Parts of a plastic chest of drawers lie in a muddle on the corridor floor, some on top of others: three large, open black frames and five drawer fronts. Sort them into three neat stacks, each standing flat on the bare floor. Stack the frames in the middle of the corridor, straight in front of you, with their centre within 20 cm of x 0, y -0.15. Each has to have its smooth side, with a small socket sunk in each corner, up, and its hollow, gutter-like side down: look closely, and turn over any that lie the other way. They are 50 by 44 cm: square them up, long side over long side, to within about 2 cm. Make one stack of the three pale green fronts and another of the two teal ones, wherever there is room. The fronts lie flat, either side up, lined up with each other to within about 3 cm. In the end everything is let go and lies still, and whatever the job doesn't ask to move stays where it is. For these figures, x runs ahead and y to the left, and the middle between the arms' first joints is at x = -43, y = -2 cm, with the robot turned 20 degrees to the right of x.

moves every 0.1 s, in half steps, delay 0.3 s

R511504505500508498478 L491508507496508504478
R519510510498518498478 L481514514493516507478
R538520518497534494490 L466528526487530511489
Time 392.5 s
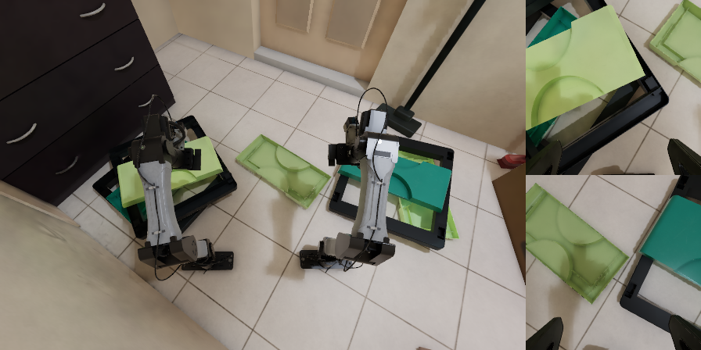C559 R566660364498588548600502501093 L432659361500588547600501498092

R553528527497548494500 L457534533486542516500
R568536531495562490500 L448536540486558520500
R577540530495572490500 L440534546486570522500
R586542531497578488500 L435534551486576524500
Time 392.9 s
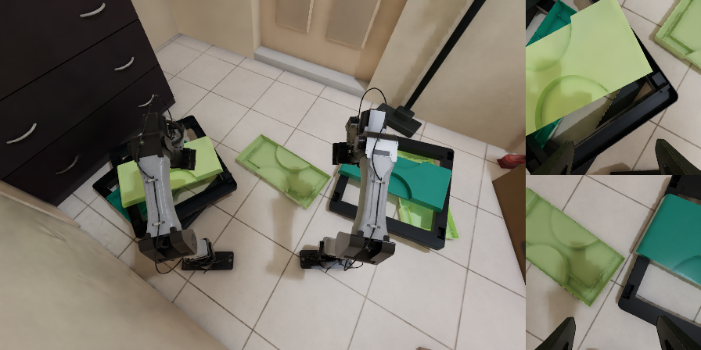C559 R570662366504588548600500491071 L427666364500592538599504490071

R589540529499580486500 L433536553486580524500
R591540525501584486500 L433538551486582524500
R593538523502584484500 L429540549486582524500
R593538523504586483500 L423540550487582525500
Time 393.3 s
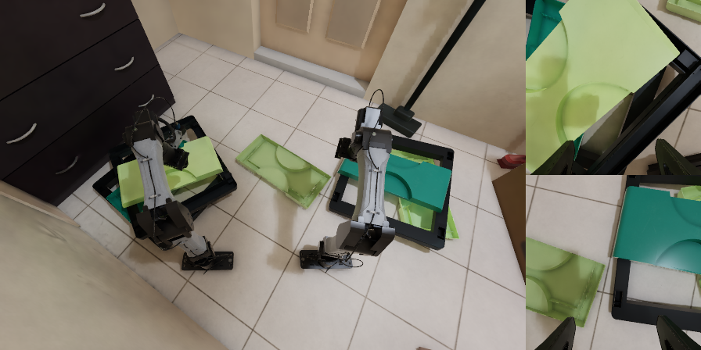C559 R580668372523588541591495459071 L416675372502597526591508460071

R595536523506586481500 L418540549485582526500
R595532523510586479500 L424536544487574525500
R595522525515584474500 L431534537488568523500
R595514526519584472500 L448530525492554517500
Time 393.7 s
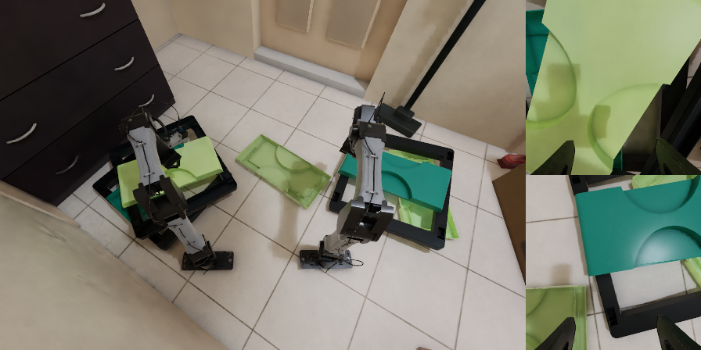C559 R592678377541588525569488429071 L405684380502599515569509428071

R597514526521584470500 L460530518491540511500
R597518524521582468500 L473516513495526507500
R594522519521582468500 L481502512501516506500
R592522519523580466500 L487492509502510504500
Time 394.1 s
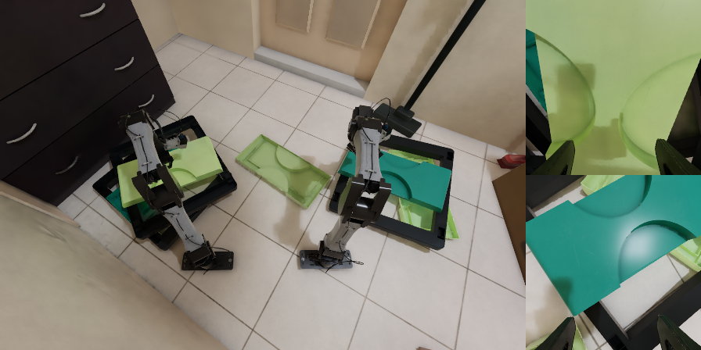C559 R604686381555583506536483408071 L397692384498600507546507411071

R593522521526578463500 L489488507504506504500
R591524521528576461500 L489488507504504504500
R591524521530576459500 L490492505
R584526516530568459500 L492494505
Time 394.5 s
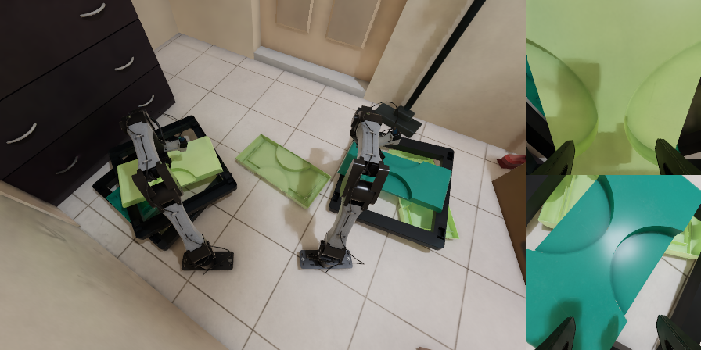C559 R617695384564576487497485401071 L396694385497600505541506409071

R580528512530562459500 L496496502
R568522501523548466500
R562518498515536472500
R544504496510522479500
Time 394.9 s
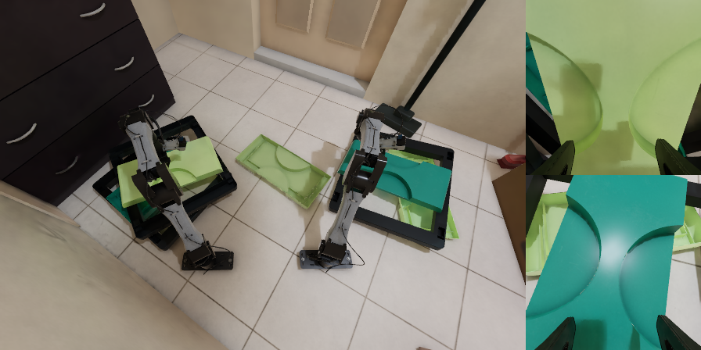C559 R628703387566569470463495407071 L395693385496600507540508408071

R530492499508514483500
R518484502507506487500
R516486502505504487500
R516488502503504490500
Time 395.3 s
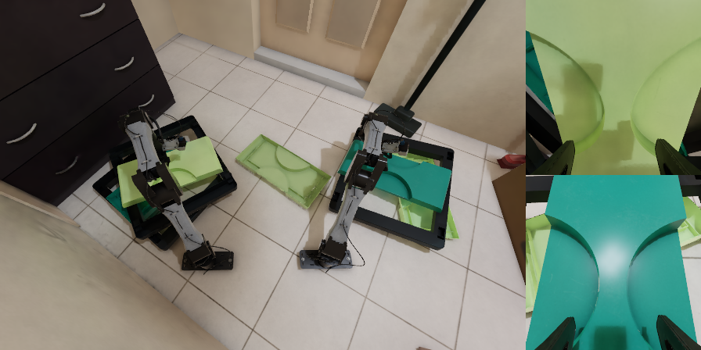C559 R634707386566566463450502413071 L395693385496600507539508408071

R514488501501504490500
R514490501503502492500
R510496499
R504500498
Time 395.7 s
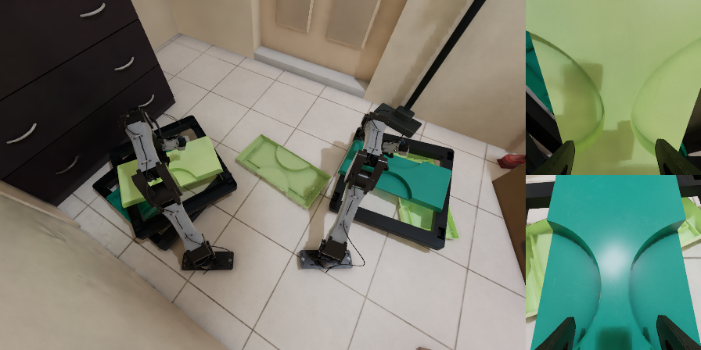C559 R635706386568564464449505414071 L395693385496600507539508408071

R500500496
hold
R498502498
hold
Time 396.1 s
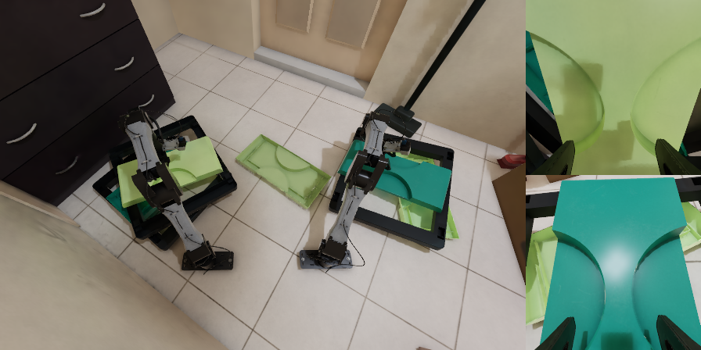C559 R636705386569563464449507414071 L395693385496600507539508408071

hold
hold
hold
hold
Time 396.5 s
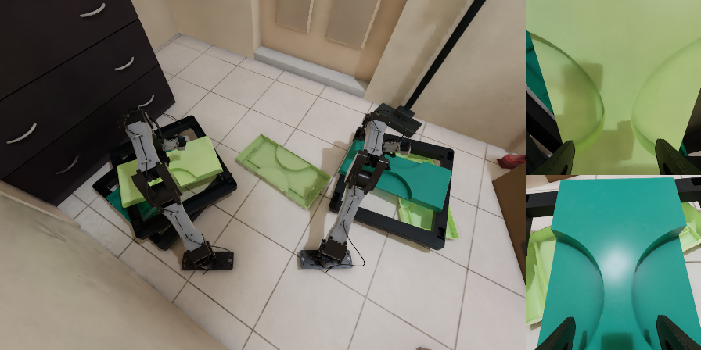C559 R636705386569563463449506414071 L395693385496600507539508408071

R498496500
R498496500 L500514500494500499500
R498496500 L500526498489498495500
R498494502 L498546498487498495500
R498494502 L500560498487498495500
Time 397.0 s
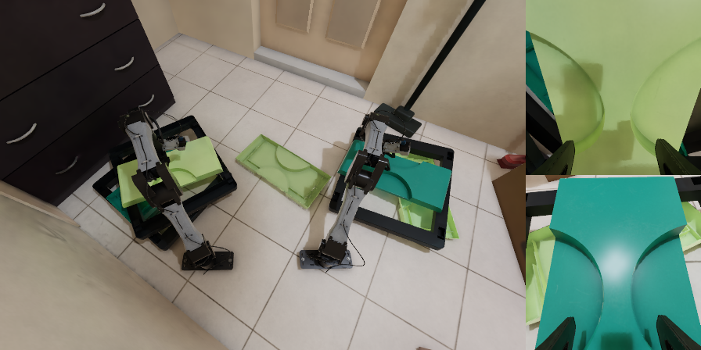C559 R636706386569563463449505414071 L395693386496600507539508408071

R500494502 L501560494490498497500
R500494502 L503562494492498497500
R498494502 L503554492492500497500
R498494502 L505544491492500497500
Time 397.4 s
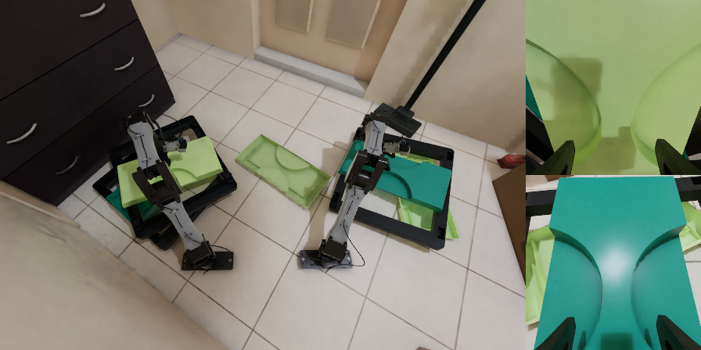C559 R636706386569563463449505414071 L394699386498600502540503408071

R500494502 L503534494494500497500
R500494502 L503530494494500497500
R500494502 L505526493
R500496502 L505524493
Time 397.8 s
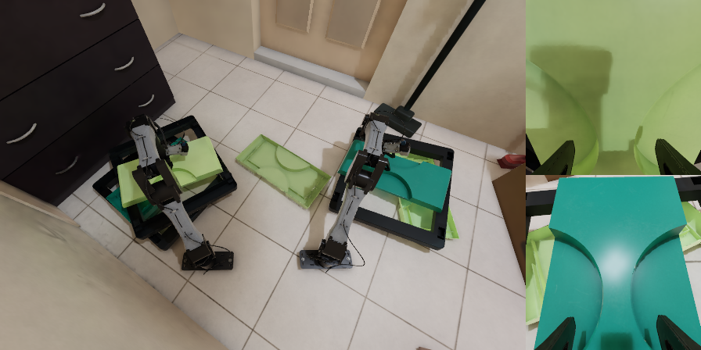C559 R636706386569563463449505414071 L394704385499600500540501408071

R500496502 L505522493
L503520494
L503520494
L503520494
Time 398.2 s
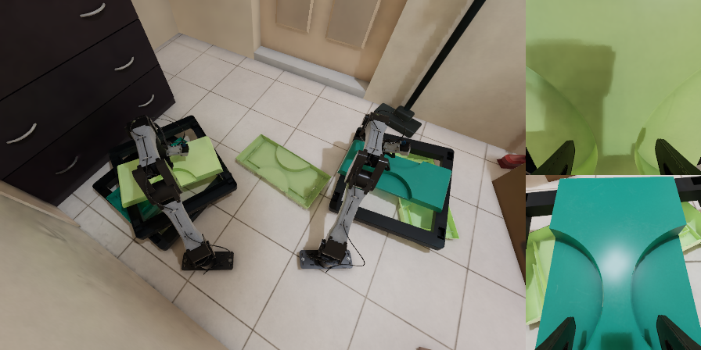C559 R636706386569563463449506414071 L394705385499600500540500408071

L503516494
L502508498
hold
hold
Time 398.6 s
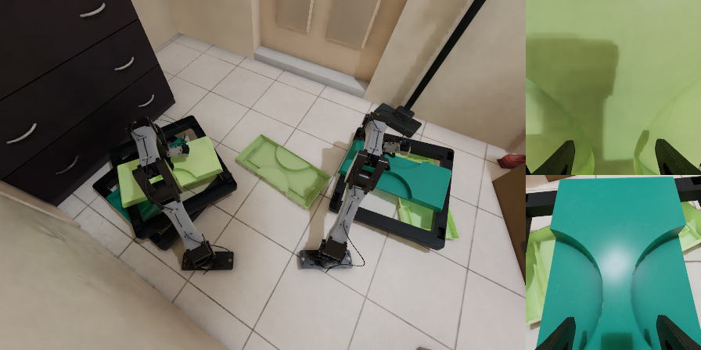C559 R636705386569563463449506414071 L395707385500600498540498408071

hold
L500500500502500500495
L500500500502500500495
L502500498500500500494
L502496500500500500494
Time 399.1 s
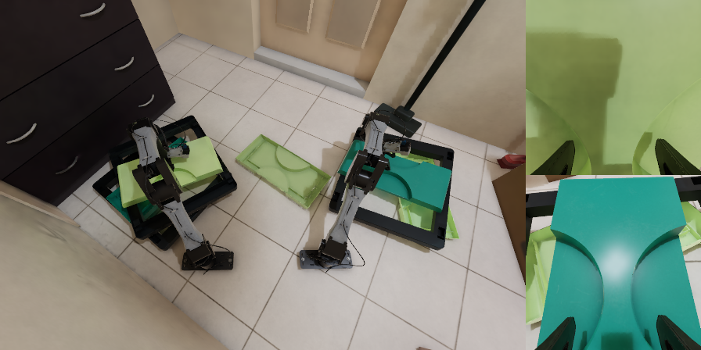C559 R636705386569563463449506414071 L395707385500600498540498408068

L502496500502500500494
L502496500502500500494
L502496500500500500494
L500494502502500500494
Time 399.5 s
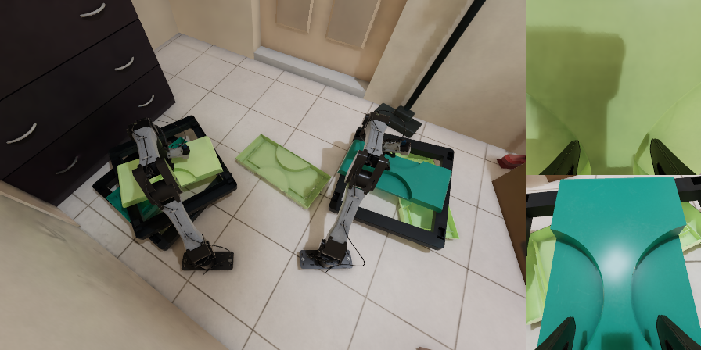C559 R636705386569563463449506414071 L395708385500600498540498408060

L500494502502500502494
L500494502502500502494
L500494500502500500494
L502494500500500500494
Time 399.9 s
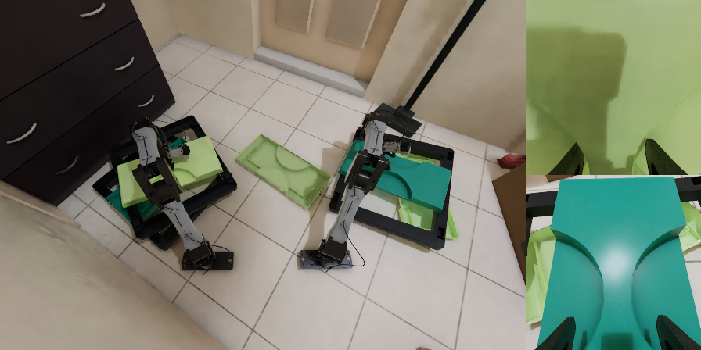C559 R636705386569563463449506414071 L395708384500600497540498408051

L502494500500500500494
L500494500502500500494
L500494502502500502494
L500494500500500500495
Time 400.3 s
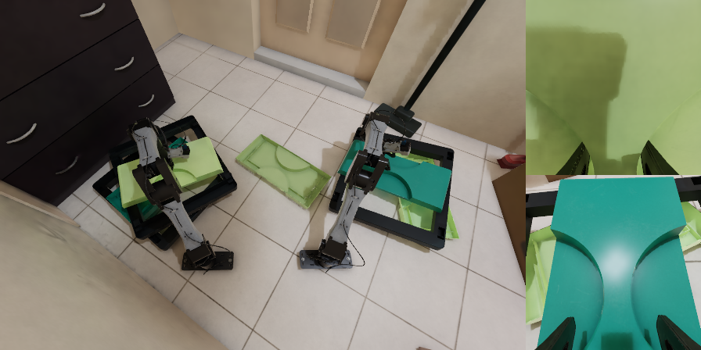C559 R636705386569563463449506414071 L395708385500600498540498408043

L500494500500500500495
L500494502502500502507
L498494502
L500494502
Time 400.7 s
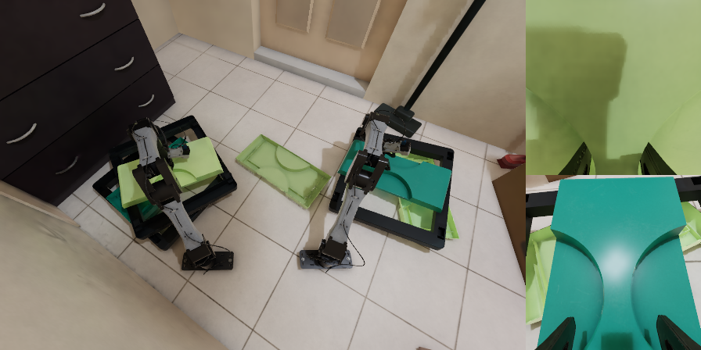C559 R636705386569563463449506414071 L395708385500600498540498408042

L500494500
L500494500
L500494502
L500496500
L500496500
L500496498
L500496498
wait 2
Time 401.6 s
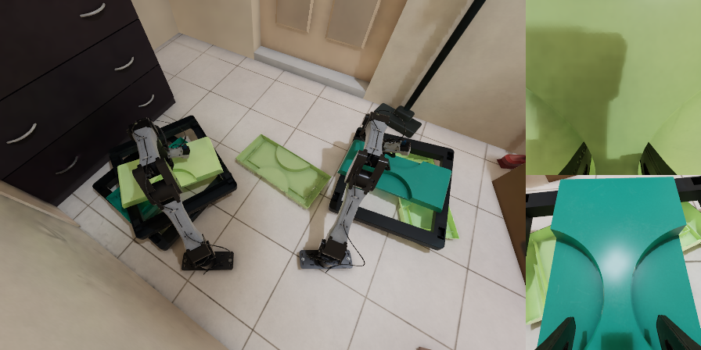C559 R636705386569563463449506414071 L395708385500600498540498408042

hold
hold
hold
hold
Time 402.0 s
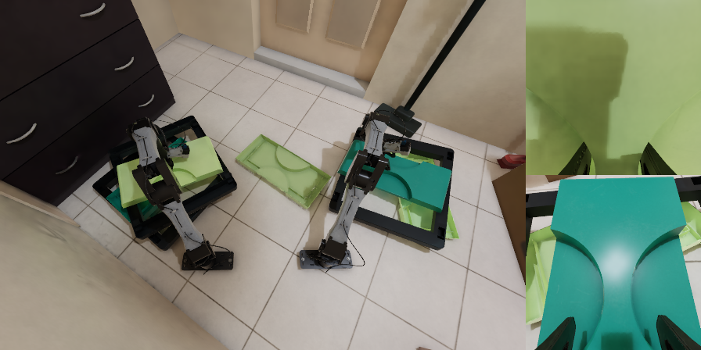C559 R636705386569563463449506414071 L395707384500600498540498408042

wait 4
L500500500500500500490
L500498500
L500490502
L500482502502500500490
L498466504506500501490
L499450506510500503490
L503428506517500504490
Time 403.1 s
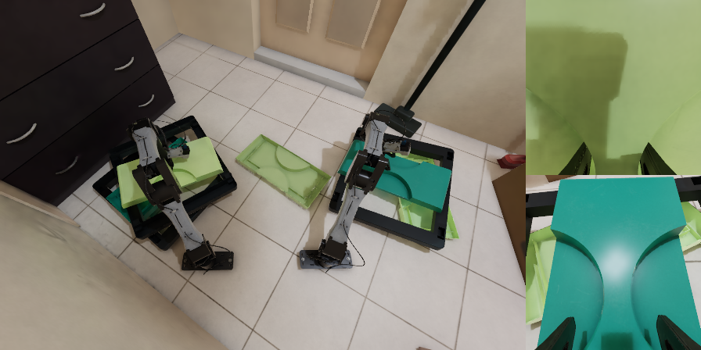C559 R636705386569563463449506414071 L395707384500600497540498408042

L506410501521500504490
L521394490524502502490
L534388482526504499490
L563386467528510497490
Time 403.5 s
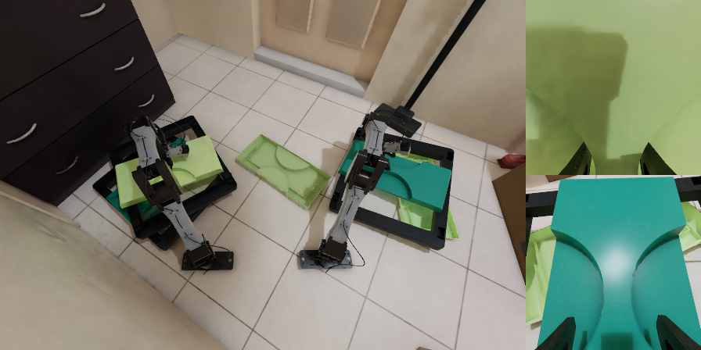C559 R636705386569563463449506414071 L396700382499600500540500408042

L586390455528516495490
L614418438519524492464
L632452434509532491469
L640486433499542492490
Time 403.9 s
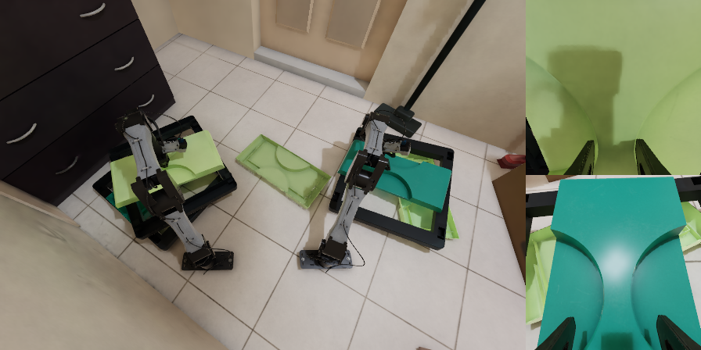C559 R636705386569563463449506414071 L402680376495599515538516409032

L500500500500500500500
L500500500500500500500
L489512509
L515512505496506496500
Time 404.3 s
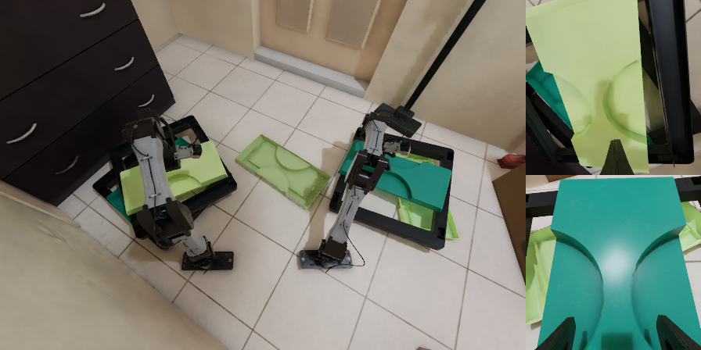C559 R636705386569563463449506414071 L421670364498597522524522406000

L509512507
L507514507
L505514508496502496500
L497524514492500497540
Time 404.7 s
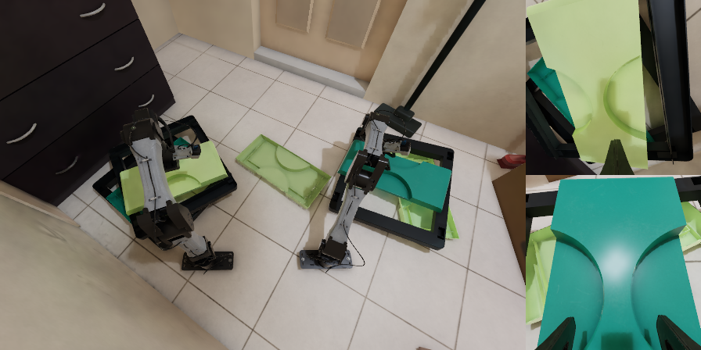C559 R636705386569563463449506414071 L418670364496597523527523406000

L486534522490498497540
L469554535483492496540
L454566545481488496531
L437578553479484496522
L425578556480480500507
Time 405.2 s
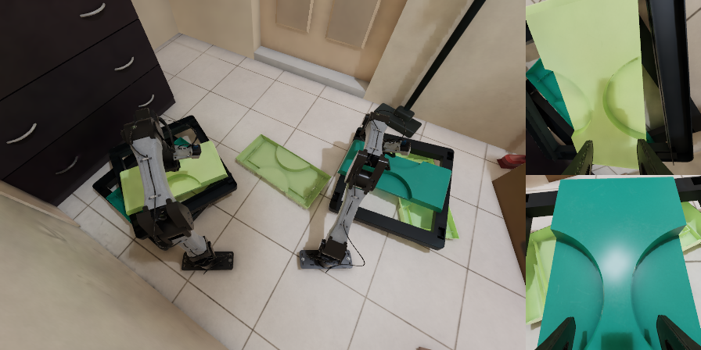C559 R636705386569563463449506414071 L418673366497598519527519406048

L425570556484480502500
L431562551486482503500
L449550535490486501500
L462542524490490501500
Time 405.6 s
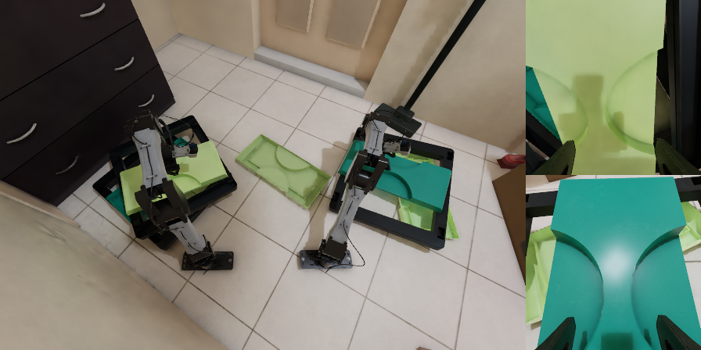C559 R636705386569563463449506414071 L409686374499600506534506406070

L476526517494492501500
L479514514498494502500
L481508512
L481506512
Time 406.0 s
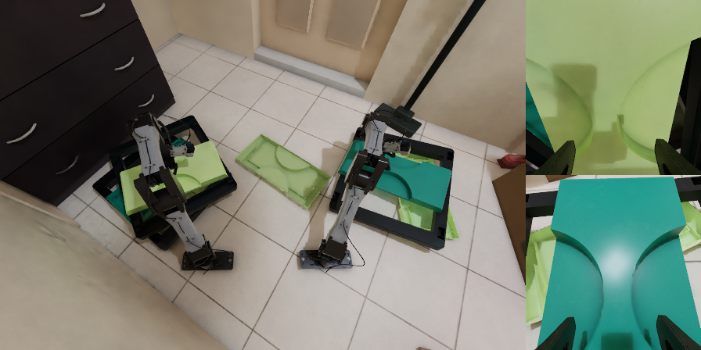C559 R636705386569563463449506414071 L405693377500600500538500408070

L481506512
L483506512
L485506510
L491504507
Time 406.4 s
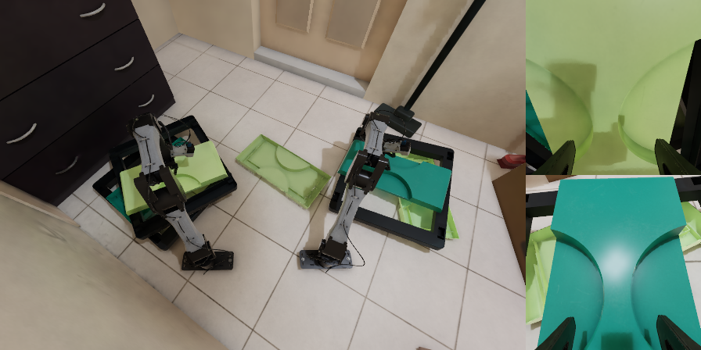C559 R636705386569563463449506414071 L404693377499600500539500408070

L494502505
hold
hold
hold
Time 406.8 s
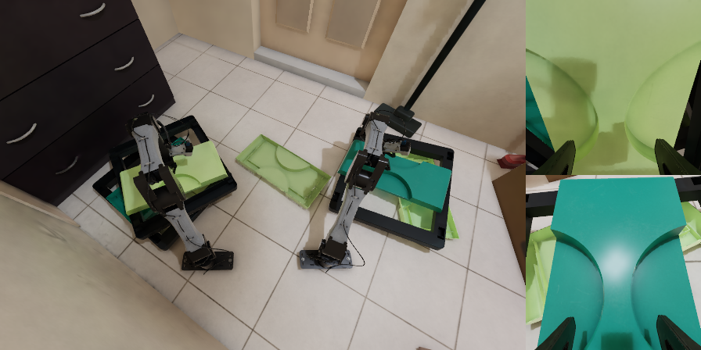C559 R636705386569563463449506414071 L402694378499600499540500408070

L492510497
L483518496500498498500
L483540490
L490560485494500497500
L504566481491502495500
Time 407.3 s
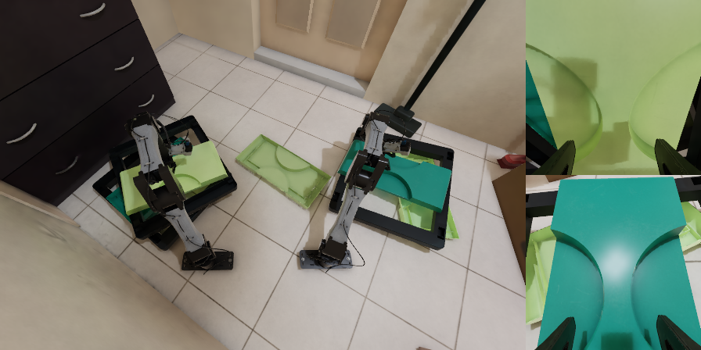C559 R636705386569563463449506414071 L400694379497600502542503409070

L510558481491504495500
L510544483493504495500
L510534483494504497500
L511524485494504497500
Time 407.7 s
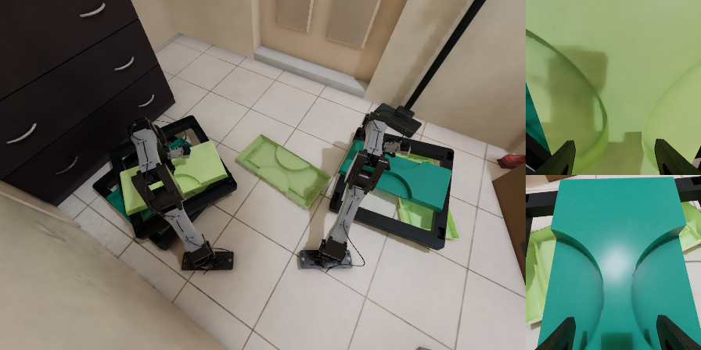C559 R636705386569563463449506414071 L398703379497600502543503410070

L511520485494504497500
L511516485496504496500
L511514485496504496500
L510512483494504497500
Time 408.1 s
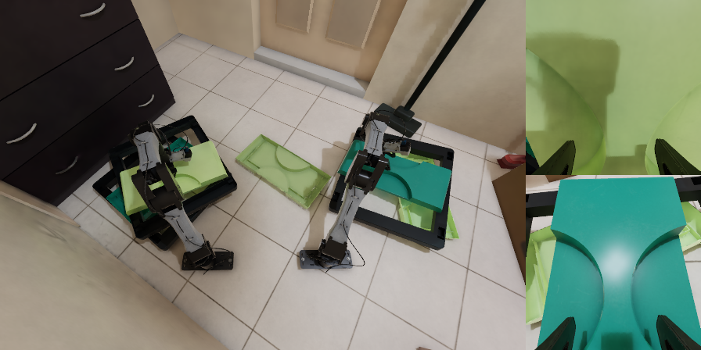C559 R636705386569563463449506414071 L398706379498600501544502410070

L511510485496504496500
L509510485496504496500
L509506487496504498500
L505498493
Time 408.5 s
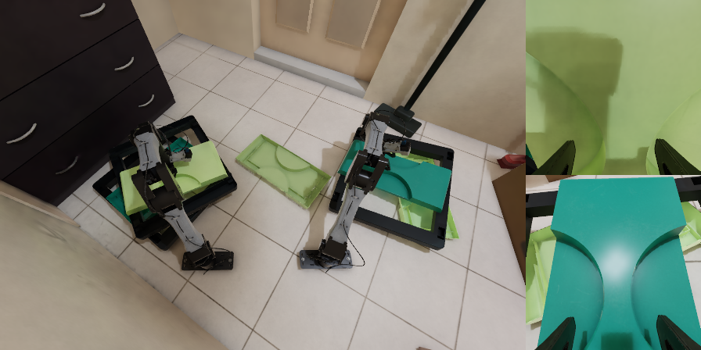C559 R636705386569563463449506414071 L398707379498600501543501410070

L504496498
L502494498
L502494498
L502494500
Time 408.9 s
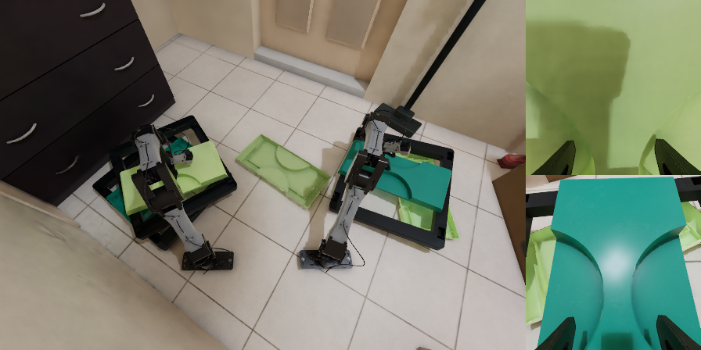C559 R636705386569563463449506414071 L399708377499600499542499409070

L502494500
L502494500
L500494500
L500498500
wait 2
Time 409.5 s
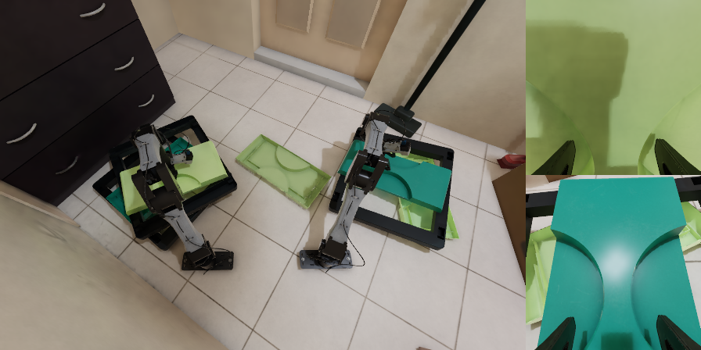C559 R636705386569563463449506414071 L399708377499600499542500409070

L500500500500500500495
L500500500500500500495
L500500500500500500494
L500500500500500500494
L500500500500500500494
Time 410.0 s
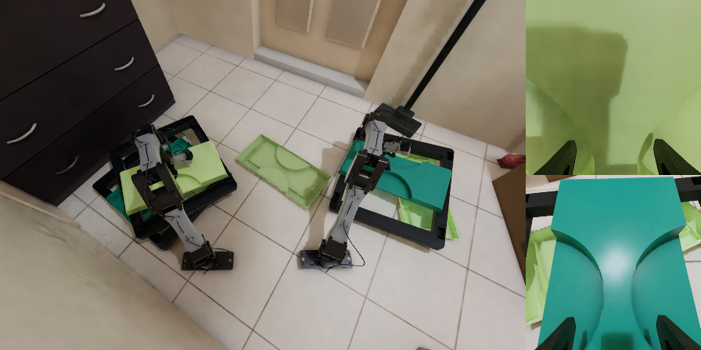C559 R636705386569563463449506414071 L399708377499600499542500409066

L500500500500500500494
L500500500500500500494
L500500500500500500494
L500500500500500500494
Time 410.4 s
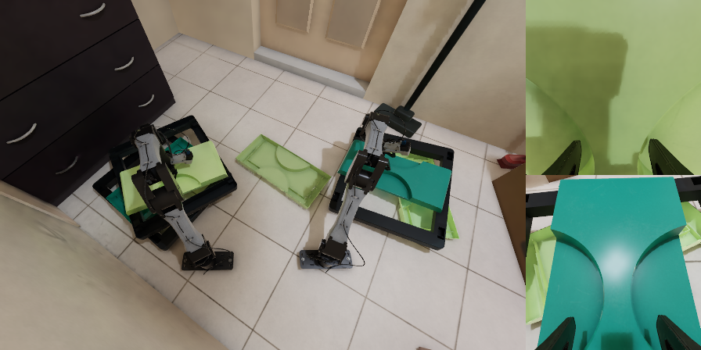C559 R636705386569563463449506414071 L399708377499600499542500409057

L500500500500500500494
L500500500500500500494
L500500500500500500494
L500500500500500500494
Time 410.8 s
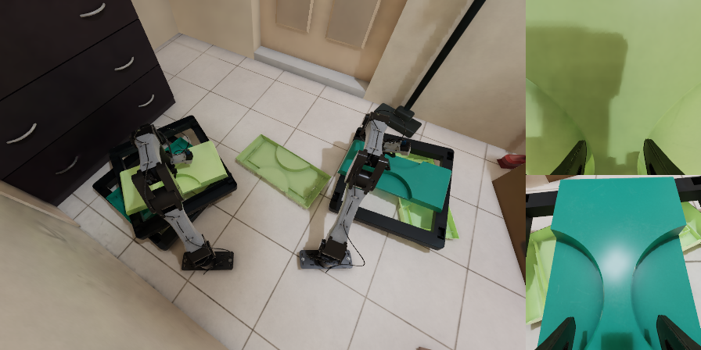C559 R636705386569563463449506414071 L399708377499600499542500409048

L500500500500500500494
L500500500500500500494
L500500500500500500495
L500500500500500500507
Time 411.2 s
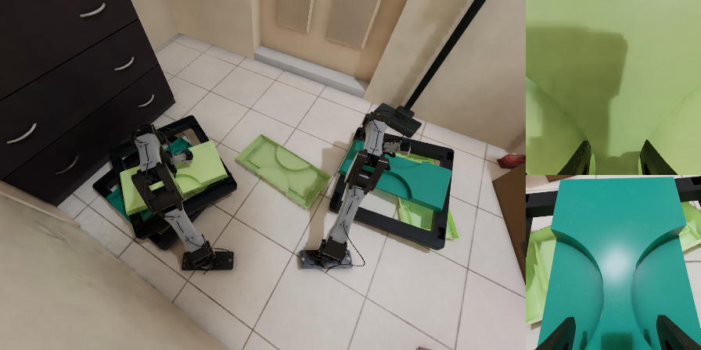C559 R636705386569563463449506414071 L399708377499600499542500409043

hold
hold
hold
hold
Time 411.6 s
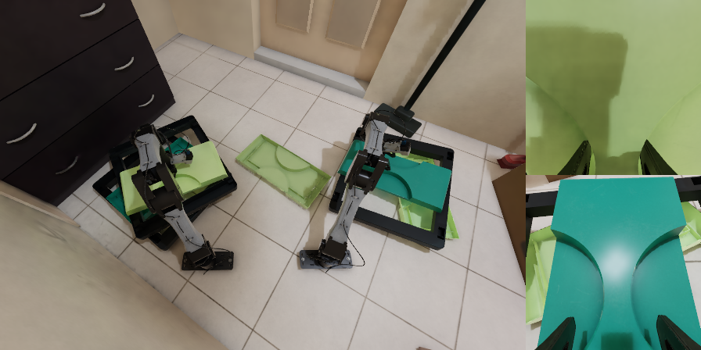C559 R636705386569563463449506414071 L399708377499600499542500409043

L500498500500500500490
hold
L498490500
L498482502
L499466506504500500490
L497452512506502501490
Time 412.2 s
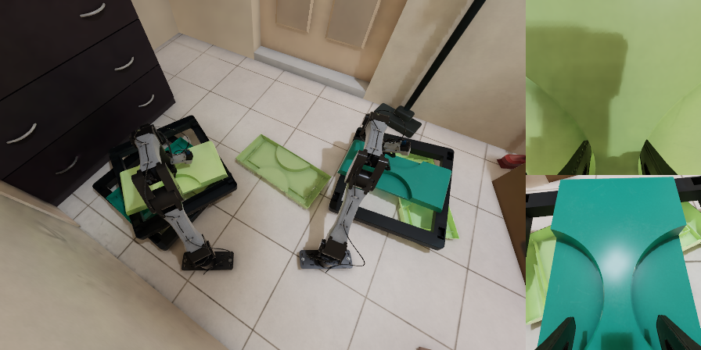C559 R636705386569563463449506414071 L399708377499600499542500409043

L496432522514504503490
L500420524519506504490
L512400523524510504490
L522380522531512505490
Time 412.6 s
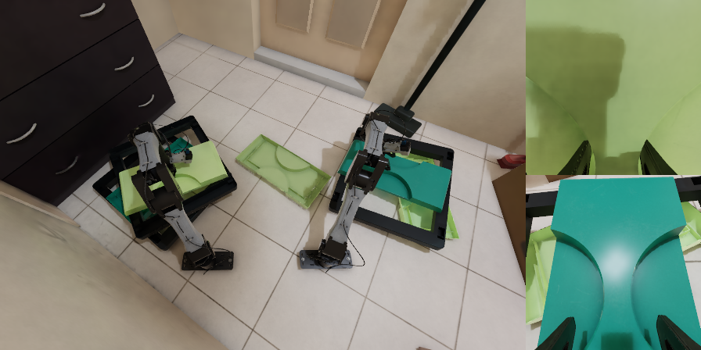C559 R636705386569563463449506414071 L399703376499600498542498409043

L544354518541522506490
L566340515547530505490
L597352500545542503490
L615372488540548502490
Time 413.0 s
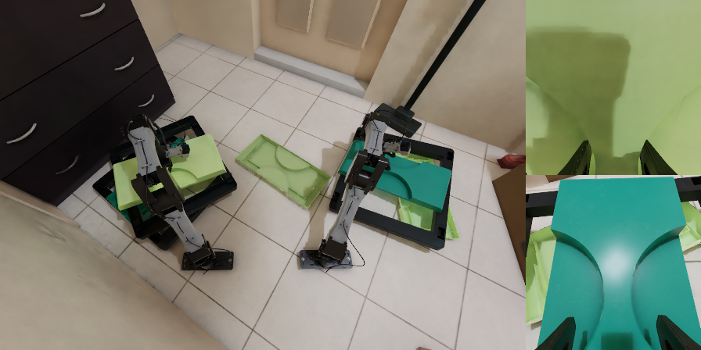C559 R636705386569563463449506414071 L401689377496600507538508408043

L633414468528556501490
L640448456516560498490
L639488442504562498490
L632514438496562498490
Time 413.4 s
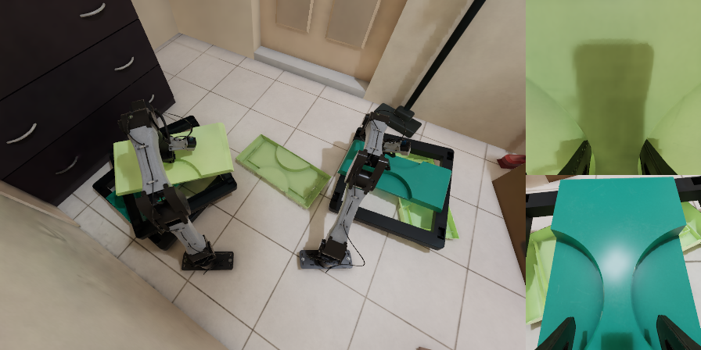C559 R636705386569563463449506414071 L417667374496596527515527405043

L626528435492560499490
L620530434490560499490
L612528430492558499490
L605528429492558499490
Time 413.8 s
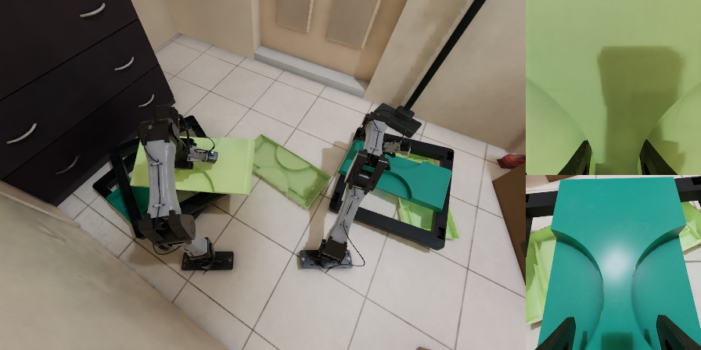C559 R636705386569563463449506414071 L440667362504596526482526405043

L601524427494558499490
L599522426494558497490
L597520424494558497490
L597518422496556496490
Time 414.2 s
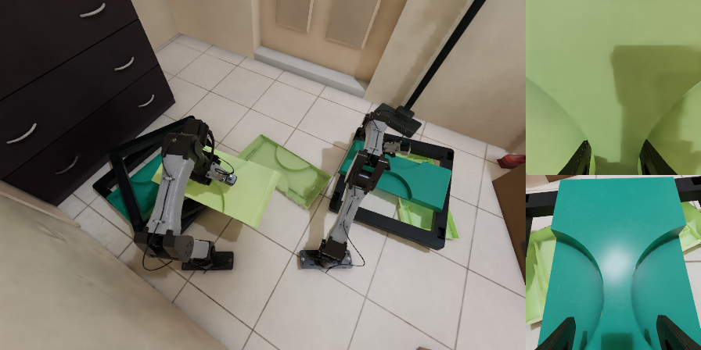C559 R636705386569563463449506414071 L458671350511597520452522415043

L596516420496556496490
L594516418496554496490
L594522414496552498490
L593528410496550498490
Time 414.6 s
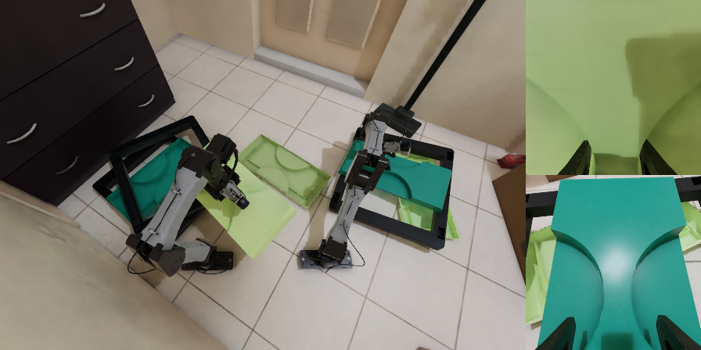C559 R636705386569563463449506414071 L473674336516598513425520437043

L591540402498546502490
L588548399499544506490
L578564396501538512490
L570580398501532514490
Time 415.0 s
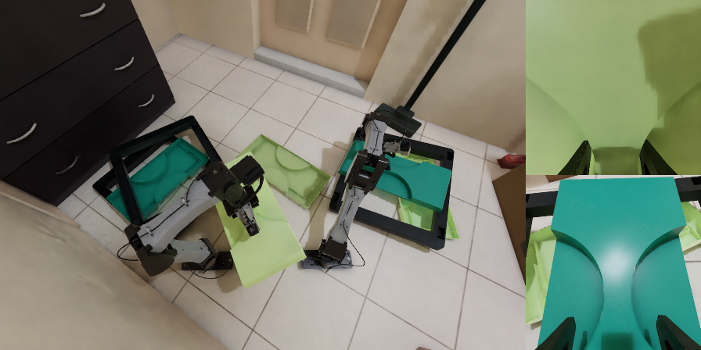C559 R636705386569563463449506414071 L489679320519598506407520468043

L552608414502522520490
L537626426502516524490
L515630452502508524490
L501624470500504524490
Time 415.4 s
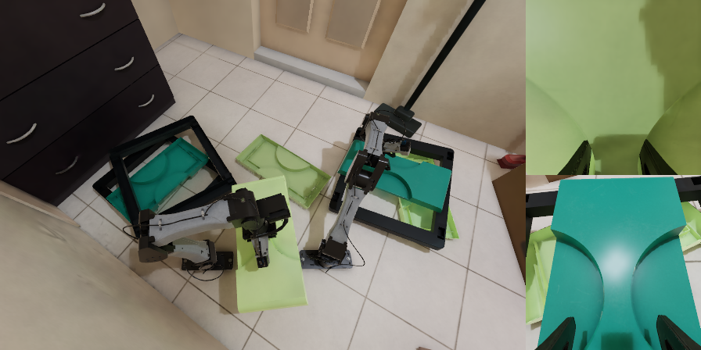C559 R636705386569563463449506414071 L501690301515599502401516494043

L491604489500500518490
L489590493498498516490
L490570497497498512490
L492558497497498510490
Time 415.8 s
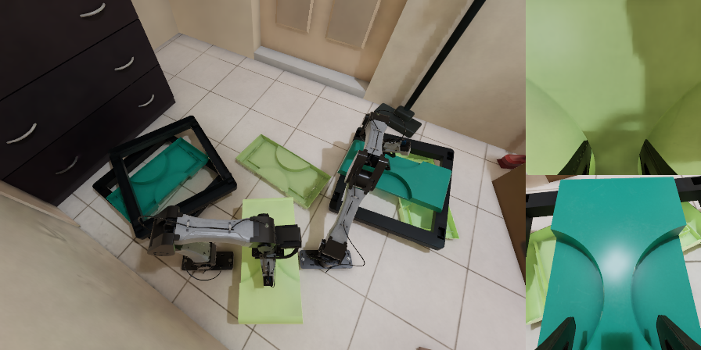C559 R636705386569563463449506414071 L503711295504600502400504500043

L496536496497498506490
L500522496
L504512496
L504512496
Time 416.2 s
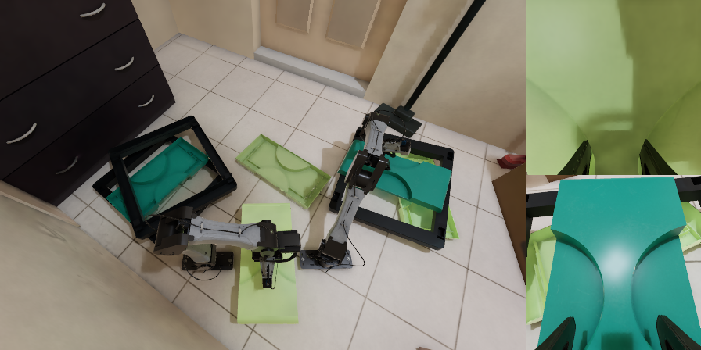C559 R636705386569563463449506414071 L501720295500600502400500500043

L504512496
L504512496
L502508496
L502504496
L502502496
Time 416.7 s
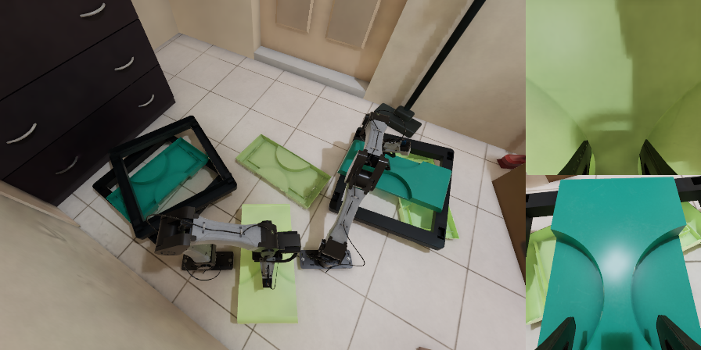C559 R636705386569563463449506414071 L501721295499600502400499500043

hold
hold
hold
hold
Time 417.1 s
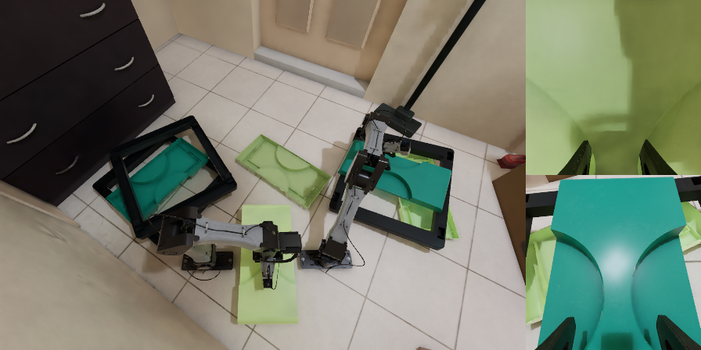C559 R636705386569563463449506414071 L501721295498600501400498500043

hold
L498510500
L498522498
L494534499
L490540499
L492534499
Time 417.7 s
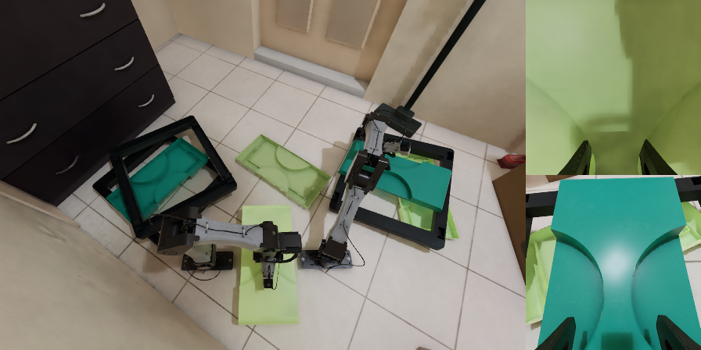C559 R636705386569563463449506414071 L502723294500600501400500499043

L492528499
L496520500
L496516500
L496510500
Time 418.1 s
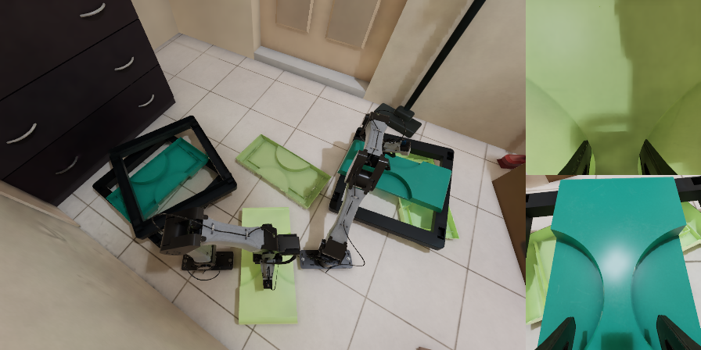C559 R636705386569563463449506414071 L501729294499600501400499499043

L496508498
L496504500
L496504500
hold
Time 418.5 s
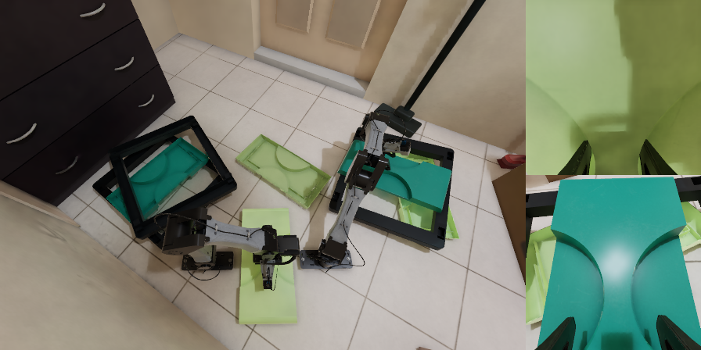C559 R636705386569563463449506414071 L501730294499600501400499499043

hold
hold
hold
hold
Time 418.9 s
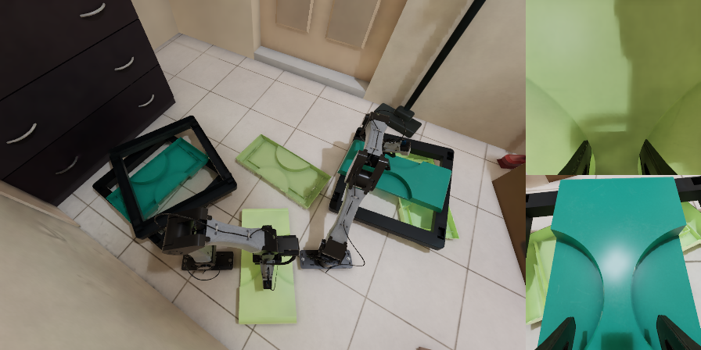C559 R636705386569563463449506414071 L500731294498600501400498499043

R503510494498502502500
R509520489496502504500
R520534480495502507500
R529548471495502507500
R531546467493502509500
R527532469493500507500
R520516478
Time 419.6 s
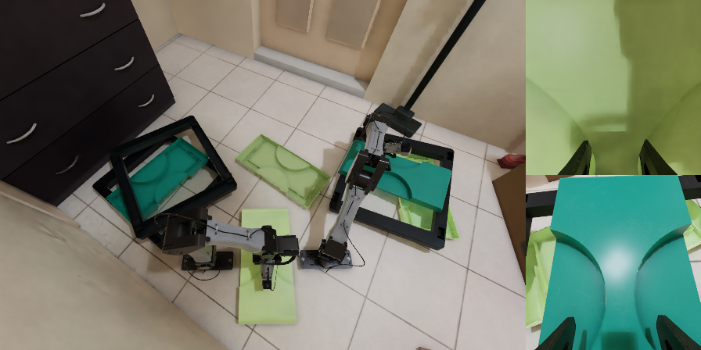C559 R639709385568563463448507415071 L500731294498600500400498499043

R512512481
R507506485
R505502487
R503500490
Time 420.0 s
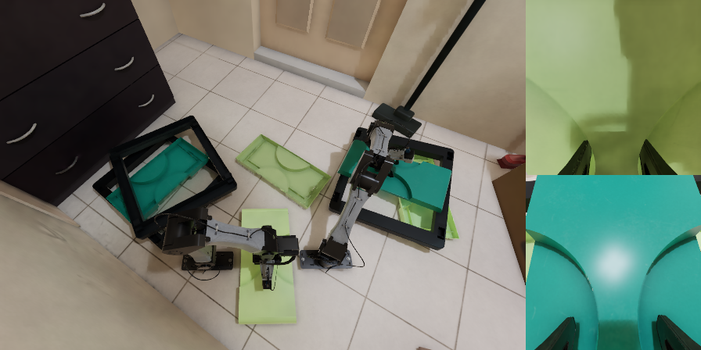C559 R643714382567564462447504415071 L500731294498600500400498499043

R503500490
R501500490
R501498490
R501498490
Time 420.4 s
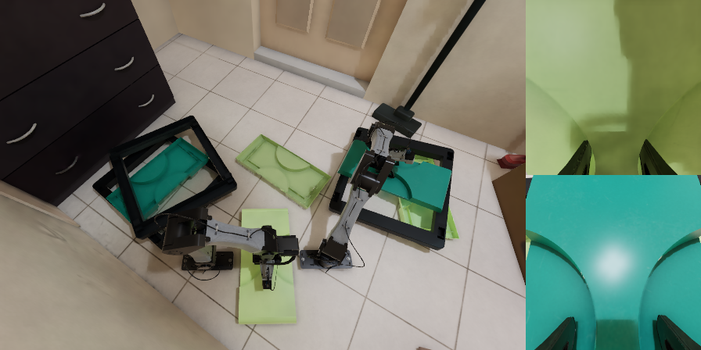C559 R643715382567564461448503415071 L500731294498600500400498499043

R501498490
R501498492
hold
hold
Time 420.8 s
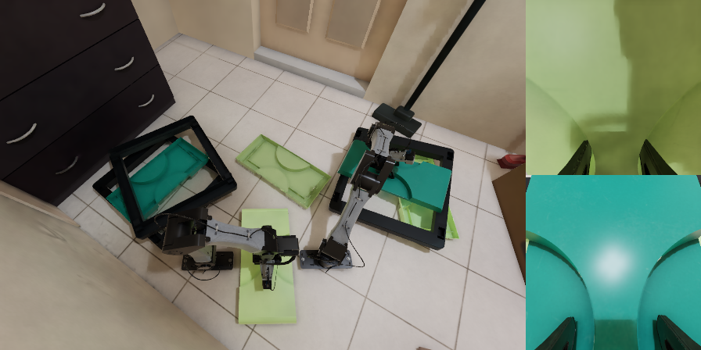C559 R644715381567564461448503415071 L500731294498600500400498499043

hold
hold
R500500500500500500495
R500500500500500500495
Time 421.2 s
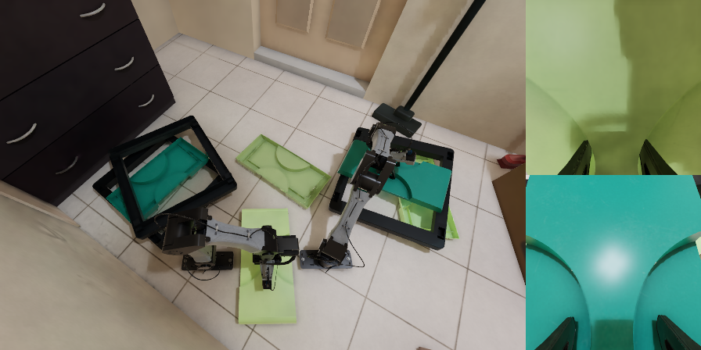C559 R644715380566564461448502415071 L500731294498600500400498499043

R500500502500500500494
R500500502500500500494
R500500502500500500494
R500500502500500500494
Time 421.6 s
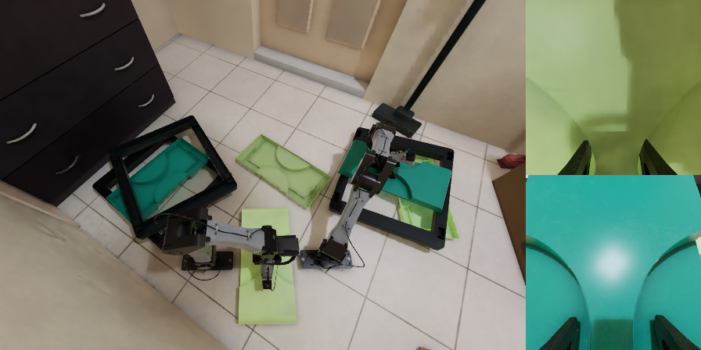C559 R644715380566564461448502415065 L500731294498600500400498499043

R500500502500500500494
R500500502500500500494
R500500502502500500494
R500500502502500500494
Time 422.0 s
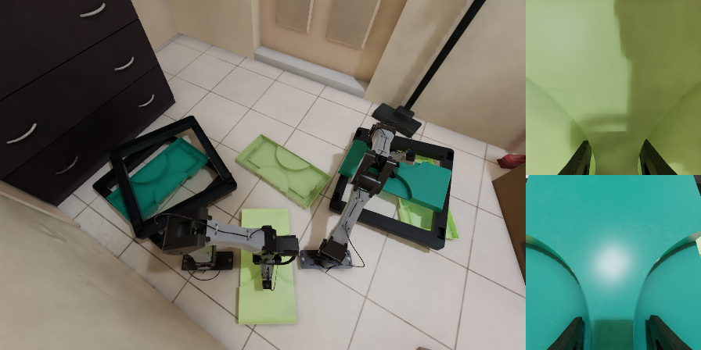C559 R644715380566564461448502415056 L500731294498600500400498499043

R500500500500500500494
R500500500500500500494
R500500500500500500494
R500500500500500500495
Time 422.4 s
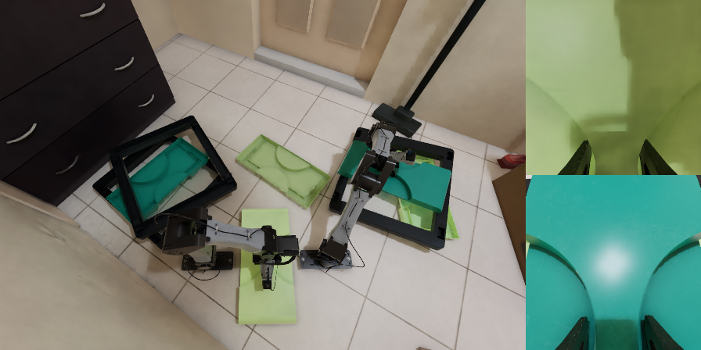C559 R644715380566564461448503415048 L500731294498600500400498499043

R500500500500500500495
R500500500500500500507
hold
hold
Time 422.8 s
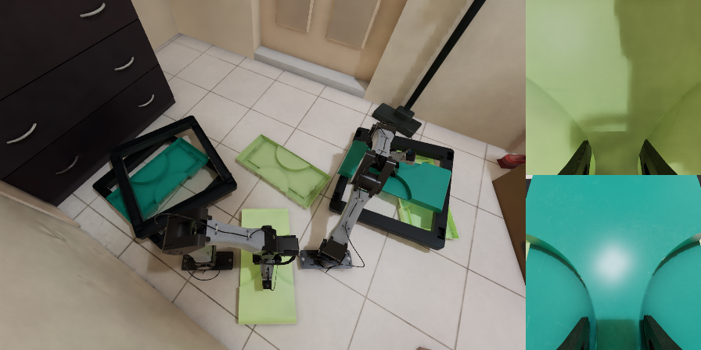C559 R644715380566564461448503415048 L500731294498600500400498499043

hold
R500500500500500500490 L500500500500500500528
R500498500 L502500500500500500528
R500490500 L502500500500500500518
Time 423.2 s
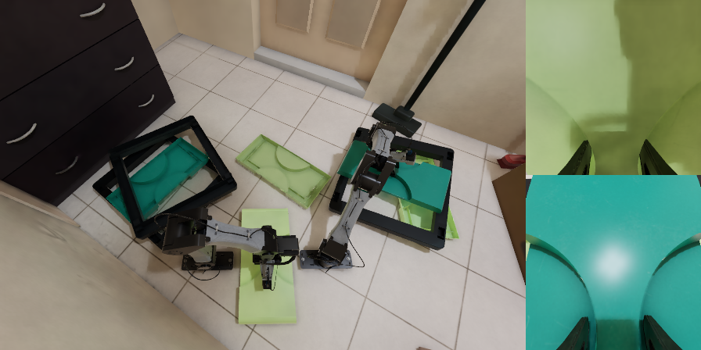C559 R644715380566564461448503415048 L500731294498600500400498499043

R500482502
R500468500502502500490 L500488500
R502456500504502500460 L500478500
R507436493508504495460 L502462500
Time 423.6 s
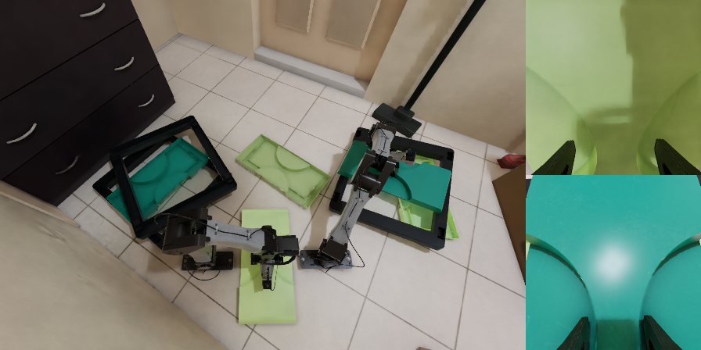C559 R643714380566564461448502415046 L500731294498600500400498499070

R508424483507506493460 L510446499
R506402463511510493490 L525434508499496490500
R505380451517512490490 L528432515499492490500
R498366426521518490490 L535444545497482492500
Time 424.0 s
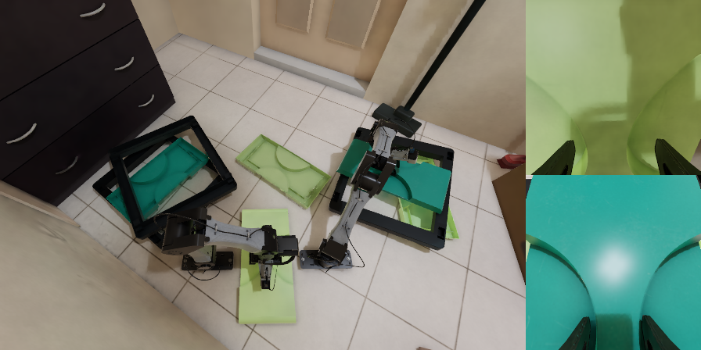C559 R642711378562567459447497415046 L498728294495600500400495499070

R492368400521522490490 L544456572495470492500
R481396377518528494490 L553464601493460493500
R476422366514532497490 L552474615490456497500
R470450360510536499490 L557474623487456495466
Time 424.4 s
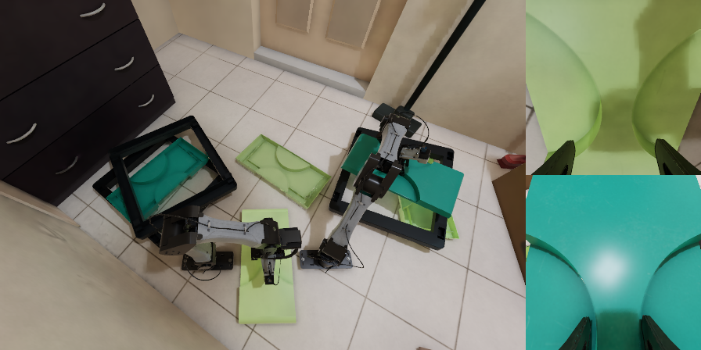C559 R641692367560569460441505419046 L503720301499600500401499488070

R467468359508538499490 L561472624487456493466
R465486355506542497490 L561474624487456493483
R465496353506544495490 L561476624485454493500
R465506351503546494490 L559478627485450491500
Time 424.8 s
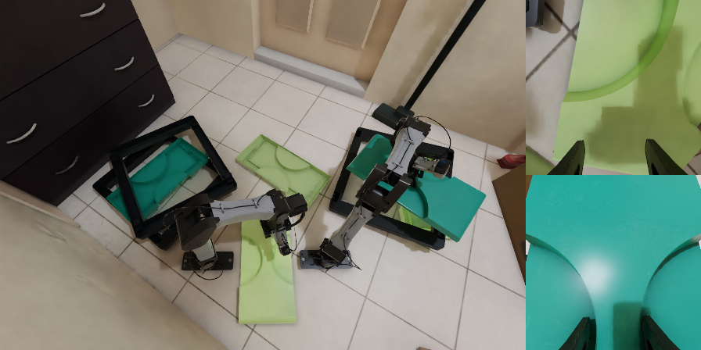C559 R637681344552573455428509432046 L511717323500600496408498461037

R465512353503548494490 L561476626487448489500
R463514355503552492490 L554478613489450489500
R464514359503554488490 L548482600491454487500
R460512363504554483490 L537498569493464489500
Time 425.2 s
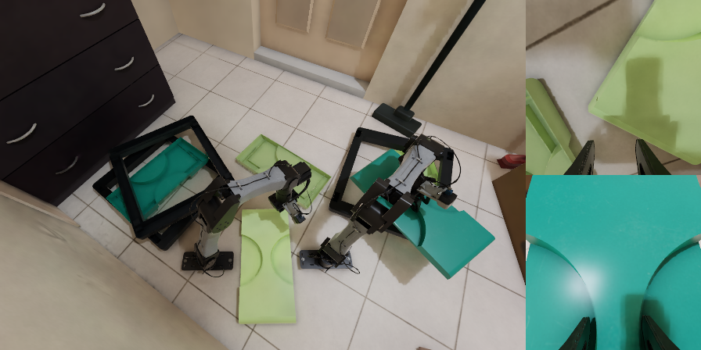C559 R630682319538574445413509452046 L520714345504599491421497439037

R460508367506554479490 L529512547493474491500
R457502376506554477490 L518510520493484495500
R456502380504552478490 L513504509494490497500
R454506386500550480490 L511496507498494496500
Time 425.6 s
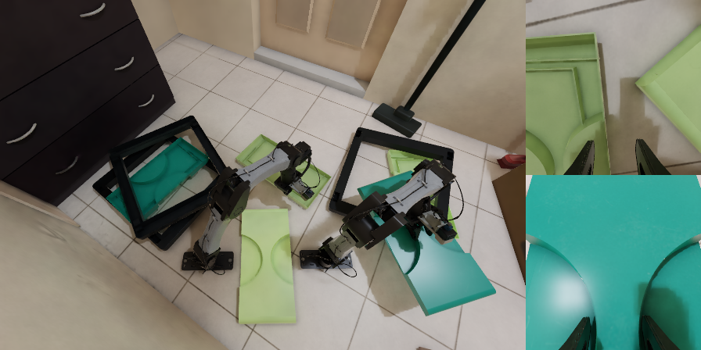C559 R623684295525575438403516481046 L525714359510599490434499425037

R450508388498550480490 L511494507498494496500
R447514393494552484490 L509496505498496496500
R443518393491552487490 L509496505498496496500
R439530396487552493490 L504498504
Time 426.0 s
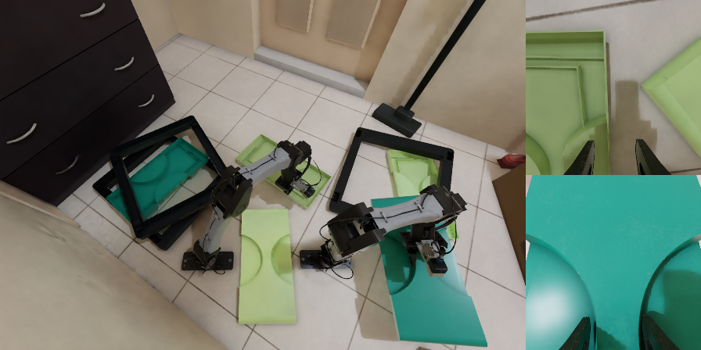C559 R616684275515575436405529512046 L526715360511599489436498423037

R435536394484554498490
R427548399481552508490
R420554402481552514490
R408564411482550524490
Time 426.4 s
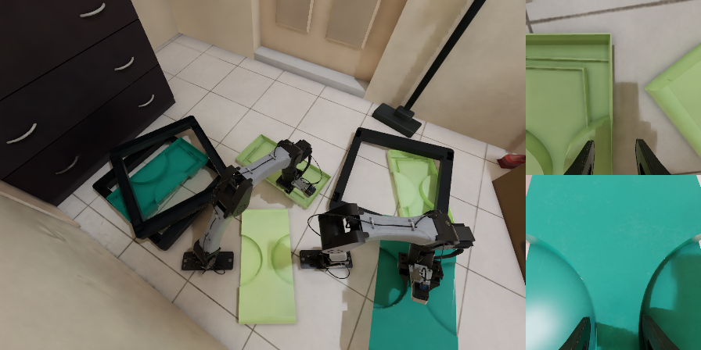C559 R606689258499574433415535540046 L527715361513598488437499422037

R403572417487548531490
R399578432496542541490
R396580442502538544490
R417570458514524541490
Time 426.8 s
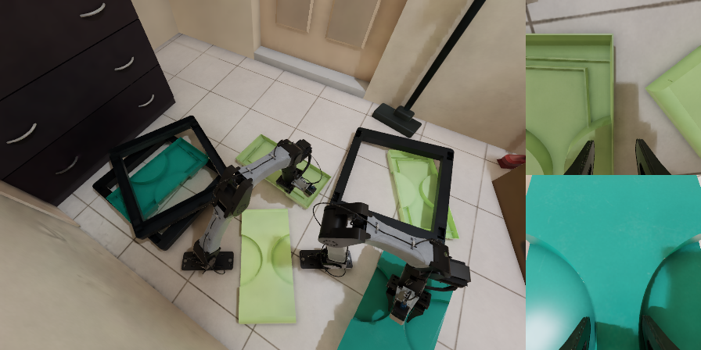C559 R592700244474571434429533563046 L527715361513598488437499422037

R437560470524514538490
R468546481527502527490
R487542489528496519490
R503536494523494512490
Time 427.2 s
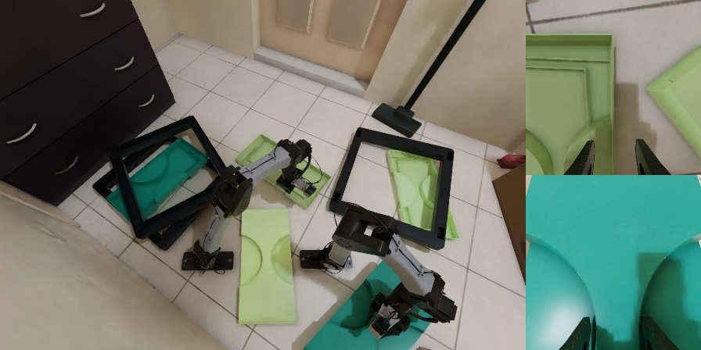C559 R579712236450568447439516578046 L527715361513598488437499422037

R509534493517494508490
R511520491509494505490
R507508489502496504490
R503500490
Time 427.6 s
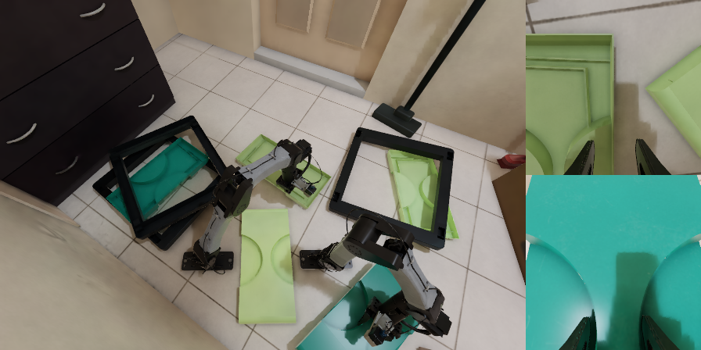C559 R577719236446572456438501578046 L527715361513598488437499422037

R503498490
R501498490
R501498490
R503498490
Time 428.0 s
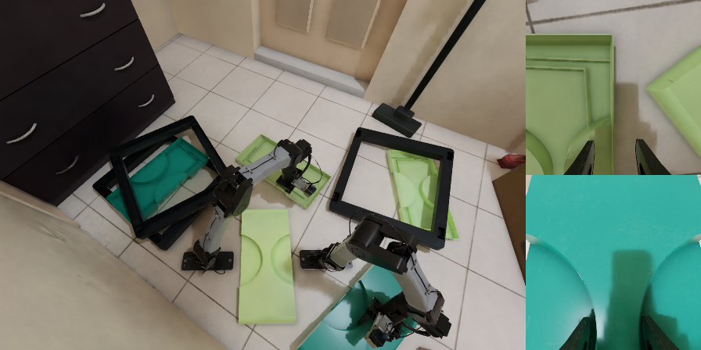C559 R577720236446573457437499578046 L527715361513598488437499422037

R503496492
R501496492
R499496494
R498498498
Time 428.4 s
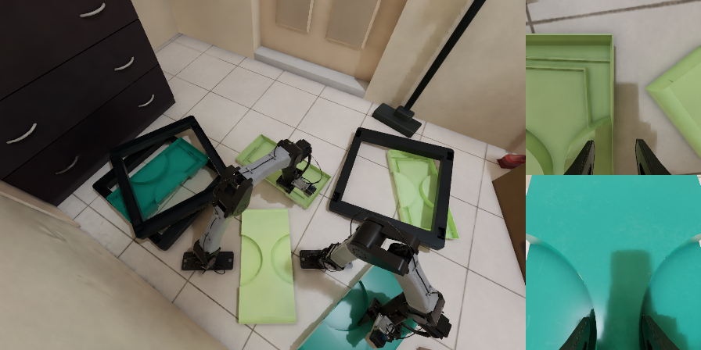C559 R578721235446572457437498577046 L527715361513598488437499422037

R498498498
hold
hold
hold
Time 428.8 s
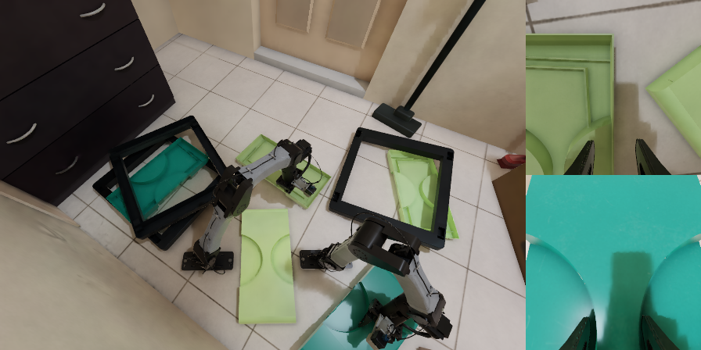C559 R578720235445571456436499577046 L527715361513598488437499422037

hold
R498510498
R496520496
R490532499
R482542506507498505490
R479544514509498507490
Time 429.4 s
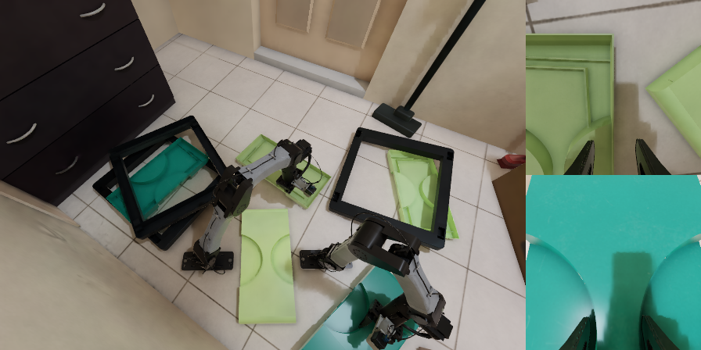C559 R579721233447572455437502577046 L527715361513598488437499422037

R478540516509498509490
R482532516507498507490
R482528518507498505490
R482522518507500505490
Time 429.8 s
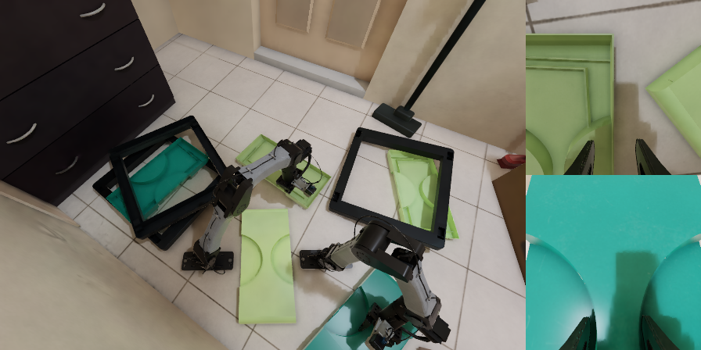C559 R579726232448572454436503577046 L527715361513598488437499422037

R482518518507500507490
R484516516507500505490
R484514516507500505490
R484514516507500505490
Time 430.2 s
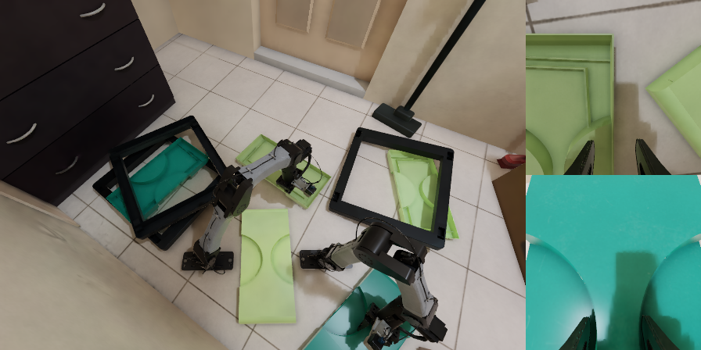C559 R579728232448572454436502577046 L527715361513598488437499422037

R484514516507500505490
R487512513504500504490
R493506509
R498504504
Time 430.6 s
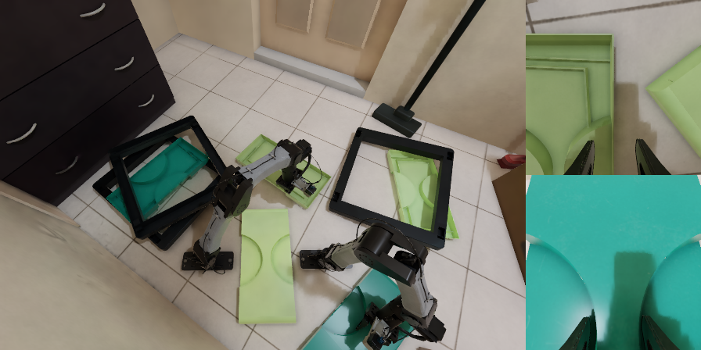C559 R577729233446572455436500577046 L527715361513598488437499422037

hold
hold
L502512500
L504526500502500502500
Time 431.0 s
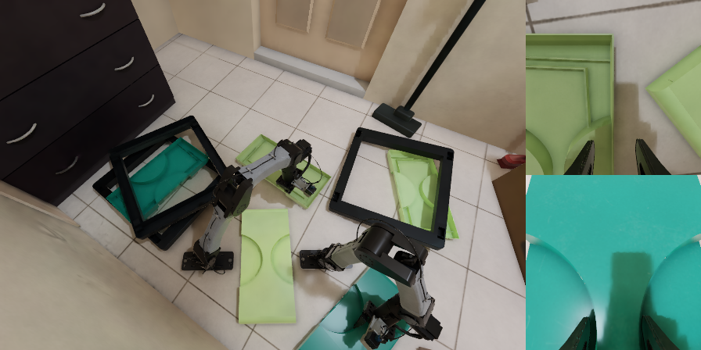C559 R576729233446571456436499577046 L527715361513598488437499422037

L506548497
L505568493501502506500
L499582486499502510500
L498586482499502510500
L500574478499504508500
L500564476499504508500
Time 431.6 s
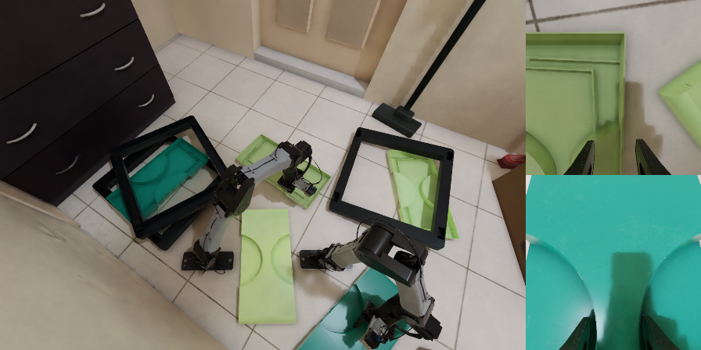C559 R576729233446571456436499577046 L529722363514598490438501422037

L498552478499502506500
L496546480499502506500
L494536481497502506500
L494530482497502506500
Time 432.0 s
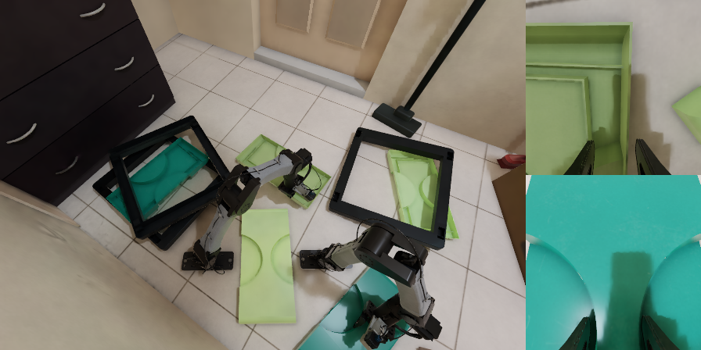C559 R576729234446572456436499577046 L530730362513599491437501422037

L496524482499502506500
L496520482
L496518482
L494518482
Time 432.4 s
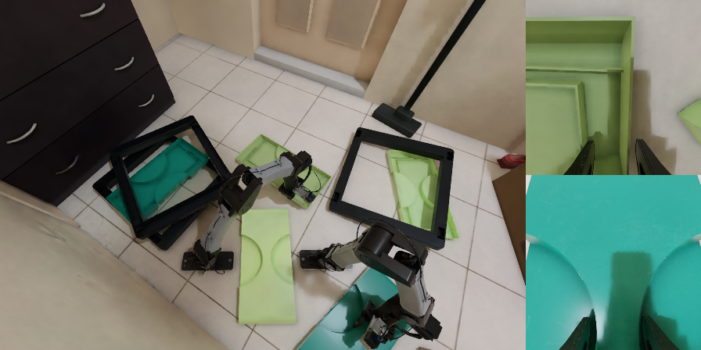C559 R576729234446572456436499577046 L530733362512599490437500422037

L494516484
L497512488
L499506494
L498504496
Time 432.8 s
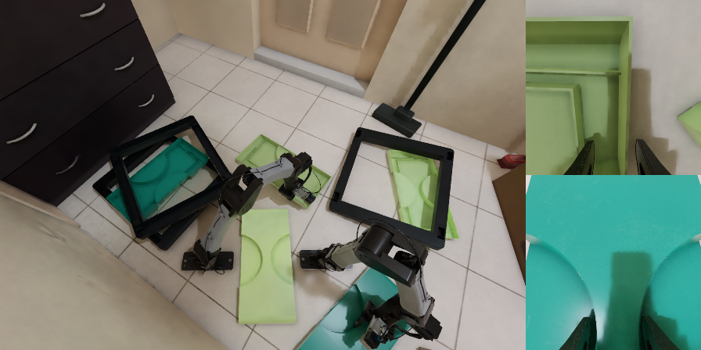C559 R576729234446572456436499577046 L529734360511599490437499422037

hold
hold
hold
hold
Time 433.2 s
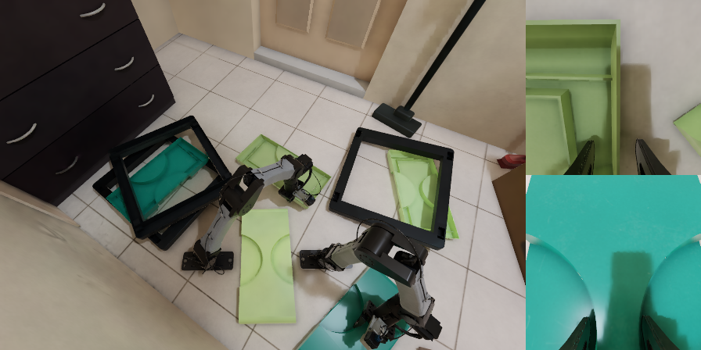C559 R576729234446572456436499577046 L529735360510599490437498423037

L502498500500500498464
L500498500500500498464
L500498500500500498488
hold
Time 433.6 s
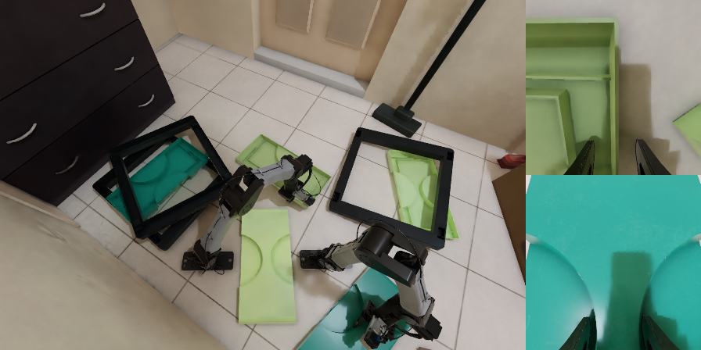C559 R576729234446572456436499577046 L529735360510599490437499423013

hold
hold
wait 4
R498500500500500500526
R500500500500500500526
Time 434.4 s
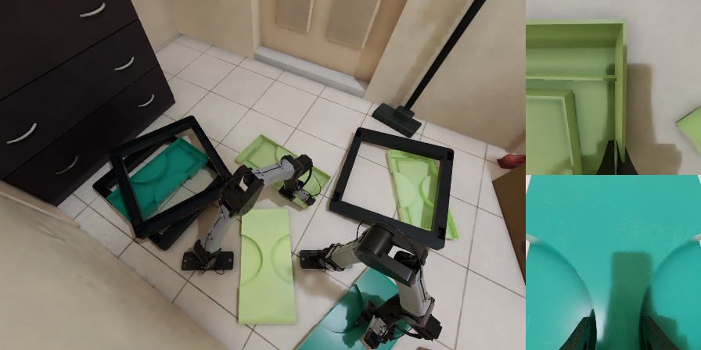C559 R576729234446572456436499577046 L529736360511599491437500423004

R500500500500500500522
hold
hold
hold
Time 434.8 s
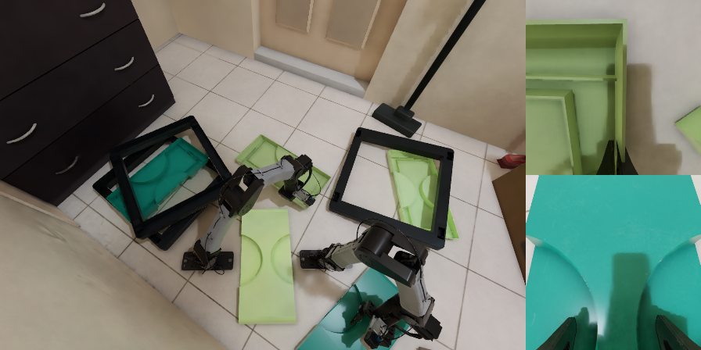C559 R576729234446572456436499577070 L529736360511599491436499423004

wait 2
R502488504
R507478505
R513464507
R524450502495500494500
R536440502491498489500
R541440508493496489500
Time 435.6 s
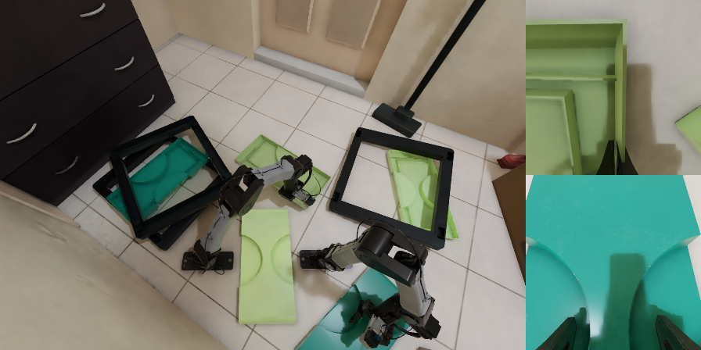C559 R575728236443571458436493576070 L529736360511599491436499423004

R547450527499484488500
R553462545505474487500
R555472567511460489500
R553482583517452492500
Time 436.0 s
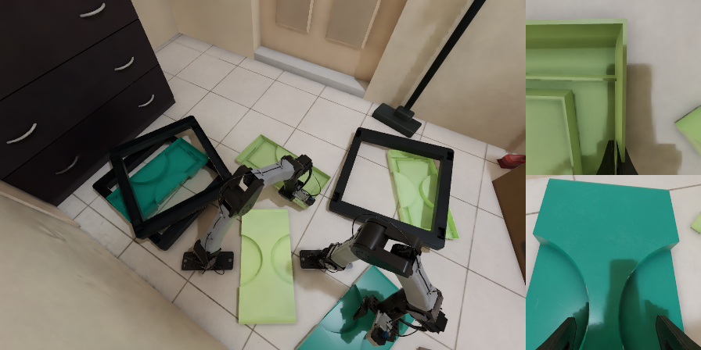C559 R578721239444570455432492572070 L529736360511599491436499423004

R544492592524446498520
R536500597528446501520
R536500597530444501510
R538498599530442499500
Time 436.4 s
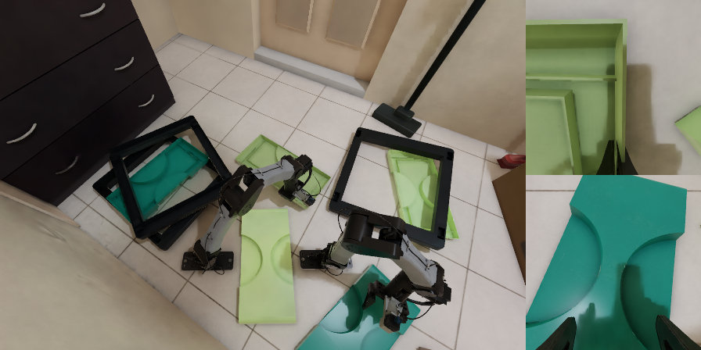C559 R588716250460574446414491551081 L529736360511599491436499423004

R539496603530442499500
R537496605530442501500
R537494607530442503500
R539490607530442501500
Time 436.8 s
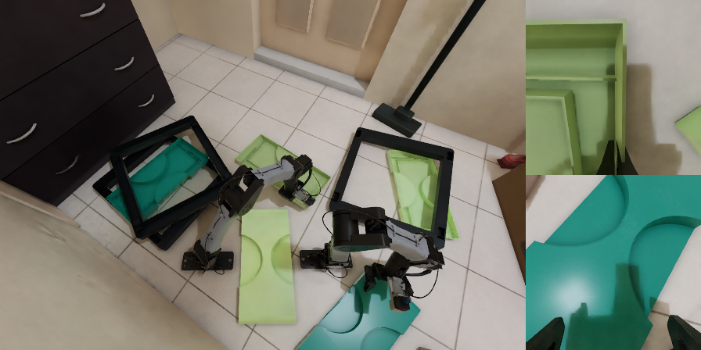C559 R595715265479580444402487517090 L529736360511599491436499423004

R543484610530442499500
R544480614530440499500
R540480617528440499500
R538480619528438501500
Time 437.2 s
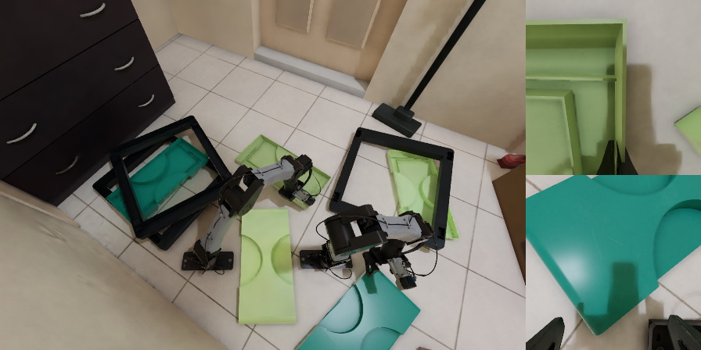C559 R601715281495586449403484482090 L529736360511599490436499423004

R538480621528438501500
R539480623528436503500
R537480625528436503500
R535478627526434503500
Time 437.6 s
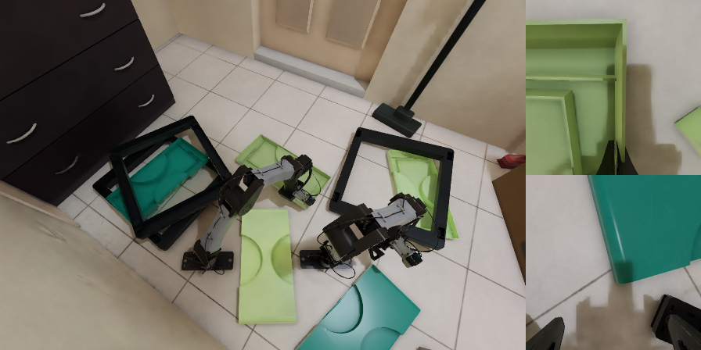C559 R606713298510591460415487448090 L529736360511599490436499423004

R530480618524440502500
R525484608522444502500
R521494584518456502500
R517502569514464503500
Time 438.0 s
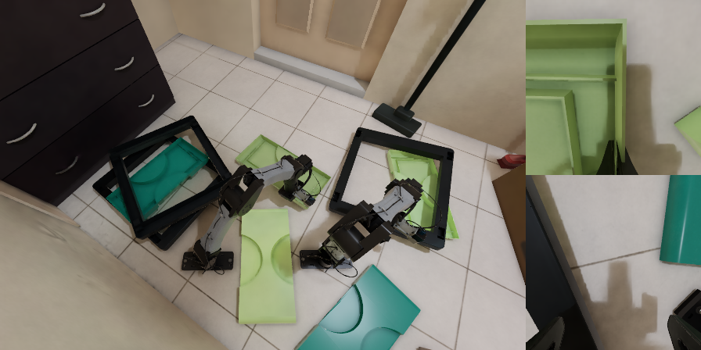C559 R612711316522594475437494423090 L529736360511599490436499423004

R511500545512478503500
R505494532510486503500
R504488524508492501500
R504488522508494501500
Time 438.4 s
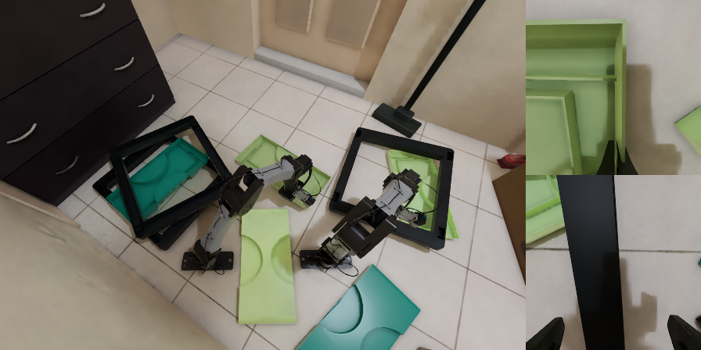C559 R615712325525596484452498412090 L529736360511599490436499423004

R504488522508496501500
R504488522508496501500
R504490518508498501500
R501494510
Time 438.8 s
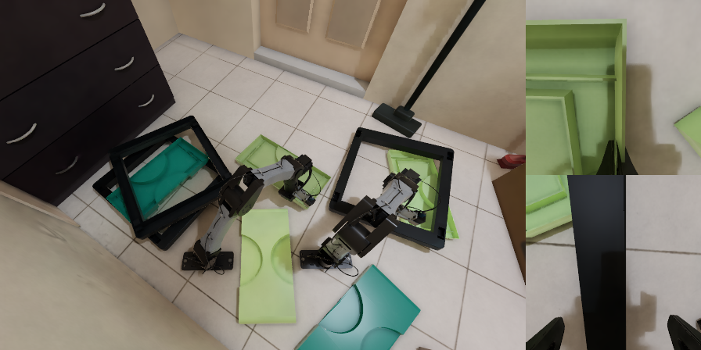C559 R615712326525596485454498411090 L529735360511599490436499423004

R499498506
hold
hold
hold
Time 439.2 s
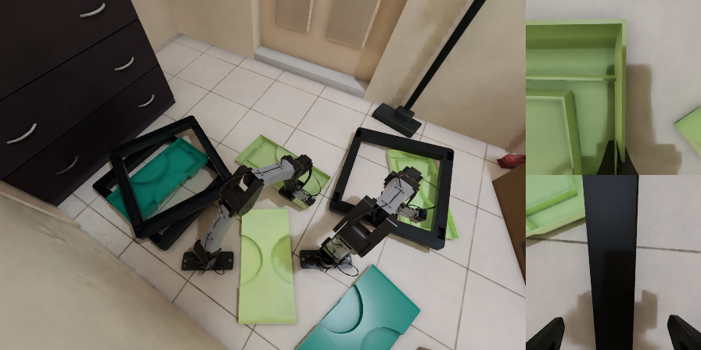C559 R616711328524596489455501410090 L529735360511599490436499423004

L500490504
L503480506502500502498
L503458512506502497498
L504436518509502493498
L499406534518504484498
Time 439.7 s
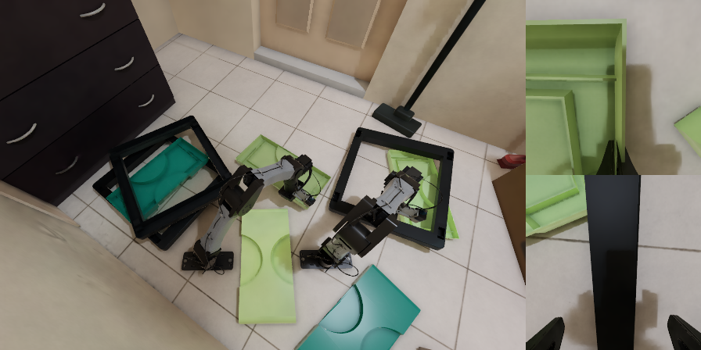C559 R616711328524596489456501410090 L529735359511599489436499423004

L497380549528506475498
L477352551547510469498
L458342538559512468498
L447360489560508478498
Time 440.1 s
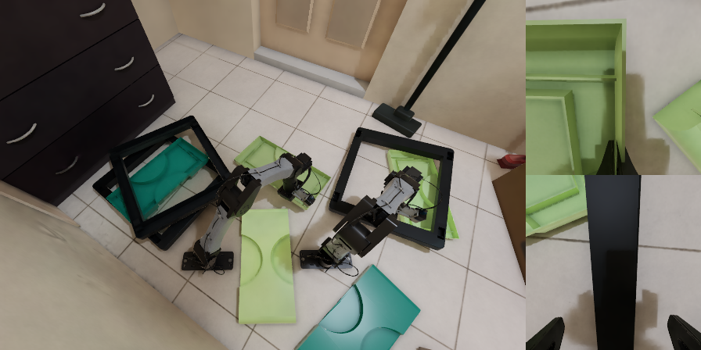C559 R616711328524596489456501410090 L529726358516598488437501423004

L443384454559500486498
L440424420550492497498
L444448405544484502498
L438468404538478502498
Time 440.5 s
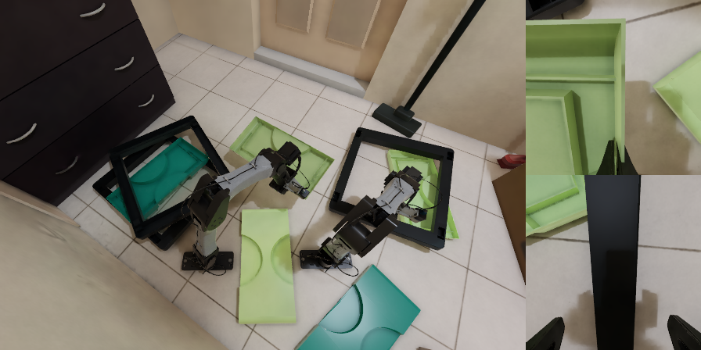C559 R616711328524596489456501410090 L522702355536593510438532428004

L431476413538474500498
L422482422536476496498
L416486426536478494498
L407494431532488497498
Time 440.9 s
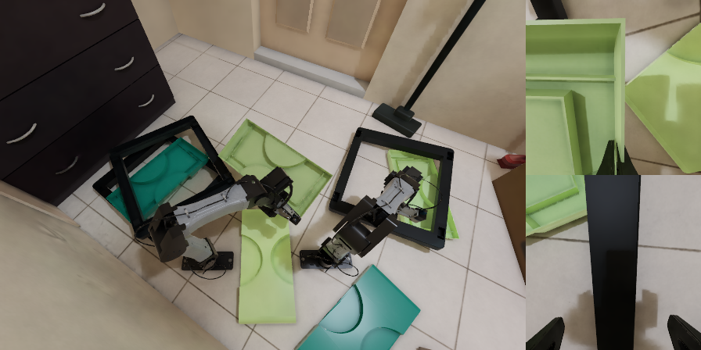C559 R616711328524596489456501410090 L513697330539590521439542433004

L403498436532498495498
L406500445530516497498
L410502449526530497498
L429502459522540504498
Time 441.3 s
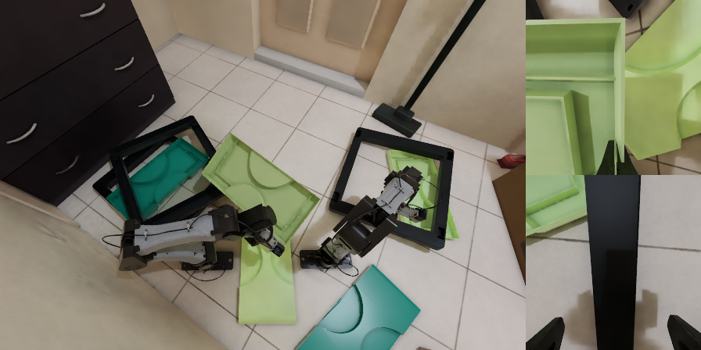C559 R616711328524596489456501410090 L497697309542587525438548438004

L446502463521546506498
L468504461517548512498
L479506456516552516498
L496508440510550523498
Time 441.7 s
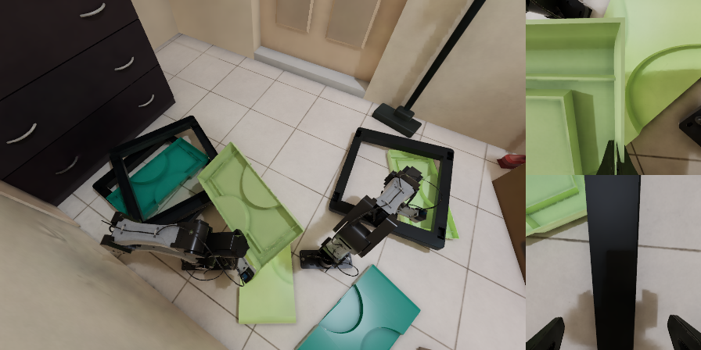C559 R616711328524596489456501410090 L481699295547587514424549457004

L506508425507550529498
L516512404504546536498
L525512389499542534498
L527516391493532533498
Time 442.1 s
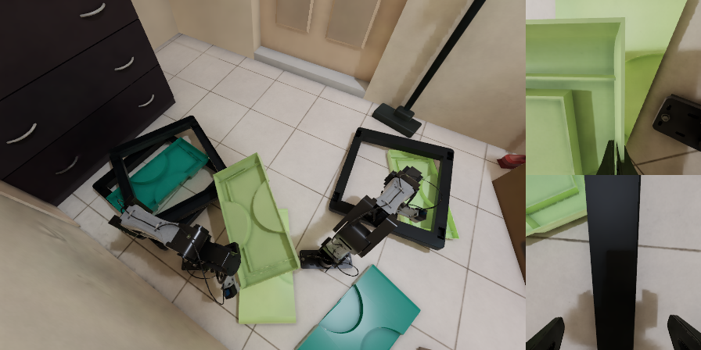C559 R616711328524596489456501410090 L476704283534594501407534483004

L522520401489520531498
L516516436486508524498
L514508460483500514498
L514508484486496503498
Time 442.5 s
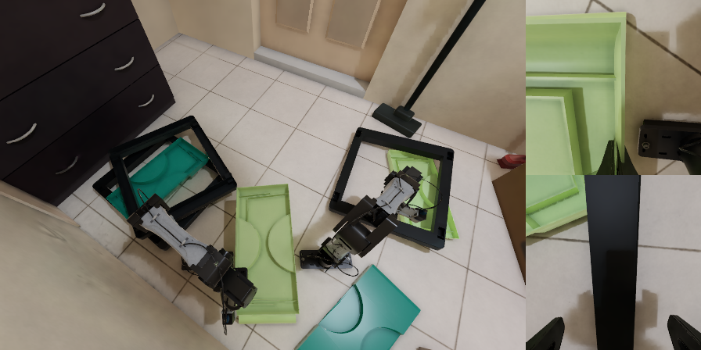C559 R616711328524596489456501410090 L475711266505600493400505501004

L518518500492494499498
L515518509
L513512513508502495498
L519504510507504491498
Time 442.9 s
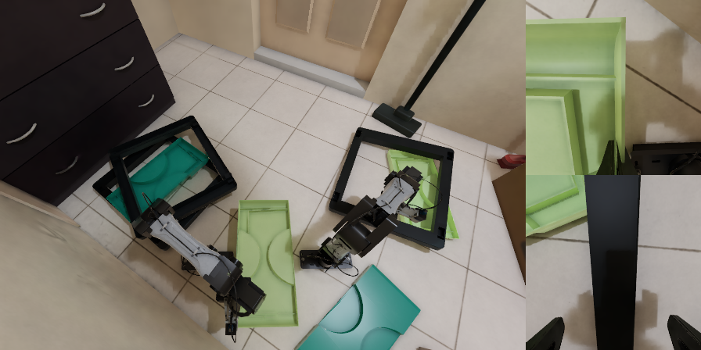C559 R616711328524596489456501410090 L475713260496598481400496499004

L521504512509504489498
L522504514509504489498
L522504514511504489498
L520504514511504491498
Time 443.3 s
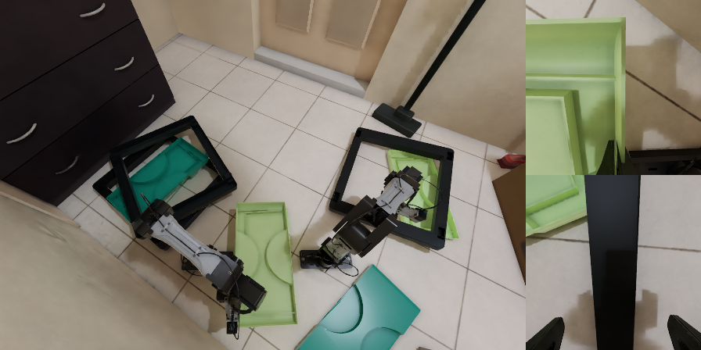C559 R616711328524596489456501410090 L474714260494598479400493498004

L515504513509502493498
L513502509508500495498
L509502507506500497498
L506500503
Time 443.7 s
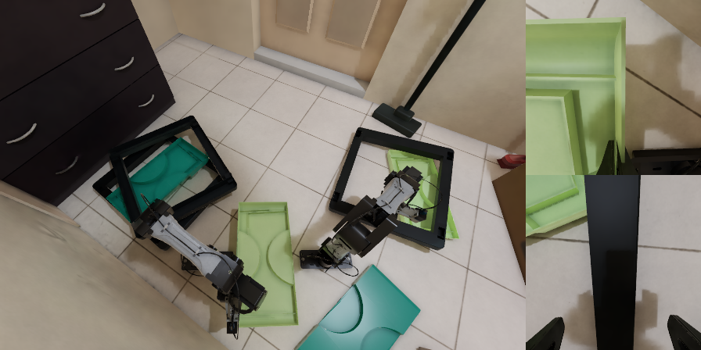C559 R616711328524596489456501410090 L475714261497598481400496500004

L504498500
L502496498
L502496496
L502496496
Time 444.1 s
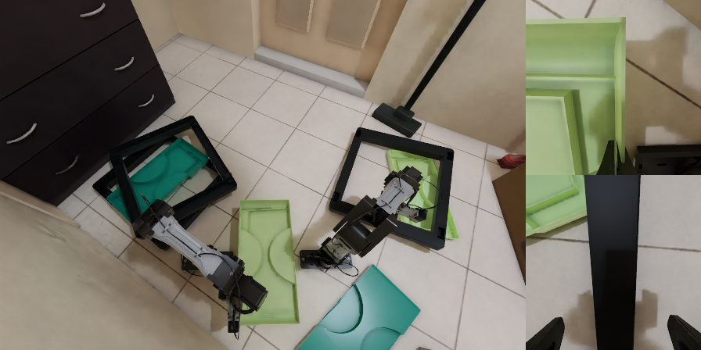C559 R616711328524596489456501410090 L476715262497599484400497500004

L502496496
L502496496
L502496496
L502496496
L502496498
L502496498
L502496498
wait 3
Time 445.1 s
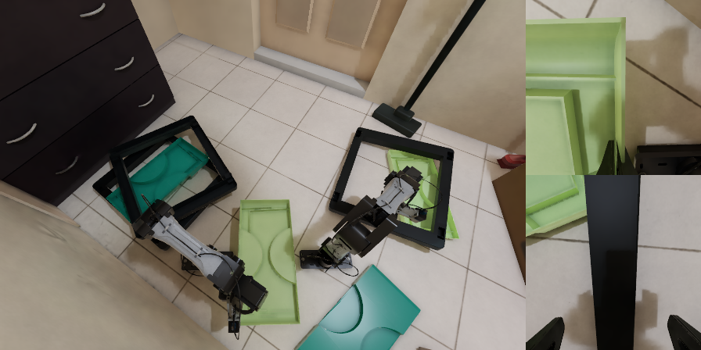C559 R616711328524596489456501410090 L476714262498599484400498500004

hold
L498512500
L498524502500500498498
L496540502
L485556512
L480556516505500506498
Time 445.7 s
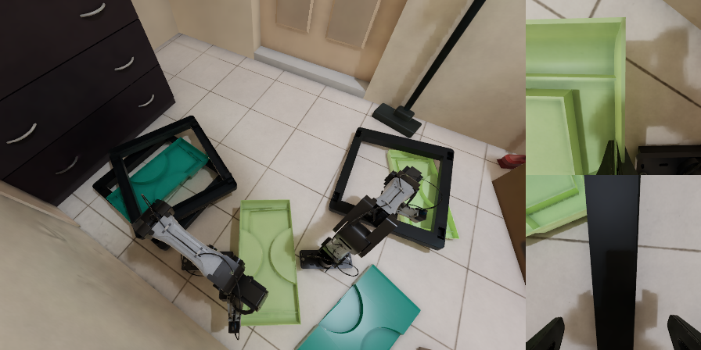C559 R616711328524596489456501410090 L478714261500598482400500499004

L479550514505500506498
L481542512505500506498
L481538514505500508498
L481532514505500508498
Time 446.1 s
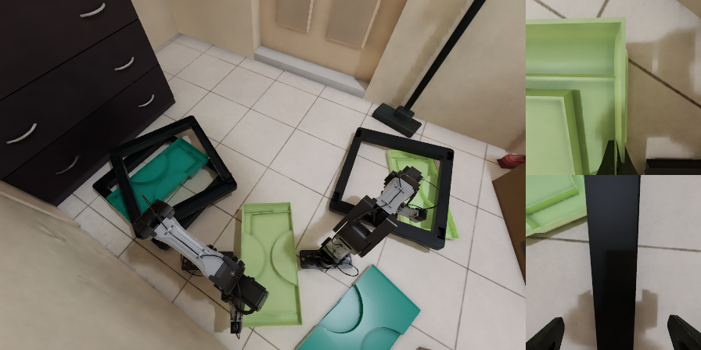C559 R616711328524596489456501410090 L478719261502598481400502499004

L481528512505502508498
L483524512505502506498
L483524512505502506498
L483522512505502506498
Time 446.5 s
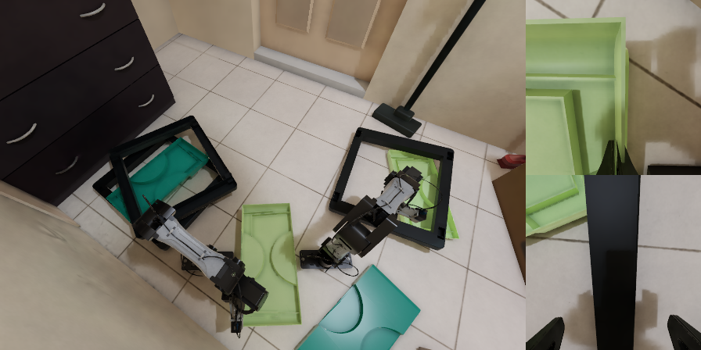C559 R616711328524596489456501410090 L478722261502598481400502499004

L481522512505502506498
L485516510
L493510507
L498504502
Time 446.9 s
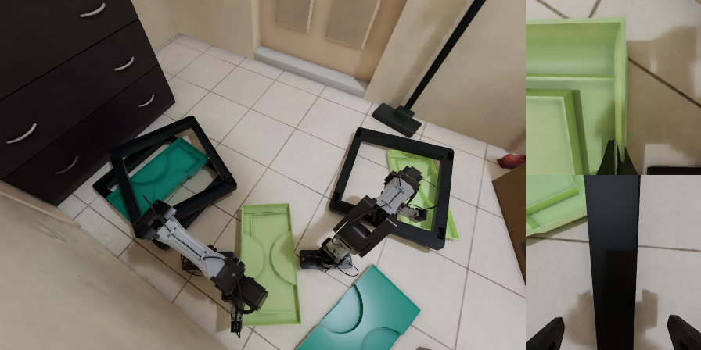C559 R616711328524596489456501410090 L477723262500598482400500499004

hold
hold
hold
R506516495
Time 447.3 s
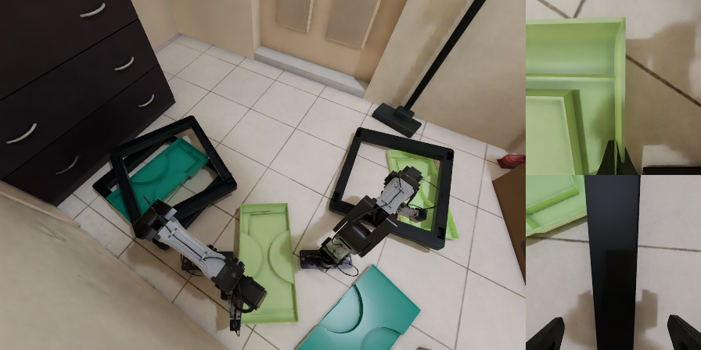C559 R616711328524596489456501410090 L476725262499599483400499499004

R509532493
R513560489
R510586477494498505500
R505588471493498509500
R501578472493496509500
R498562478495496507500
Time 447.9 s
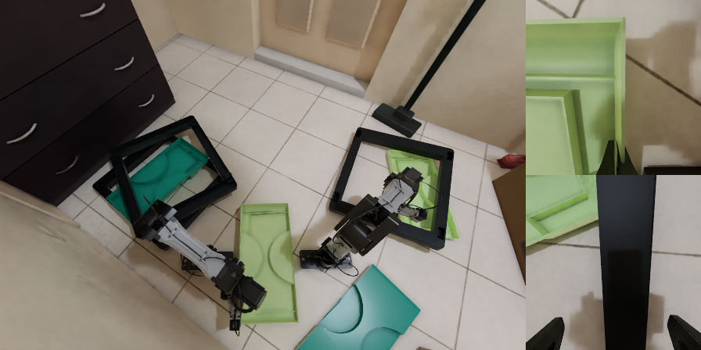C559 R620717330528596492455505411090 L476725262499599483400499500004

R494552481495496507500
R490540483497498506500
R490530483497498506500
R490522483497498506500
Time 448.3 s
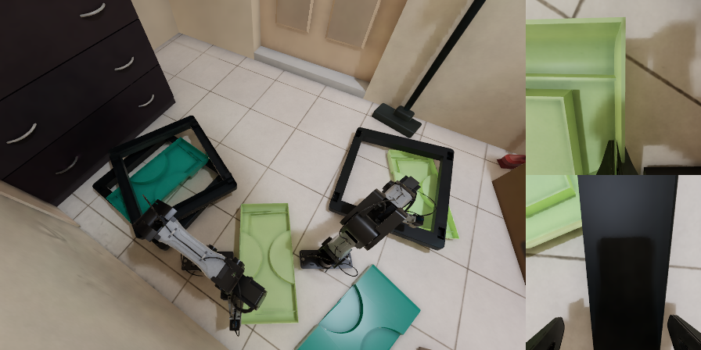C559 R622726328527596490455503411090 L476725262499599483400499500004

R490520485497498506500
R488518485
R489516487
R489516487
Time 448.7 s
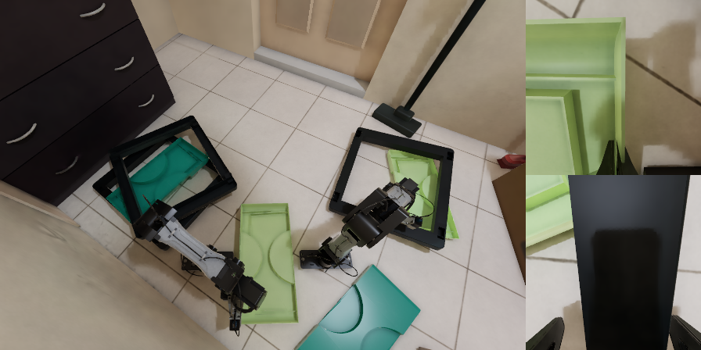C559 R622728328526596490456503410090 L476725262499599483400499500004

R491516487
R491514489
R493508495
R496504498
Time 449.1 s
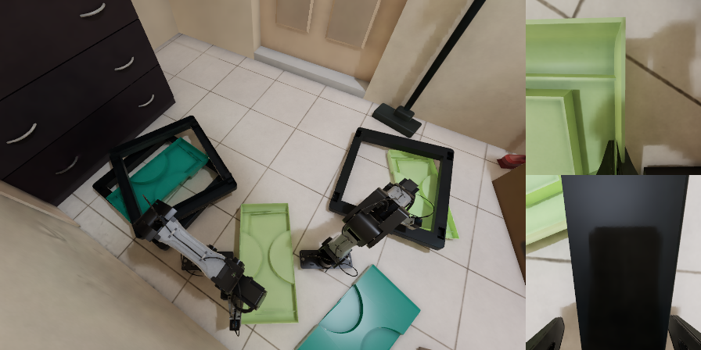C559 R621729327525596489456501410090 L476725262499599483400499500004

hold
hold
R498502502502500500460
R500500502502500500460
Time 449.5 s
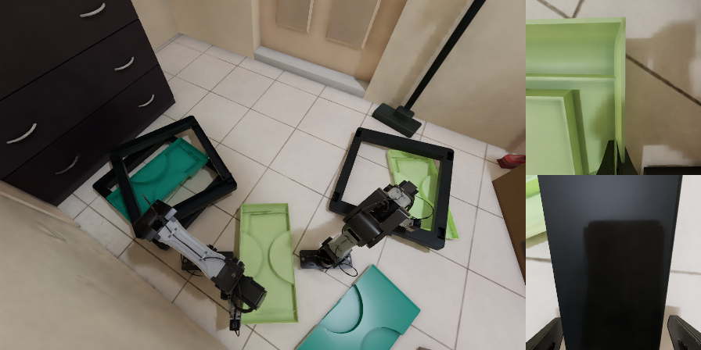C559 R621730326524596488456500410090 L476725262499599483400499500004

R500500500500500500460
R498500498500500500460
R498498498500500500460
R498500498500500500460
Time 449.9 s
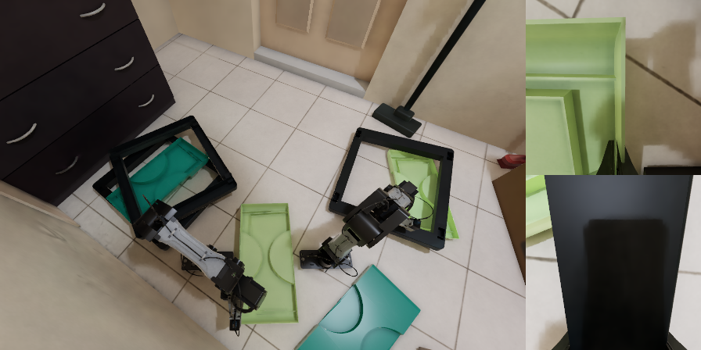C559 R621730326525596489456501410053 L476725262499599483400499500004

hold
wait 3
R500490498 L500500500500500500534
R500480498 L500500500500500500534
R498456500500500498490 L500500498498500500520
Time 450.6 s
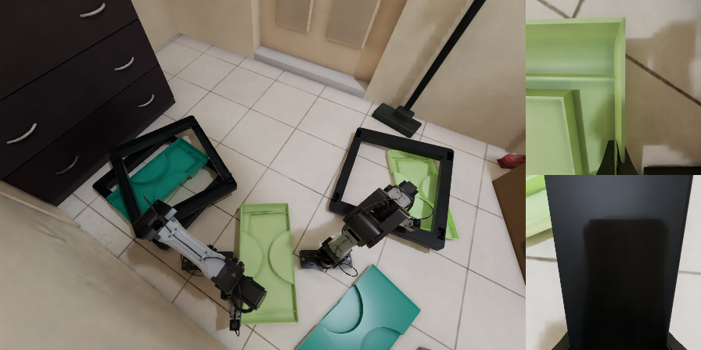C559 R621730326525596489456501410053 L476725262499599483400499500004

R500434502501500494490
R498404502504496481490 L498488500
R499380506509492471490 L496476500
R488354519518484456490 L496458500
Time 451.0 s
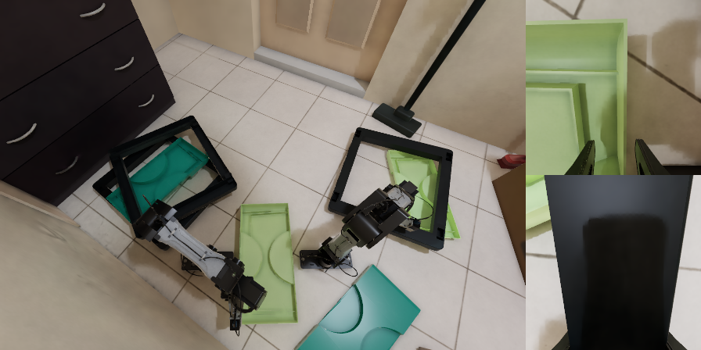C559 R618728325521597489456499410053 L477725263501599484400501499036

R480336538529476445490 L504442498
R481360586532466457490 L514438503496492498500
R484396620528460475490 L517444512498486498500
R491440652522462498490 L517456528500472500500
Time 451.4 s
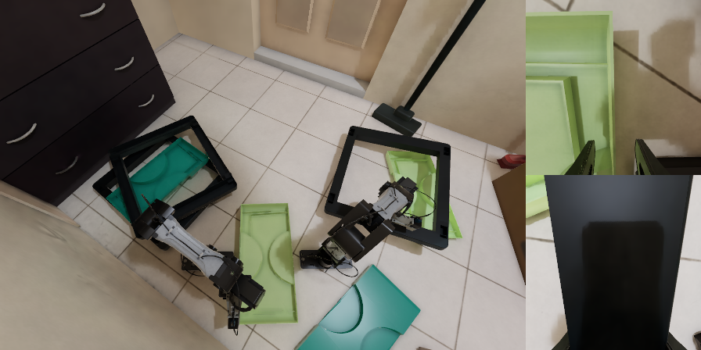C559 R612712324533594492464505407053 L475721264499599485400498499036

R488460662521466510490 L518464540502460502500
R471464668528472521490 L520468556504446502500
R453458670535476527490 L521470568506436501500
R428442664541482532490 L518472577508430501540
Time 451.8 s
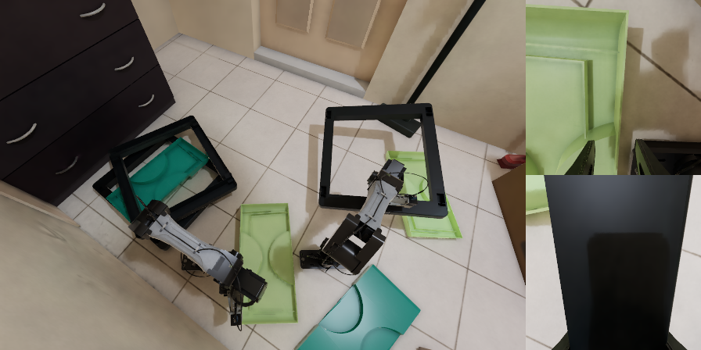C559 R608705341536593505487510401053 L477715269500599486401498487036

R410432658544486536490 L514472579510428501540
R390432646539484530490 L508474580510426503523
R379440637533480525490 L506474580510426501505
R372464626519472512490 L502476582510426501500
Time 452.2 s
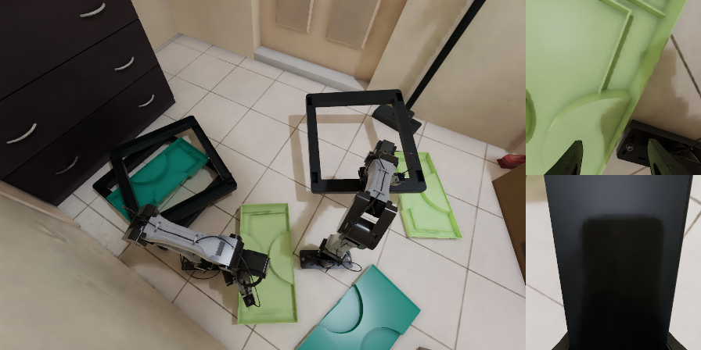C559 R599705362519597515499515401053 L478712281501600490412496452075

R373484617508468499490 L501474584510428499500
R378504605501464486490 L497474589510428499500
R383514594499462474490 L493474591512428499500
R392520583501460466490 L488474596512430499500
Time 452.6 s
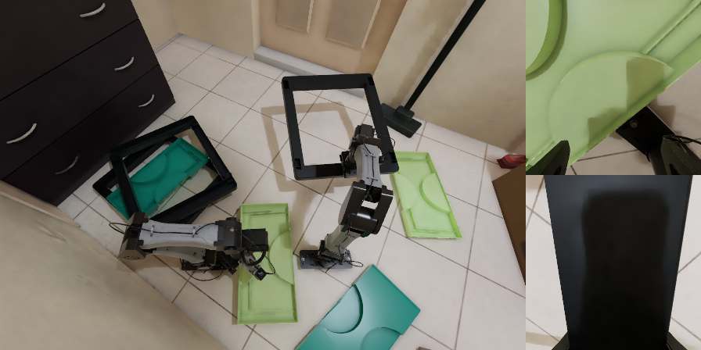C559 R579705380507598520515519403053 L478710295502600496439498421079

R393524579502458464490 L484474598512430499500
R403520570503462472490 L478476601512430501500
R412518561504466479490 L472476601510430503500
R430510547504478496490 L471476606512430501500
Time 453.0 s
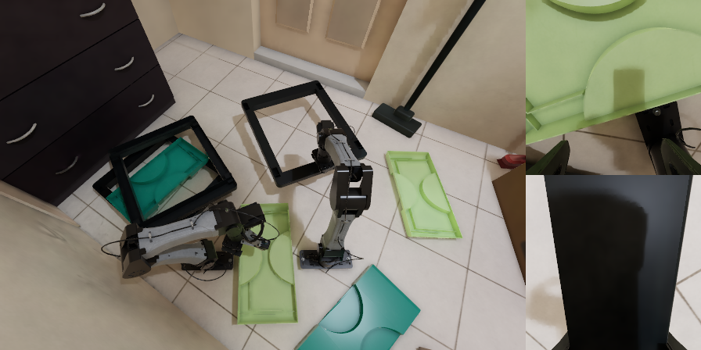C559 R558716388516598510542503409053 L476708310504600502477502403079

R446506538503486508490 L469474610512430499500
R463500534505494514490 L467476612512430499500
R471498533508500515490 L465476612512428499500
R477490532511500511490 L463478610512428499500
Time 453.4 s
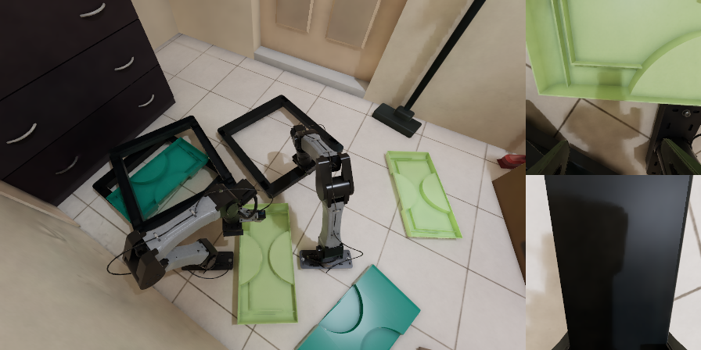C559 R546726391521598504557491419053 L470705326501600507516507402079

R483482532511500509490 L461478611512426497500
R485478528511500507490 L461480611512426497500
R485478528511500507490 L461480613512424495500
R485478528511500507490 L461482613512424495500
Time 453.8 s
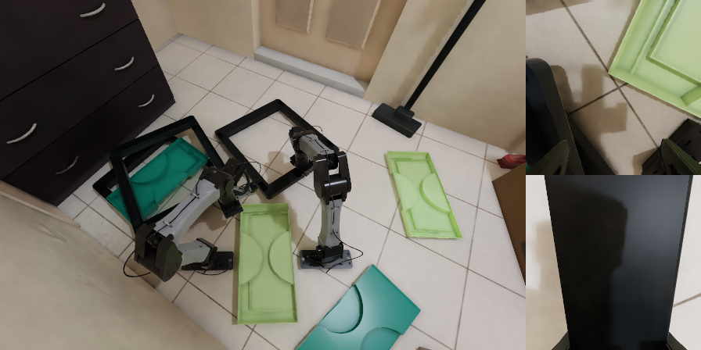C559 R545729391518598503558492419053 L464703344498599512552511416079

R485478528511500507490 L459482615512422495500
R487478527511500507490 L459482615514422495500
R490480523511500505490 L458484617513420493500
R493486515508502503490 L457484615515420492500
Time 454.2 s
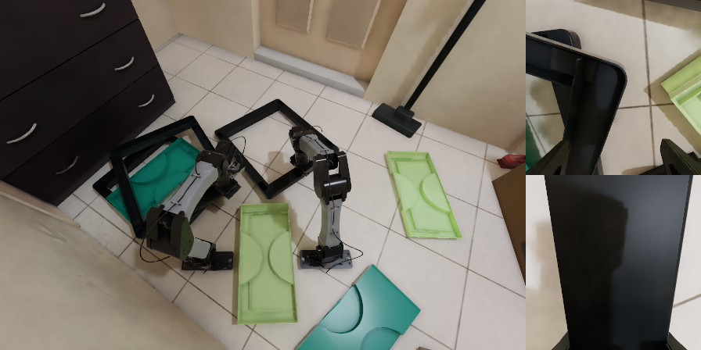C559 R544729392517598504558493419053 L458702361495599515581513442079

R497490508 L455484615515418492500
R498490504 L453484613517418492500
R498490504 L451484614517418492500
R498492504 L449490608517418492500
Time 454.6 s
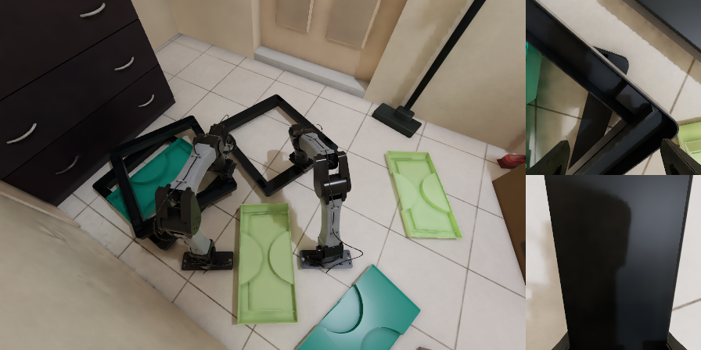C559 R543727394515599506558496419053 L452700379492598519597512478079

R498492504 L446494604517418492500
R498492502 L447500588515424492500
R498492502 L450504578514432495500
R498492502 L458512559512446495500
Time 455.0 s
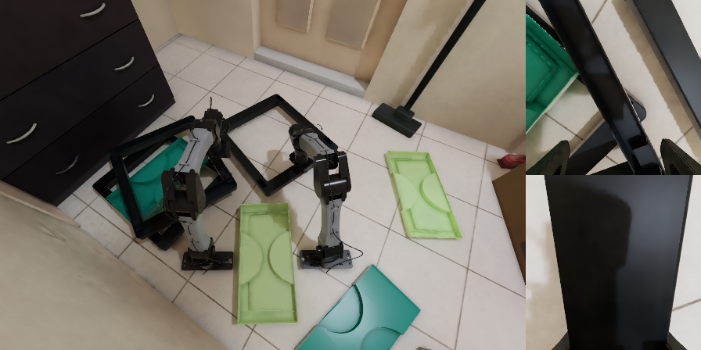C559 R543727395515599507558497419053 L445698398489596525598507518079

R500492502 L465518548508456497500
R500494500 L473516529506470499500
R500494500 L480508522504482502500
R500494500 L485502514502488502500
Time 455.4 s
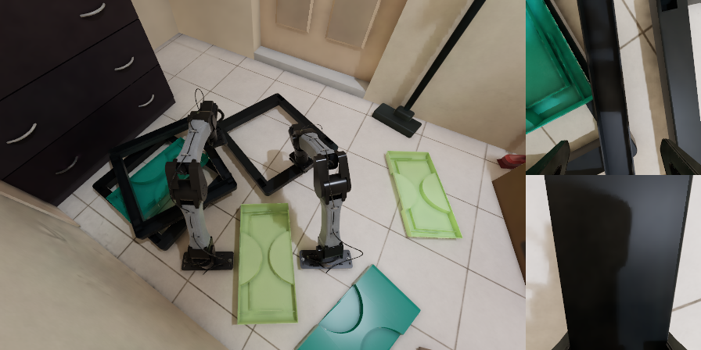C559 R543727395515599507557497418053 L440700408485595526589502545079

R500494500 L487502511502492502500
L487502509500494504500
L487504509500494504500
L487502507
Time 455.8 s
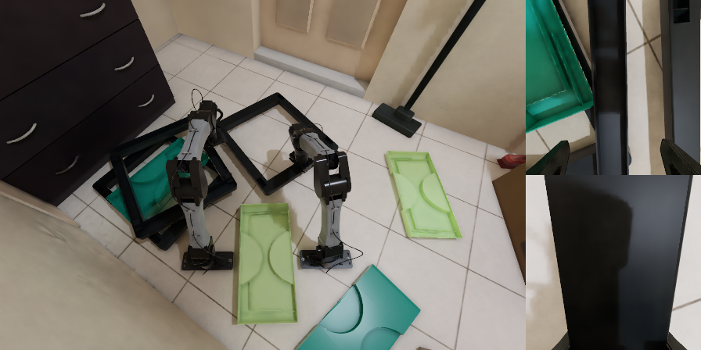C559 R543726395515599508557498418053 L439700409484595527586500550079

L490502503
L496500502
hold
hold
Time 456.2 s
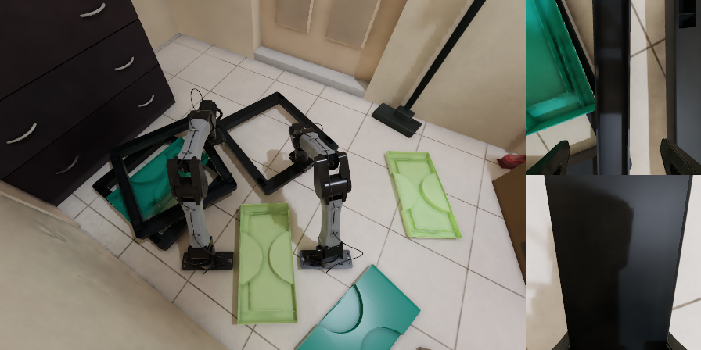C559 R543726395515599508557498418053 L438701410482595527585501553079

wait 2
R498512500
R496522502500498500490
R496534502
R498548496
R501556486492498499490
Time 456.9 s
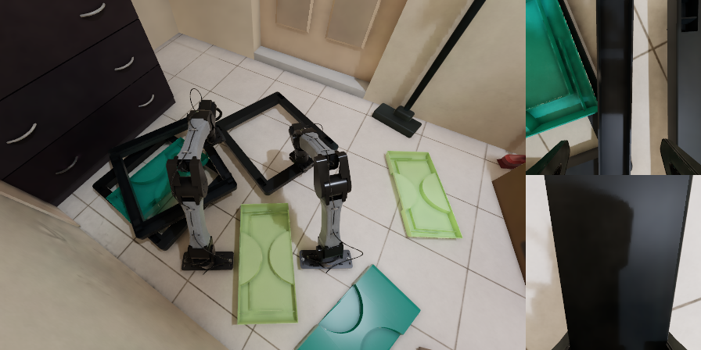C559 R543726396514598510557500418053 L437701411482595527585501553079

R502566478486498497490
R503568472483498496490
R503568472483498496490
R505566469483498496490
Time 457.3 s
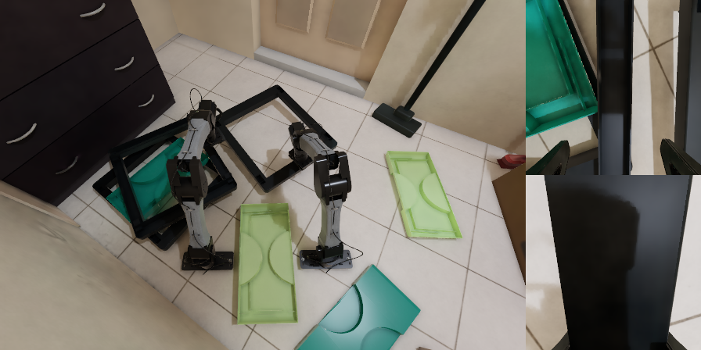C559 R542727399513598515557505418053 L437701411482595527585501553079

R505564467481498496490
R503562470481498496490
R503560472483498496490
R503558472483498496490
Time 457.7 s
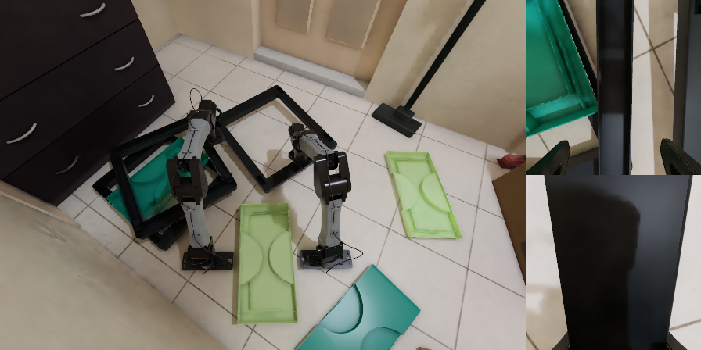C559 R542728399513598515557505418053 L437701411482595527585501553079

R503556472483498496490
R503548472484498498490
R500528482490498499490
R499508494
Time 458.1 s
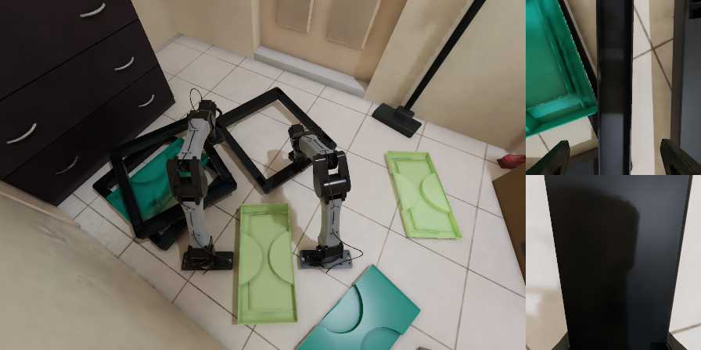C559 R542732398514598512557502418053 L437701411482595527585501553079

hold
hold
L496516504
L493532509500502498500
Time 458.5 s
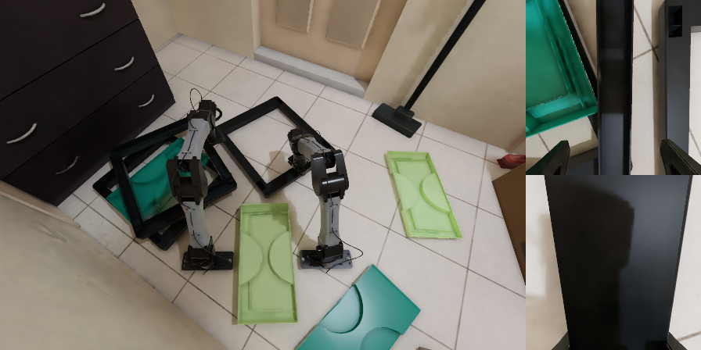C559 R542735396514599508558499418053 L437701411482595527585501553079

L488558517
L483584514496502496500
L482592506490502497500
L488588499490504497500
L494566499492504497500
L496552496494504497500
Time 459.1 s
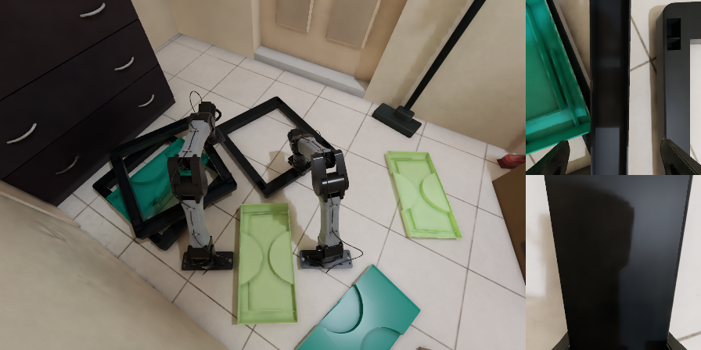C559 R542735396514599508558499418053 L435709415482594529584500554079

L497540494494504499500
L497534492494504499500
L499528490494504499500
L499526488496504498500
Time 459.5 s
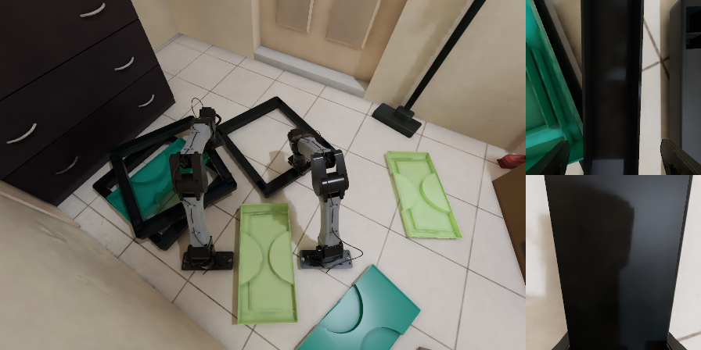C559 R542735396514599508558499418053 L434716417482594529584500554079

L499524488496504498500
L499522486494504497500
L499516488
L499514490
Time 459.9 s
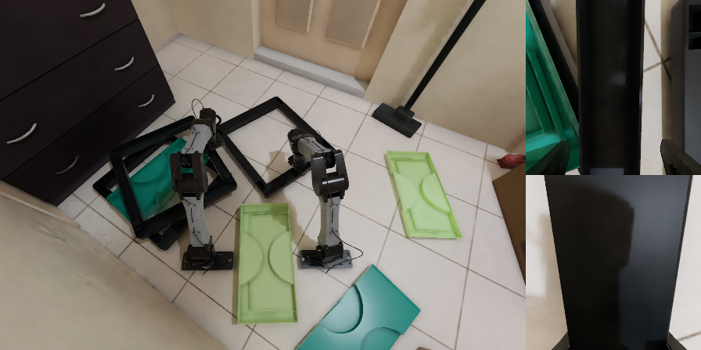C559 R542735396514599508558499418053 L434717417482594528585500553079

L501514490
L501508494
L502504498
hold
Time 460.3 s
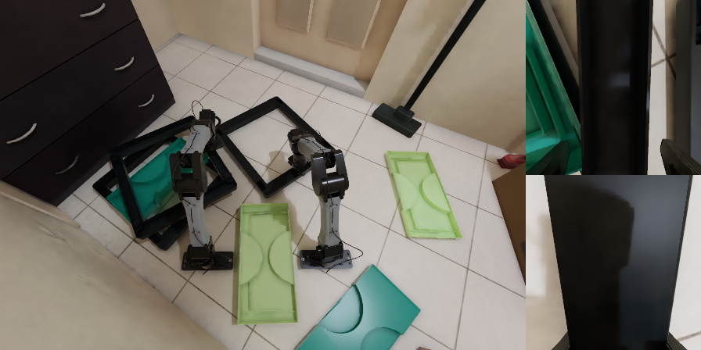C559 R542735396514599508558499418053 L433719416483595527585500552079

hold
L498500500502498502460
L498500500502498502460
L500500500500500500460
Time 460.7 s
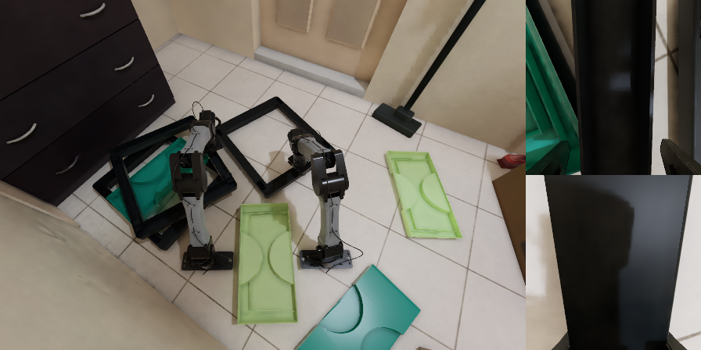C559 R542735396514599508558499418053 L434719416484595526586500552079

L510502497500500498460
L510500497500500498460
L508500497500500498460
L508500497
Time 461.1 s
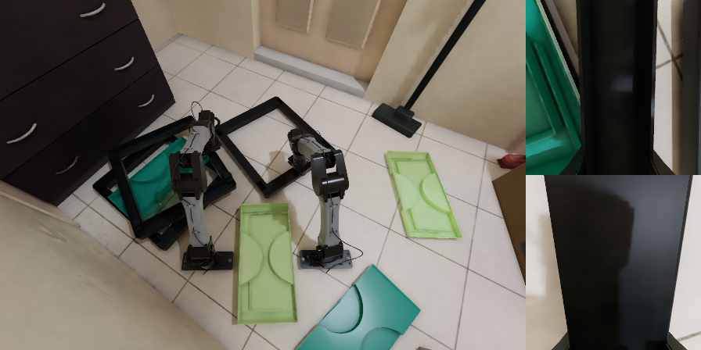C559 R542735396514599508558499418053 L432719416482595527585502553041

L508500497
L508502497
L506500497
L506500497
L508502497
L508500497
L508500497
L506500497
R500500500500500500538 L506494497
R500500500500500500538 L506486497
R502500500500500500530 L508468499
L510450501504500500490
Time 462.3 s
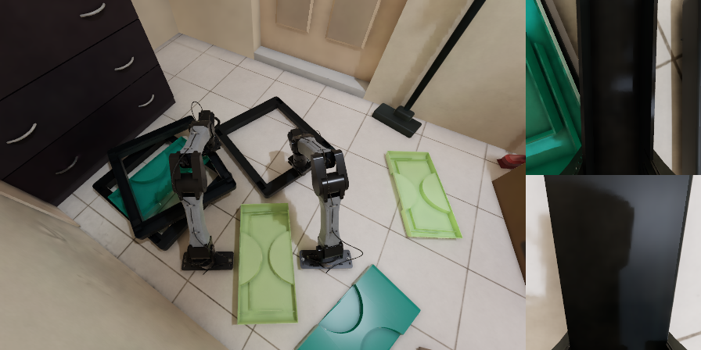C559 R542735396514599508558499419060 L432719416482595527585502553041

R504488500 L515418509512500503490
R502478500502506498500 L520390516521498506490
R500462502504504498500 L526350519531496509490
R499446506506504499500 L525314524544496514490
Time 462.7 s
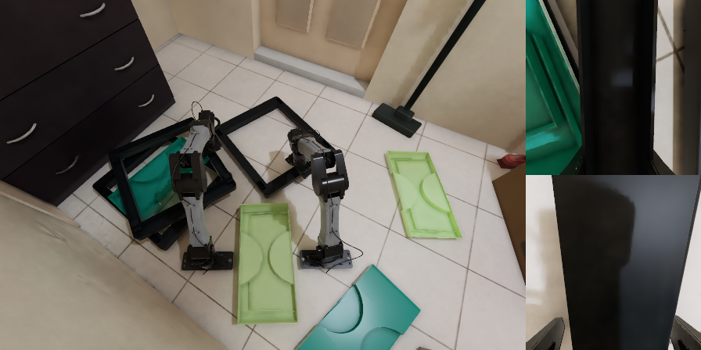C559 R542735396513599508560499420090 L433719414484596523585502552041

R497432510508504499500 L522280516556494518490
R495424513510504501500 L519262508563490524490
R484416504509504513500 L512260495565486524490
R475412494507502527500 L507266487565482522490
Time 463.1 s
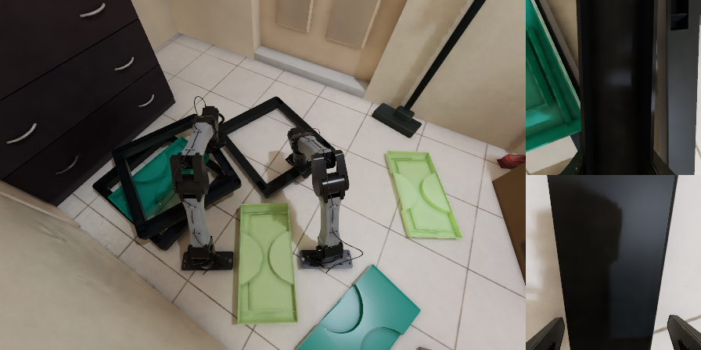C559 R542731394513599505560496420090 L441706414487594531586495551041

R462406486507500546500 L496270478566482515490
R452404481506496560500 L489270473565482511490
R451402475505494566500 L480266466565486507490
R447402471503492570500 L478264460565490503490
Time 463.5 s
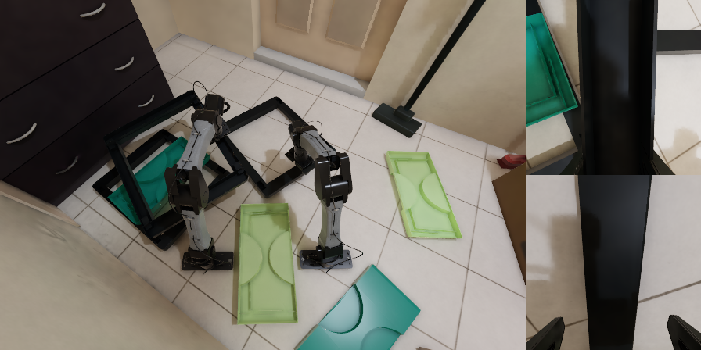C559 R538719392503600507561503421090 L449680412484583553584484551041

R443398470501490572500 L482264458562498498490
R441394470502490574500 L487266455561506492490
R441390472504490576500 L513278448561520488490
R441384470506490576500 L534294440559530484490
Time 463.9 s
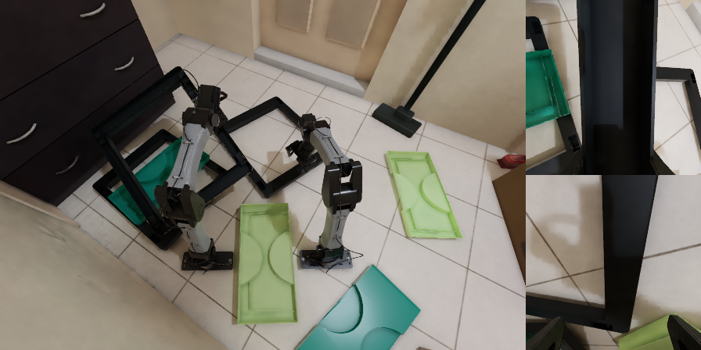C559 R532705387472596506559522422090 L449653409485568572582467548041

R442380468506490576500 L556310440556538482490
R442378468506490576500 L572318440558542480490
R447374469508492578500 L582332437556546478490
R450372467508492578500 L594344432552550477490
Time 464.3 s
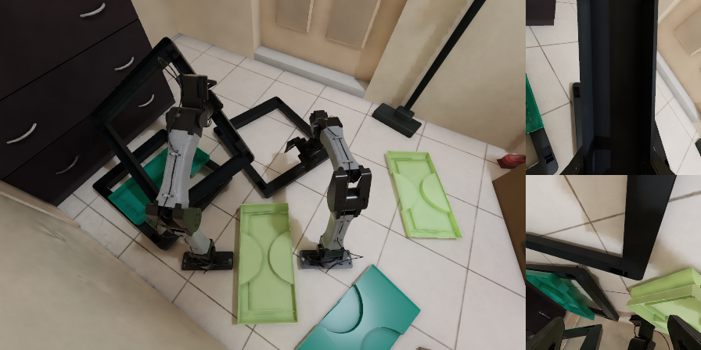C559 R525690381441581503551540424090 L455629404503550587580447528041

R457380468505492572500 L595362430546554475490
R459390472505494566500 L594376434544554475490
R460414484505496554500 L594392436540556474490
R462434486504498542500 L596404434536560476490
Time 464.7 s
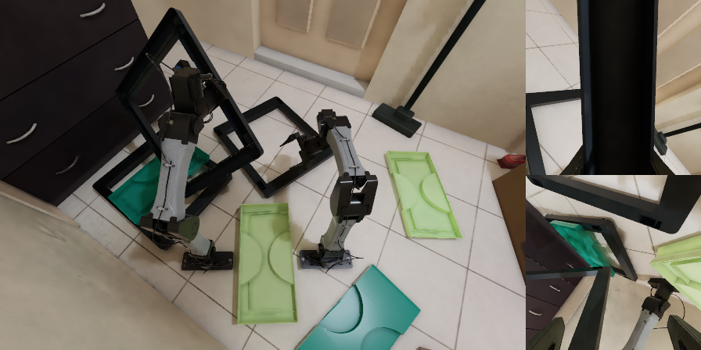C559 R517674375417556500537556426090 L469611400530527592573432496041

R473460487499500528500 L596416434530558479490
R482482486490500519500 L594424432528556481490
R493494489487500511500 L588438439525548487490
R495498492489500509500 L583456449521540492490
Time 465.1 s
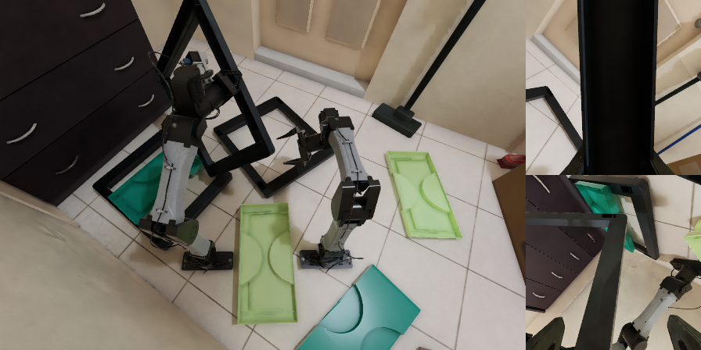C559 R512663374407537502526568432090 L484602397556508582557424469041

R497500494491500507500 L566466461518528496490
R497500494491500507500 L551472473516518498490
R498502496492500505500 L526470479514508499490
R498504496494500503500 L508462481518502500490
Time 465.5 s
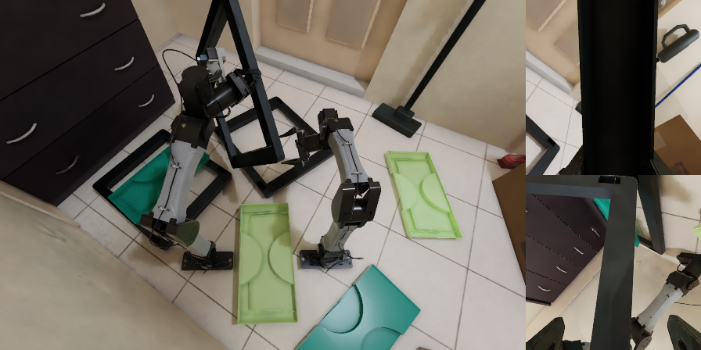C559 R512662373406534501524568430090 L498599391574499567542422453041

L498456480520500500490
L496454478520498500490
L496454478520498500490
L496454478520498500490
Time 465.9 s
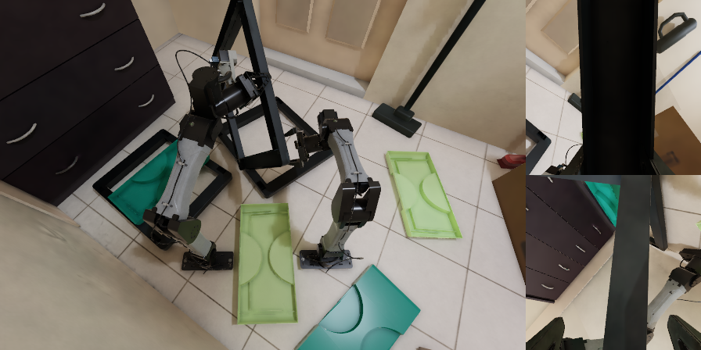C559 R511662373405532500522566428090 L502601391576500565540421454041

L494458481520498500490
L492462481516498500490
L492468483512498501490
L492472483510498499490
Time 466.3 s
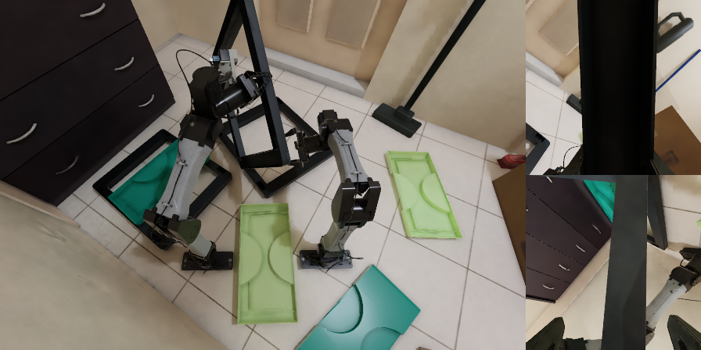C559 R511662373405532500522566428090 L503599391577498564539422451041

L492472483508498497490
L493476487506500497490
L495482490
L498492496
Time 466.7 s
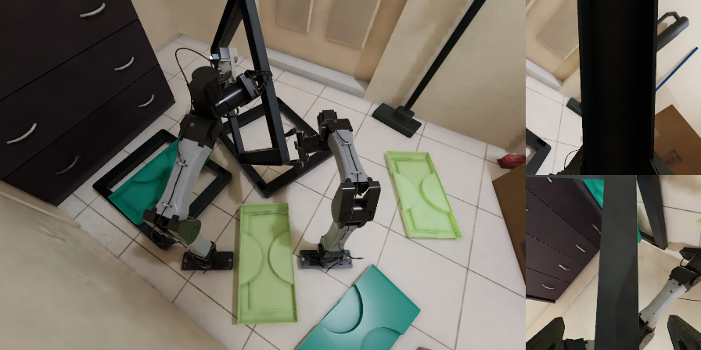C559 R511662372405532500522566428090 L502597390577496564540424448041

hold
L500506504
L500506504
L500504504
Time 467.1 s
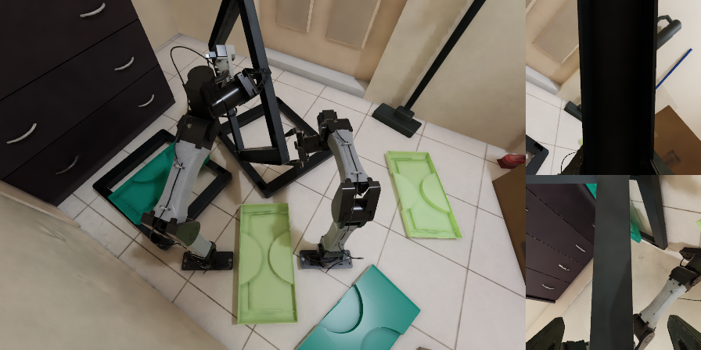C559 R511662372405532500522566428090 L502595388577494564539425446041

L500504504
L500504504
L500506504
L500504504
L500506504
L502504504
L502506504
R488500499 L502504504
R476502496500502498500 L500504504
R457502488496502496500 L500506504
R446500481489504495500 L502504502
R442504484485504495500 L502504502
R442512488481506496500 L502504504
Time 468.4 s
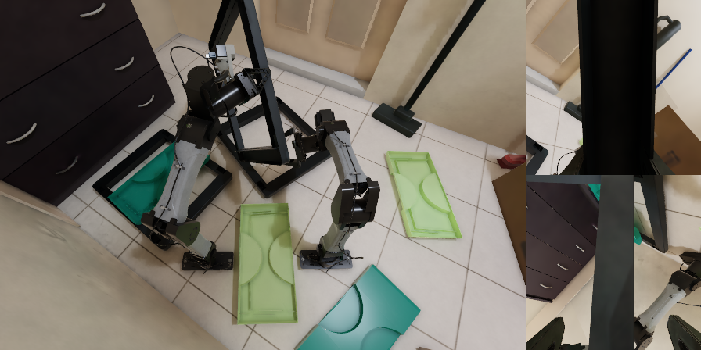C559 R507663373405532501523569432090 L502594388577494564539425446041

R451518493481508496500 L500504504
R459518494481508496500 L500506504
R472514497485508495500 L502504502
R480510500489508495500 L502504502
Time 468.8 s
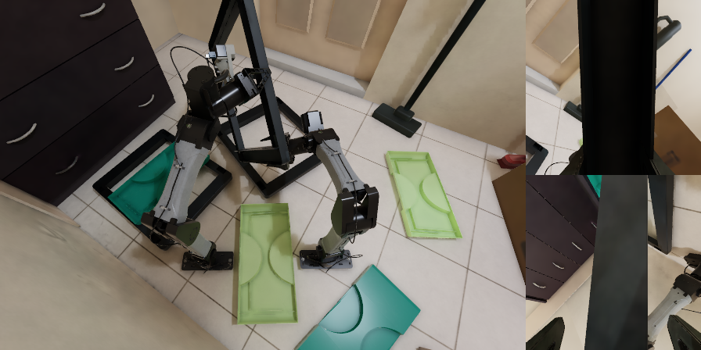C559 R496664371405532499524569432090 L502594388577494564539425446041

R488506501494506497500 L502504502
R494502501496506496500 L500504504
L500504504
L500504502
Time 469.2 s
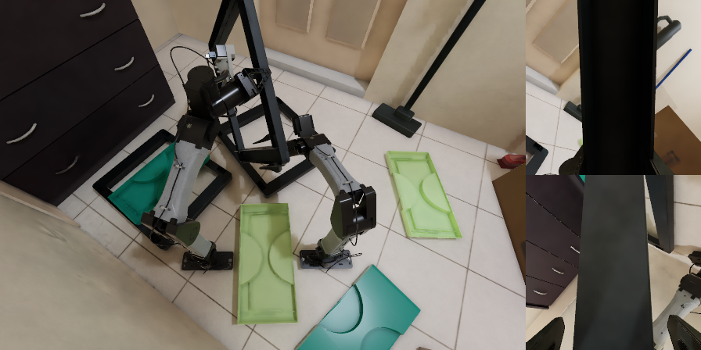C559 R491667371406534499524565428090 L502594388577494564539425446041

R502496502 L502504502
R502496500 L502504502
R500496500 L500504502
L500504502
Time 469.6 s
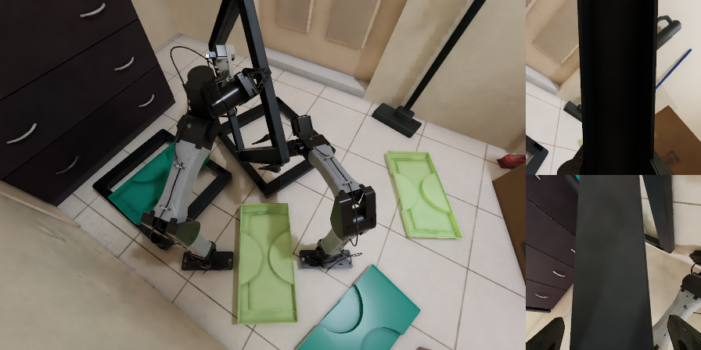C559 R491667371406534500523564426090 L502594388577494564539425446041

hold
hold
hold
hold
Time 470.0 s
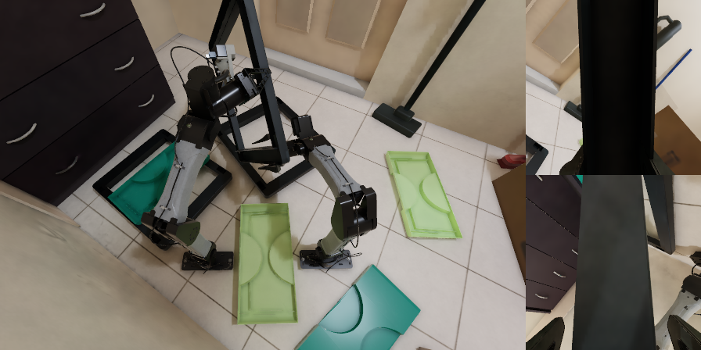C559 R491667371406535501523564427090 L502595388577494564539425446041

hold
R500500500500498500460
R500500500500498500460
R500500500500500500460
R500500500500498500460
R500500500500498500460
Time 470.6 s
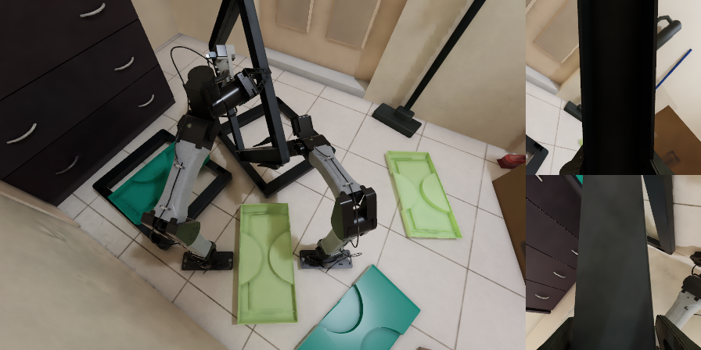C559 R491667371406535501523564427053 L502595389577494564539425447041

R500498502500498502460
hold
hold
hold
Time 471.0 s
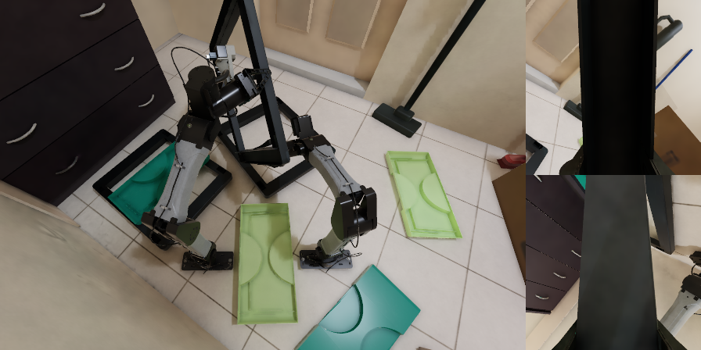C559 R491667371406535501523564426053 L502595389577495564539424447041

hold
L500498500502498502540
L500498500502498502540
L498500500500498500540
R498484500508500503490 L498506500492500497515
R498482498510500503490 L500504498492500497509
R500482498508498503490 L500504498492500497500
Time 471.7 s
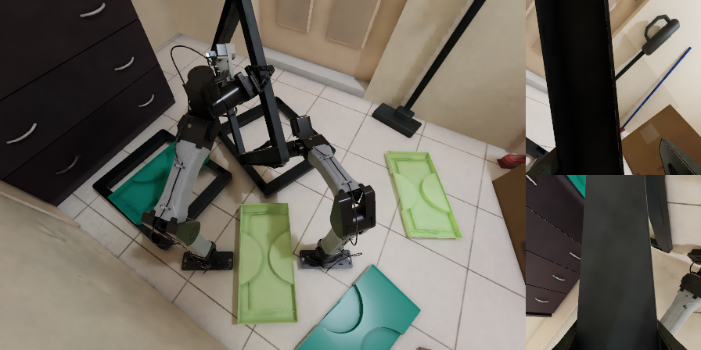C559 R491669371407536499524560424053 L502594389576493564541428444083

R502486496506498501490 L500504500492500497500
R502486496506498501490 L500500498494500497500
R500486496506498501490
R500486496506498501490 L500496498
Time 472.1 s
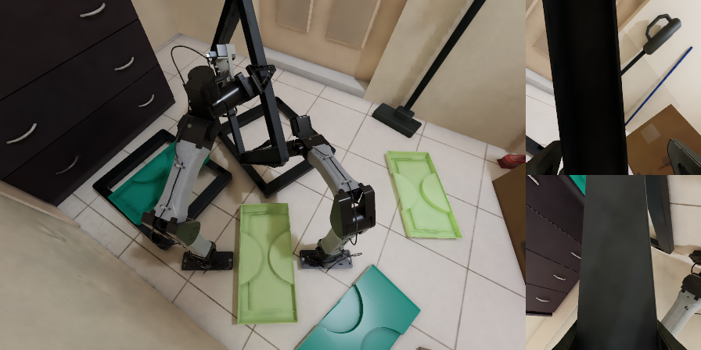C559 R491669371407536500524561424053 L502595389576494564540427445092

R500486496506500501490 L500496498
R500486498 L491498491
R502488498 L482500486
R500494502 L469502475
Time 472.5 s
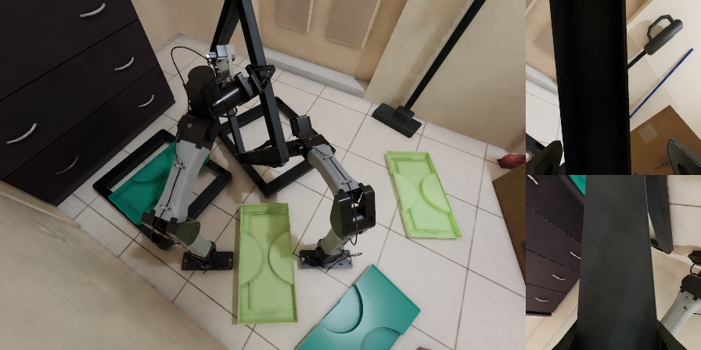C559 R491668371407536500524562425053 L502595389576494564539425447092

L463512470
L457526472
L457536474494504505500
L450564485490504517500
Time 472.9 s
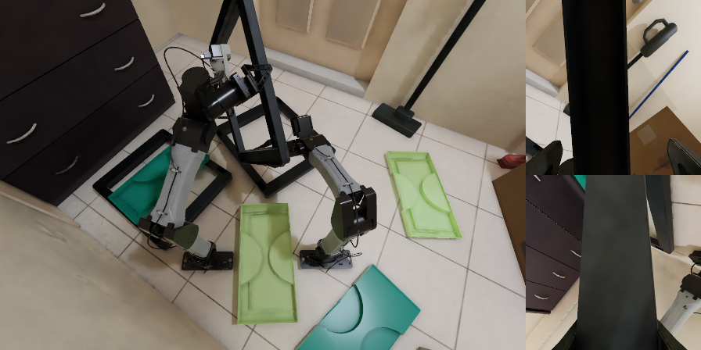C559 R491667370406535500524563426053 L497592384575492565539426445092

L443588494485504530500
R506498501500504498490 L434622505482506544500
R512494501499506494490 L429638511485510554500
R521492504503512488490 L430648519488514558460
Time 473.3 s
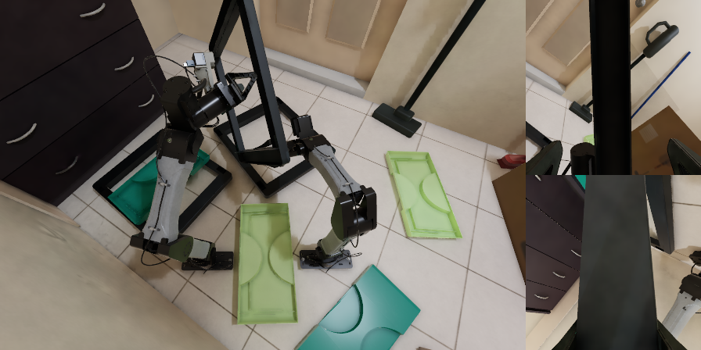C559 R491667371406535500523564427053 L487597379574499568545425451092

R529490505506516483490 L432646525492518557460
R540496518515522474490 L433648535492522559465
R549502527521528468490 L434646541492524559484
R558514540526534457490 L432636541496528561492
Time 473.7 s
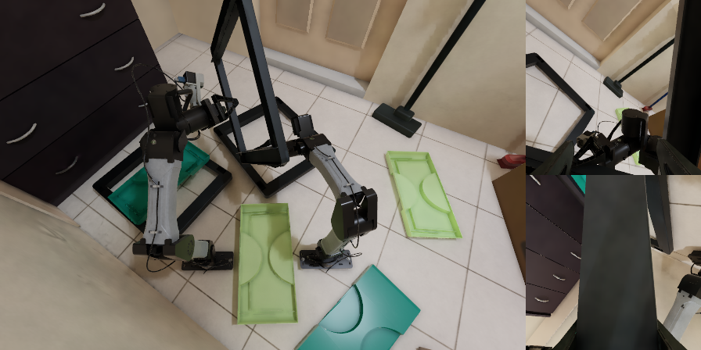C559 R492666370408539503524562425053 L473619380569530565564432464053

R567524549527536449490 L428634540496530563500
R576534559524538443490 L419636536495532565500
R583542566524540439490 L411640535491532565500
R587550568520540436490 L403642534485534566500
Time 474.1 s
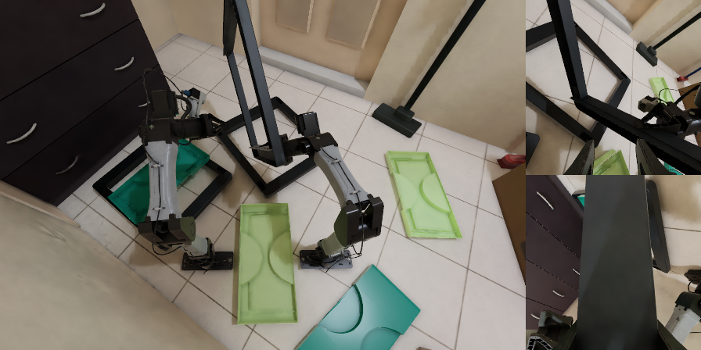C559 R499665373417552519525566429053 L462644384563558552577446467037

R591554567517540432490 L397642531481534566500
R593560569511538431490 L391642531479534567500
R594568571507538429490 L386642528474534565500
R595578569503540427490 L384640524470534563500
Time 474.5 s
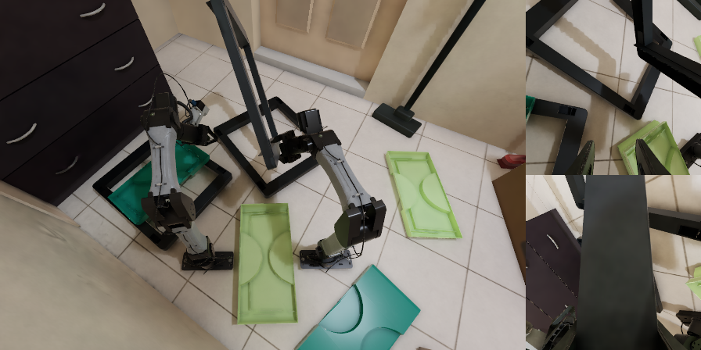C559 R509669381439569538533566433053 L449665388548580535585466460037

R597580564501540428490 L381638520466534564500
R596578557499540428490 L391626515468532558500
R596572553501542428490 L401614510469530551500
R595574543496542426490 L424592506476524539500
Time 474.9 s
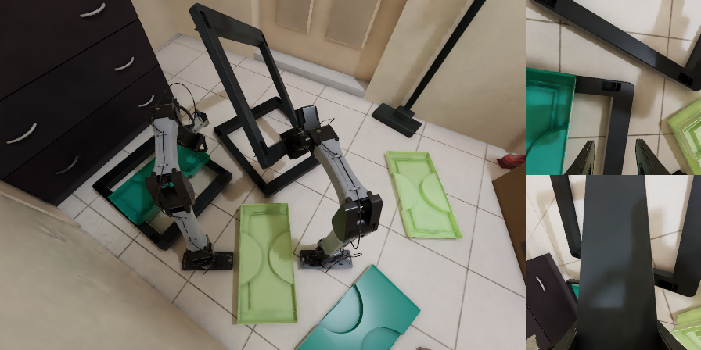C559 R521677391469582549543558431053 L433686392524596516586487451037

R594576537494542426490 L440578506483518528500
R591582525492538424490 L462552504489512515500
R586586513488534425490 L478542496489506507500
R572582499487524429490 L485538491488504503500
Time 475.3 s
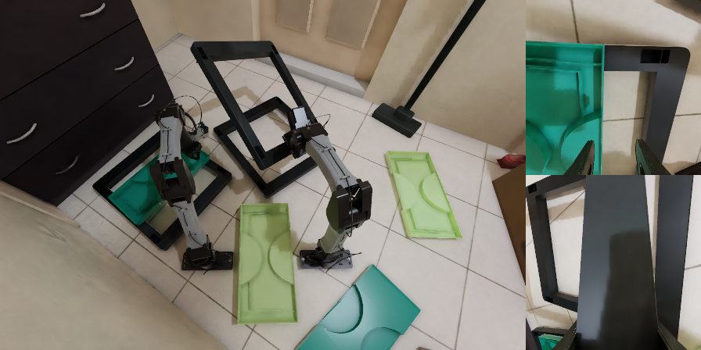C559 R531687397503587549551541425053 L422699394503600503581499442037

R561580490483518435490 L489538493490502501500
R549570485484510443490 L491538493490502499500
R542572478485508451490 L493536493490502497500
R538566478488508461490 L495532492490502497500
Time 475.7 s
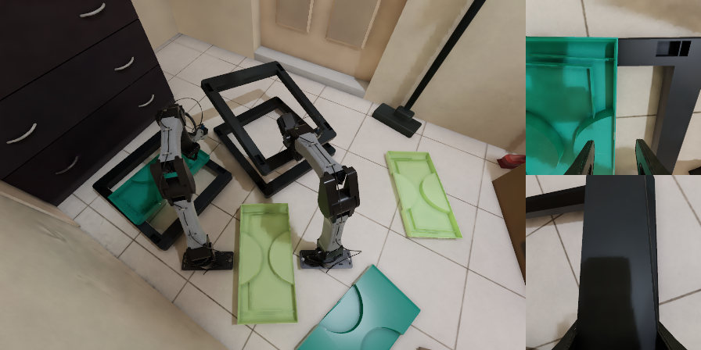C559 R538699399531585542557518420053 L420700394499600503580502440037

R538564476491510469490 L497522494494502499500
R534552482495514474490 L500510498
R534540482498516478490
R532532483500516480490
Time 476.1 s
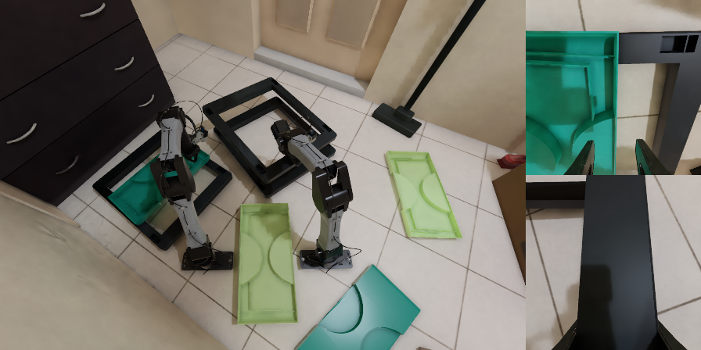C559 R539706398540583538563504422053 L419704393500600498580499439037

R530528483502516482490
R530528483500516482490
R530528483500518484490
R527522485501516486490
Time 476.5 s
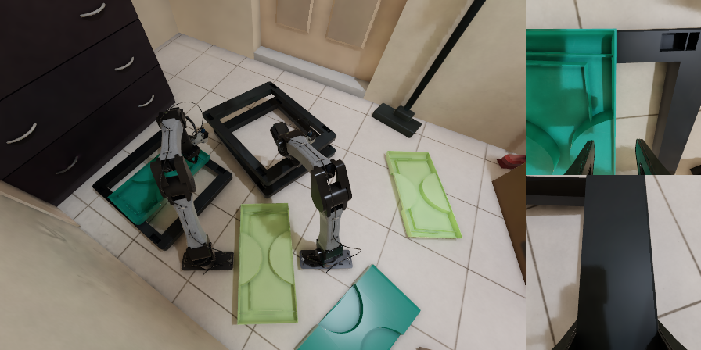C559 R539708398542583537563503423053 L419705393500600498579499439037

R523514490503516490490
R516502494505512493490
R510496501506508495490
R504496502504504498490
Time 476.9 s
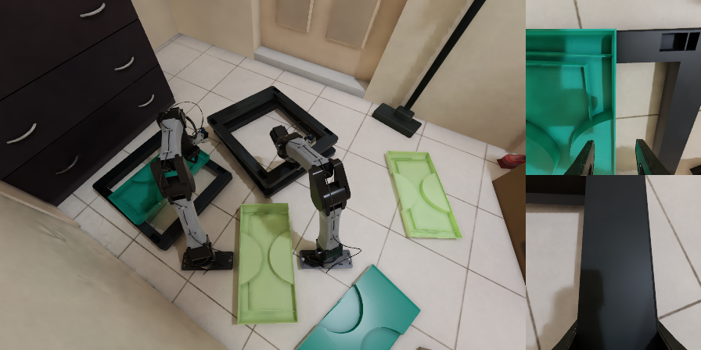C559 R542712396548581534561497421053 L419705393500600498579499439037

hold
hold
hold
hold
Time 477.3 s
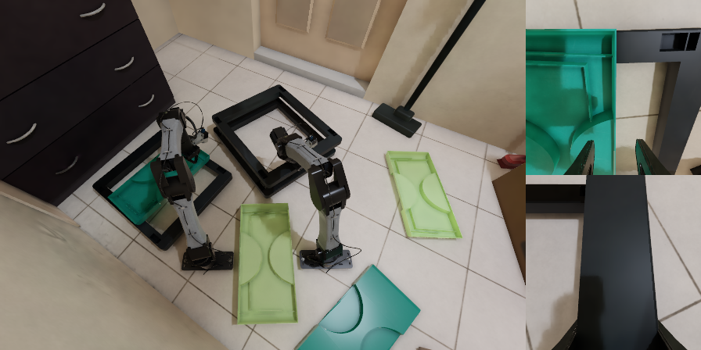C559 R543711396551579534557498418053 L419705393500600498579499439037

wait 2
R496510498
R493520495502498500490
R489532493
R489536489
R491536493
R494538497504502500490
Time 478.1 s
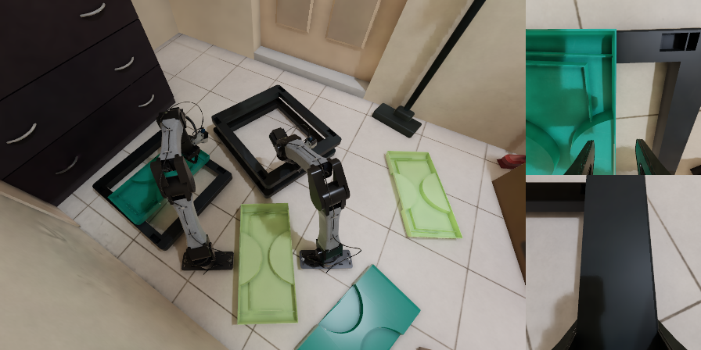C559 R542714395551579535558498419053 L419705393500600498579499439037

R500534498
R502530500
R504522500
R502516502
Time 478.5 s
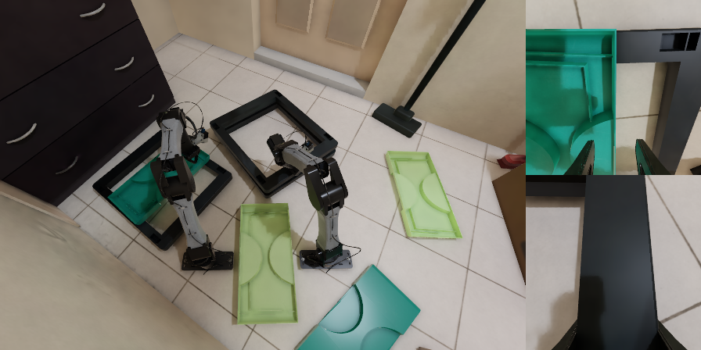C559 R540720394550579536559499419053 L419705393500600498579499439037

R502512500
R502510500
R502508500
R502506500
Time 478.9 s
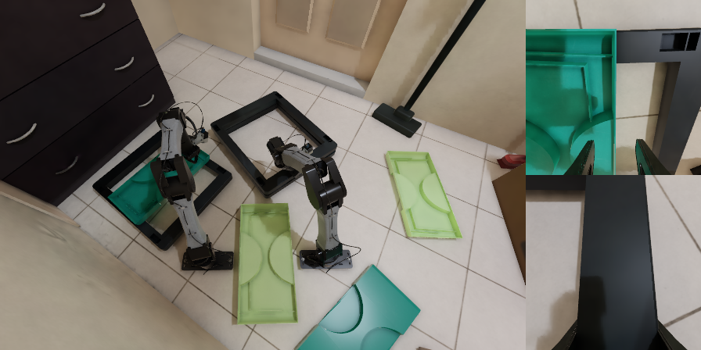C559 R540722394551578536559499419053 L419705393500600498579499439037

R502506500
R502506500
R502504498
hold
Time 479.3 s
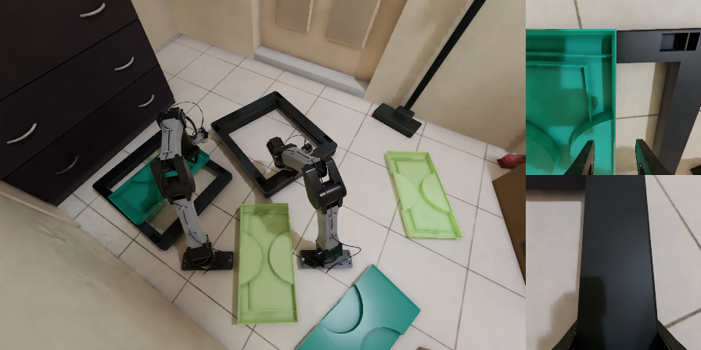C559 R540723394551578536559500419053 L419705393500600498579499439037

hold
hold
hold
L500512500
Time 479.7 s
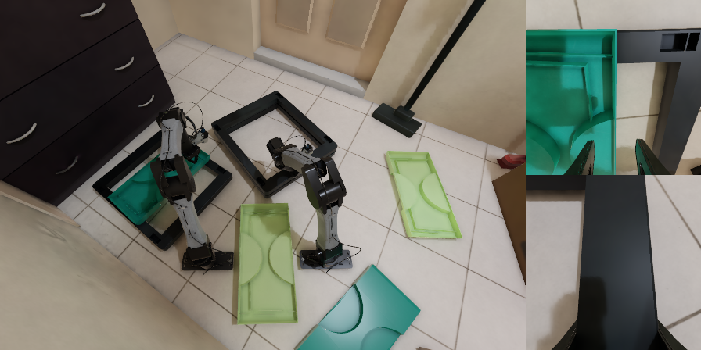C559 R541723394551578536558500419053 L419705394500600498579499439037

L500526500498500498500
L501548494493500495500
L504570483487500493500
L506586479485500491500
L508586477487502491500
L510574477489502493500
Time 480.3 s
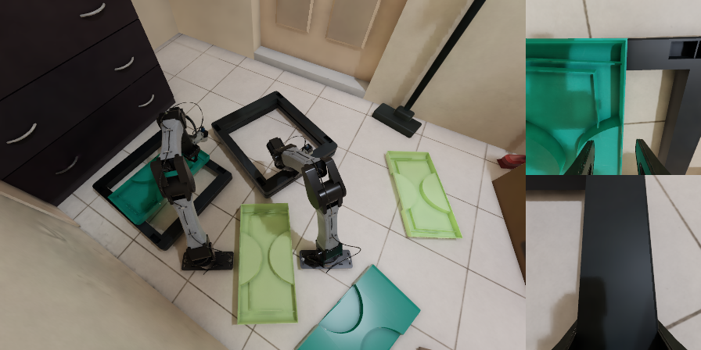C559 R541723394551578536558500419053 L418708396499600501579501439037

L512564477489502493500
L512550479491502493500
L512546479491502493500
L512536479491502493500
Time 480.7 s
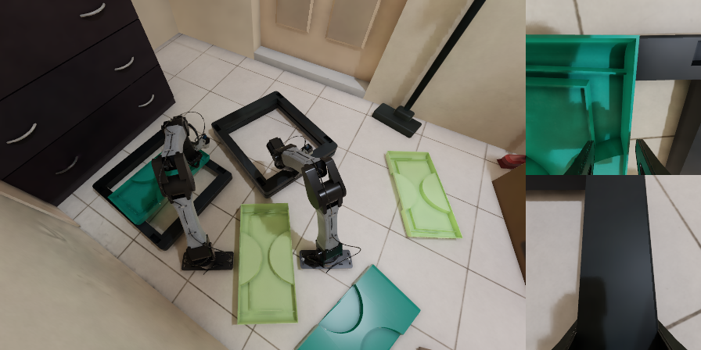C559 R541723394551578536558500419053 L418719396500600499580499440037

L512528479491502495500
L512522479493502495500
L512520481493502495500
L512516479493502495500
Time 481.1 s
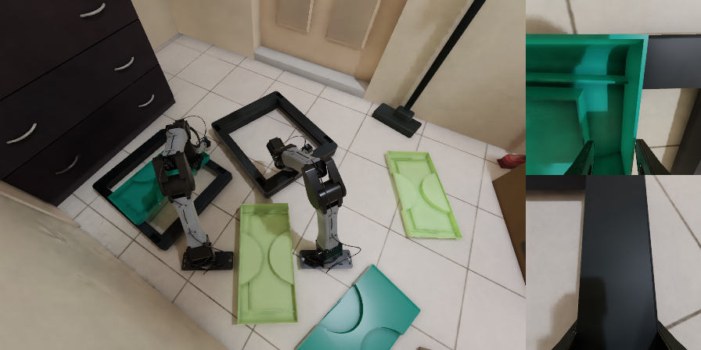C559 R541723394551578536558500419053 L418723396500600498580499440037

L512514481493502495500
L512514481493502495500
L511508487495502494500
L507502491
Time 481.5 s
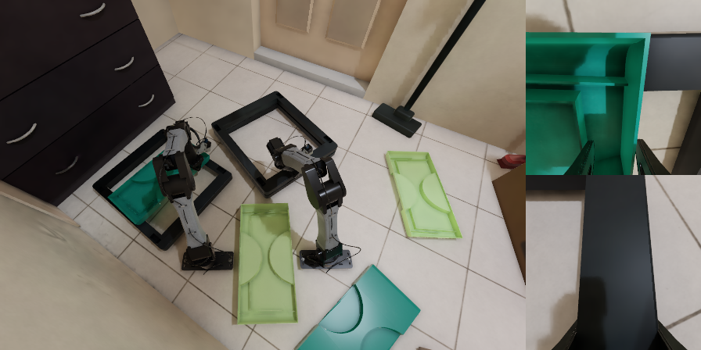C559 R541723394551578536558500419053 L418724395501600497580498440037

L506500495
L502498496
hold
hold
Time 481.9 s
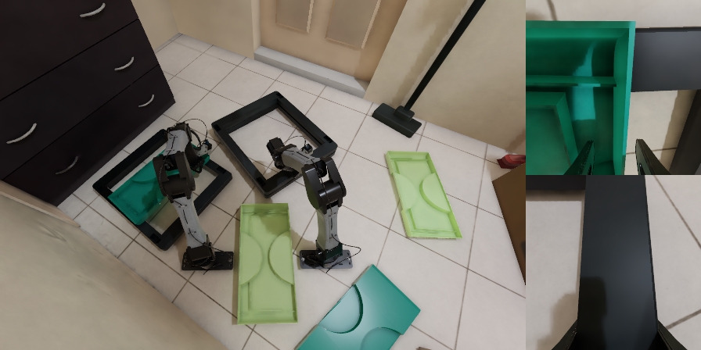C559 R541723394551578536558500419053 L419726393503600496579495439037

hold
L500498500500500500464
L500498500500500502464
L500498500500500502488
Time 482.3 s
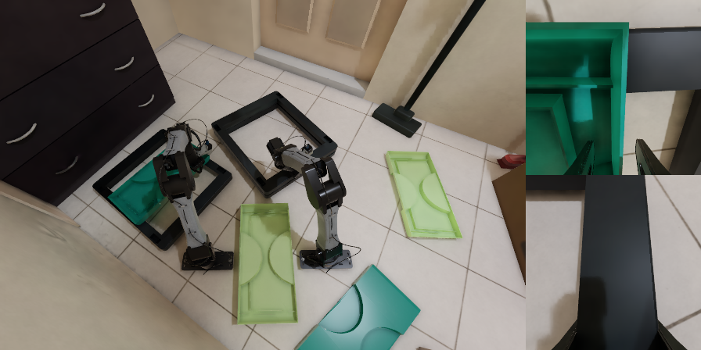C559 R541723394551578536558500419053 L419726393503600496579495439037

hold
hold
hold
hold
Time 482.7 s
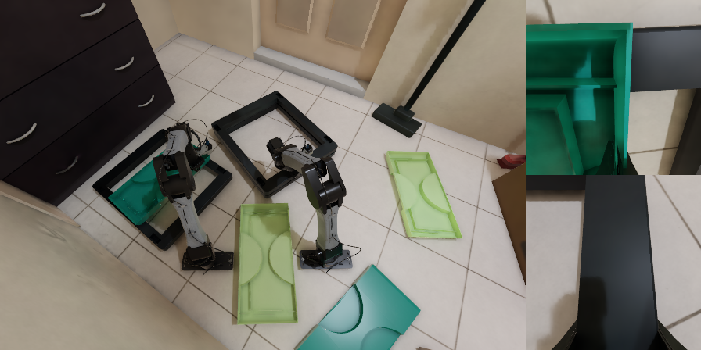C559 R541723394551578536558500419053 L419726394503600496578495438004

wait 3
R500500500500500500538
R500500500500500500538
R500500500500500500530
hold
hold
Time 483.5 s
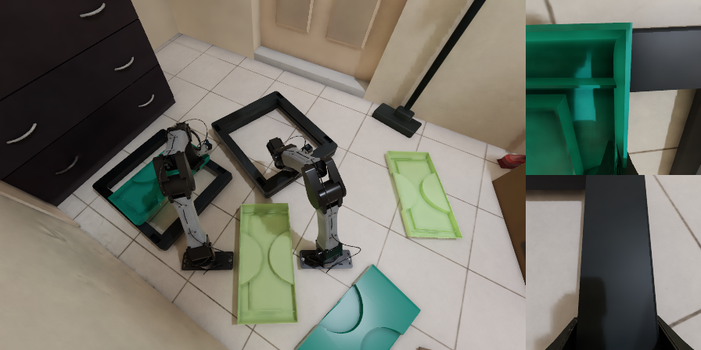C559 R541723394551578536558500419089 L419726394502600496579496438004

hold
hold
hold
hold
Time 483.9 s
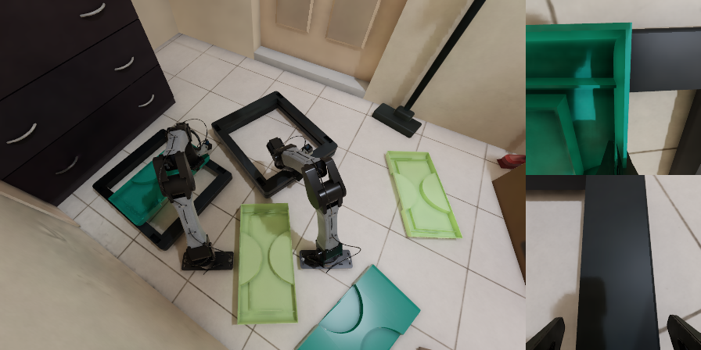C559 R541723394551578536558500419090 L419725394502600496579496439004

R498490498
R494478497
R489462493
R482444498
R479424506509498505500
R481412510511498507500
R521426512503492510500
R558446514497488512500
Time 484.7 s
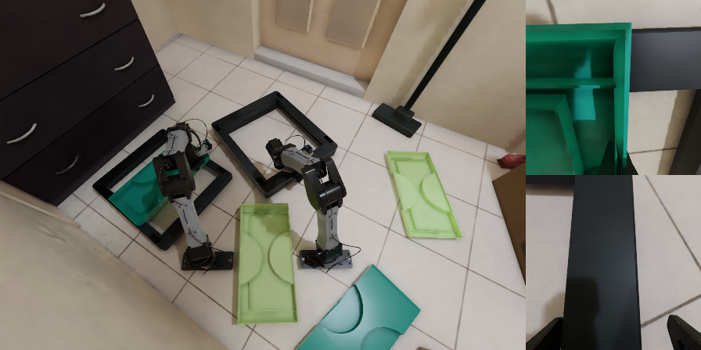C559 R540720391552579533558495419090 L419725394502600496579496439004

R608468511485476512500
R641490504477468510500
R648504497473456509460
R640508498473448509460
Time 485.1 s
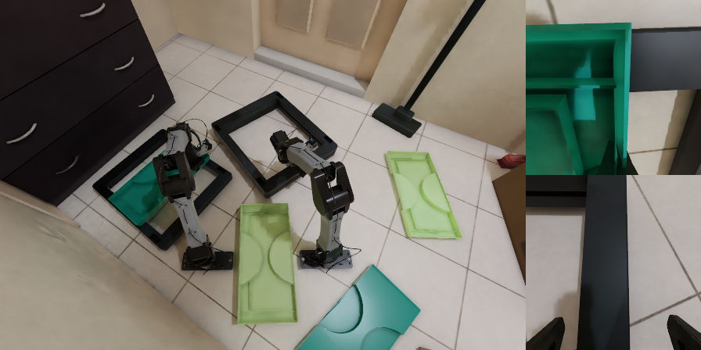C559 R548710393547581536559501419090 L419725394502600496579496439004

R635506498475442511468
R631506503479440510486
R631506503483438512493
R627504507487438511500
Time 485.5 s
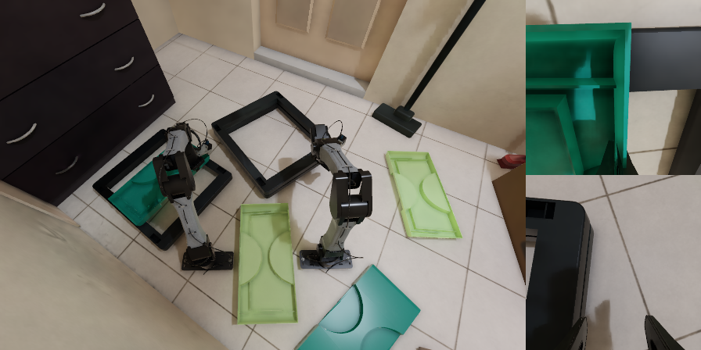C559 R577710393539586532568496427044 L419725394502600496579496439004

R630502517493436511500
R633506519497436510500
R632510515499434510500
R634508514505434508500
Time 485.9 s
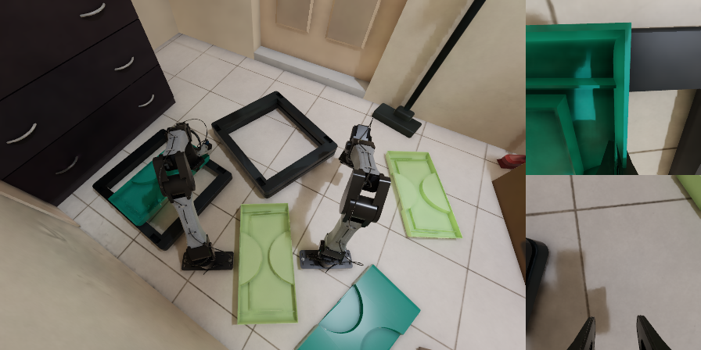C559 R603711390528591532581495442037 L419725394502600496579496439004

R635504518511434507500
R637502518515434505500
R622504518518440502500
R608508515522444500500
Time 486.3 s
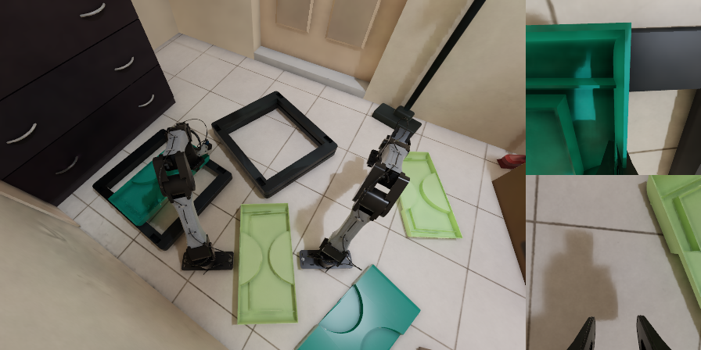C559 R629714388516593534592498462037 L419725394502600496579496439004

R572514521520454500500
R551520525518462500500
R521516524514472501500
R504506522512482501500
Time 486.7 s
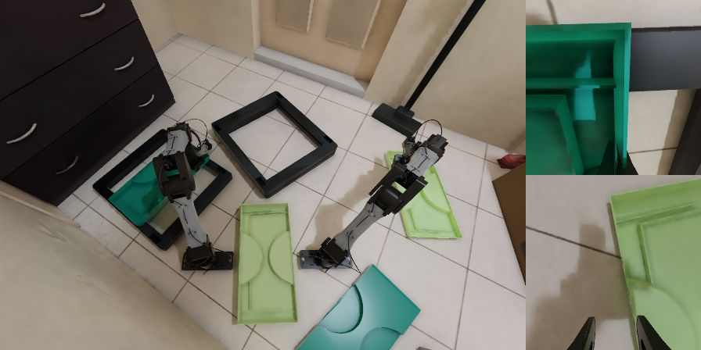C559 R650716387508591542598500482037 L419725394502600496579496439004

R502498516510488501500
R501496514508492503500
R501498514508492503500
R503498514508494503500
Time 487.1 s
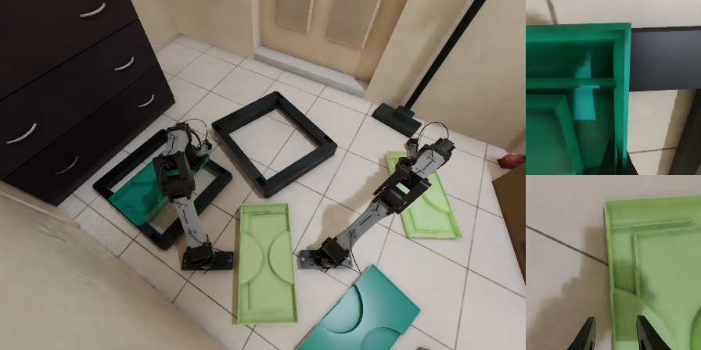C559 R652718389504589545600500490037 L419725394502600496579496439004

R503502510506496503500
R502504504
hold
hold
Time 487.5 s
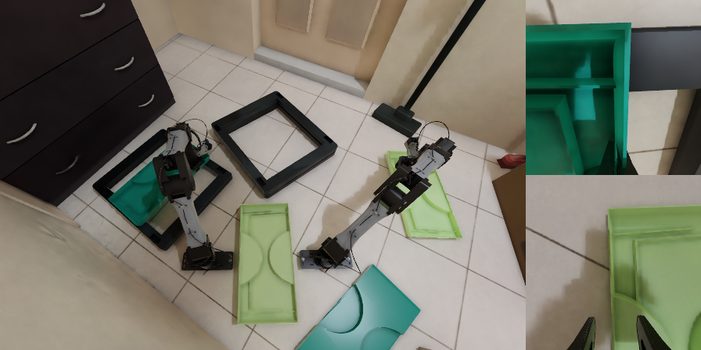C559 R652717391503588547600501493037 L419725394502600496579496439004

hold
L500488500502502498497
L500474500
L510446495502508498497
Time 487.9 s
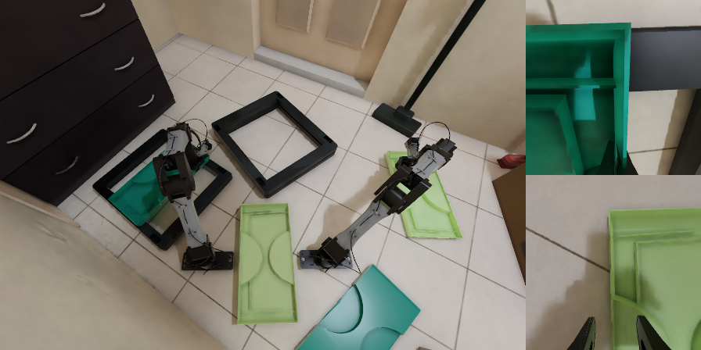C559 R653717391502588548600502493037 L419725394502600496579496439004

L517422490504512498497
L533392485510524499497
L544368481518534500497
L572342473530550499498
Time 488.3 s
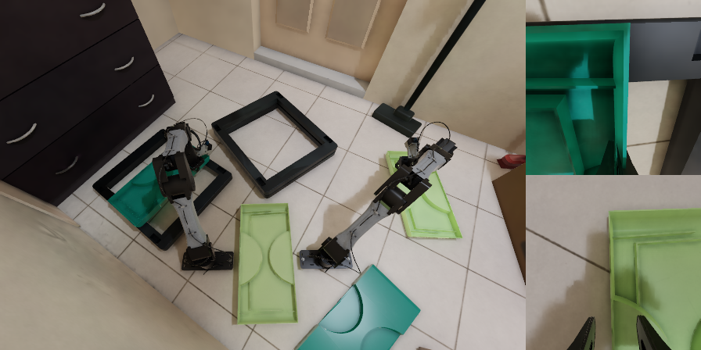C559 R653717391502588548600502493037 L420722389504599491579491439004

L590328459538562498498
L611340440542572496498
L624362431539576492498
L638382436541580486498
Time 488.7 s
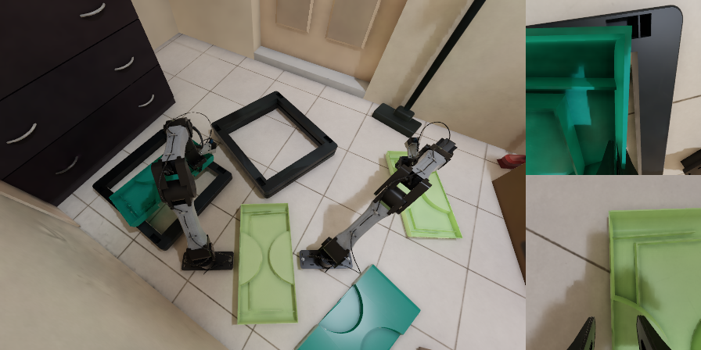C559 R653718391502588548600502493037 L431703381507600494566491426004

L645390441542582482498
L652394448546582477498
L654394450548582475498
L656396450548580473498
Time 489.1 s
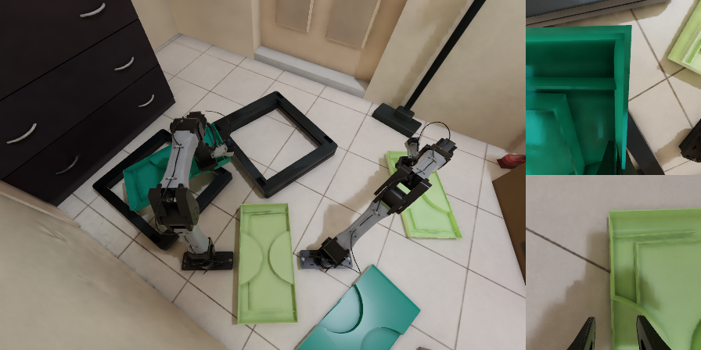C559 R653718391502588548600502493037 L454683368514599507533502406004

L656392454549580471498
L657382458555580468498
L657372460561578468498
L658370456565578469498
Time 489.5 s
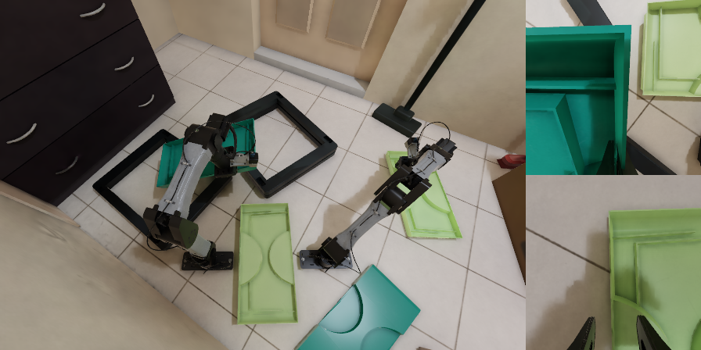C559 R653718391502588548600502493037 L479672356531594512493515401004

L660372456565576471498
L665380461570572479498
L672394472577566484498
L679420478582556494498
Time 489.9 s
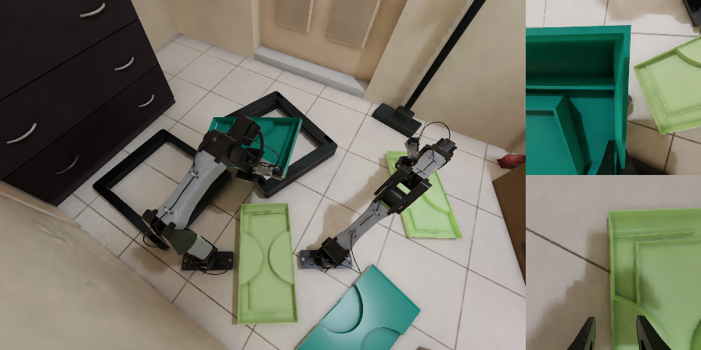C559 R653718391502588548600502493037 L506658347551585517459541418004

L679434478586548499498
L671446464589538501498
L664452455591530503498
L644466431587524505498
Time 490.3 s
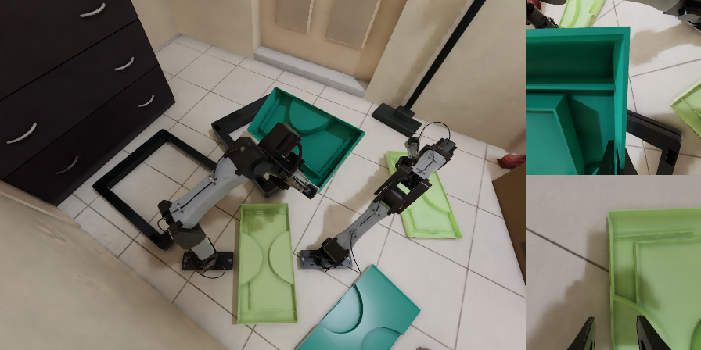C559 R653718391502588548600502493037 L537650337562576520438563454004

L632474414585520505498
L600486393579518508498
L580488381575516508498
L551490372569518507498
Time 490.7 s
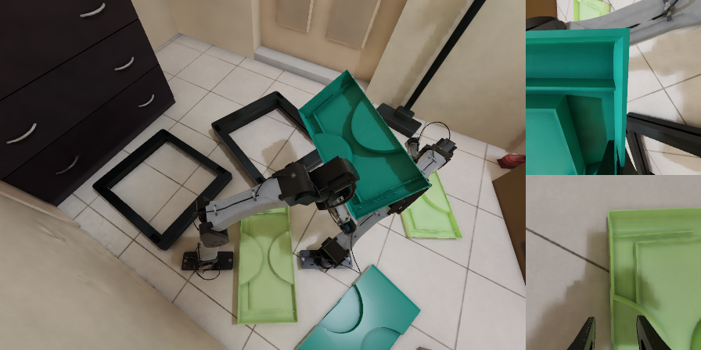C559 R653718391502588548600502493037 L564654320562572531426567493004

L531492366565518507498
L506500363561520510498
L496508360557522510498
L482518359552528513498
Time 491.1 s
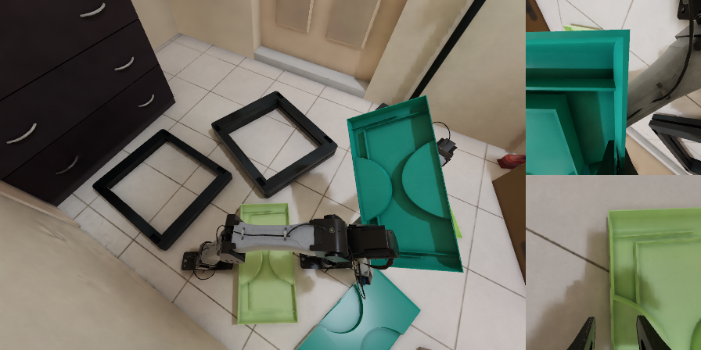C559 R653718391502588548600502493037 L574664293560569541420554526004

L474524362546532513498
L463538371536534518498
L455556378527536525498
L449582397510536537498
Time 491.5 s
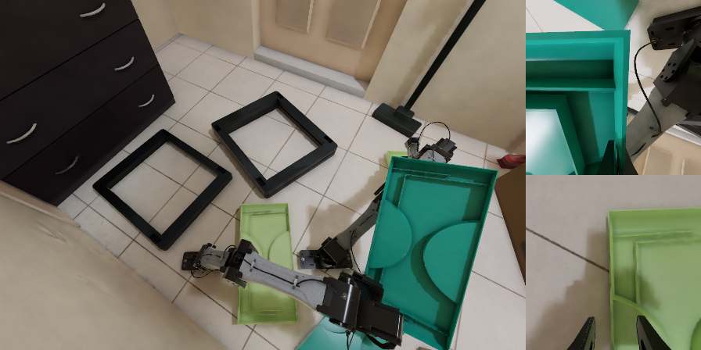C559 R653718391502588548600502493037 L568676265556569545421530553004

L445602409495534549498
L438612428478528559498
L437614436466524562498
L442598444460518558498
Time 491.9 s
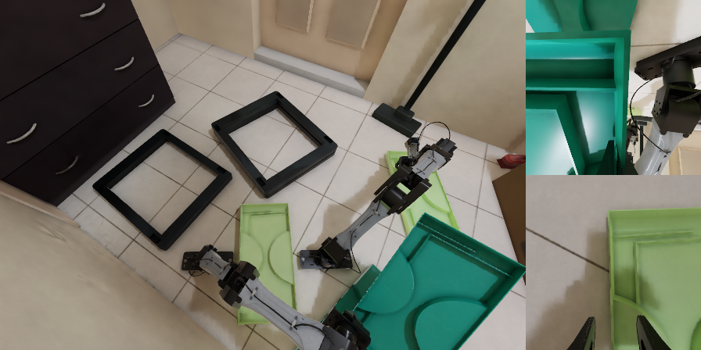C559 R653718391502588548600502493037 L557691246546579540429506570004

L447580449455514553498
L462560460458508542498
L473546469461504534498
L487534471468504523498
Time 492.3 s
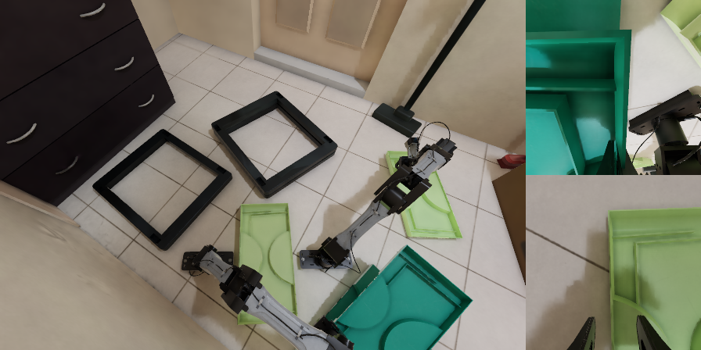C559 R653718391502588548600502493037 L544709238518596522435495576004

L495530472473504515498
L508518477481504506498
L512506483486504499498
L519498488491506495498
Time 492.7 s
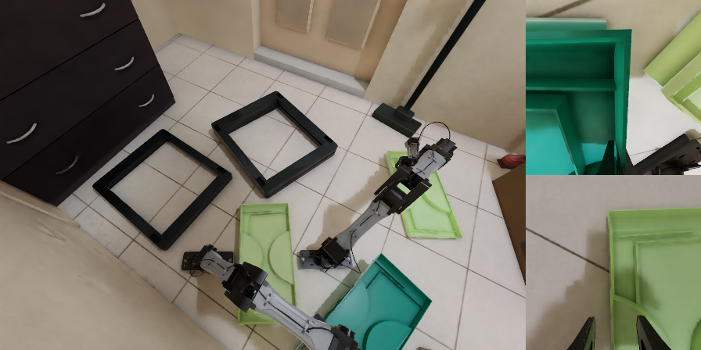C559 R653718391502588548600502493037 L538716236499600508435494575004

L521496492493506493498
L521494492495506492498
L521494492495506492498
L519494494495504492498
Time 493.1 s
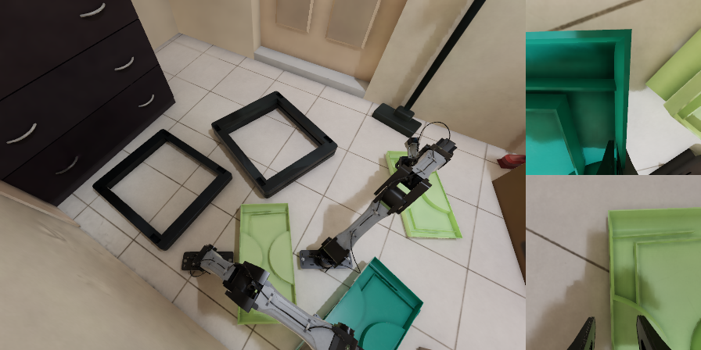C559 R653718391502588548600502493037 L537718235496600504434494575004

L518494494497502492498
L512494497
L508494497
L508494497
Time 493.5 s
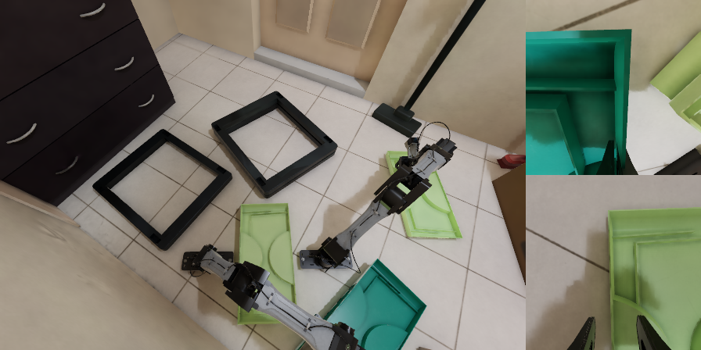C559 R653718391502588548600502493037 L539718234498600502436497577004

L508494497
L506496499
hold
hold
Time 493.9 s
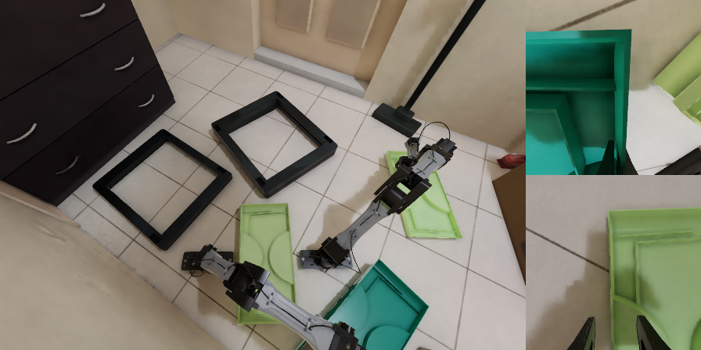C559 R653718391502588548600502493037 L539717234498600502436498577004

hold
L498508504502502496498
L497518506501502494498
L485530514505504493498
L476526521508504495498
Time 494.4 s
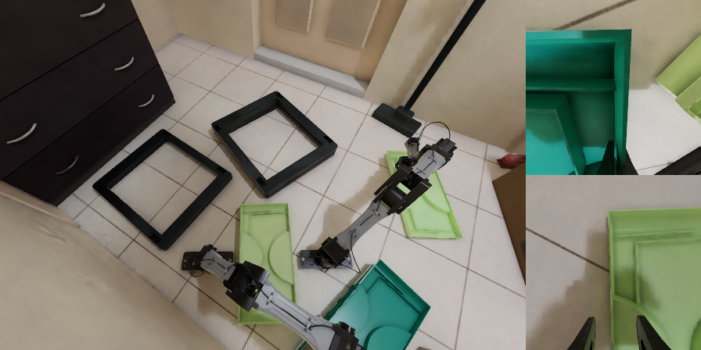C559 R653718391502588548600502493037 L541717233501600500436500577004

L482508518505504493498
L479498512
L481496508
L480494504
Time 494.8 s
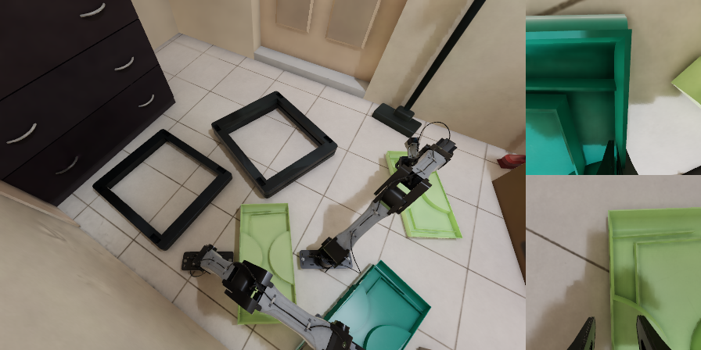C559 R653718391502588548600502493037 L541726235504600503437500577004

L480492502
L478490502
L478490502
L478490502
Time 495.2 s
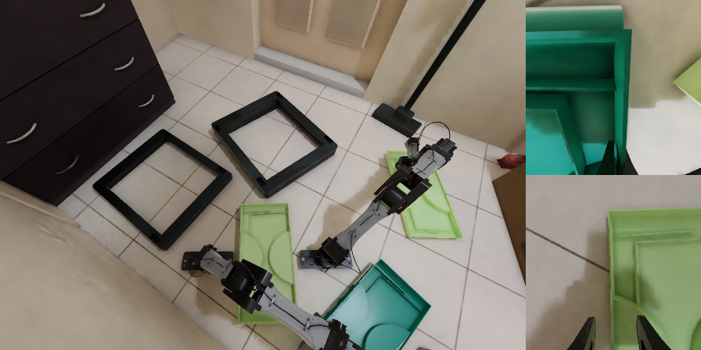C559 R653718391502588548600502493037 L542727236506600504437500578004

L478490502
L478490502
L482490500
L487490495
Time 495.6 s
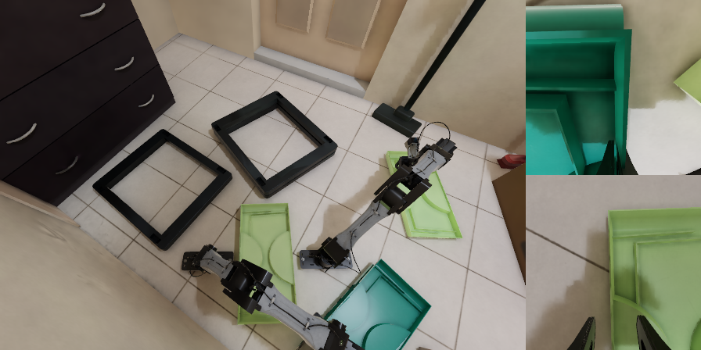C559 R653718391502588548600502493037 L541727236506600505437500578004

L491492495
L496494496
L498494498
L498496500
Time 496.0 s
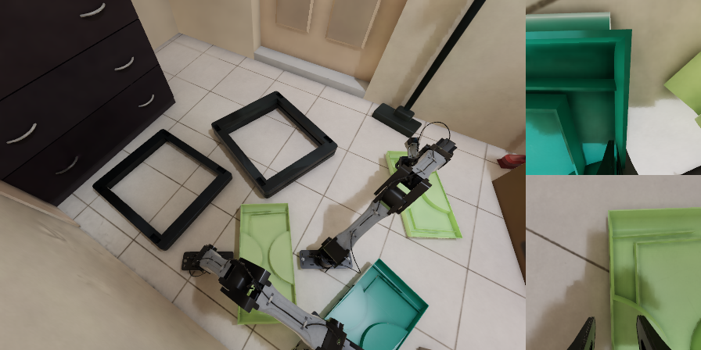C559 R653718391502588548600502493037 L540726236505600504437500578004

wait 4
R503516508500498498500
R508530517
R511554529502498498500
R512570541
R510562541504500496500
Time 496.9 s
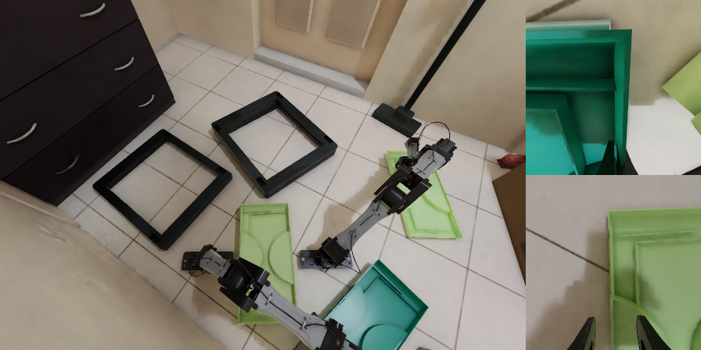C559 R653719391502588548600502493037 L539726236505600503438500578004

R502550542
R498528538
R497524530
R500516524
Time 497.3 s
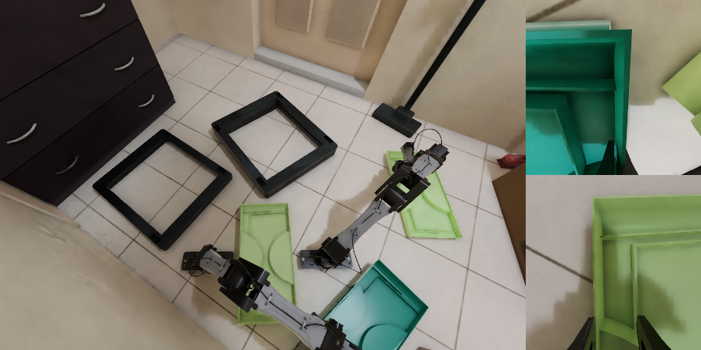C559 R656731396503587549600500494037 L539726236505600503438500578004

R504504522
R504492522
R502492520
R502492518
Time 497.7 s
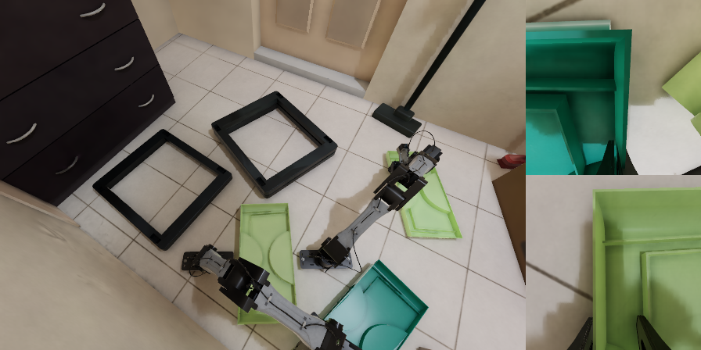C559 R655736397502588548600501494037 L539726236505600503438500578004

R502492518
R502492518
R501492514
R503492508
R504496504
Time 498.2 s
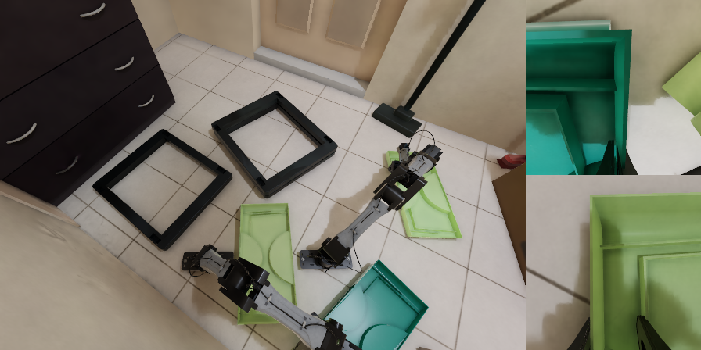C559 R655736399503587549600500494037 L539726236505600503438500578004

hold
hold
hold
R500500500500500500464
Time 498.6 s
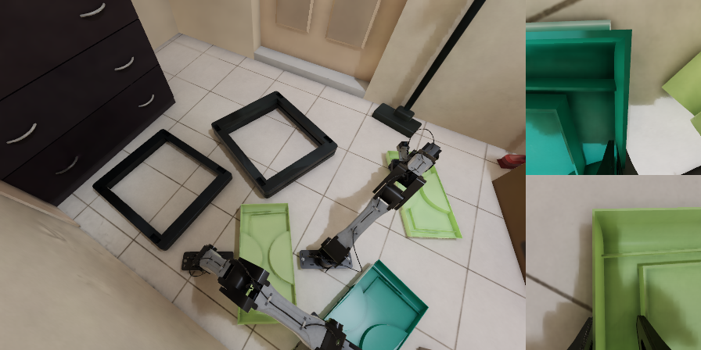C559 R655735400503587549600500494037 L539726236505600503438501578004

R500498500500500500464
R502500498500500500488
hold
hold
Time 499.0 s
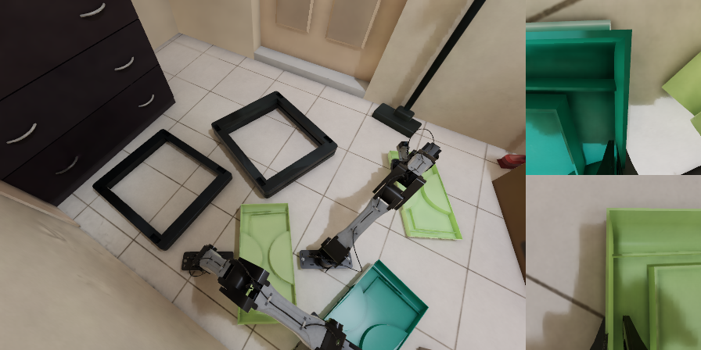C559 R656735400504587549600500493004 L539726236505600503438501578004

hold
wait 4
L500500500500500500534
L500500500500500500534
L500502500500500500520
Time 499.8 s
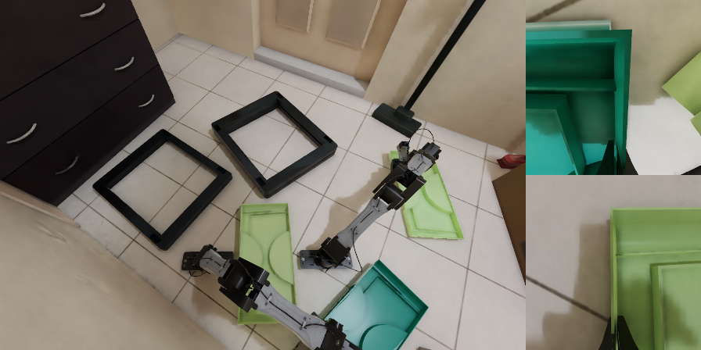C559 R655735400504587549600500493004 L539726236505600503438501578004

L500508500
L498510500
L498510500
L498510500
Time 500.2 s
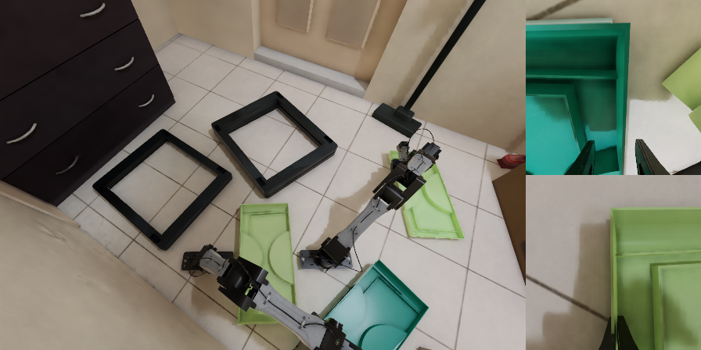C559 R655735400503587549600500493004 L539724236506600503438502578036

L498510500
R498488502 L498494500
R498478502 L498476500
R487456509500500502498 L498454502500498502500
R479436514500502502498 L504434498498496498500
R452414527500502504498 L501440508496482496500
R428394542503502506498 L490452521496470498500
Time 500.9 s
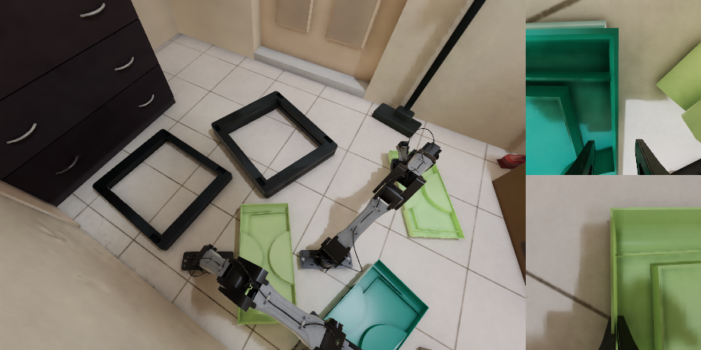C559 R654734400501587549600502495004 L538723237503600505438498578036

R395374553505504510498 L474460543496452500500
R378360561509506509498 L456468563496438504500
R370358564511506509498 L441476588497418508500
R363366554509508513498 L430482600497404510500
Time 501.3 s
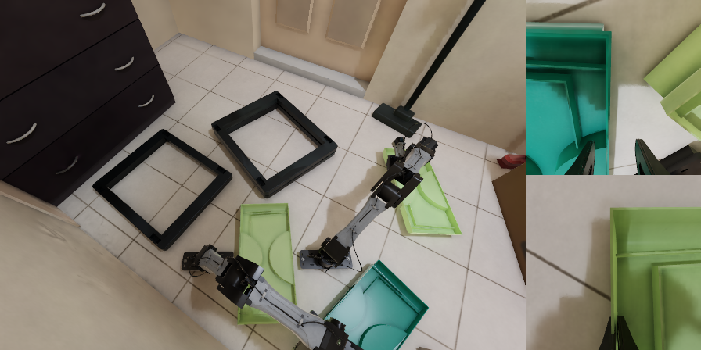C559 R642729403492589545599510497004 L535716239503600505430498572036

R360384544510508515498 L413484611499388510540
R359394540510508517498 L403486614499378508540
R357396539510508517498 L399488617501370506524
R357392541512508515498 L401490615502368504505
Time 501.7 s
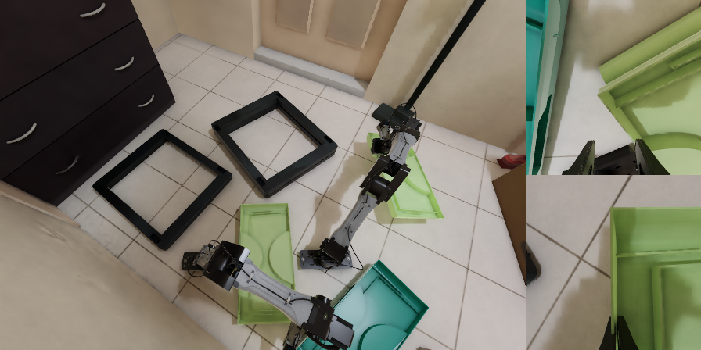C559 R619712415485586548599516502004 L522714256494599508407491536056

R355392539512510517498 L401492613504366502500
R355392537512512517498 L399494611504366502500
R355392533512518517498 L400494607504368502500
R357390533512524517498 L400494605506370501500
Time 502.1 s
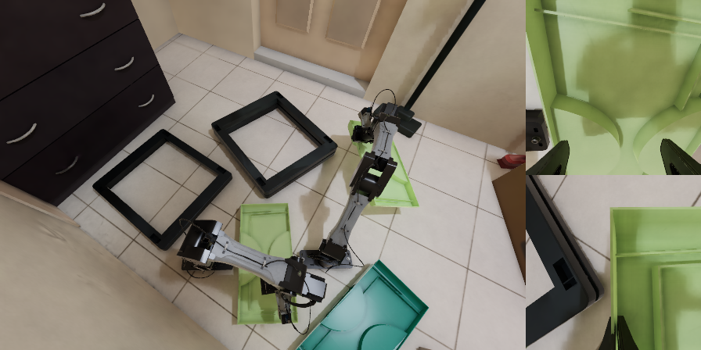C559 R594701424476583551597525505004 L504712277487599506405489471080

R356388523510534517498 L398498603506372501500
R359390516506542516498 L398500603506372501500
R361396500504548516498 L392504600508376499500
R364398490502554516498 L387508598508378501500
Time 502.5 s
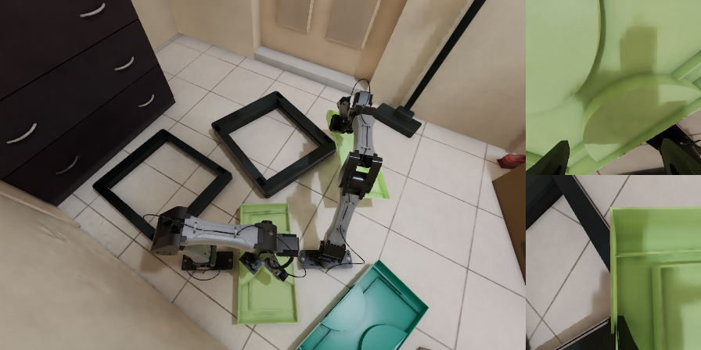C559 R567692431469579553594534504004 L487711297486599500446493416080

R370400469504558516498 L375510593510382503500
R377406452503558514498 L366512590511386505500
R390416425503554510498 L353514577513390507500
R402434403499550506498 L344512566513394507500
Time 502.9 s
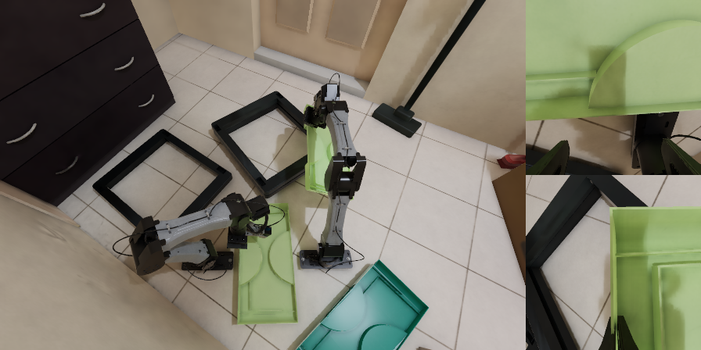C559 R538684430470579554591541490004 L469712315491599495516497401080

R420454384498542500498 L337508553515398507500
R433464372498536496498 L331504541513400509500
R448476361499528492498 L326502528513402509500
R455480358501522490498 L324498524513402507500
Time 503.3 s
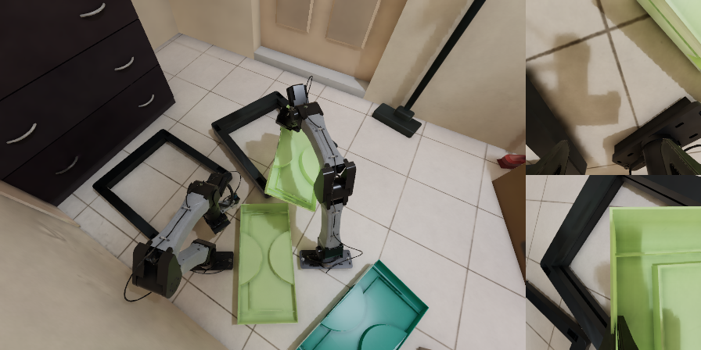C559 R513676416475579556587543477004 L443714328492600497577504436080

R465494353502516484498 L316486527521402508500
R471504354502512482498 L306478534529400509500
R475518356502506480498 L300480530535398507500
R478526362504504478498 L294486529539394504500
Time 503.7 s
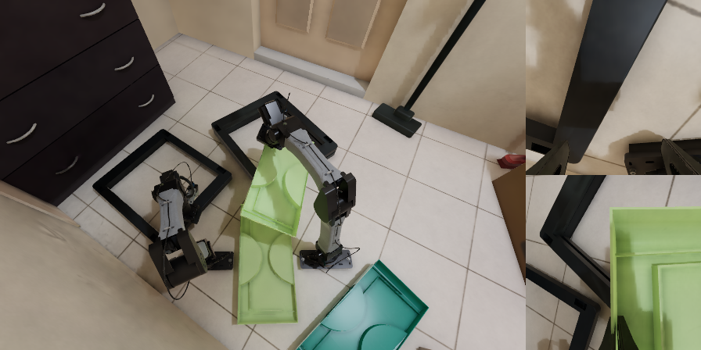C559 R498677392481583552590536475004 L413716332489599500599511493080

R476536364504500478498 L300496526542400502500
R472542368506496477498 L308504526546404501500
R473546374508494477498 L346514524540422500500
R473550376510492477498 L376520523536438498500
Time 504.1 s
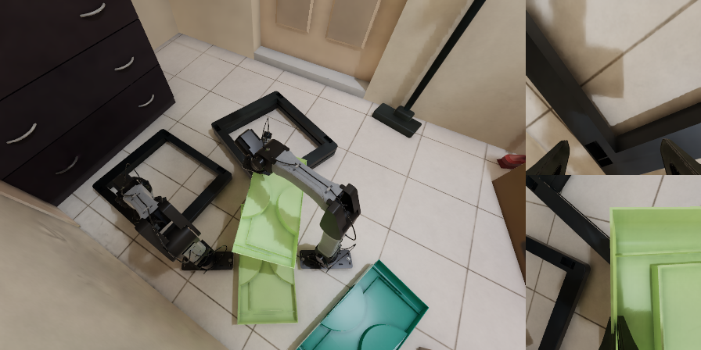C559 R488684365487588546596524482004 L379715335480598509586513550080

R478550388510494477498 L428512519524462496500
R482558399512494477498 L459500512516478496500
R490560423512498479498 L477490512510490499500
R496556438512500483498 L479488510508494501500
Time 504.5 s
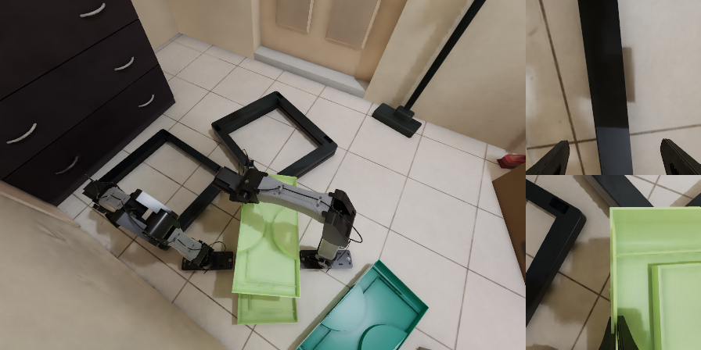C559 R479693341491590543599511496004 L358719337475595516563504578080

R504544461513502487498 L479490508506496501500
R510536477513504491498 L481492506506498501500
R516522496514506495498 L484496504
R515510509514508497498 L492500501
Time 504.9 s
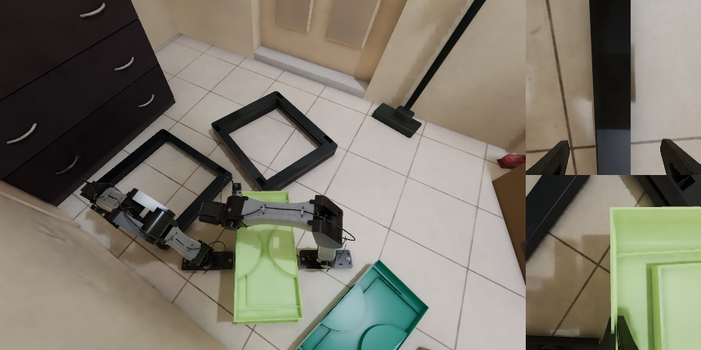C559 R474703326497590543600502504004 L357719338475595518560501580080

R515502513512508497498 L494500503
R515500513512506497498 L496498502
R515498513512506497498
R515498513512506499498
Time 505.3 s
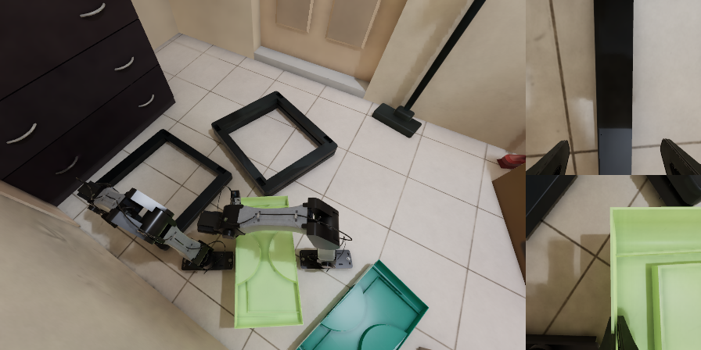C559 R474706324498590544600500504004 L356718338475595519560500580080

R513498511510504499498
R509496507506504499498
R502492504
R500494500
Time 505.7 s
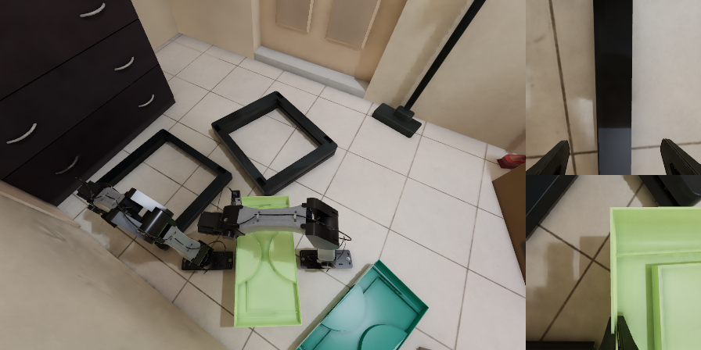C559 R475707325501588547600498502004 L356718338475595519560499580080

R500494500
R500496498
R500496500
R500496500
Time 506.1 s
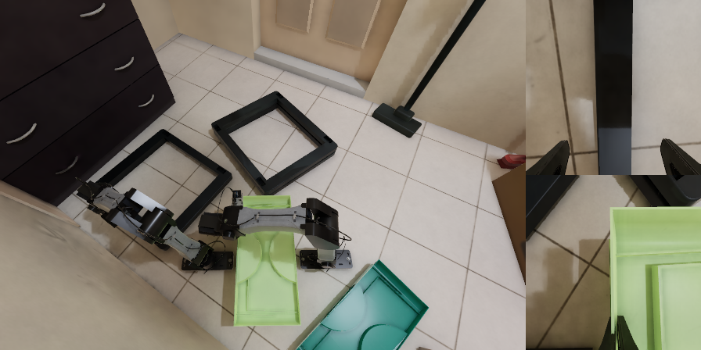C559 R476706326501587549600499501004 L356718339475595520560499580080

R500496498
R500496500
R500496500
hold
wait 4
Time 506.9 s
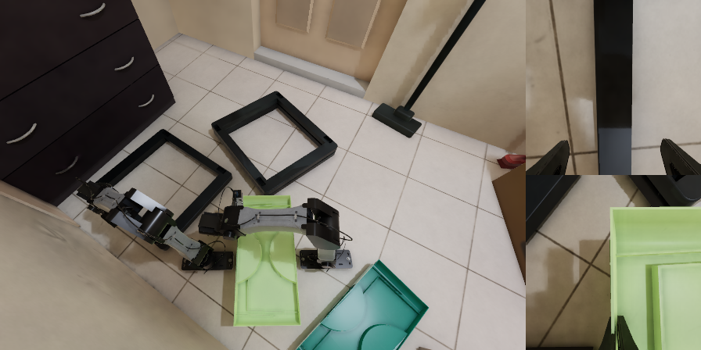C559 R475706326500587549600499501004 L356718339475595520560499580080

R500510498
R500518498
R500530496498498498498
R500536496
R502540496
R502544496
R504542496
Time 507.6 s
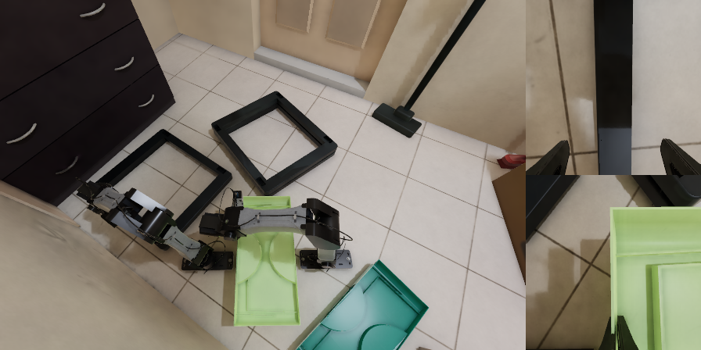C559 R475708326499587549600501501004 L356718339475595520560499580080

R504540496499498494498
R504536496499498494498
R502534496499498494498
R502530496499498494498
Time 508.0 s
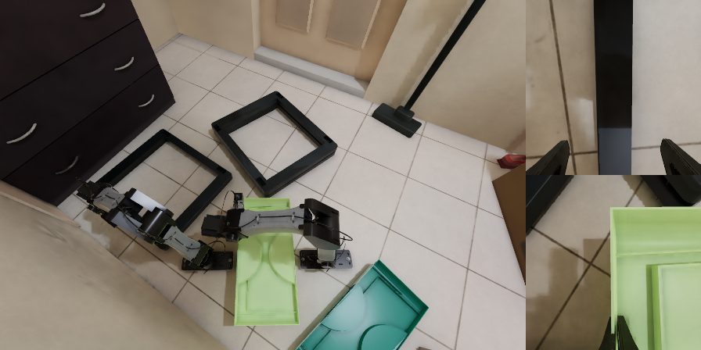C559 R475712326498587549600502501004 L356718339475595520560499580080

R502526496499498492498
R502524496499498492498
R502524496499498492498
R502524496499498492498
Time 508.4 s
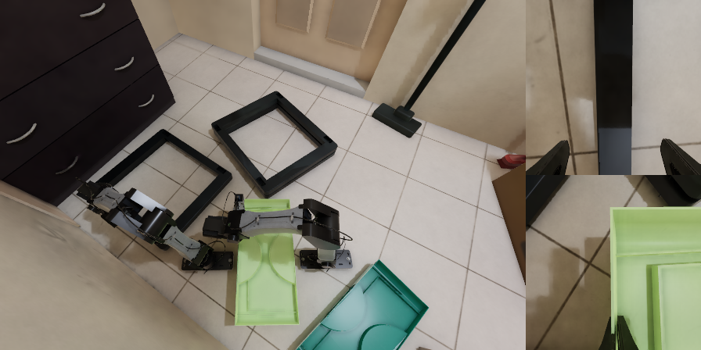C559 R475714326498587549600502501004 L356718339475595520560499580080

R502524496499498492498
R502520498499498494498
R502510500
R500504500
hold
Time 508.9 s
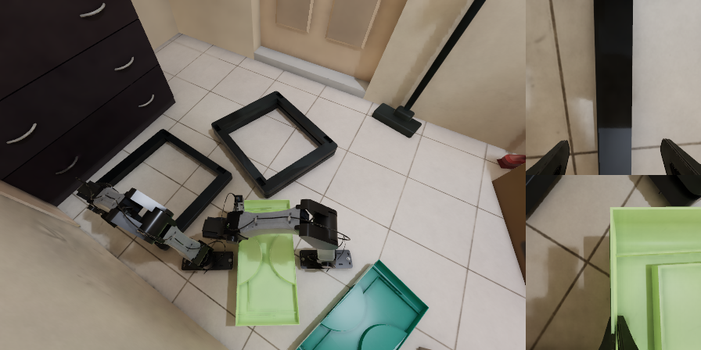C559 R475716325500587549600500501004 L356718339475595520560499580080

hold
hold
hold
hold
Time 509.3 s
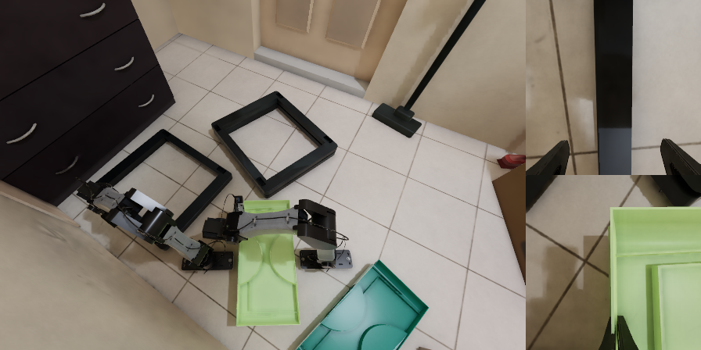C559 R476717325500587549600499502004 L356718339475595520560499580080

L494516503
L491534507
L487560509
L491580509497498494500
L499584506495498492500
L508582503495498490500
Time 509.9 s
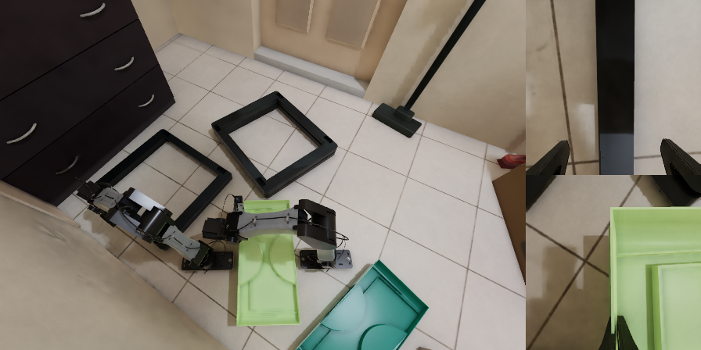C559 R476717325500587549600499502004 L352721340471593521560500580080

L516568498495500490500
L520560496495498490500
L523546494495498490500
L523538494495498490500
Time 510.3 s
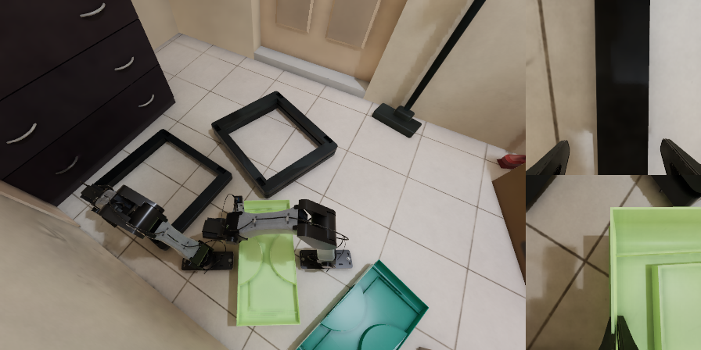C559 R476717325500587549600499502004 L347731343471593521560500580080

L525532493495498490500
L525528493497500492500
L523524494497500492500
L525524493497500492500
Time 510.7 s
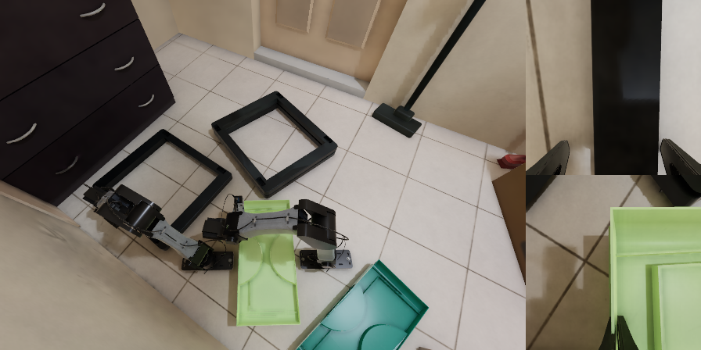C559 R476717325500587549600499502004 L347734343472594521559500581080

L527524493495500492500
L527524493495500492500
L522520496497500492500
L514510499
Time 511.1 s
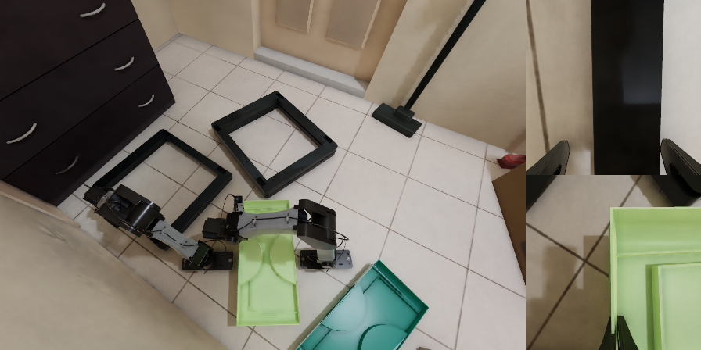C559 R476717325500587549600499502004 L347734343472594521559500581080

L510506501
L508504501
L504502500
L502502500
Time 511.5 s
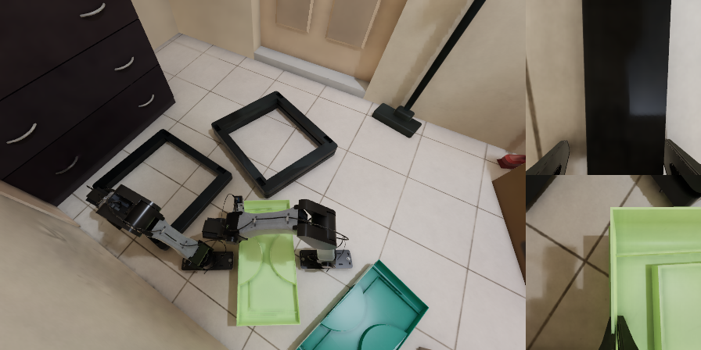C559 R476717325500587549600499502004 L349736342474594520559499581080

hold
L502502498500500500460
L502500498500500500460
L500500500500500500460
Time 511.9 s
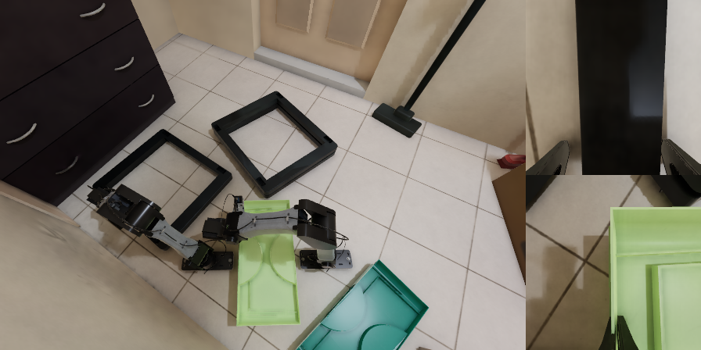C559 R476717325500587549600499502004 L350737342474595520559499581080

L500498500500500500460
L500498500500500500461
L500498500500500500461
L500498500500500500461
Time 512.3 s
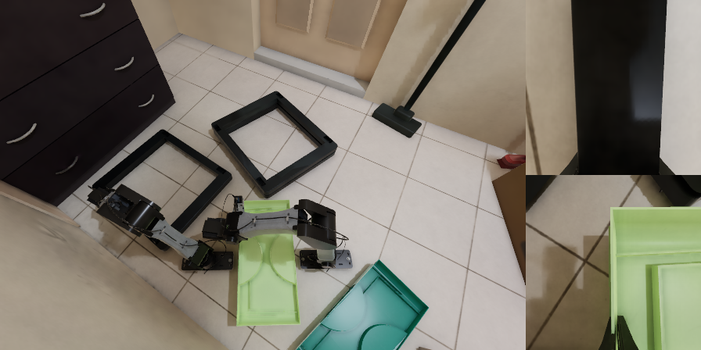C559 R476717325500587549600499502004 L350737342474595519559500581041

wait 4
R500500500500500500534 L498488500
R500500500500500500534 L496478500
R500500500500500500520 L490454501505500508490
L482432502507500513490
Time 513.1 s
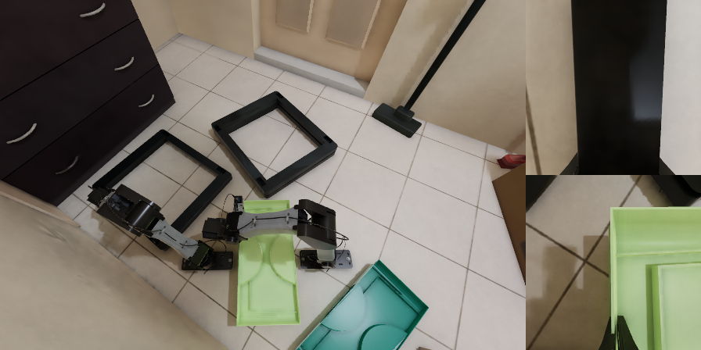C559 R476717325500587549600499502016 L350737342474595519559500581041

R500488498 L472398501517502524490
R499478494 L460366502524504538490
R497462490 L454332507537508550490
R495450488 L453314509546512560490
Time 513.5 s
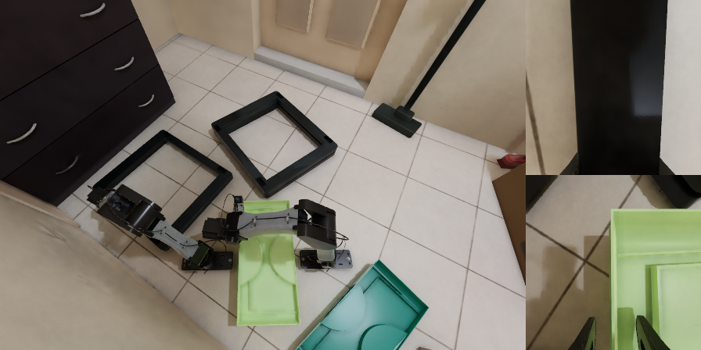C559 R476717325500587549600499502036 L351734340475595517559501581041

R501440492499502506500 L475308527553514549490
R510434497499504508500 L497312545554518537490
R535428510499508510500 L526326576553518511490
R557426524499512510500 L542330596552516493490
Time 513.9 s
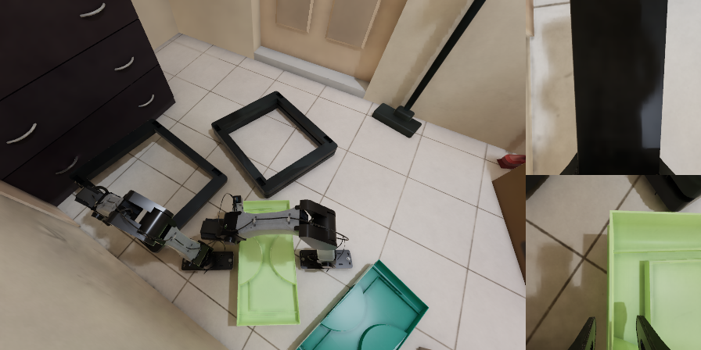C559 R477712324503588548600494504036 L344712338451582529559507580041

R590426539497514508500 L558332615548510477490
R618432550496516504500 L570328632549506471490
R640444548496516500540 L584350634541500468490
R643454546496514498540 L592378631533496465490
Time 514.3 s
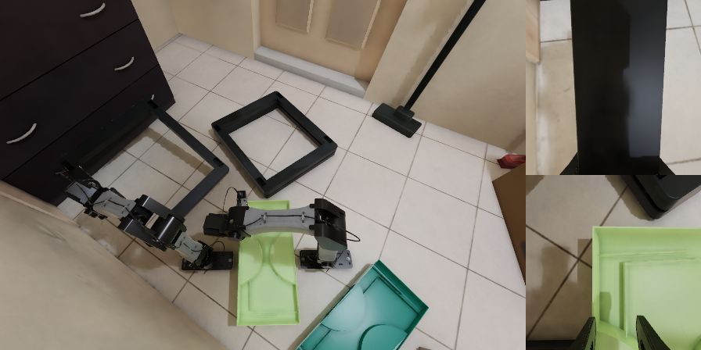C559 R484701326502588547600498499036 L351696346459581541563493577041

R641458544496512496535 L600414629521494470490
R641458544496510496517 L599434627514492476490
R639454542496508496508 L599446621509492489490
R637452538497506494500 L594452617508490499490
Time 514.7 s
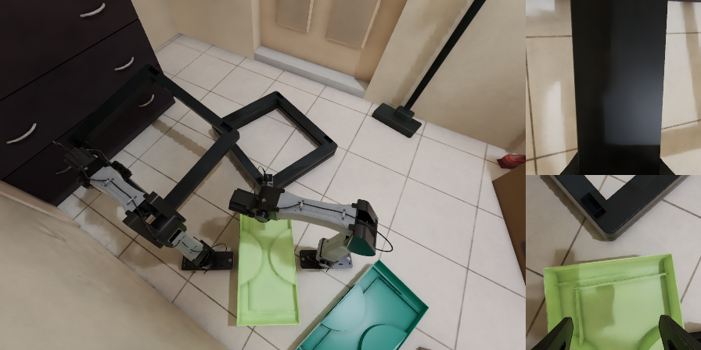C559 R507690336506589546599500488084 L368681364476585547562476575041

R632450535497506494500 L596460611507490505490
R628444535499504494500 L599464606507490509490
R624434536502504498500 L604466598509490509490
R624432534504502498500 L608466590509488509490
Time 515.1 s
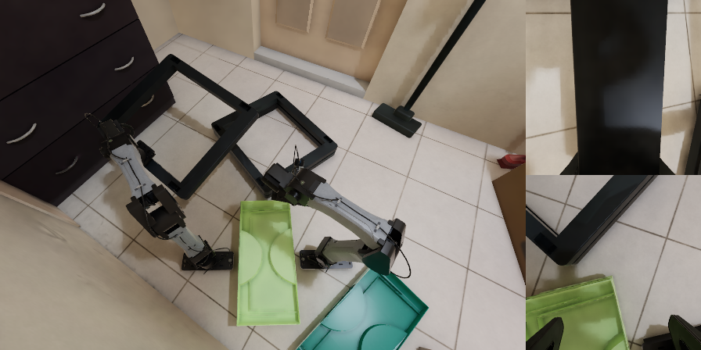C559 R531682343512589544597498476092 L387681383481589541563479575041

R624436530504500498500 L613468579509488505490
R623440528502500498500 L616470573508486503490
R621442526504498498500 L621474562506488499490
R620444530504496498500 L624476556506488495490
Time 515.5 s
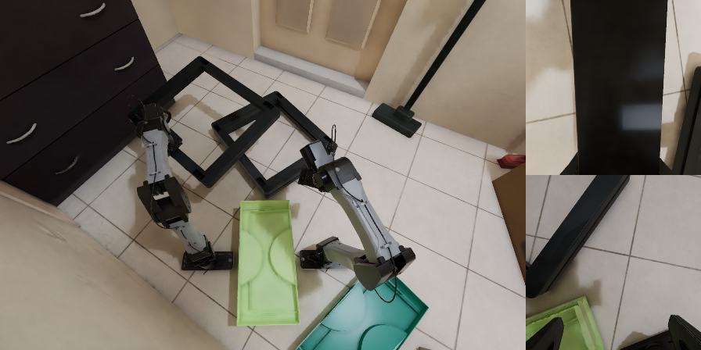C559 R554672351519588544593498463092 L409685395478591534566488574041

R604452530506492497500 L628482553506492495490
R590456531508490499500 L630490553506496495490
R563464524508488501500 L630498555506504499490
R548468521508490501500 L630508555508512499490
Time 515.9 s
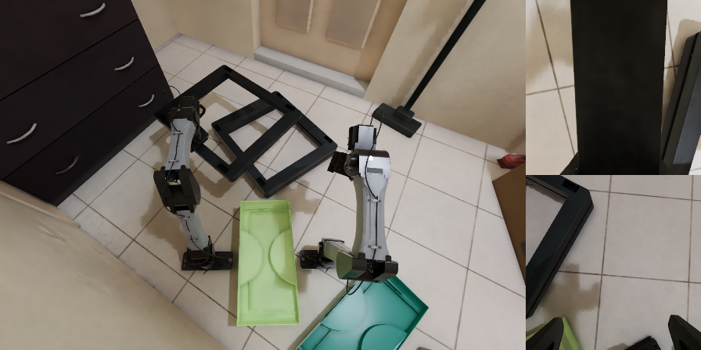C559 R578663355525587543589497455092 L432689401479595523568497574041

R522478516506490501500 L618510554510516501490
R505486510506492501500 L604510550512518501490
R496490504506494503500 L581506546514516501490
R498490502506498503500 L565502542516512500490
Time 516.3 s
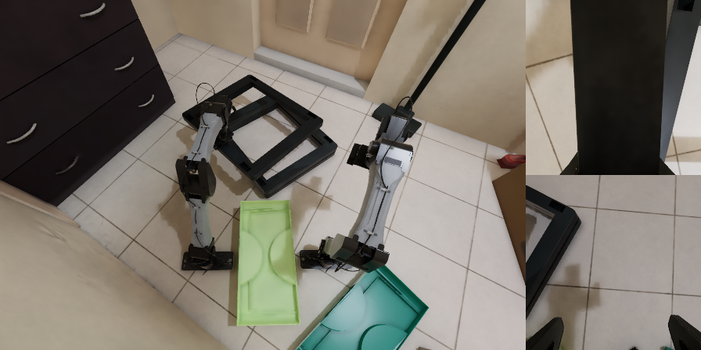C559 R588659358525586545590497456092 L455697406479596518575504567041

R500490502 L544494542520508500490
R500490502 L532490541522506498490
R500490502 L518478534522502496490
R498492502 L508476523516500498490
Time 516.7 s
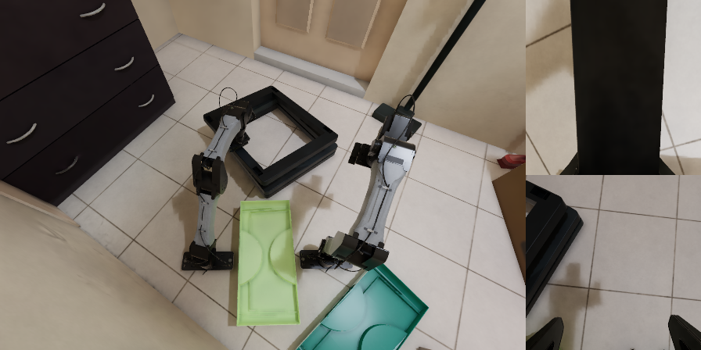C559 R588659358523586546591498458092 L467705408479596516581508559041

R498494500 L504476516512500499490
L504472518514500497490
L506474518514500497490
L506474518512500497490
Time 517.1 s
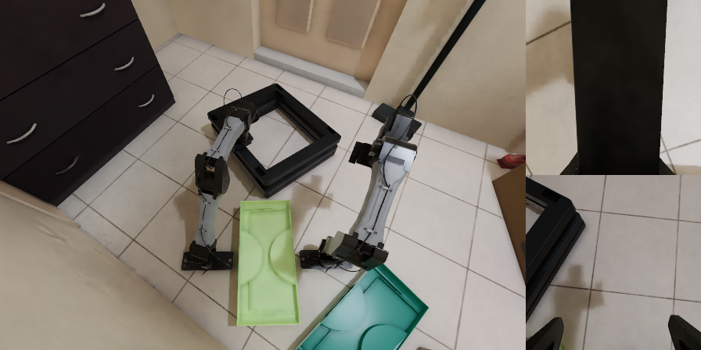C559 R588658359522585547591500458092 L468705410479596520581506558041

L505474514512500497490
L505476512510500497490
L503476510510500497490
L503476506508500497490
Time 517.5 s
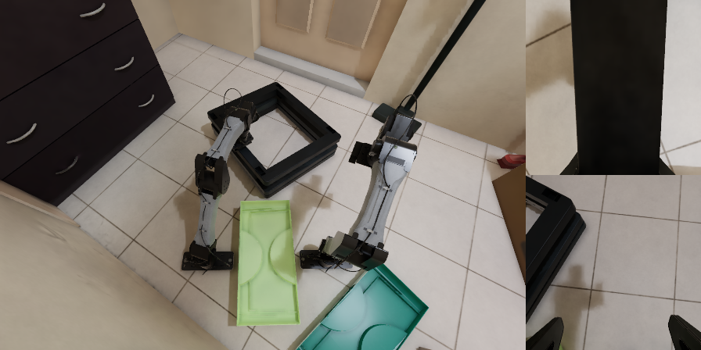C559 R588658359522585548591500458092 L468705411479595521581505558041

L503478506506500497490
L502478504
L502478504
L500484500
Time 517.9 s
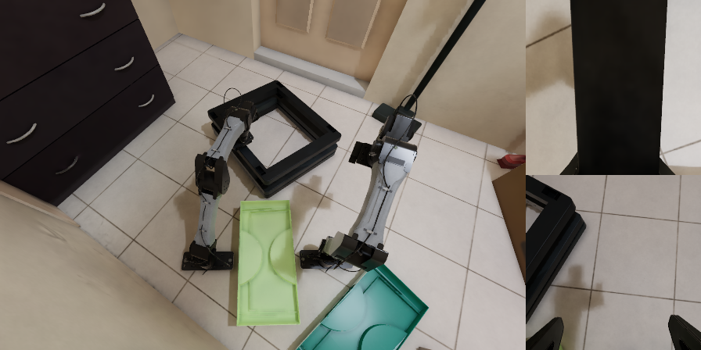C559 R588657359522585548591500458092 L469705412479595523581504558041

L500490498
L500492498
L500494498
hold
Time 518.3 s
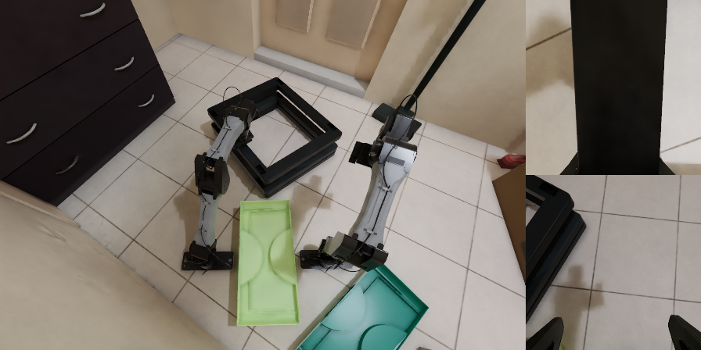C559 R588657359522585548591500458092 L469703413480595525581502558041

hold
hold
hold
hold
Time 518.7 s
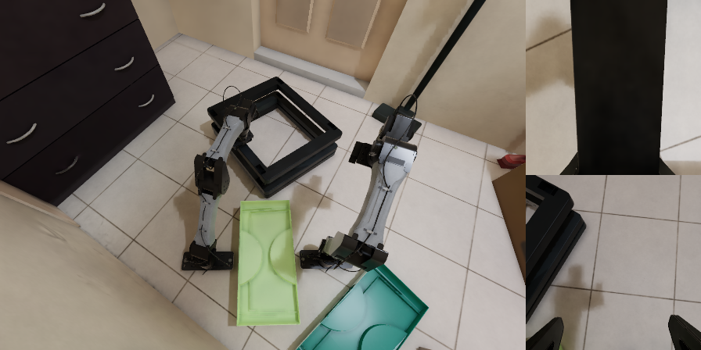C559 R588657359522585548591500458092 L469702413480595525581501558041

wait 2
L500512498
L500524496
L499540492500502498490
L499558486
L498572482492502499490
L498576482490502499490
L498568484490500499490
L496558484492500501490
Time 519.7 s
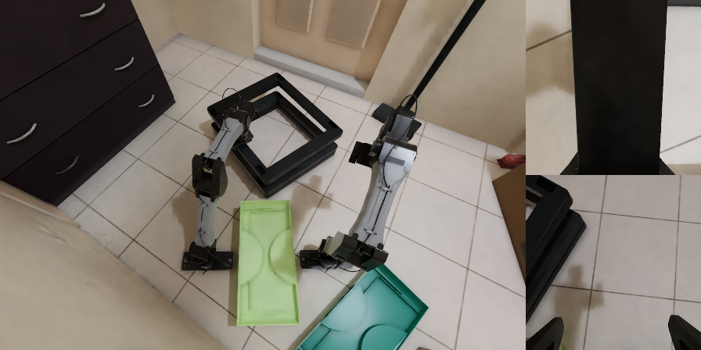C559 R588657359522585548591500458092 L469705413482594530581498558041

L497548488494500499490
L497542488492500499490
L497536488492500501490
L497534490494500501490
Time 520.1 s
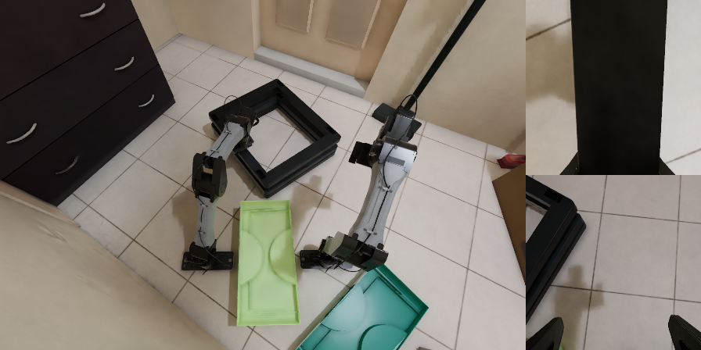C559 R588657359522585548591500458092 L469712413481594529582498558041

L497532490494500501490
L497532488492500499490
L497532488492500499490
L497530488492500501490
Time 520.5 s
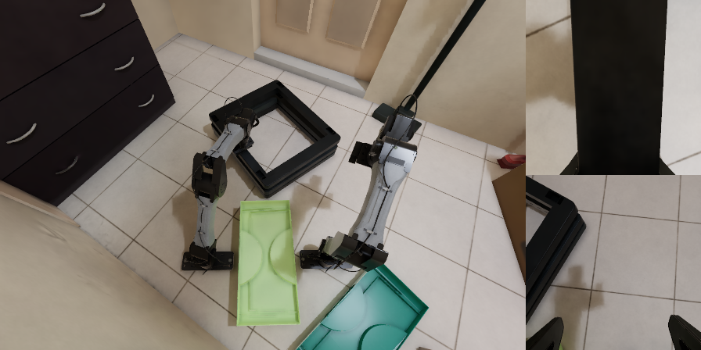C559 R588657359522585548591500458092 L469713413482594529582498558041

L497526490494500501490
L497518494
L498514496
L498508498
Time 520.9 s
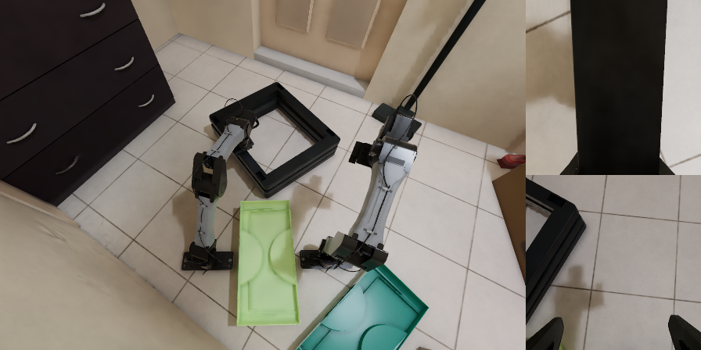C559 R588657359522585548591500458092 L469715412481594527582500558041

L498506500
L500504500
hold
L498502500500500500540
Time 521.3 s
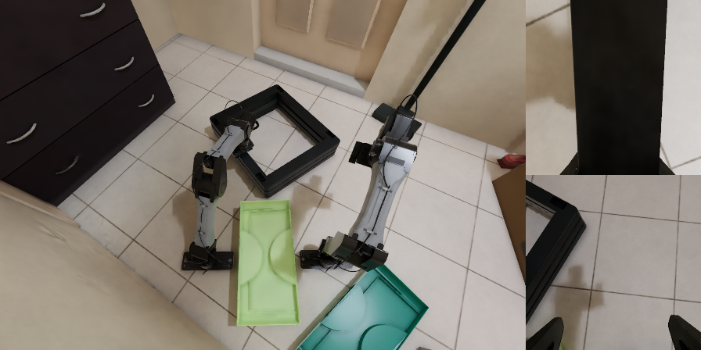C559 R588657359522585548591500458092 L469716411482595526582500558041

L498502500500500500540
L498504498498500500532
L495508492494500505500
L495510492494500505500
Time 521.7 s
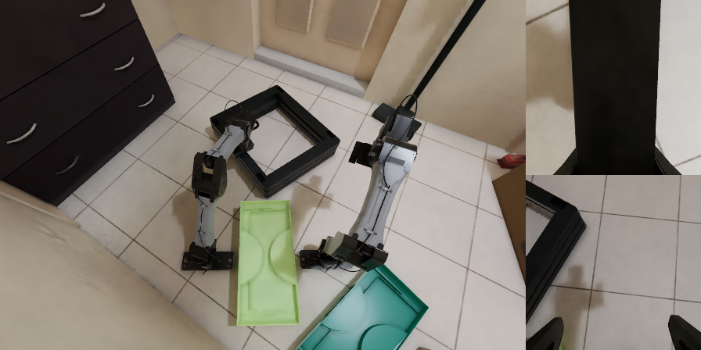C559 R588657359522585548591500458092 L470715412484595528582497557078

L493510495496500504500
L494508497
L494510497
L496508496
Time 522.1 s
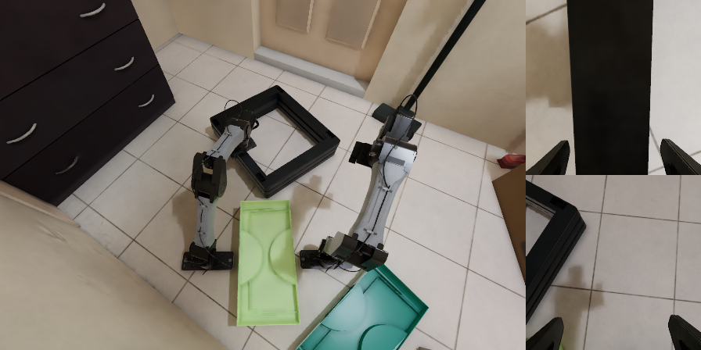C559 R588657359522585548591500458092 L470715412484595528582497557079

L495498494
L497486494
L499470494
L504452502
L509432509508500499500
L511422509508500497500
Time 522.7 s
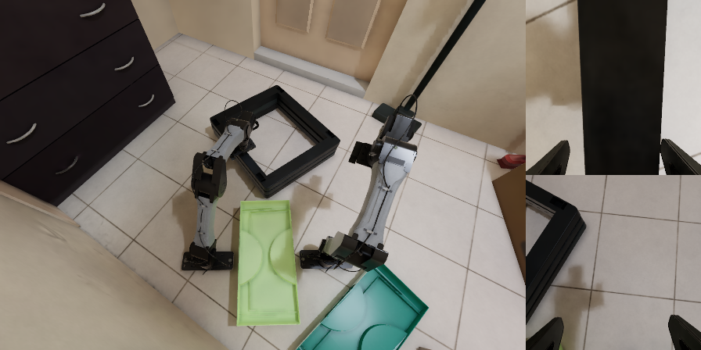C559 R588657359522585548591500458092 L469715409482596523582501557079

L508408499514500497500
L505398489518500496500
L498388476520500496500
L495372474523500494500
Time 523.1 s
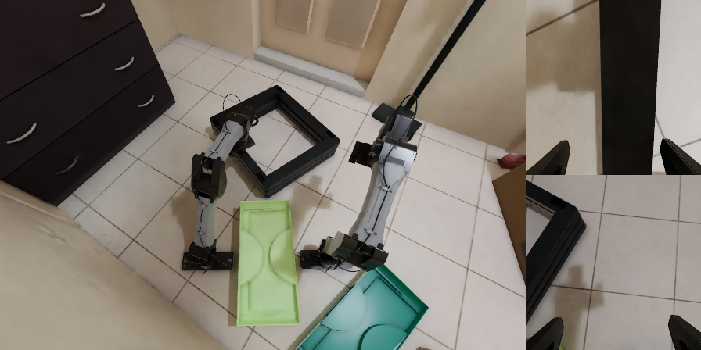C559 R588657359522585548591500458092 L468706408482595524582501558079

L496384478523500494513
L498406484520500496513
L501444494514500499506
L504468502510502499500
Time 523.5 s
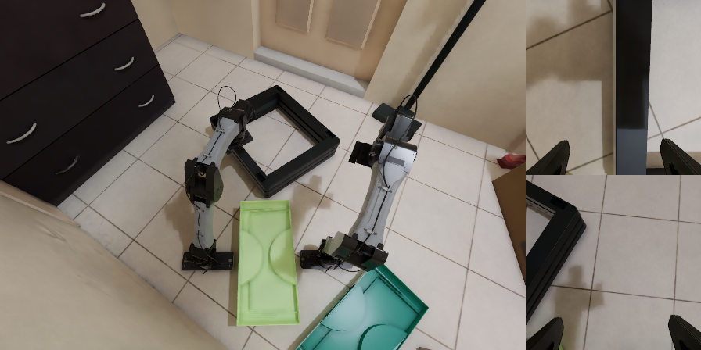C559 R588657359522585548591500458092 L467690403483594530581496558086

L506478503508502499500
L506480503506502497500
L506480503506502497500
L506480503508502497500
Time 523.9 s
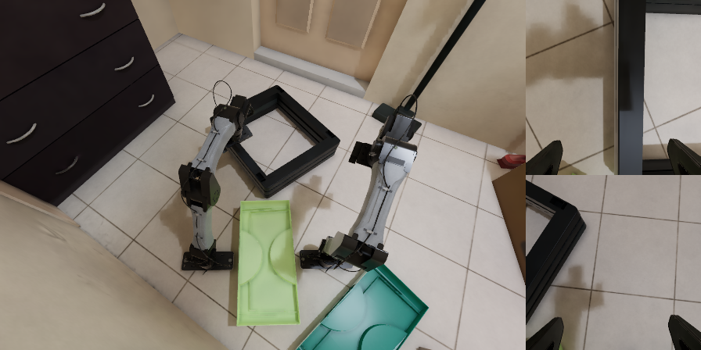C559 R588657359522585548591500458092 L466686402483593533581494558092

L506480503506502497500
L506482503
L504488504
hold
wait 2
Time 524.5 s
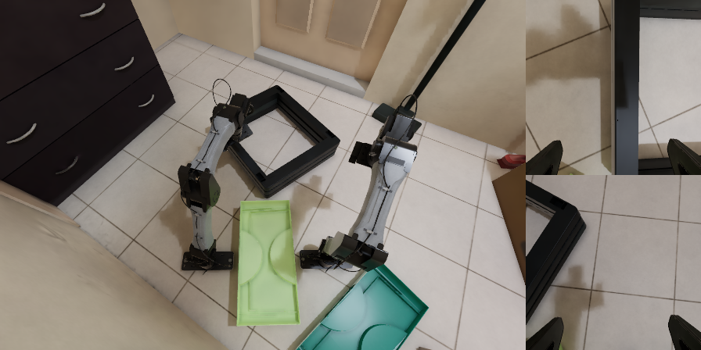C559 R588657359522585548591500458092 L467683403485592535581492558092

hold
hold
hold
hold
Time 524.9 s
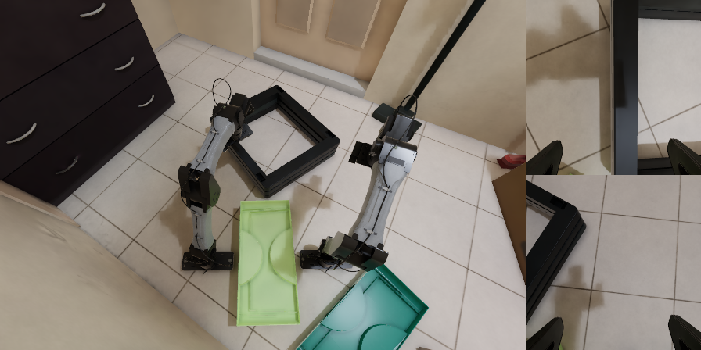C559 R588657359522585548591500458092 L467683403485592535581492558092

hold
hold
hold
hold
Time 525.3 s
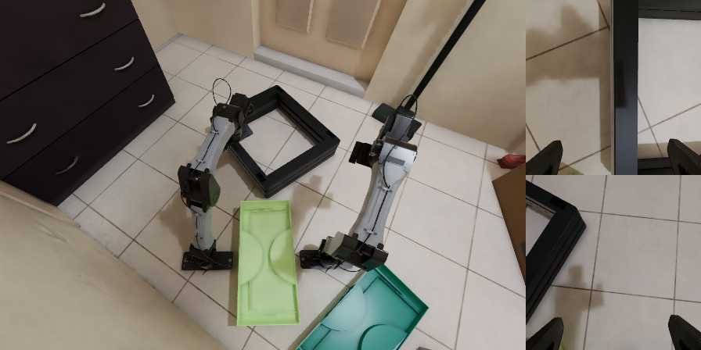C559 R588657359522585548591500458092 L467683403485592535581492557092

hold
hold
hold
hold
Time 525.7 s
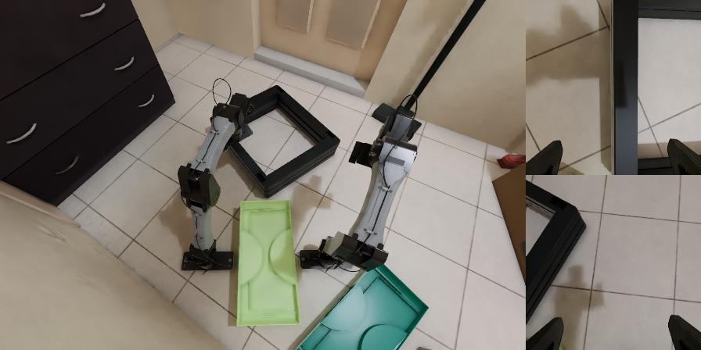C559 R588657359522585548591500458092 L467683403485592535582492557092

done
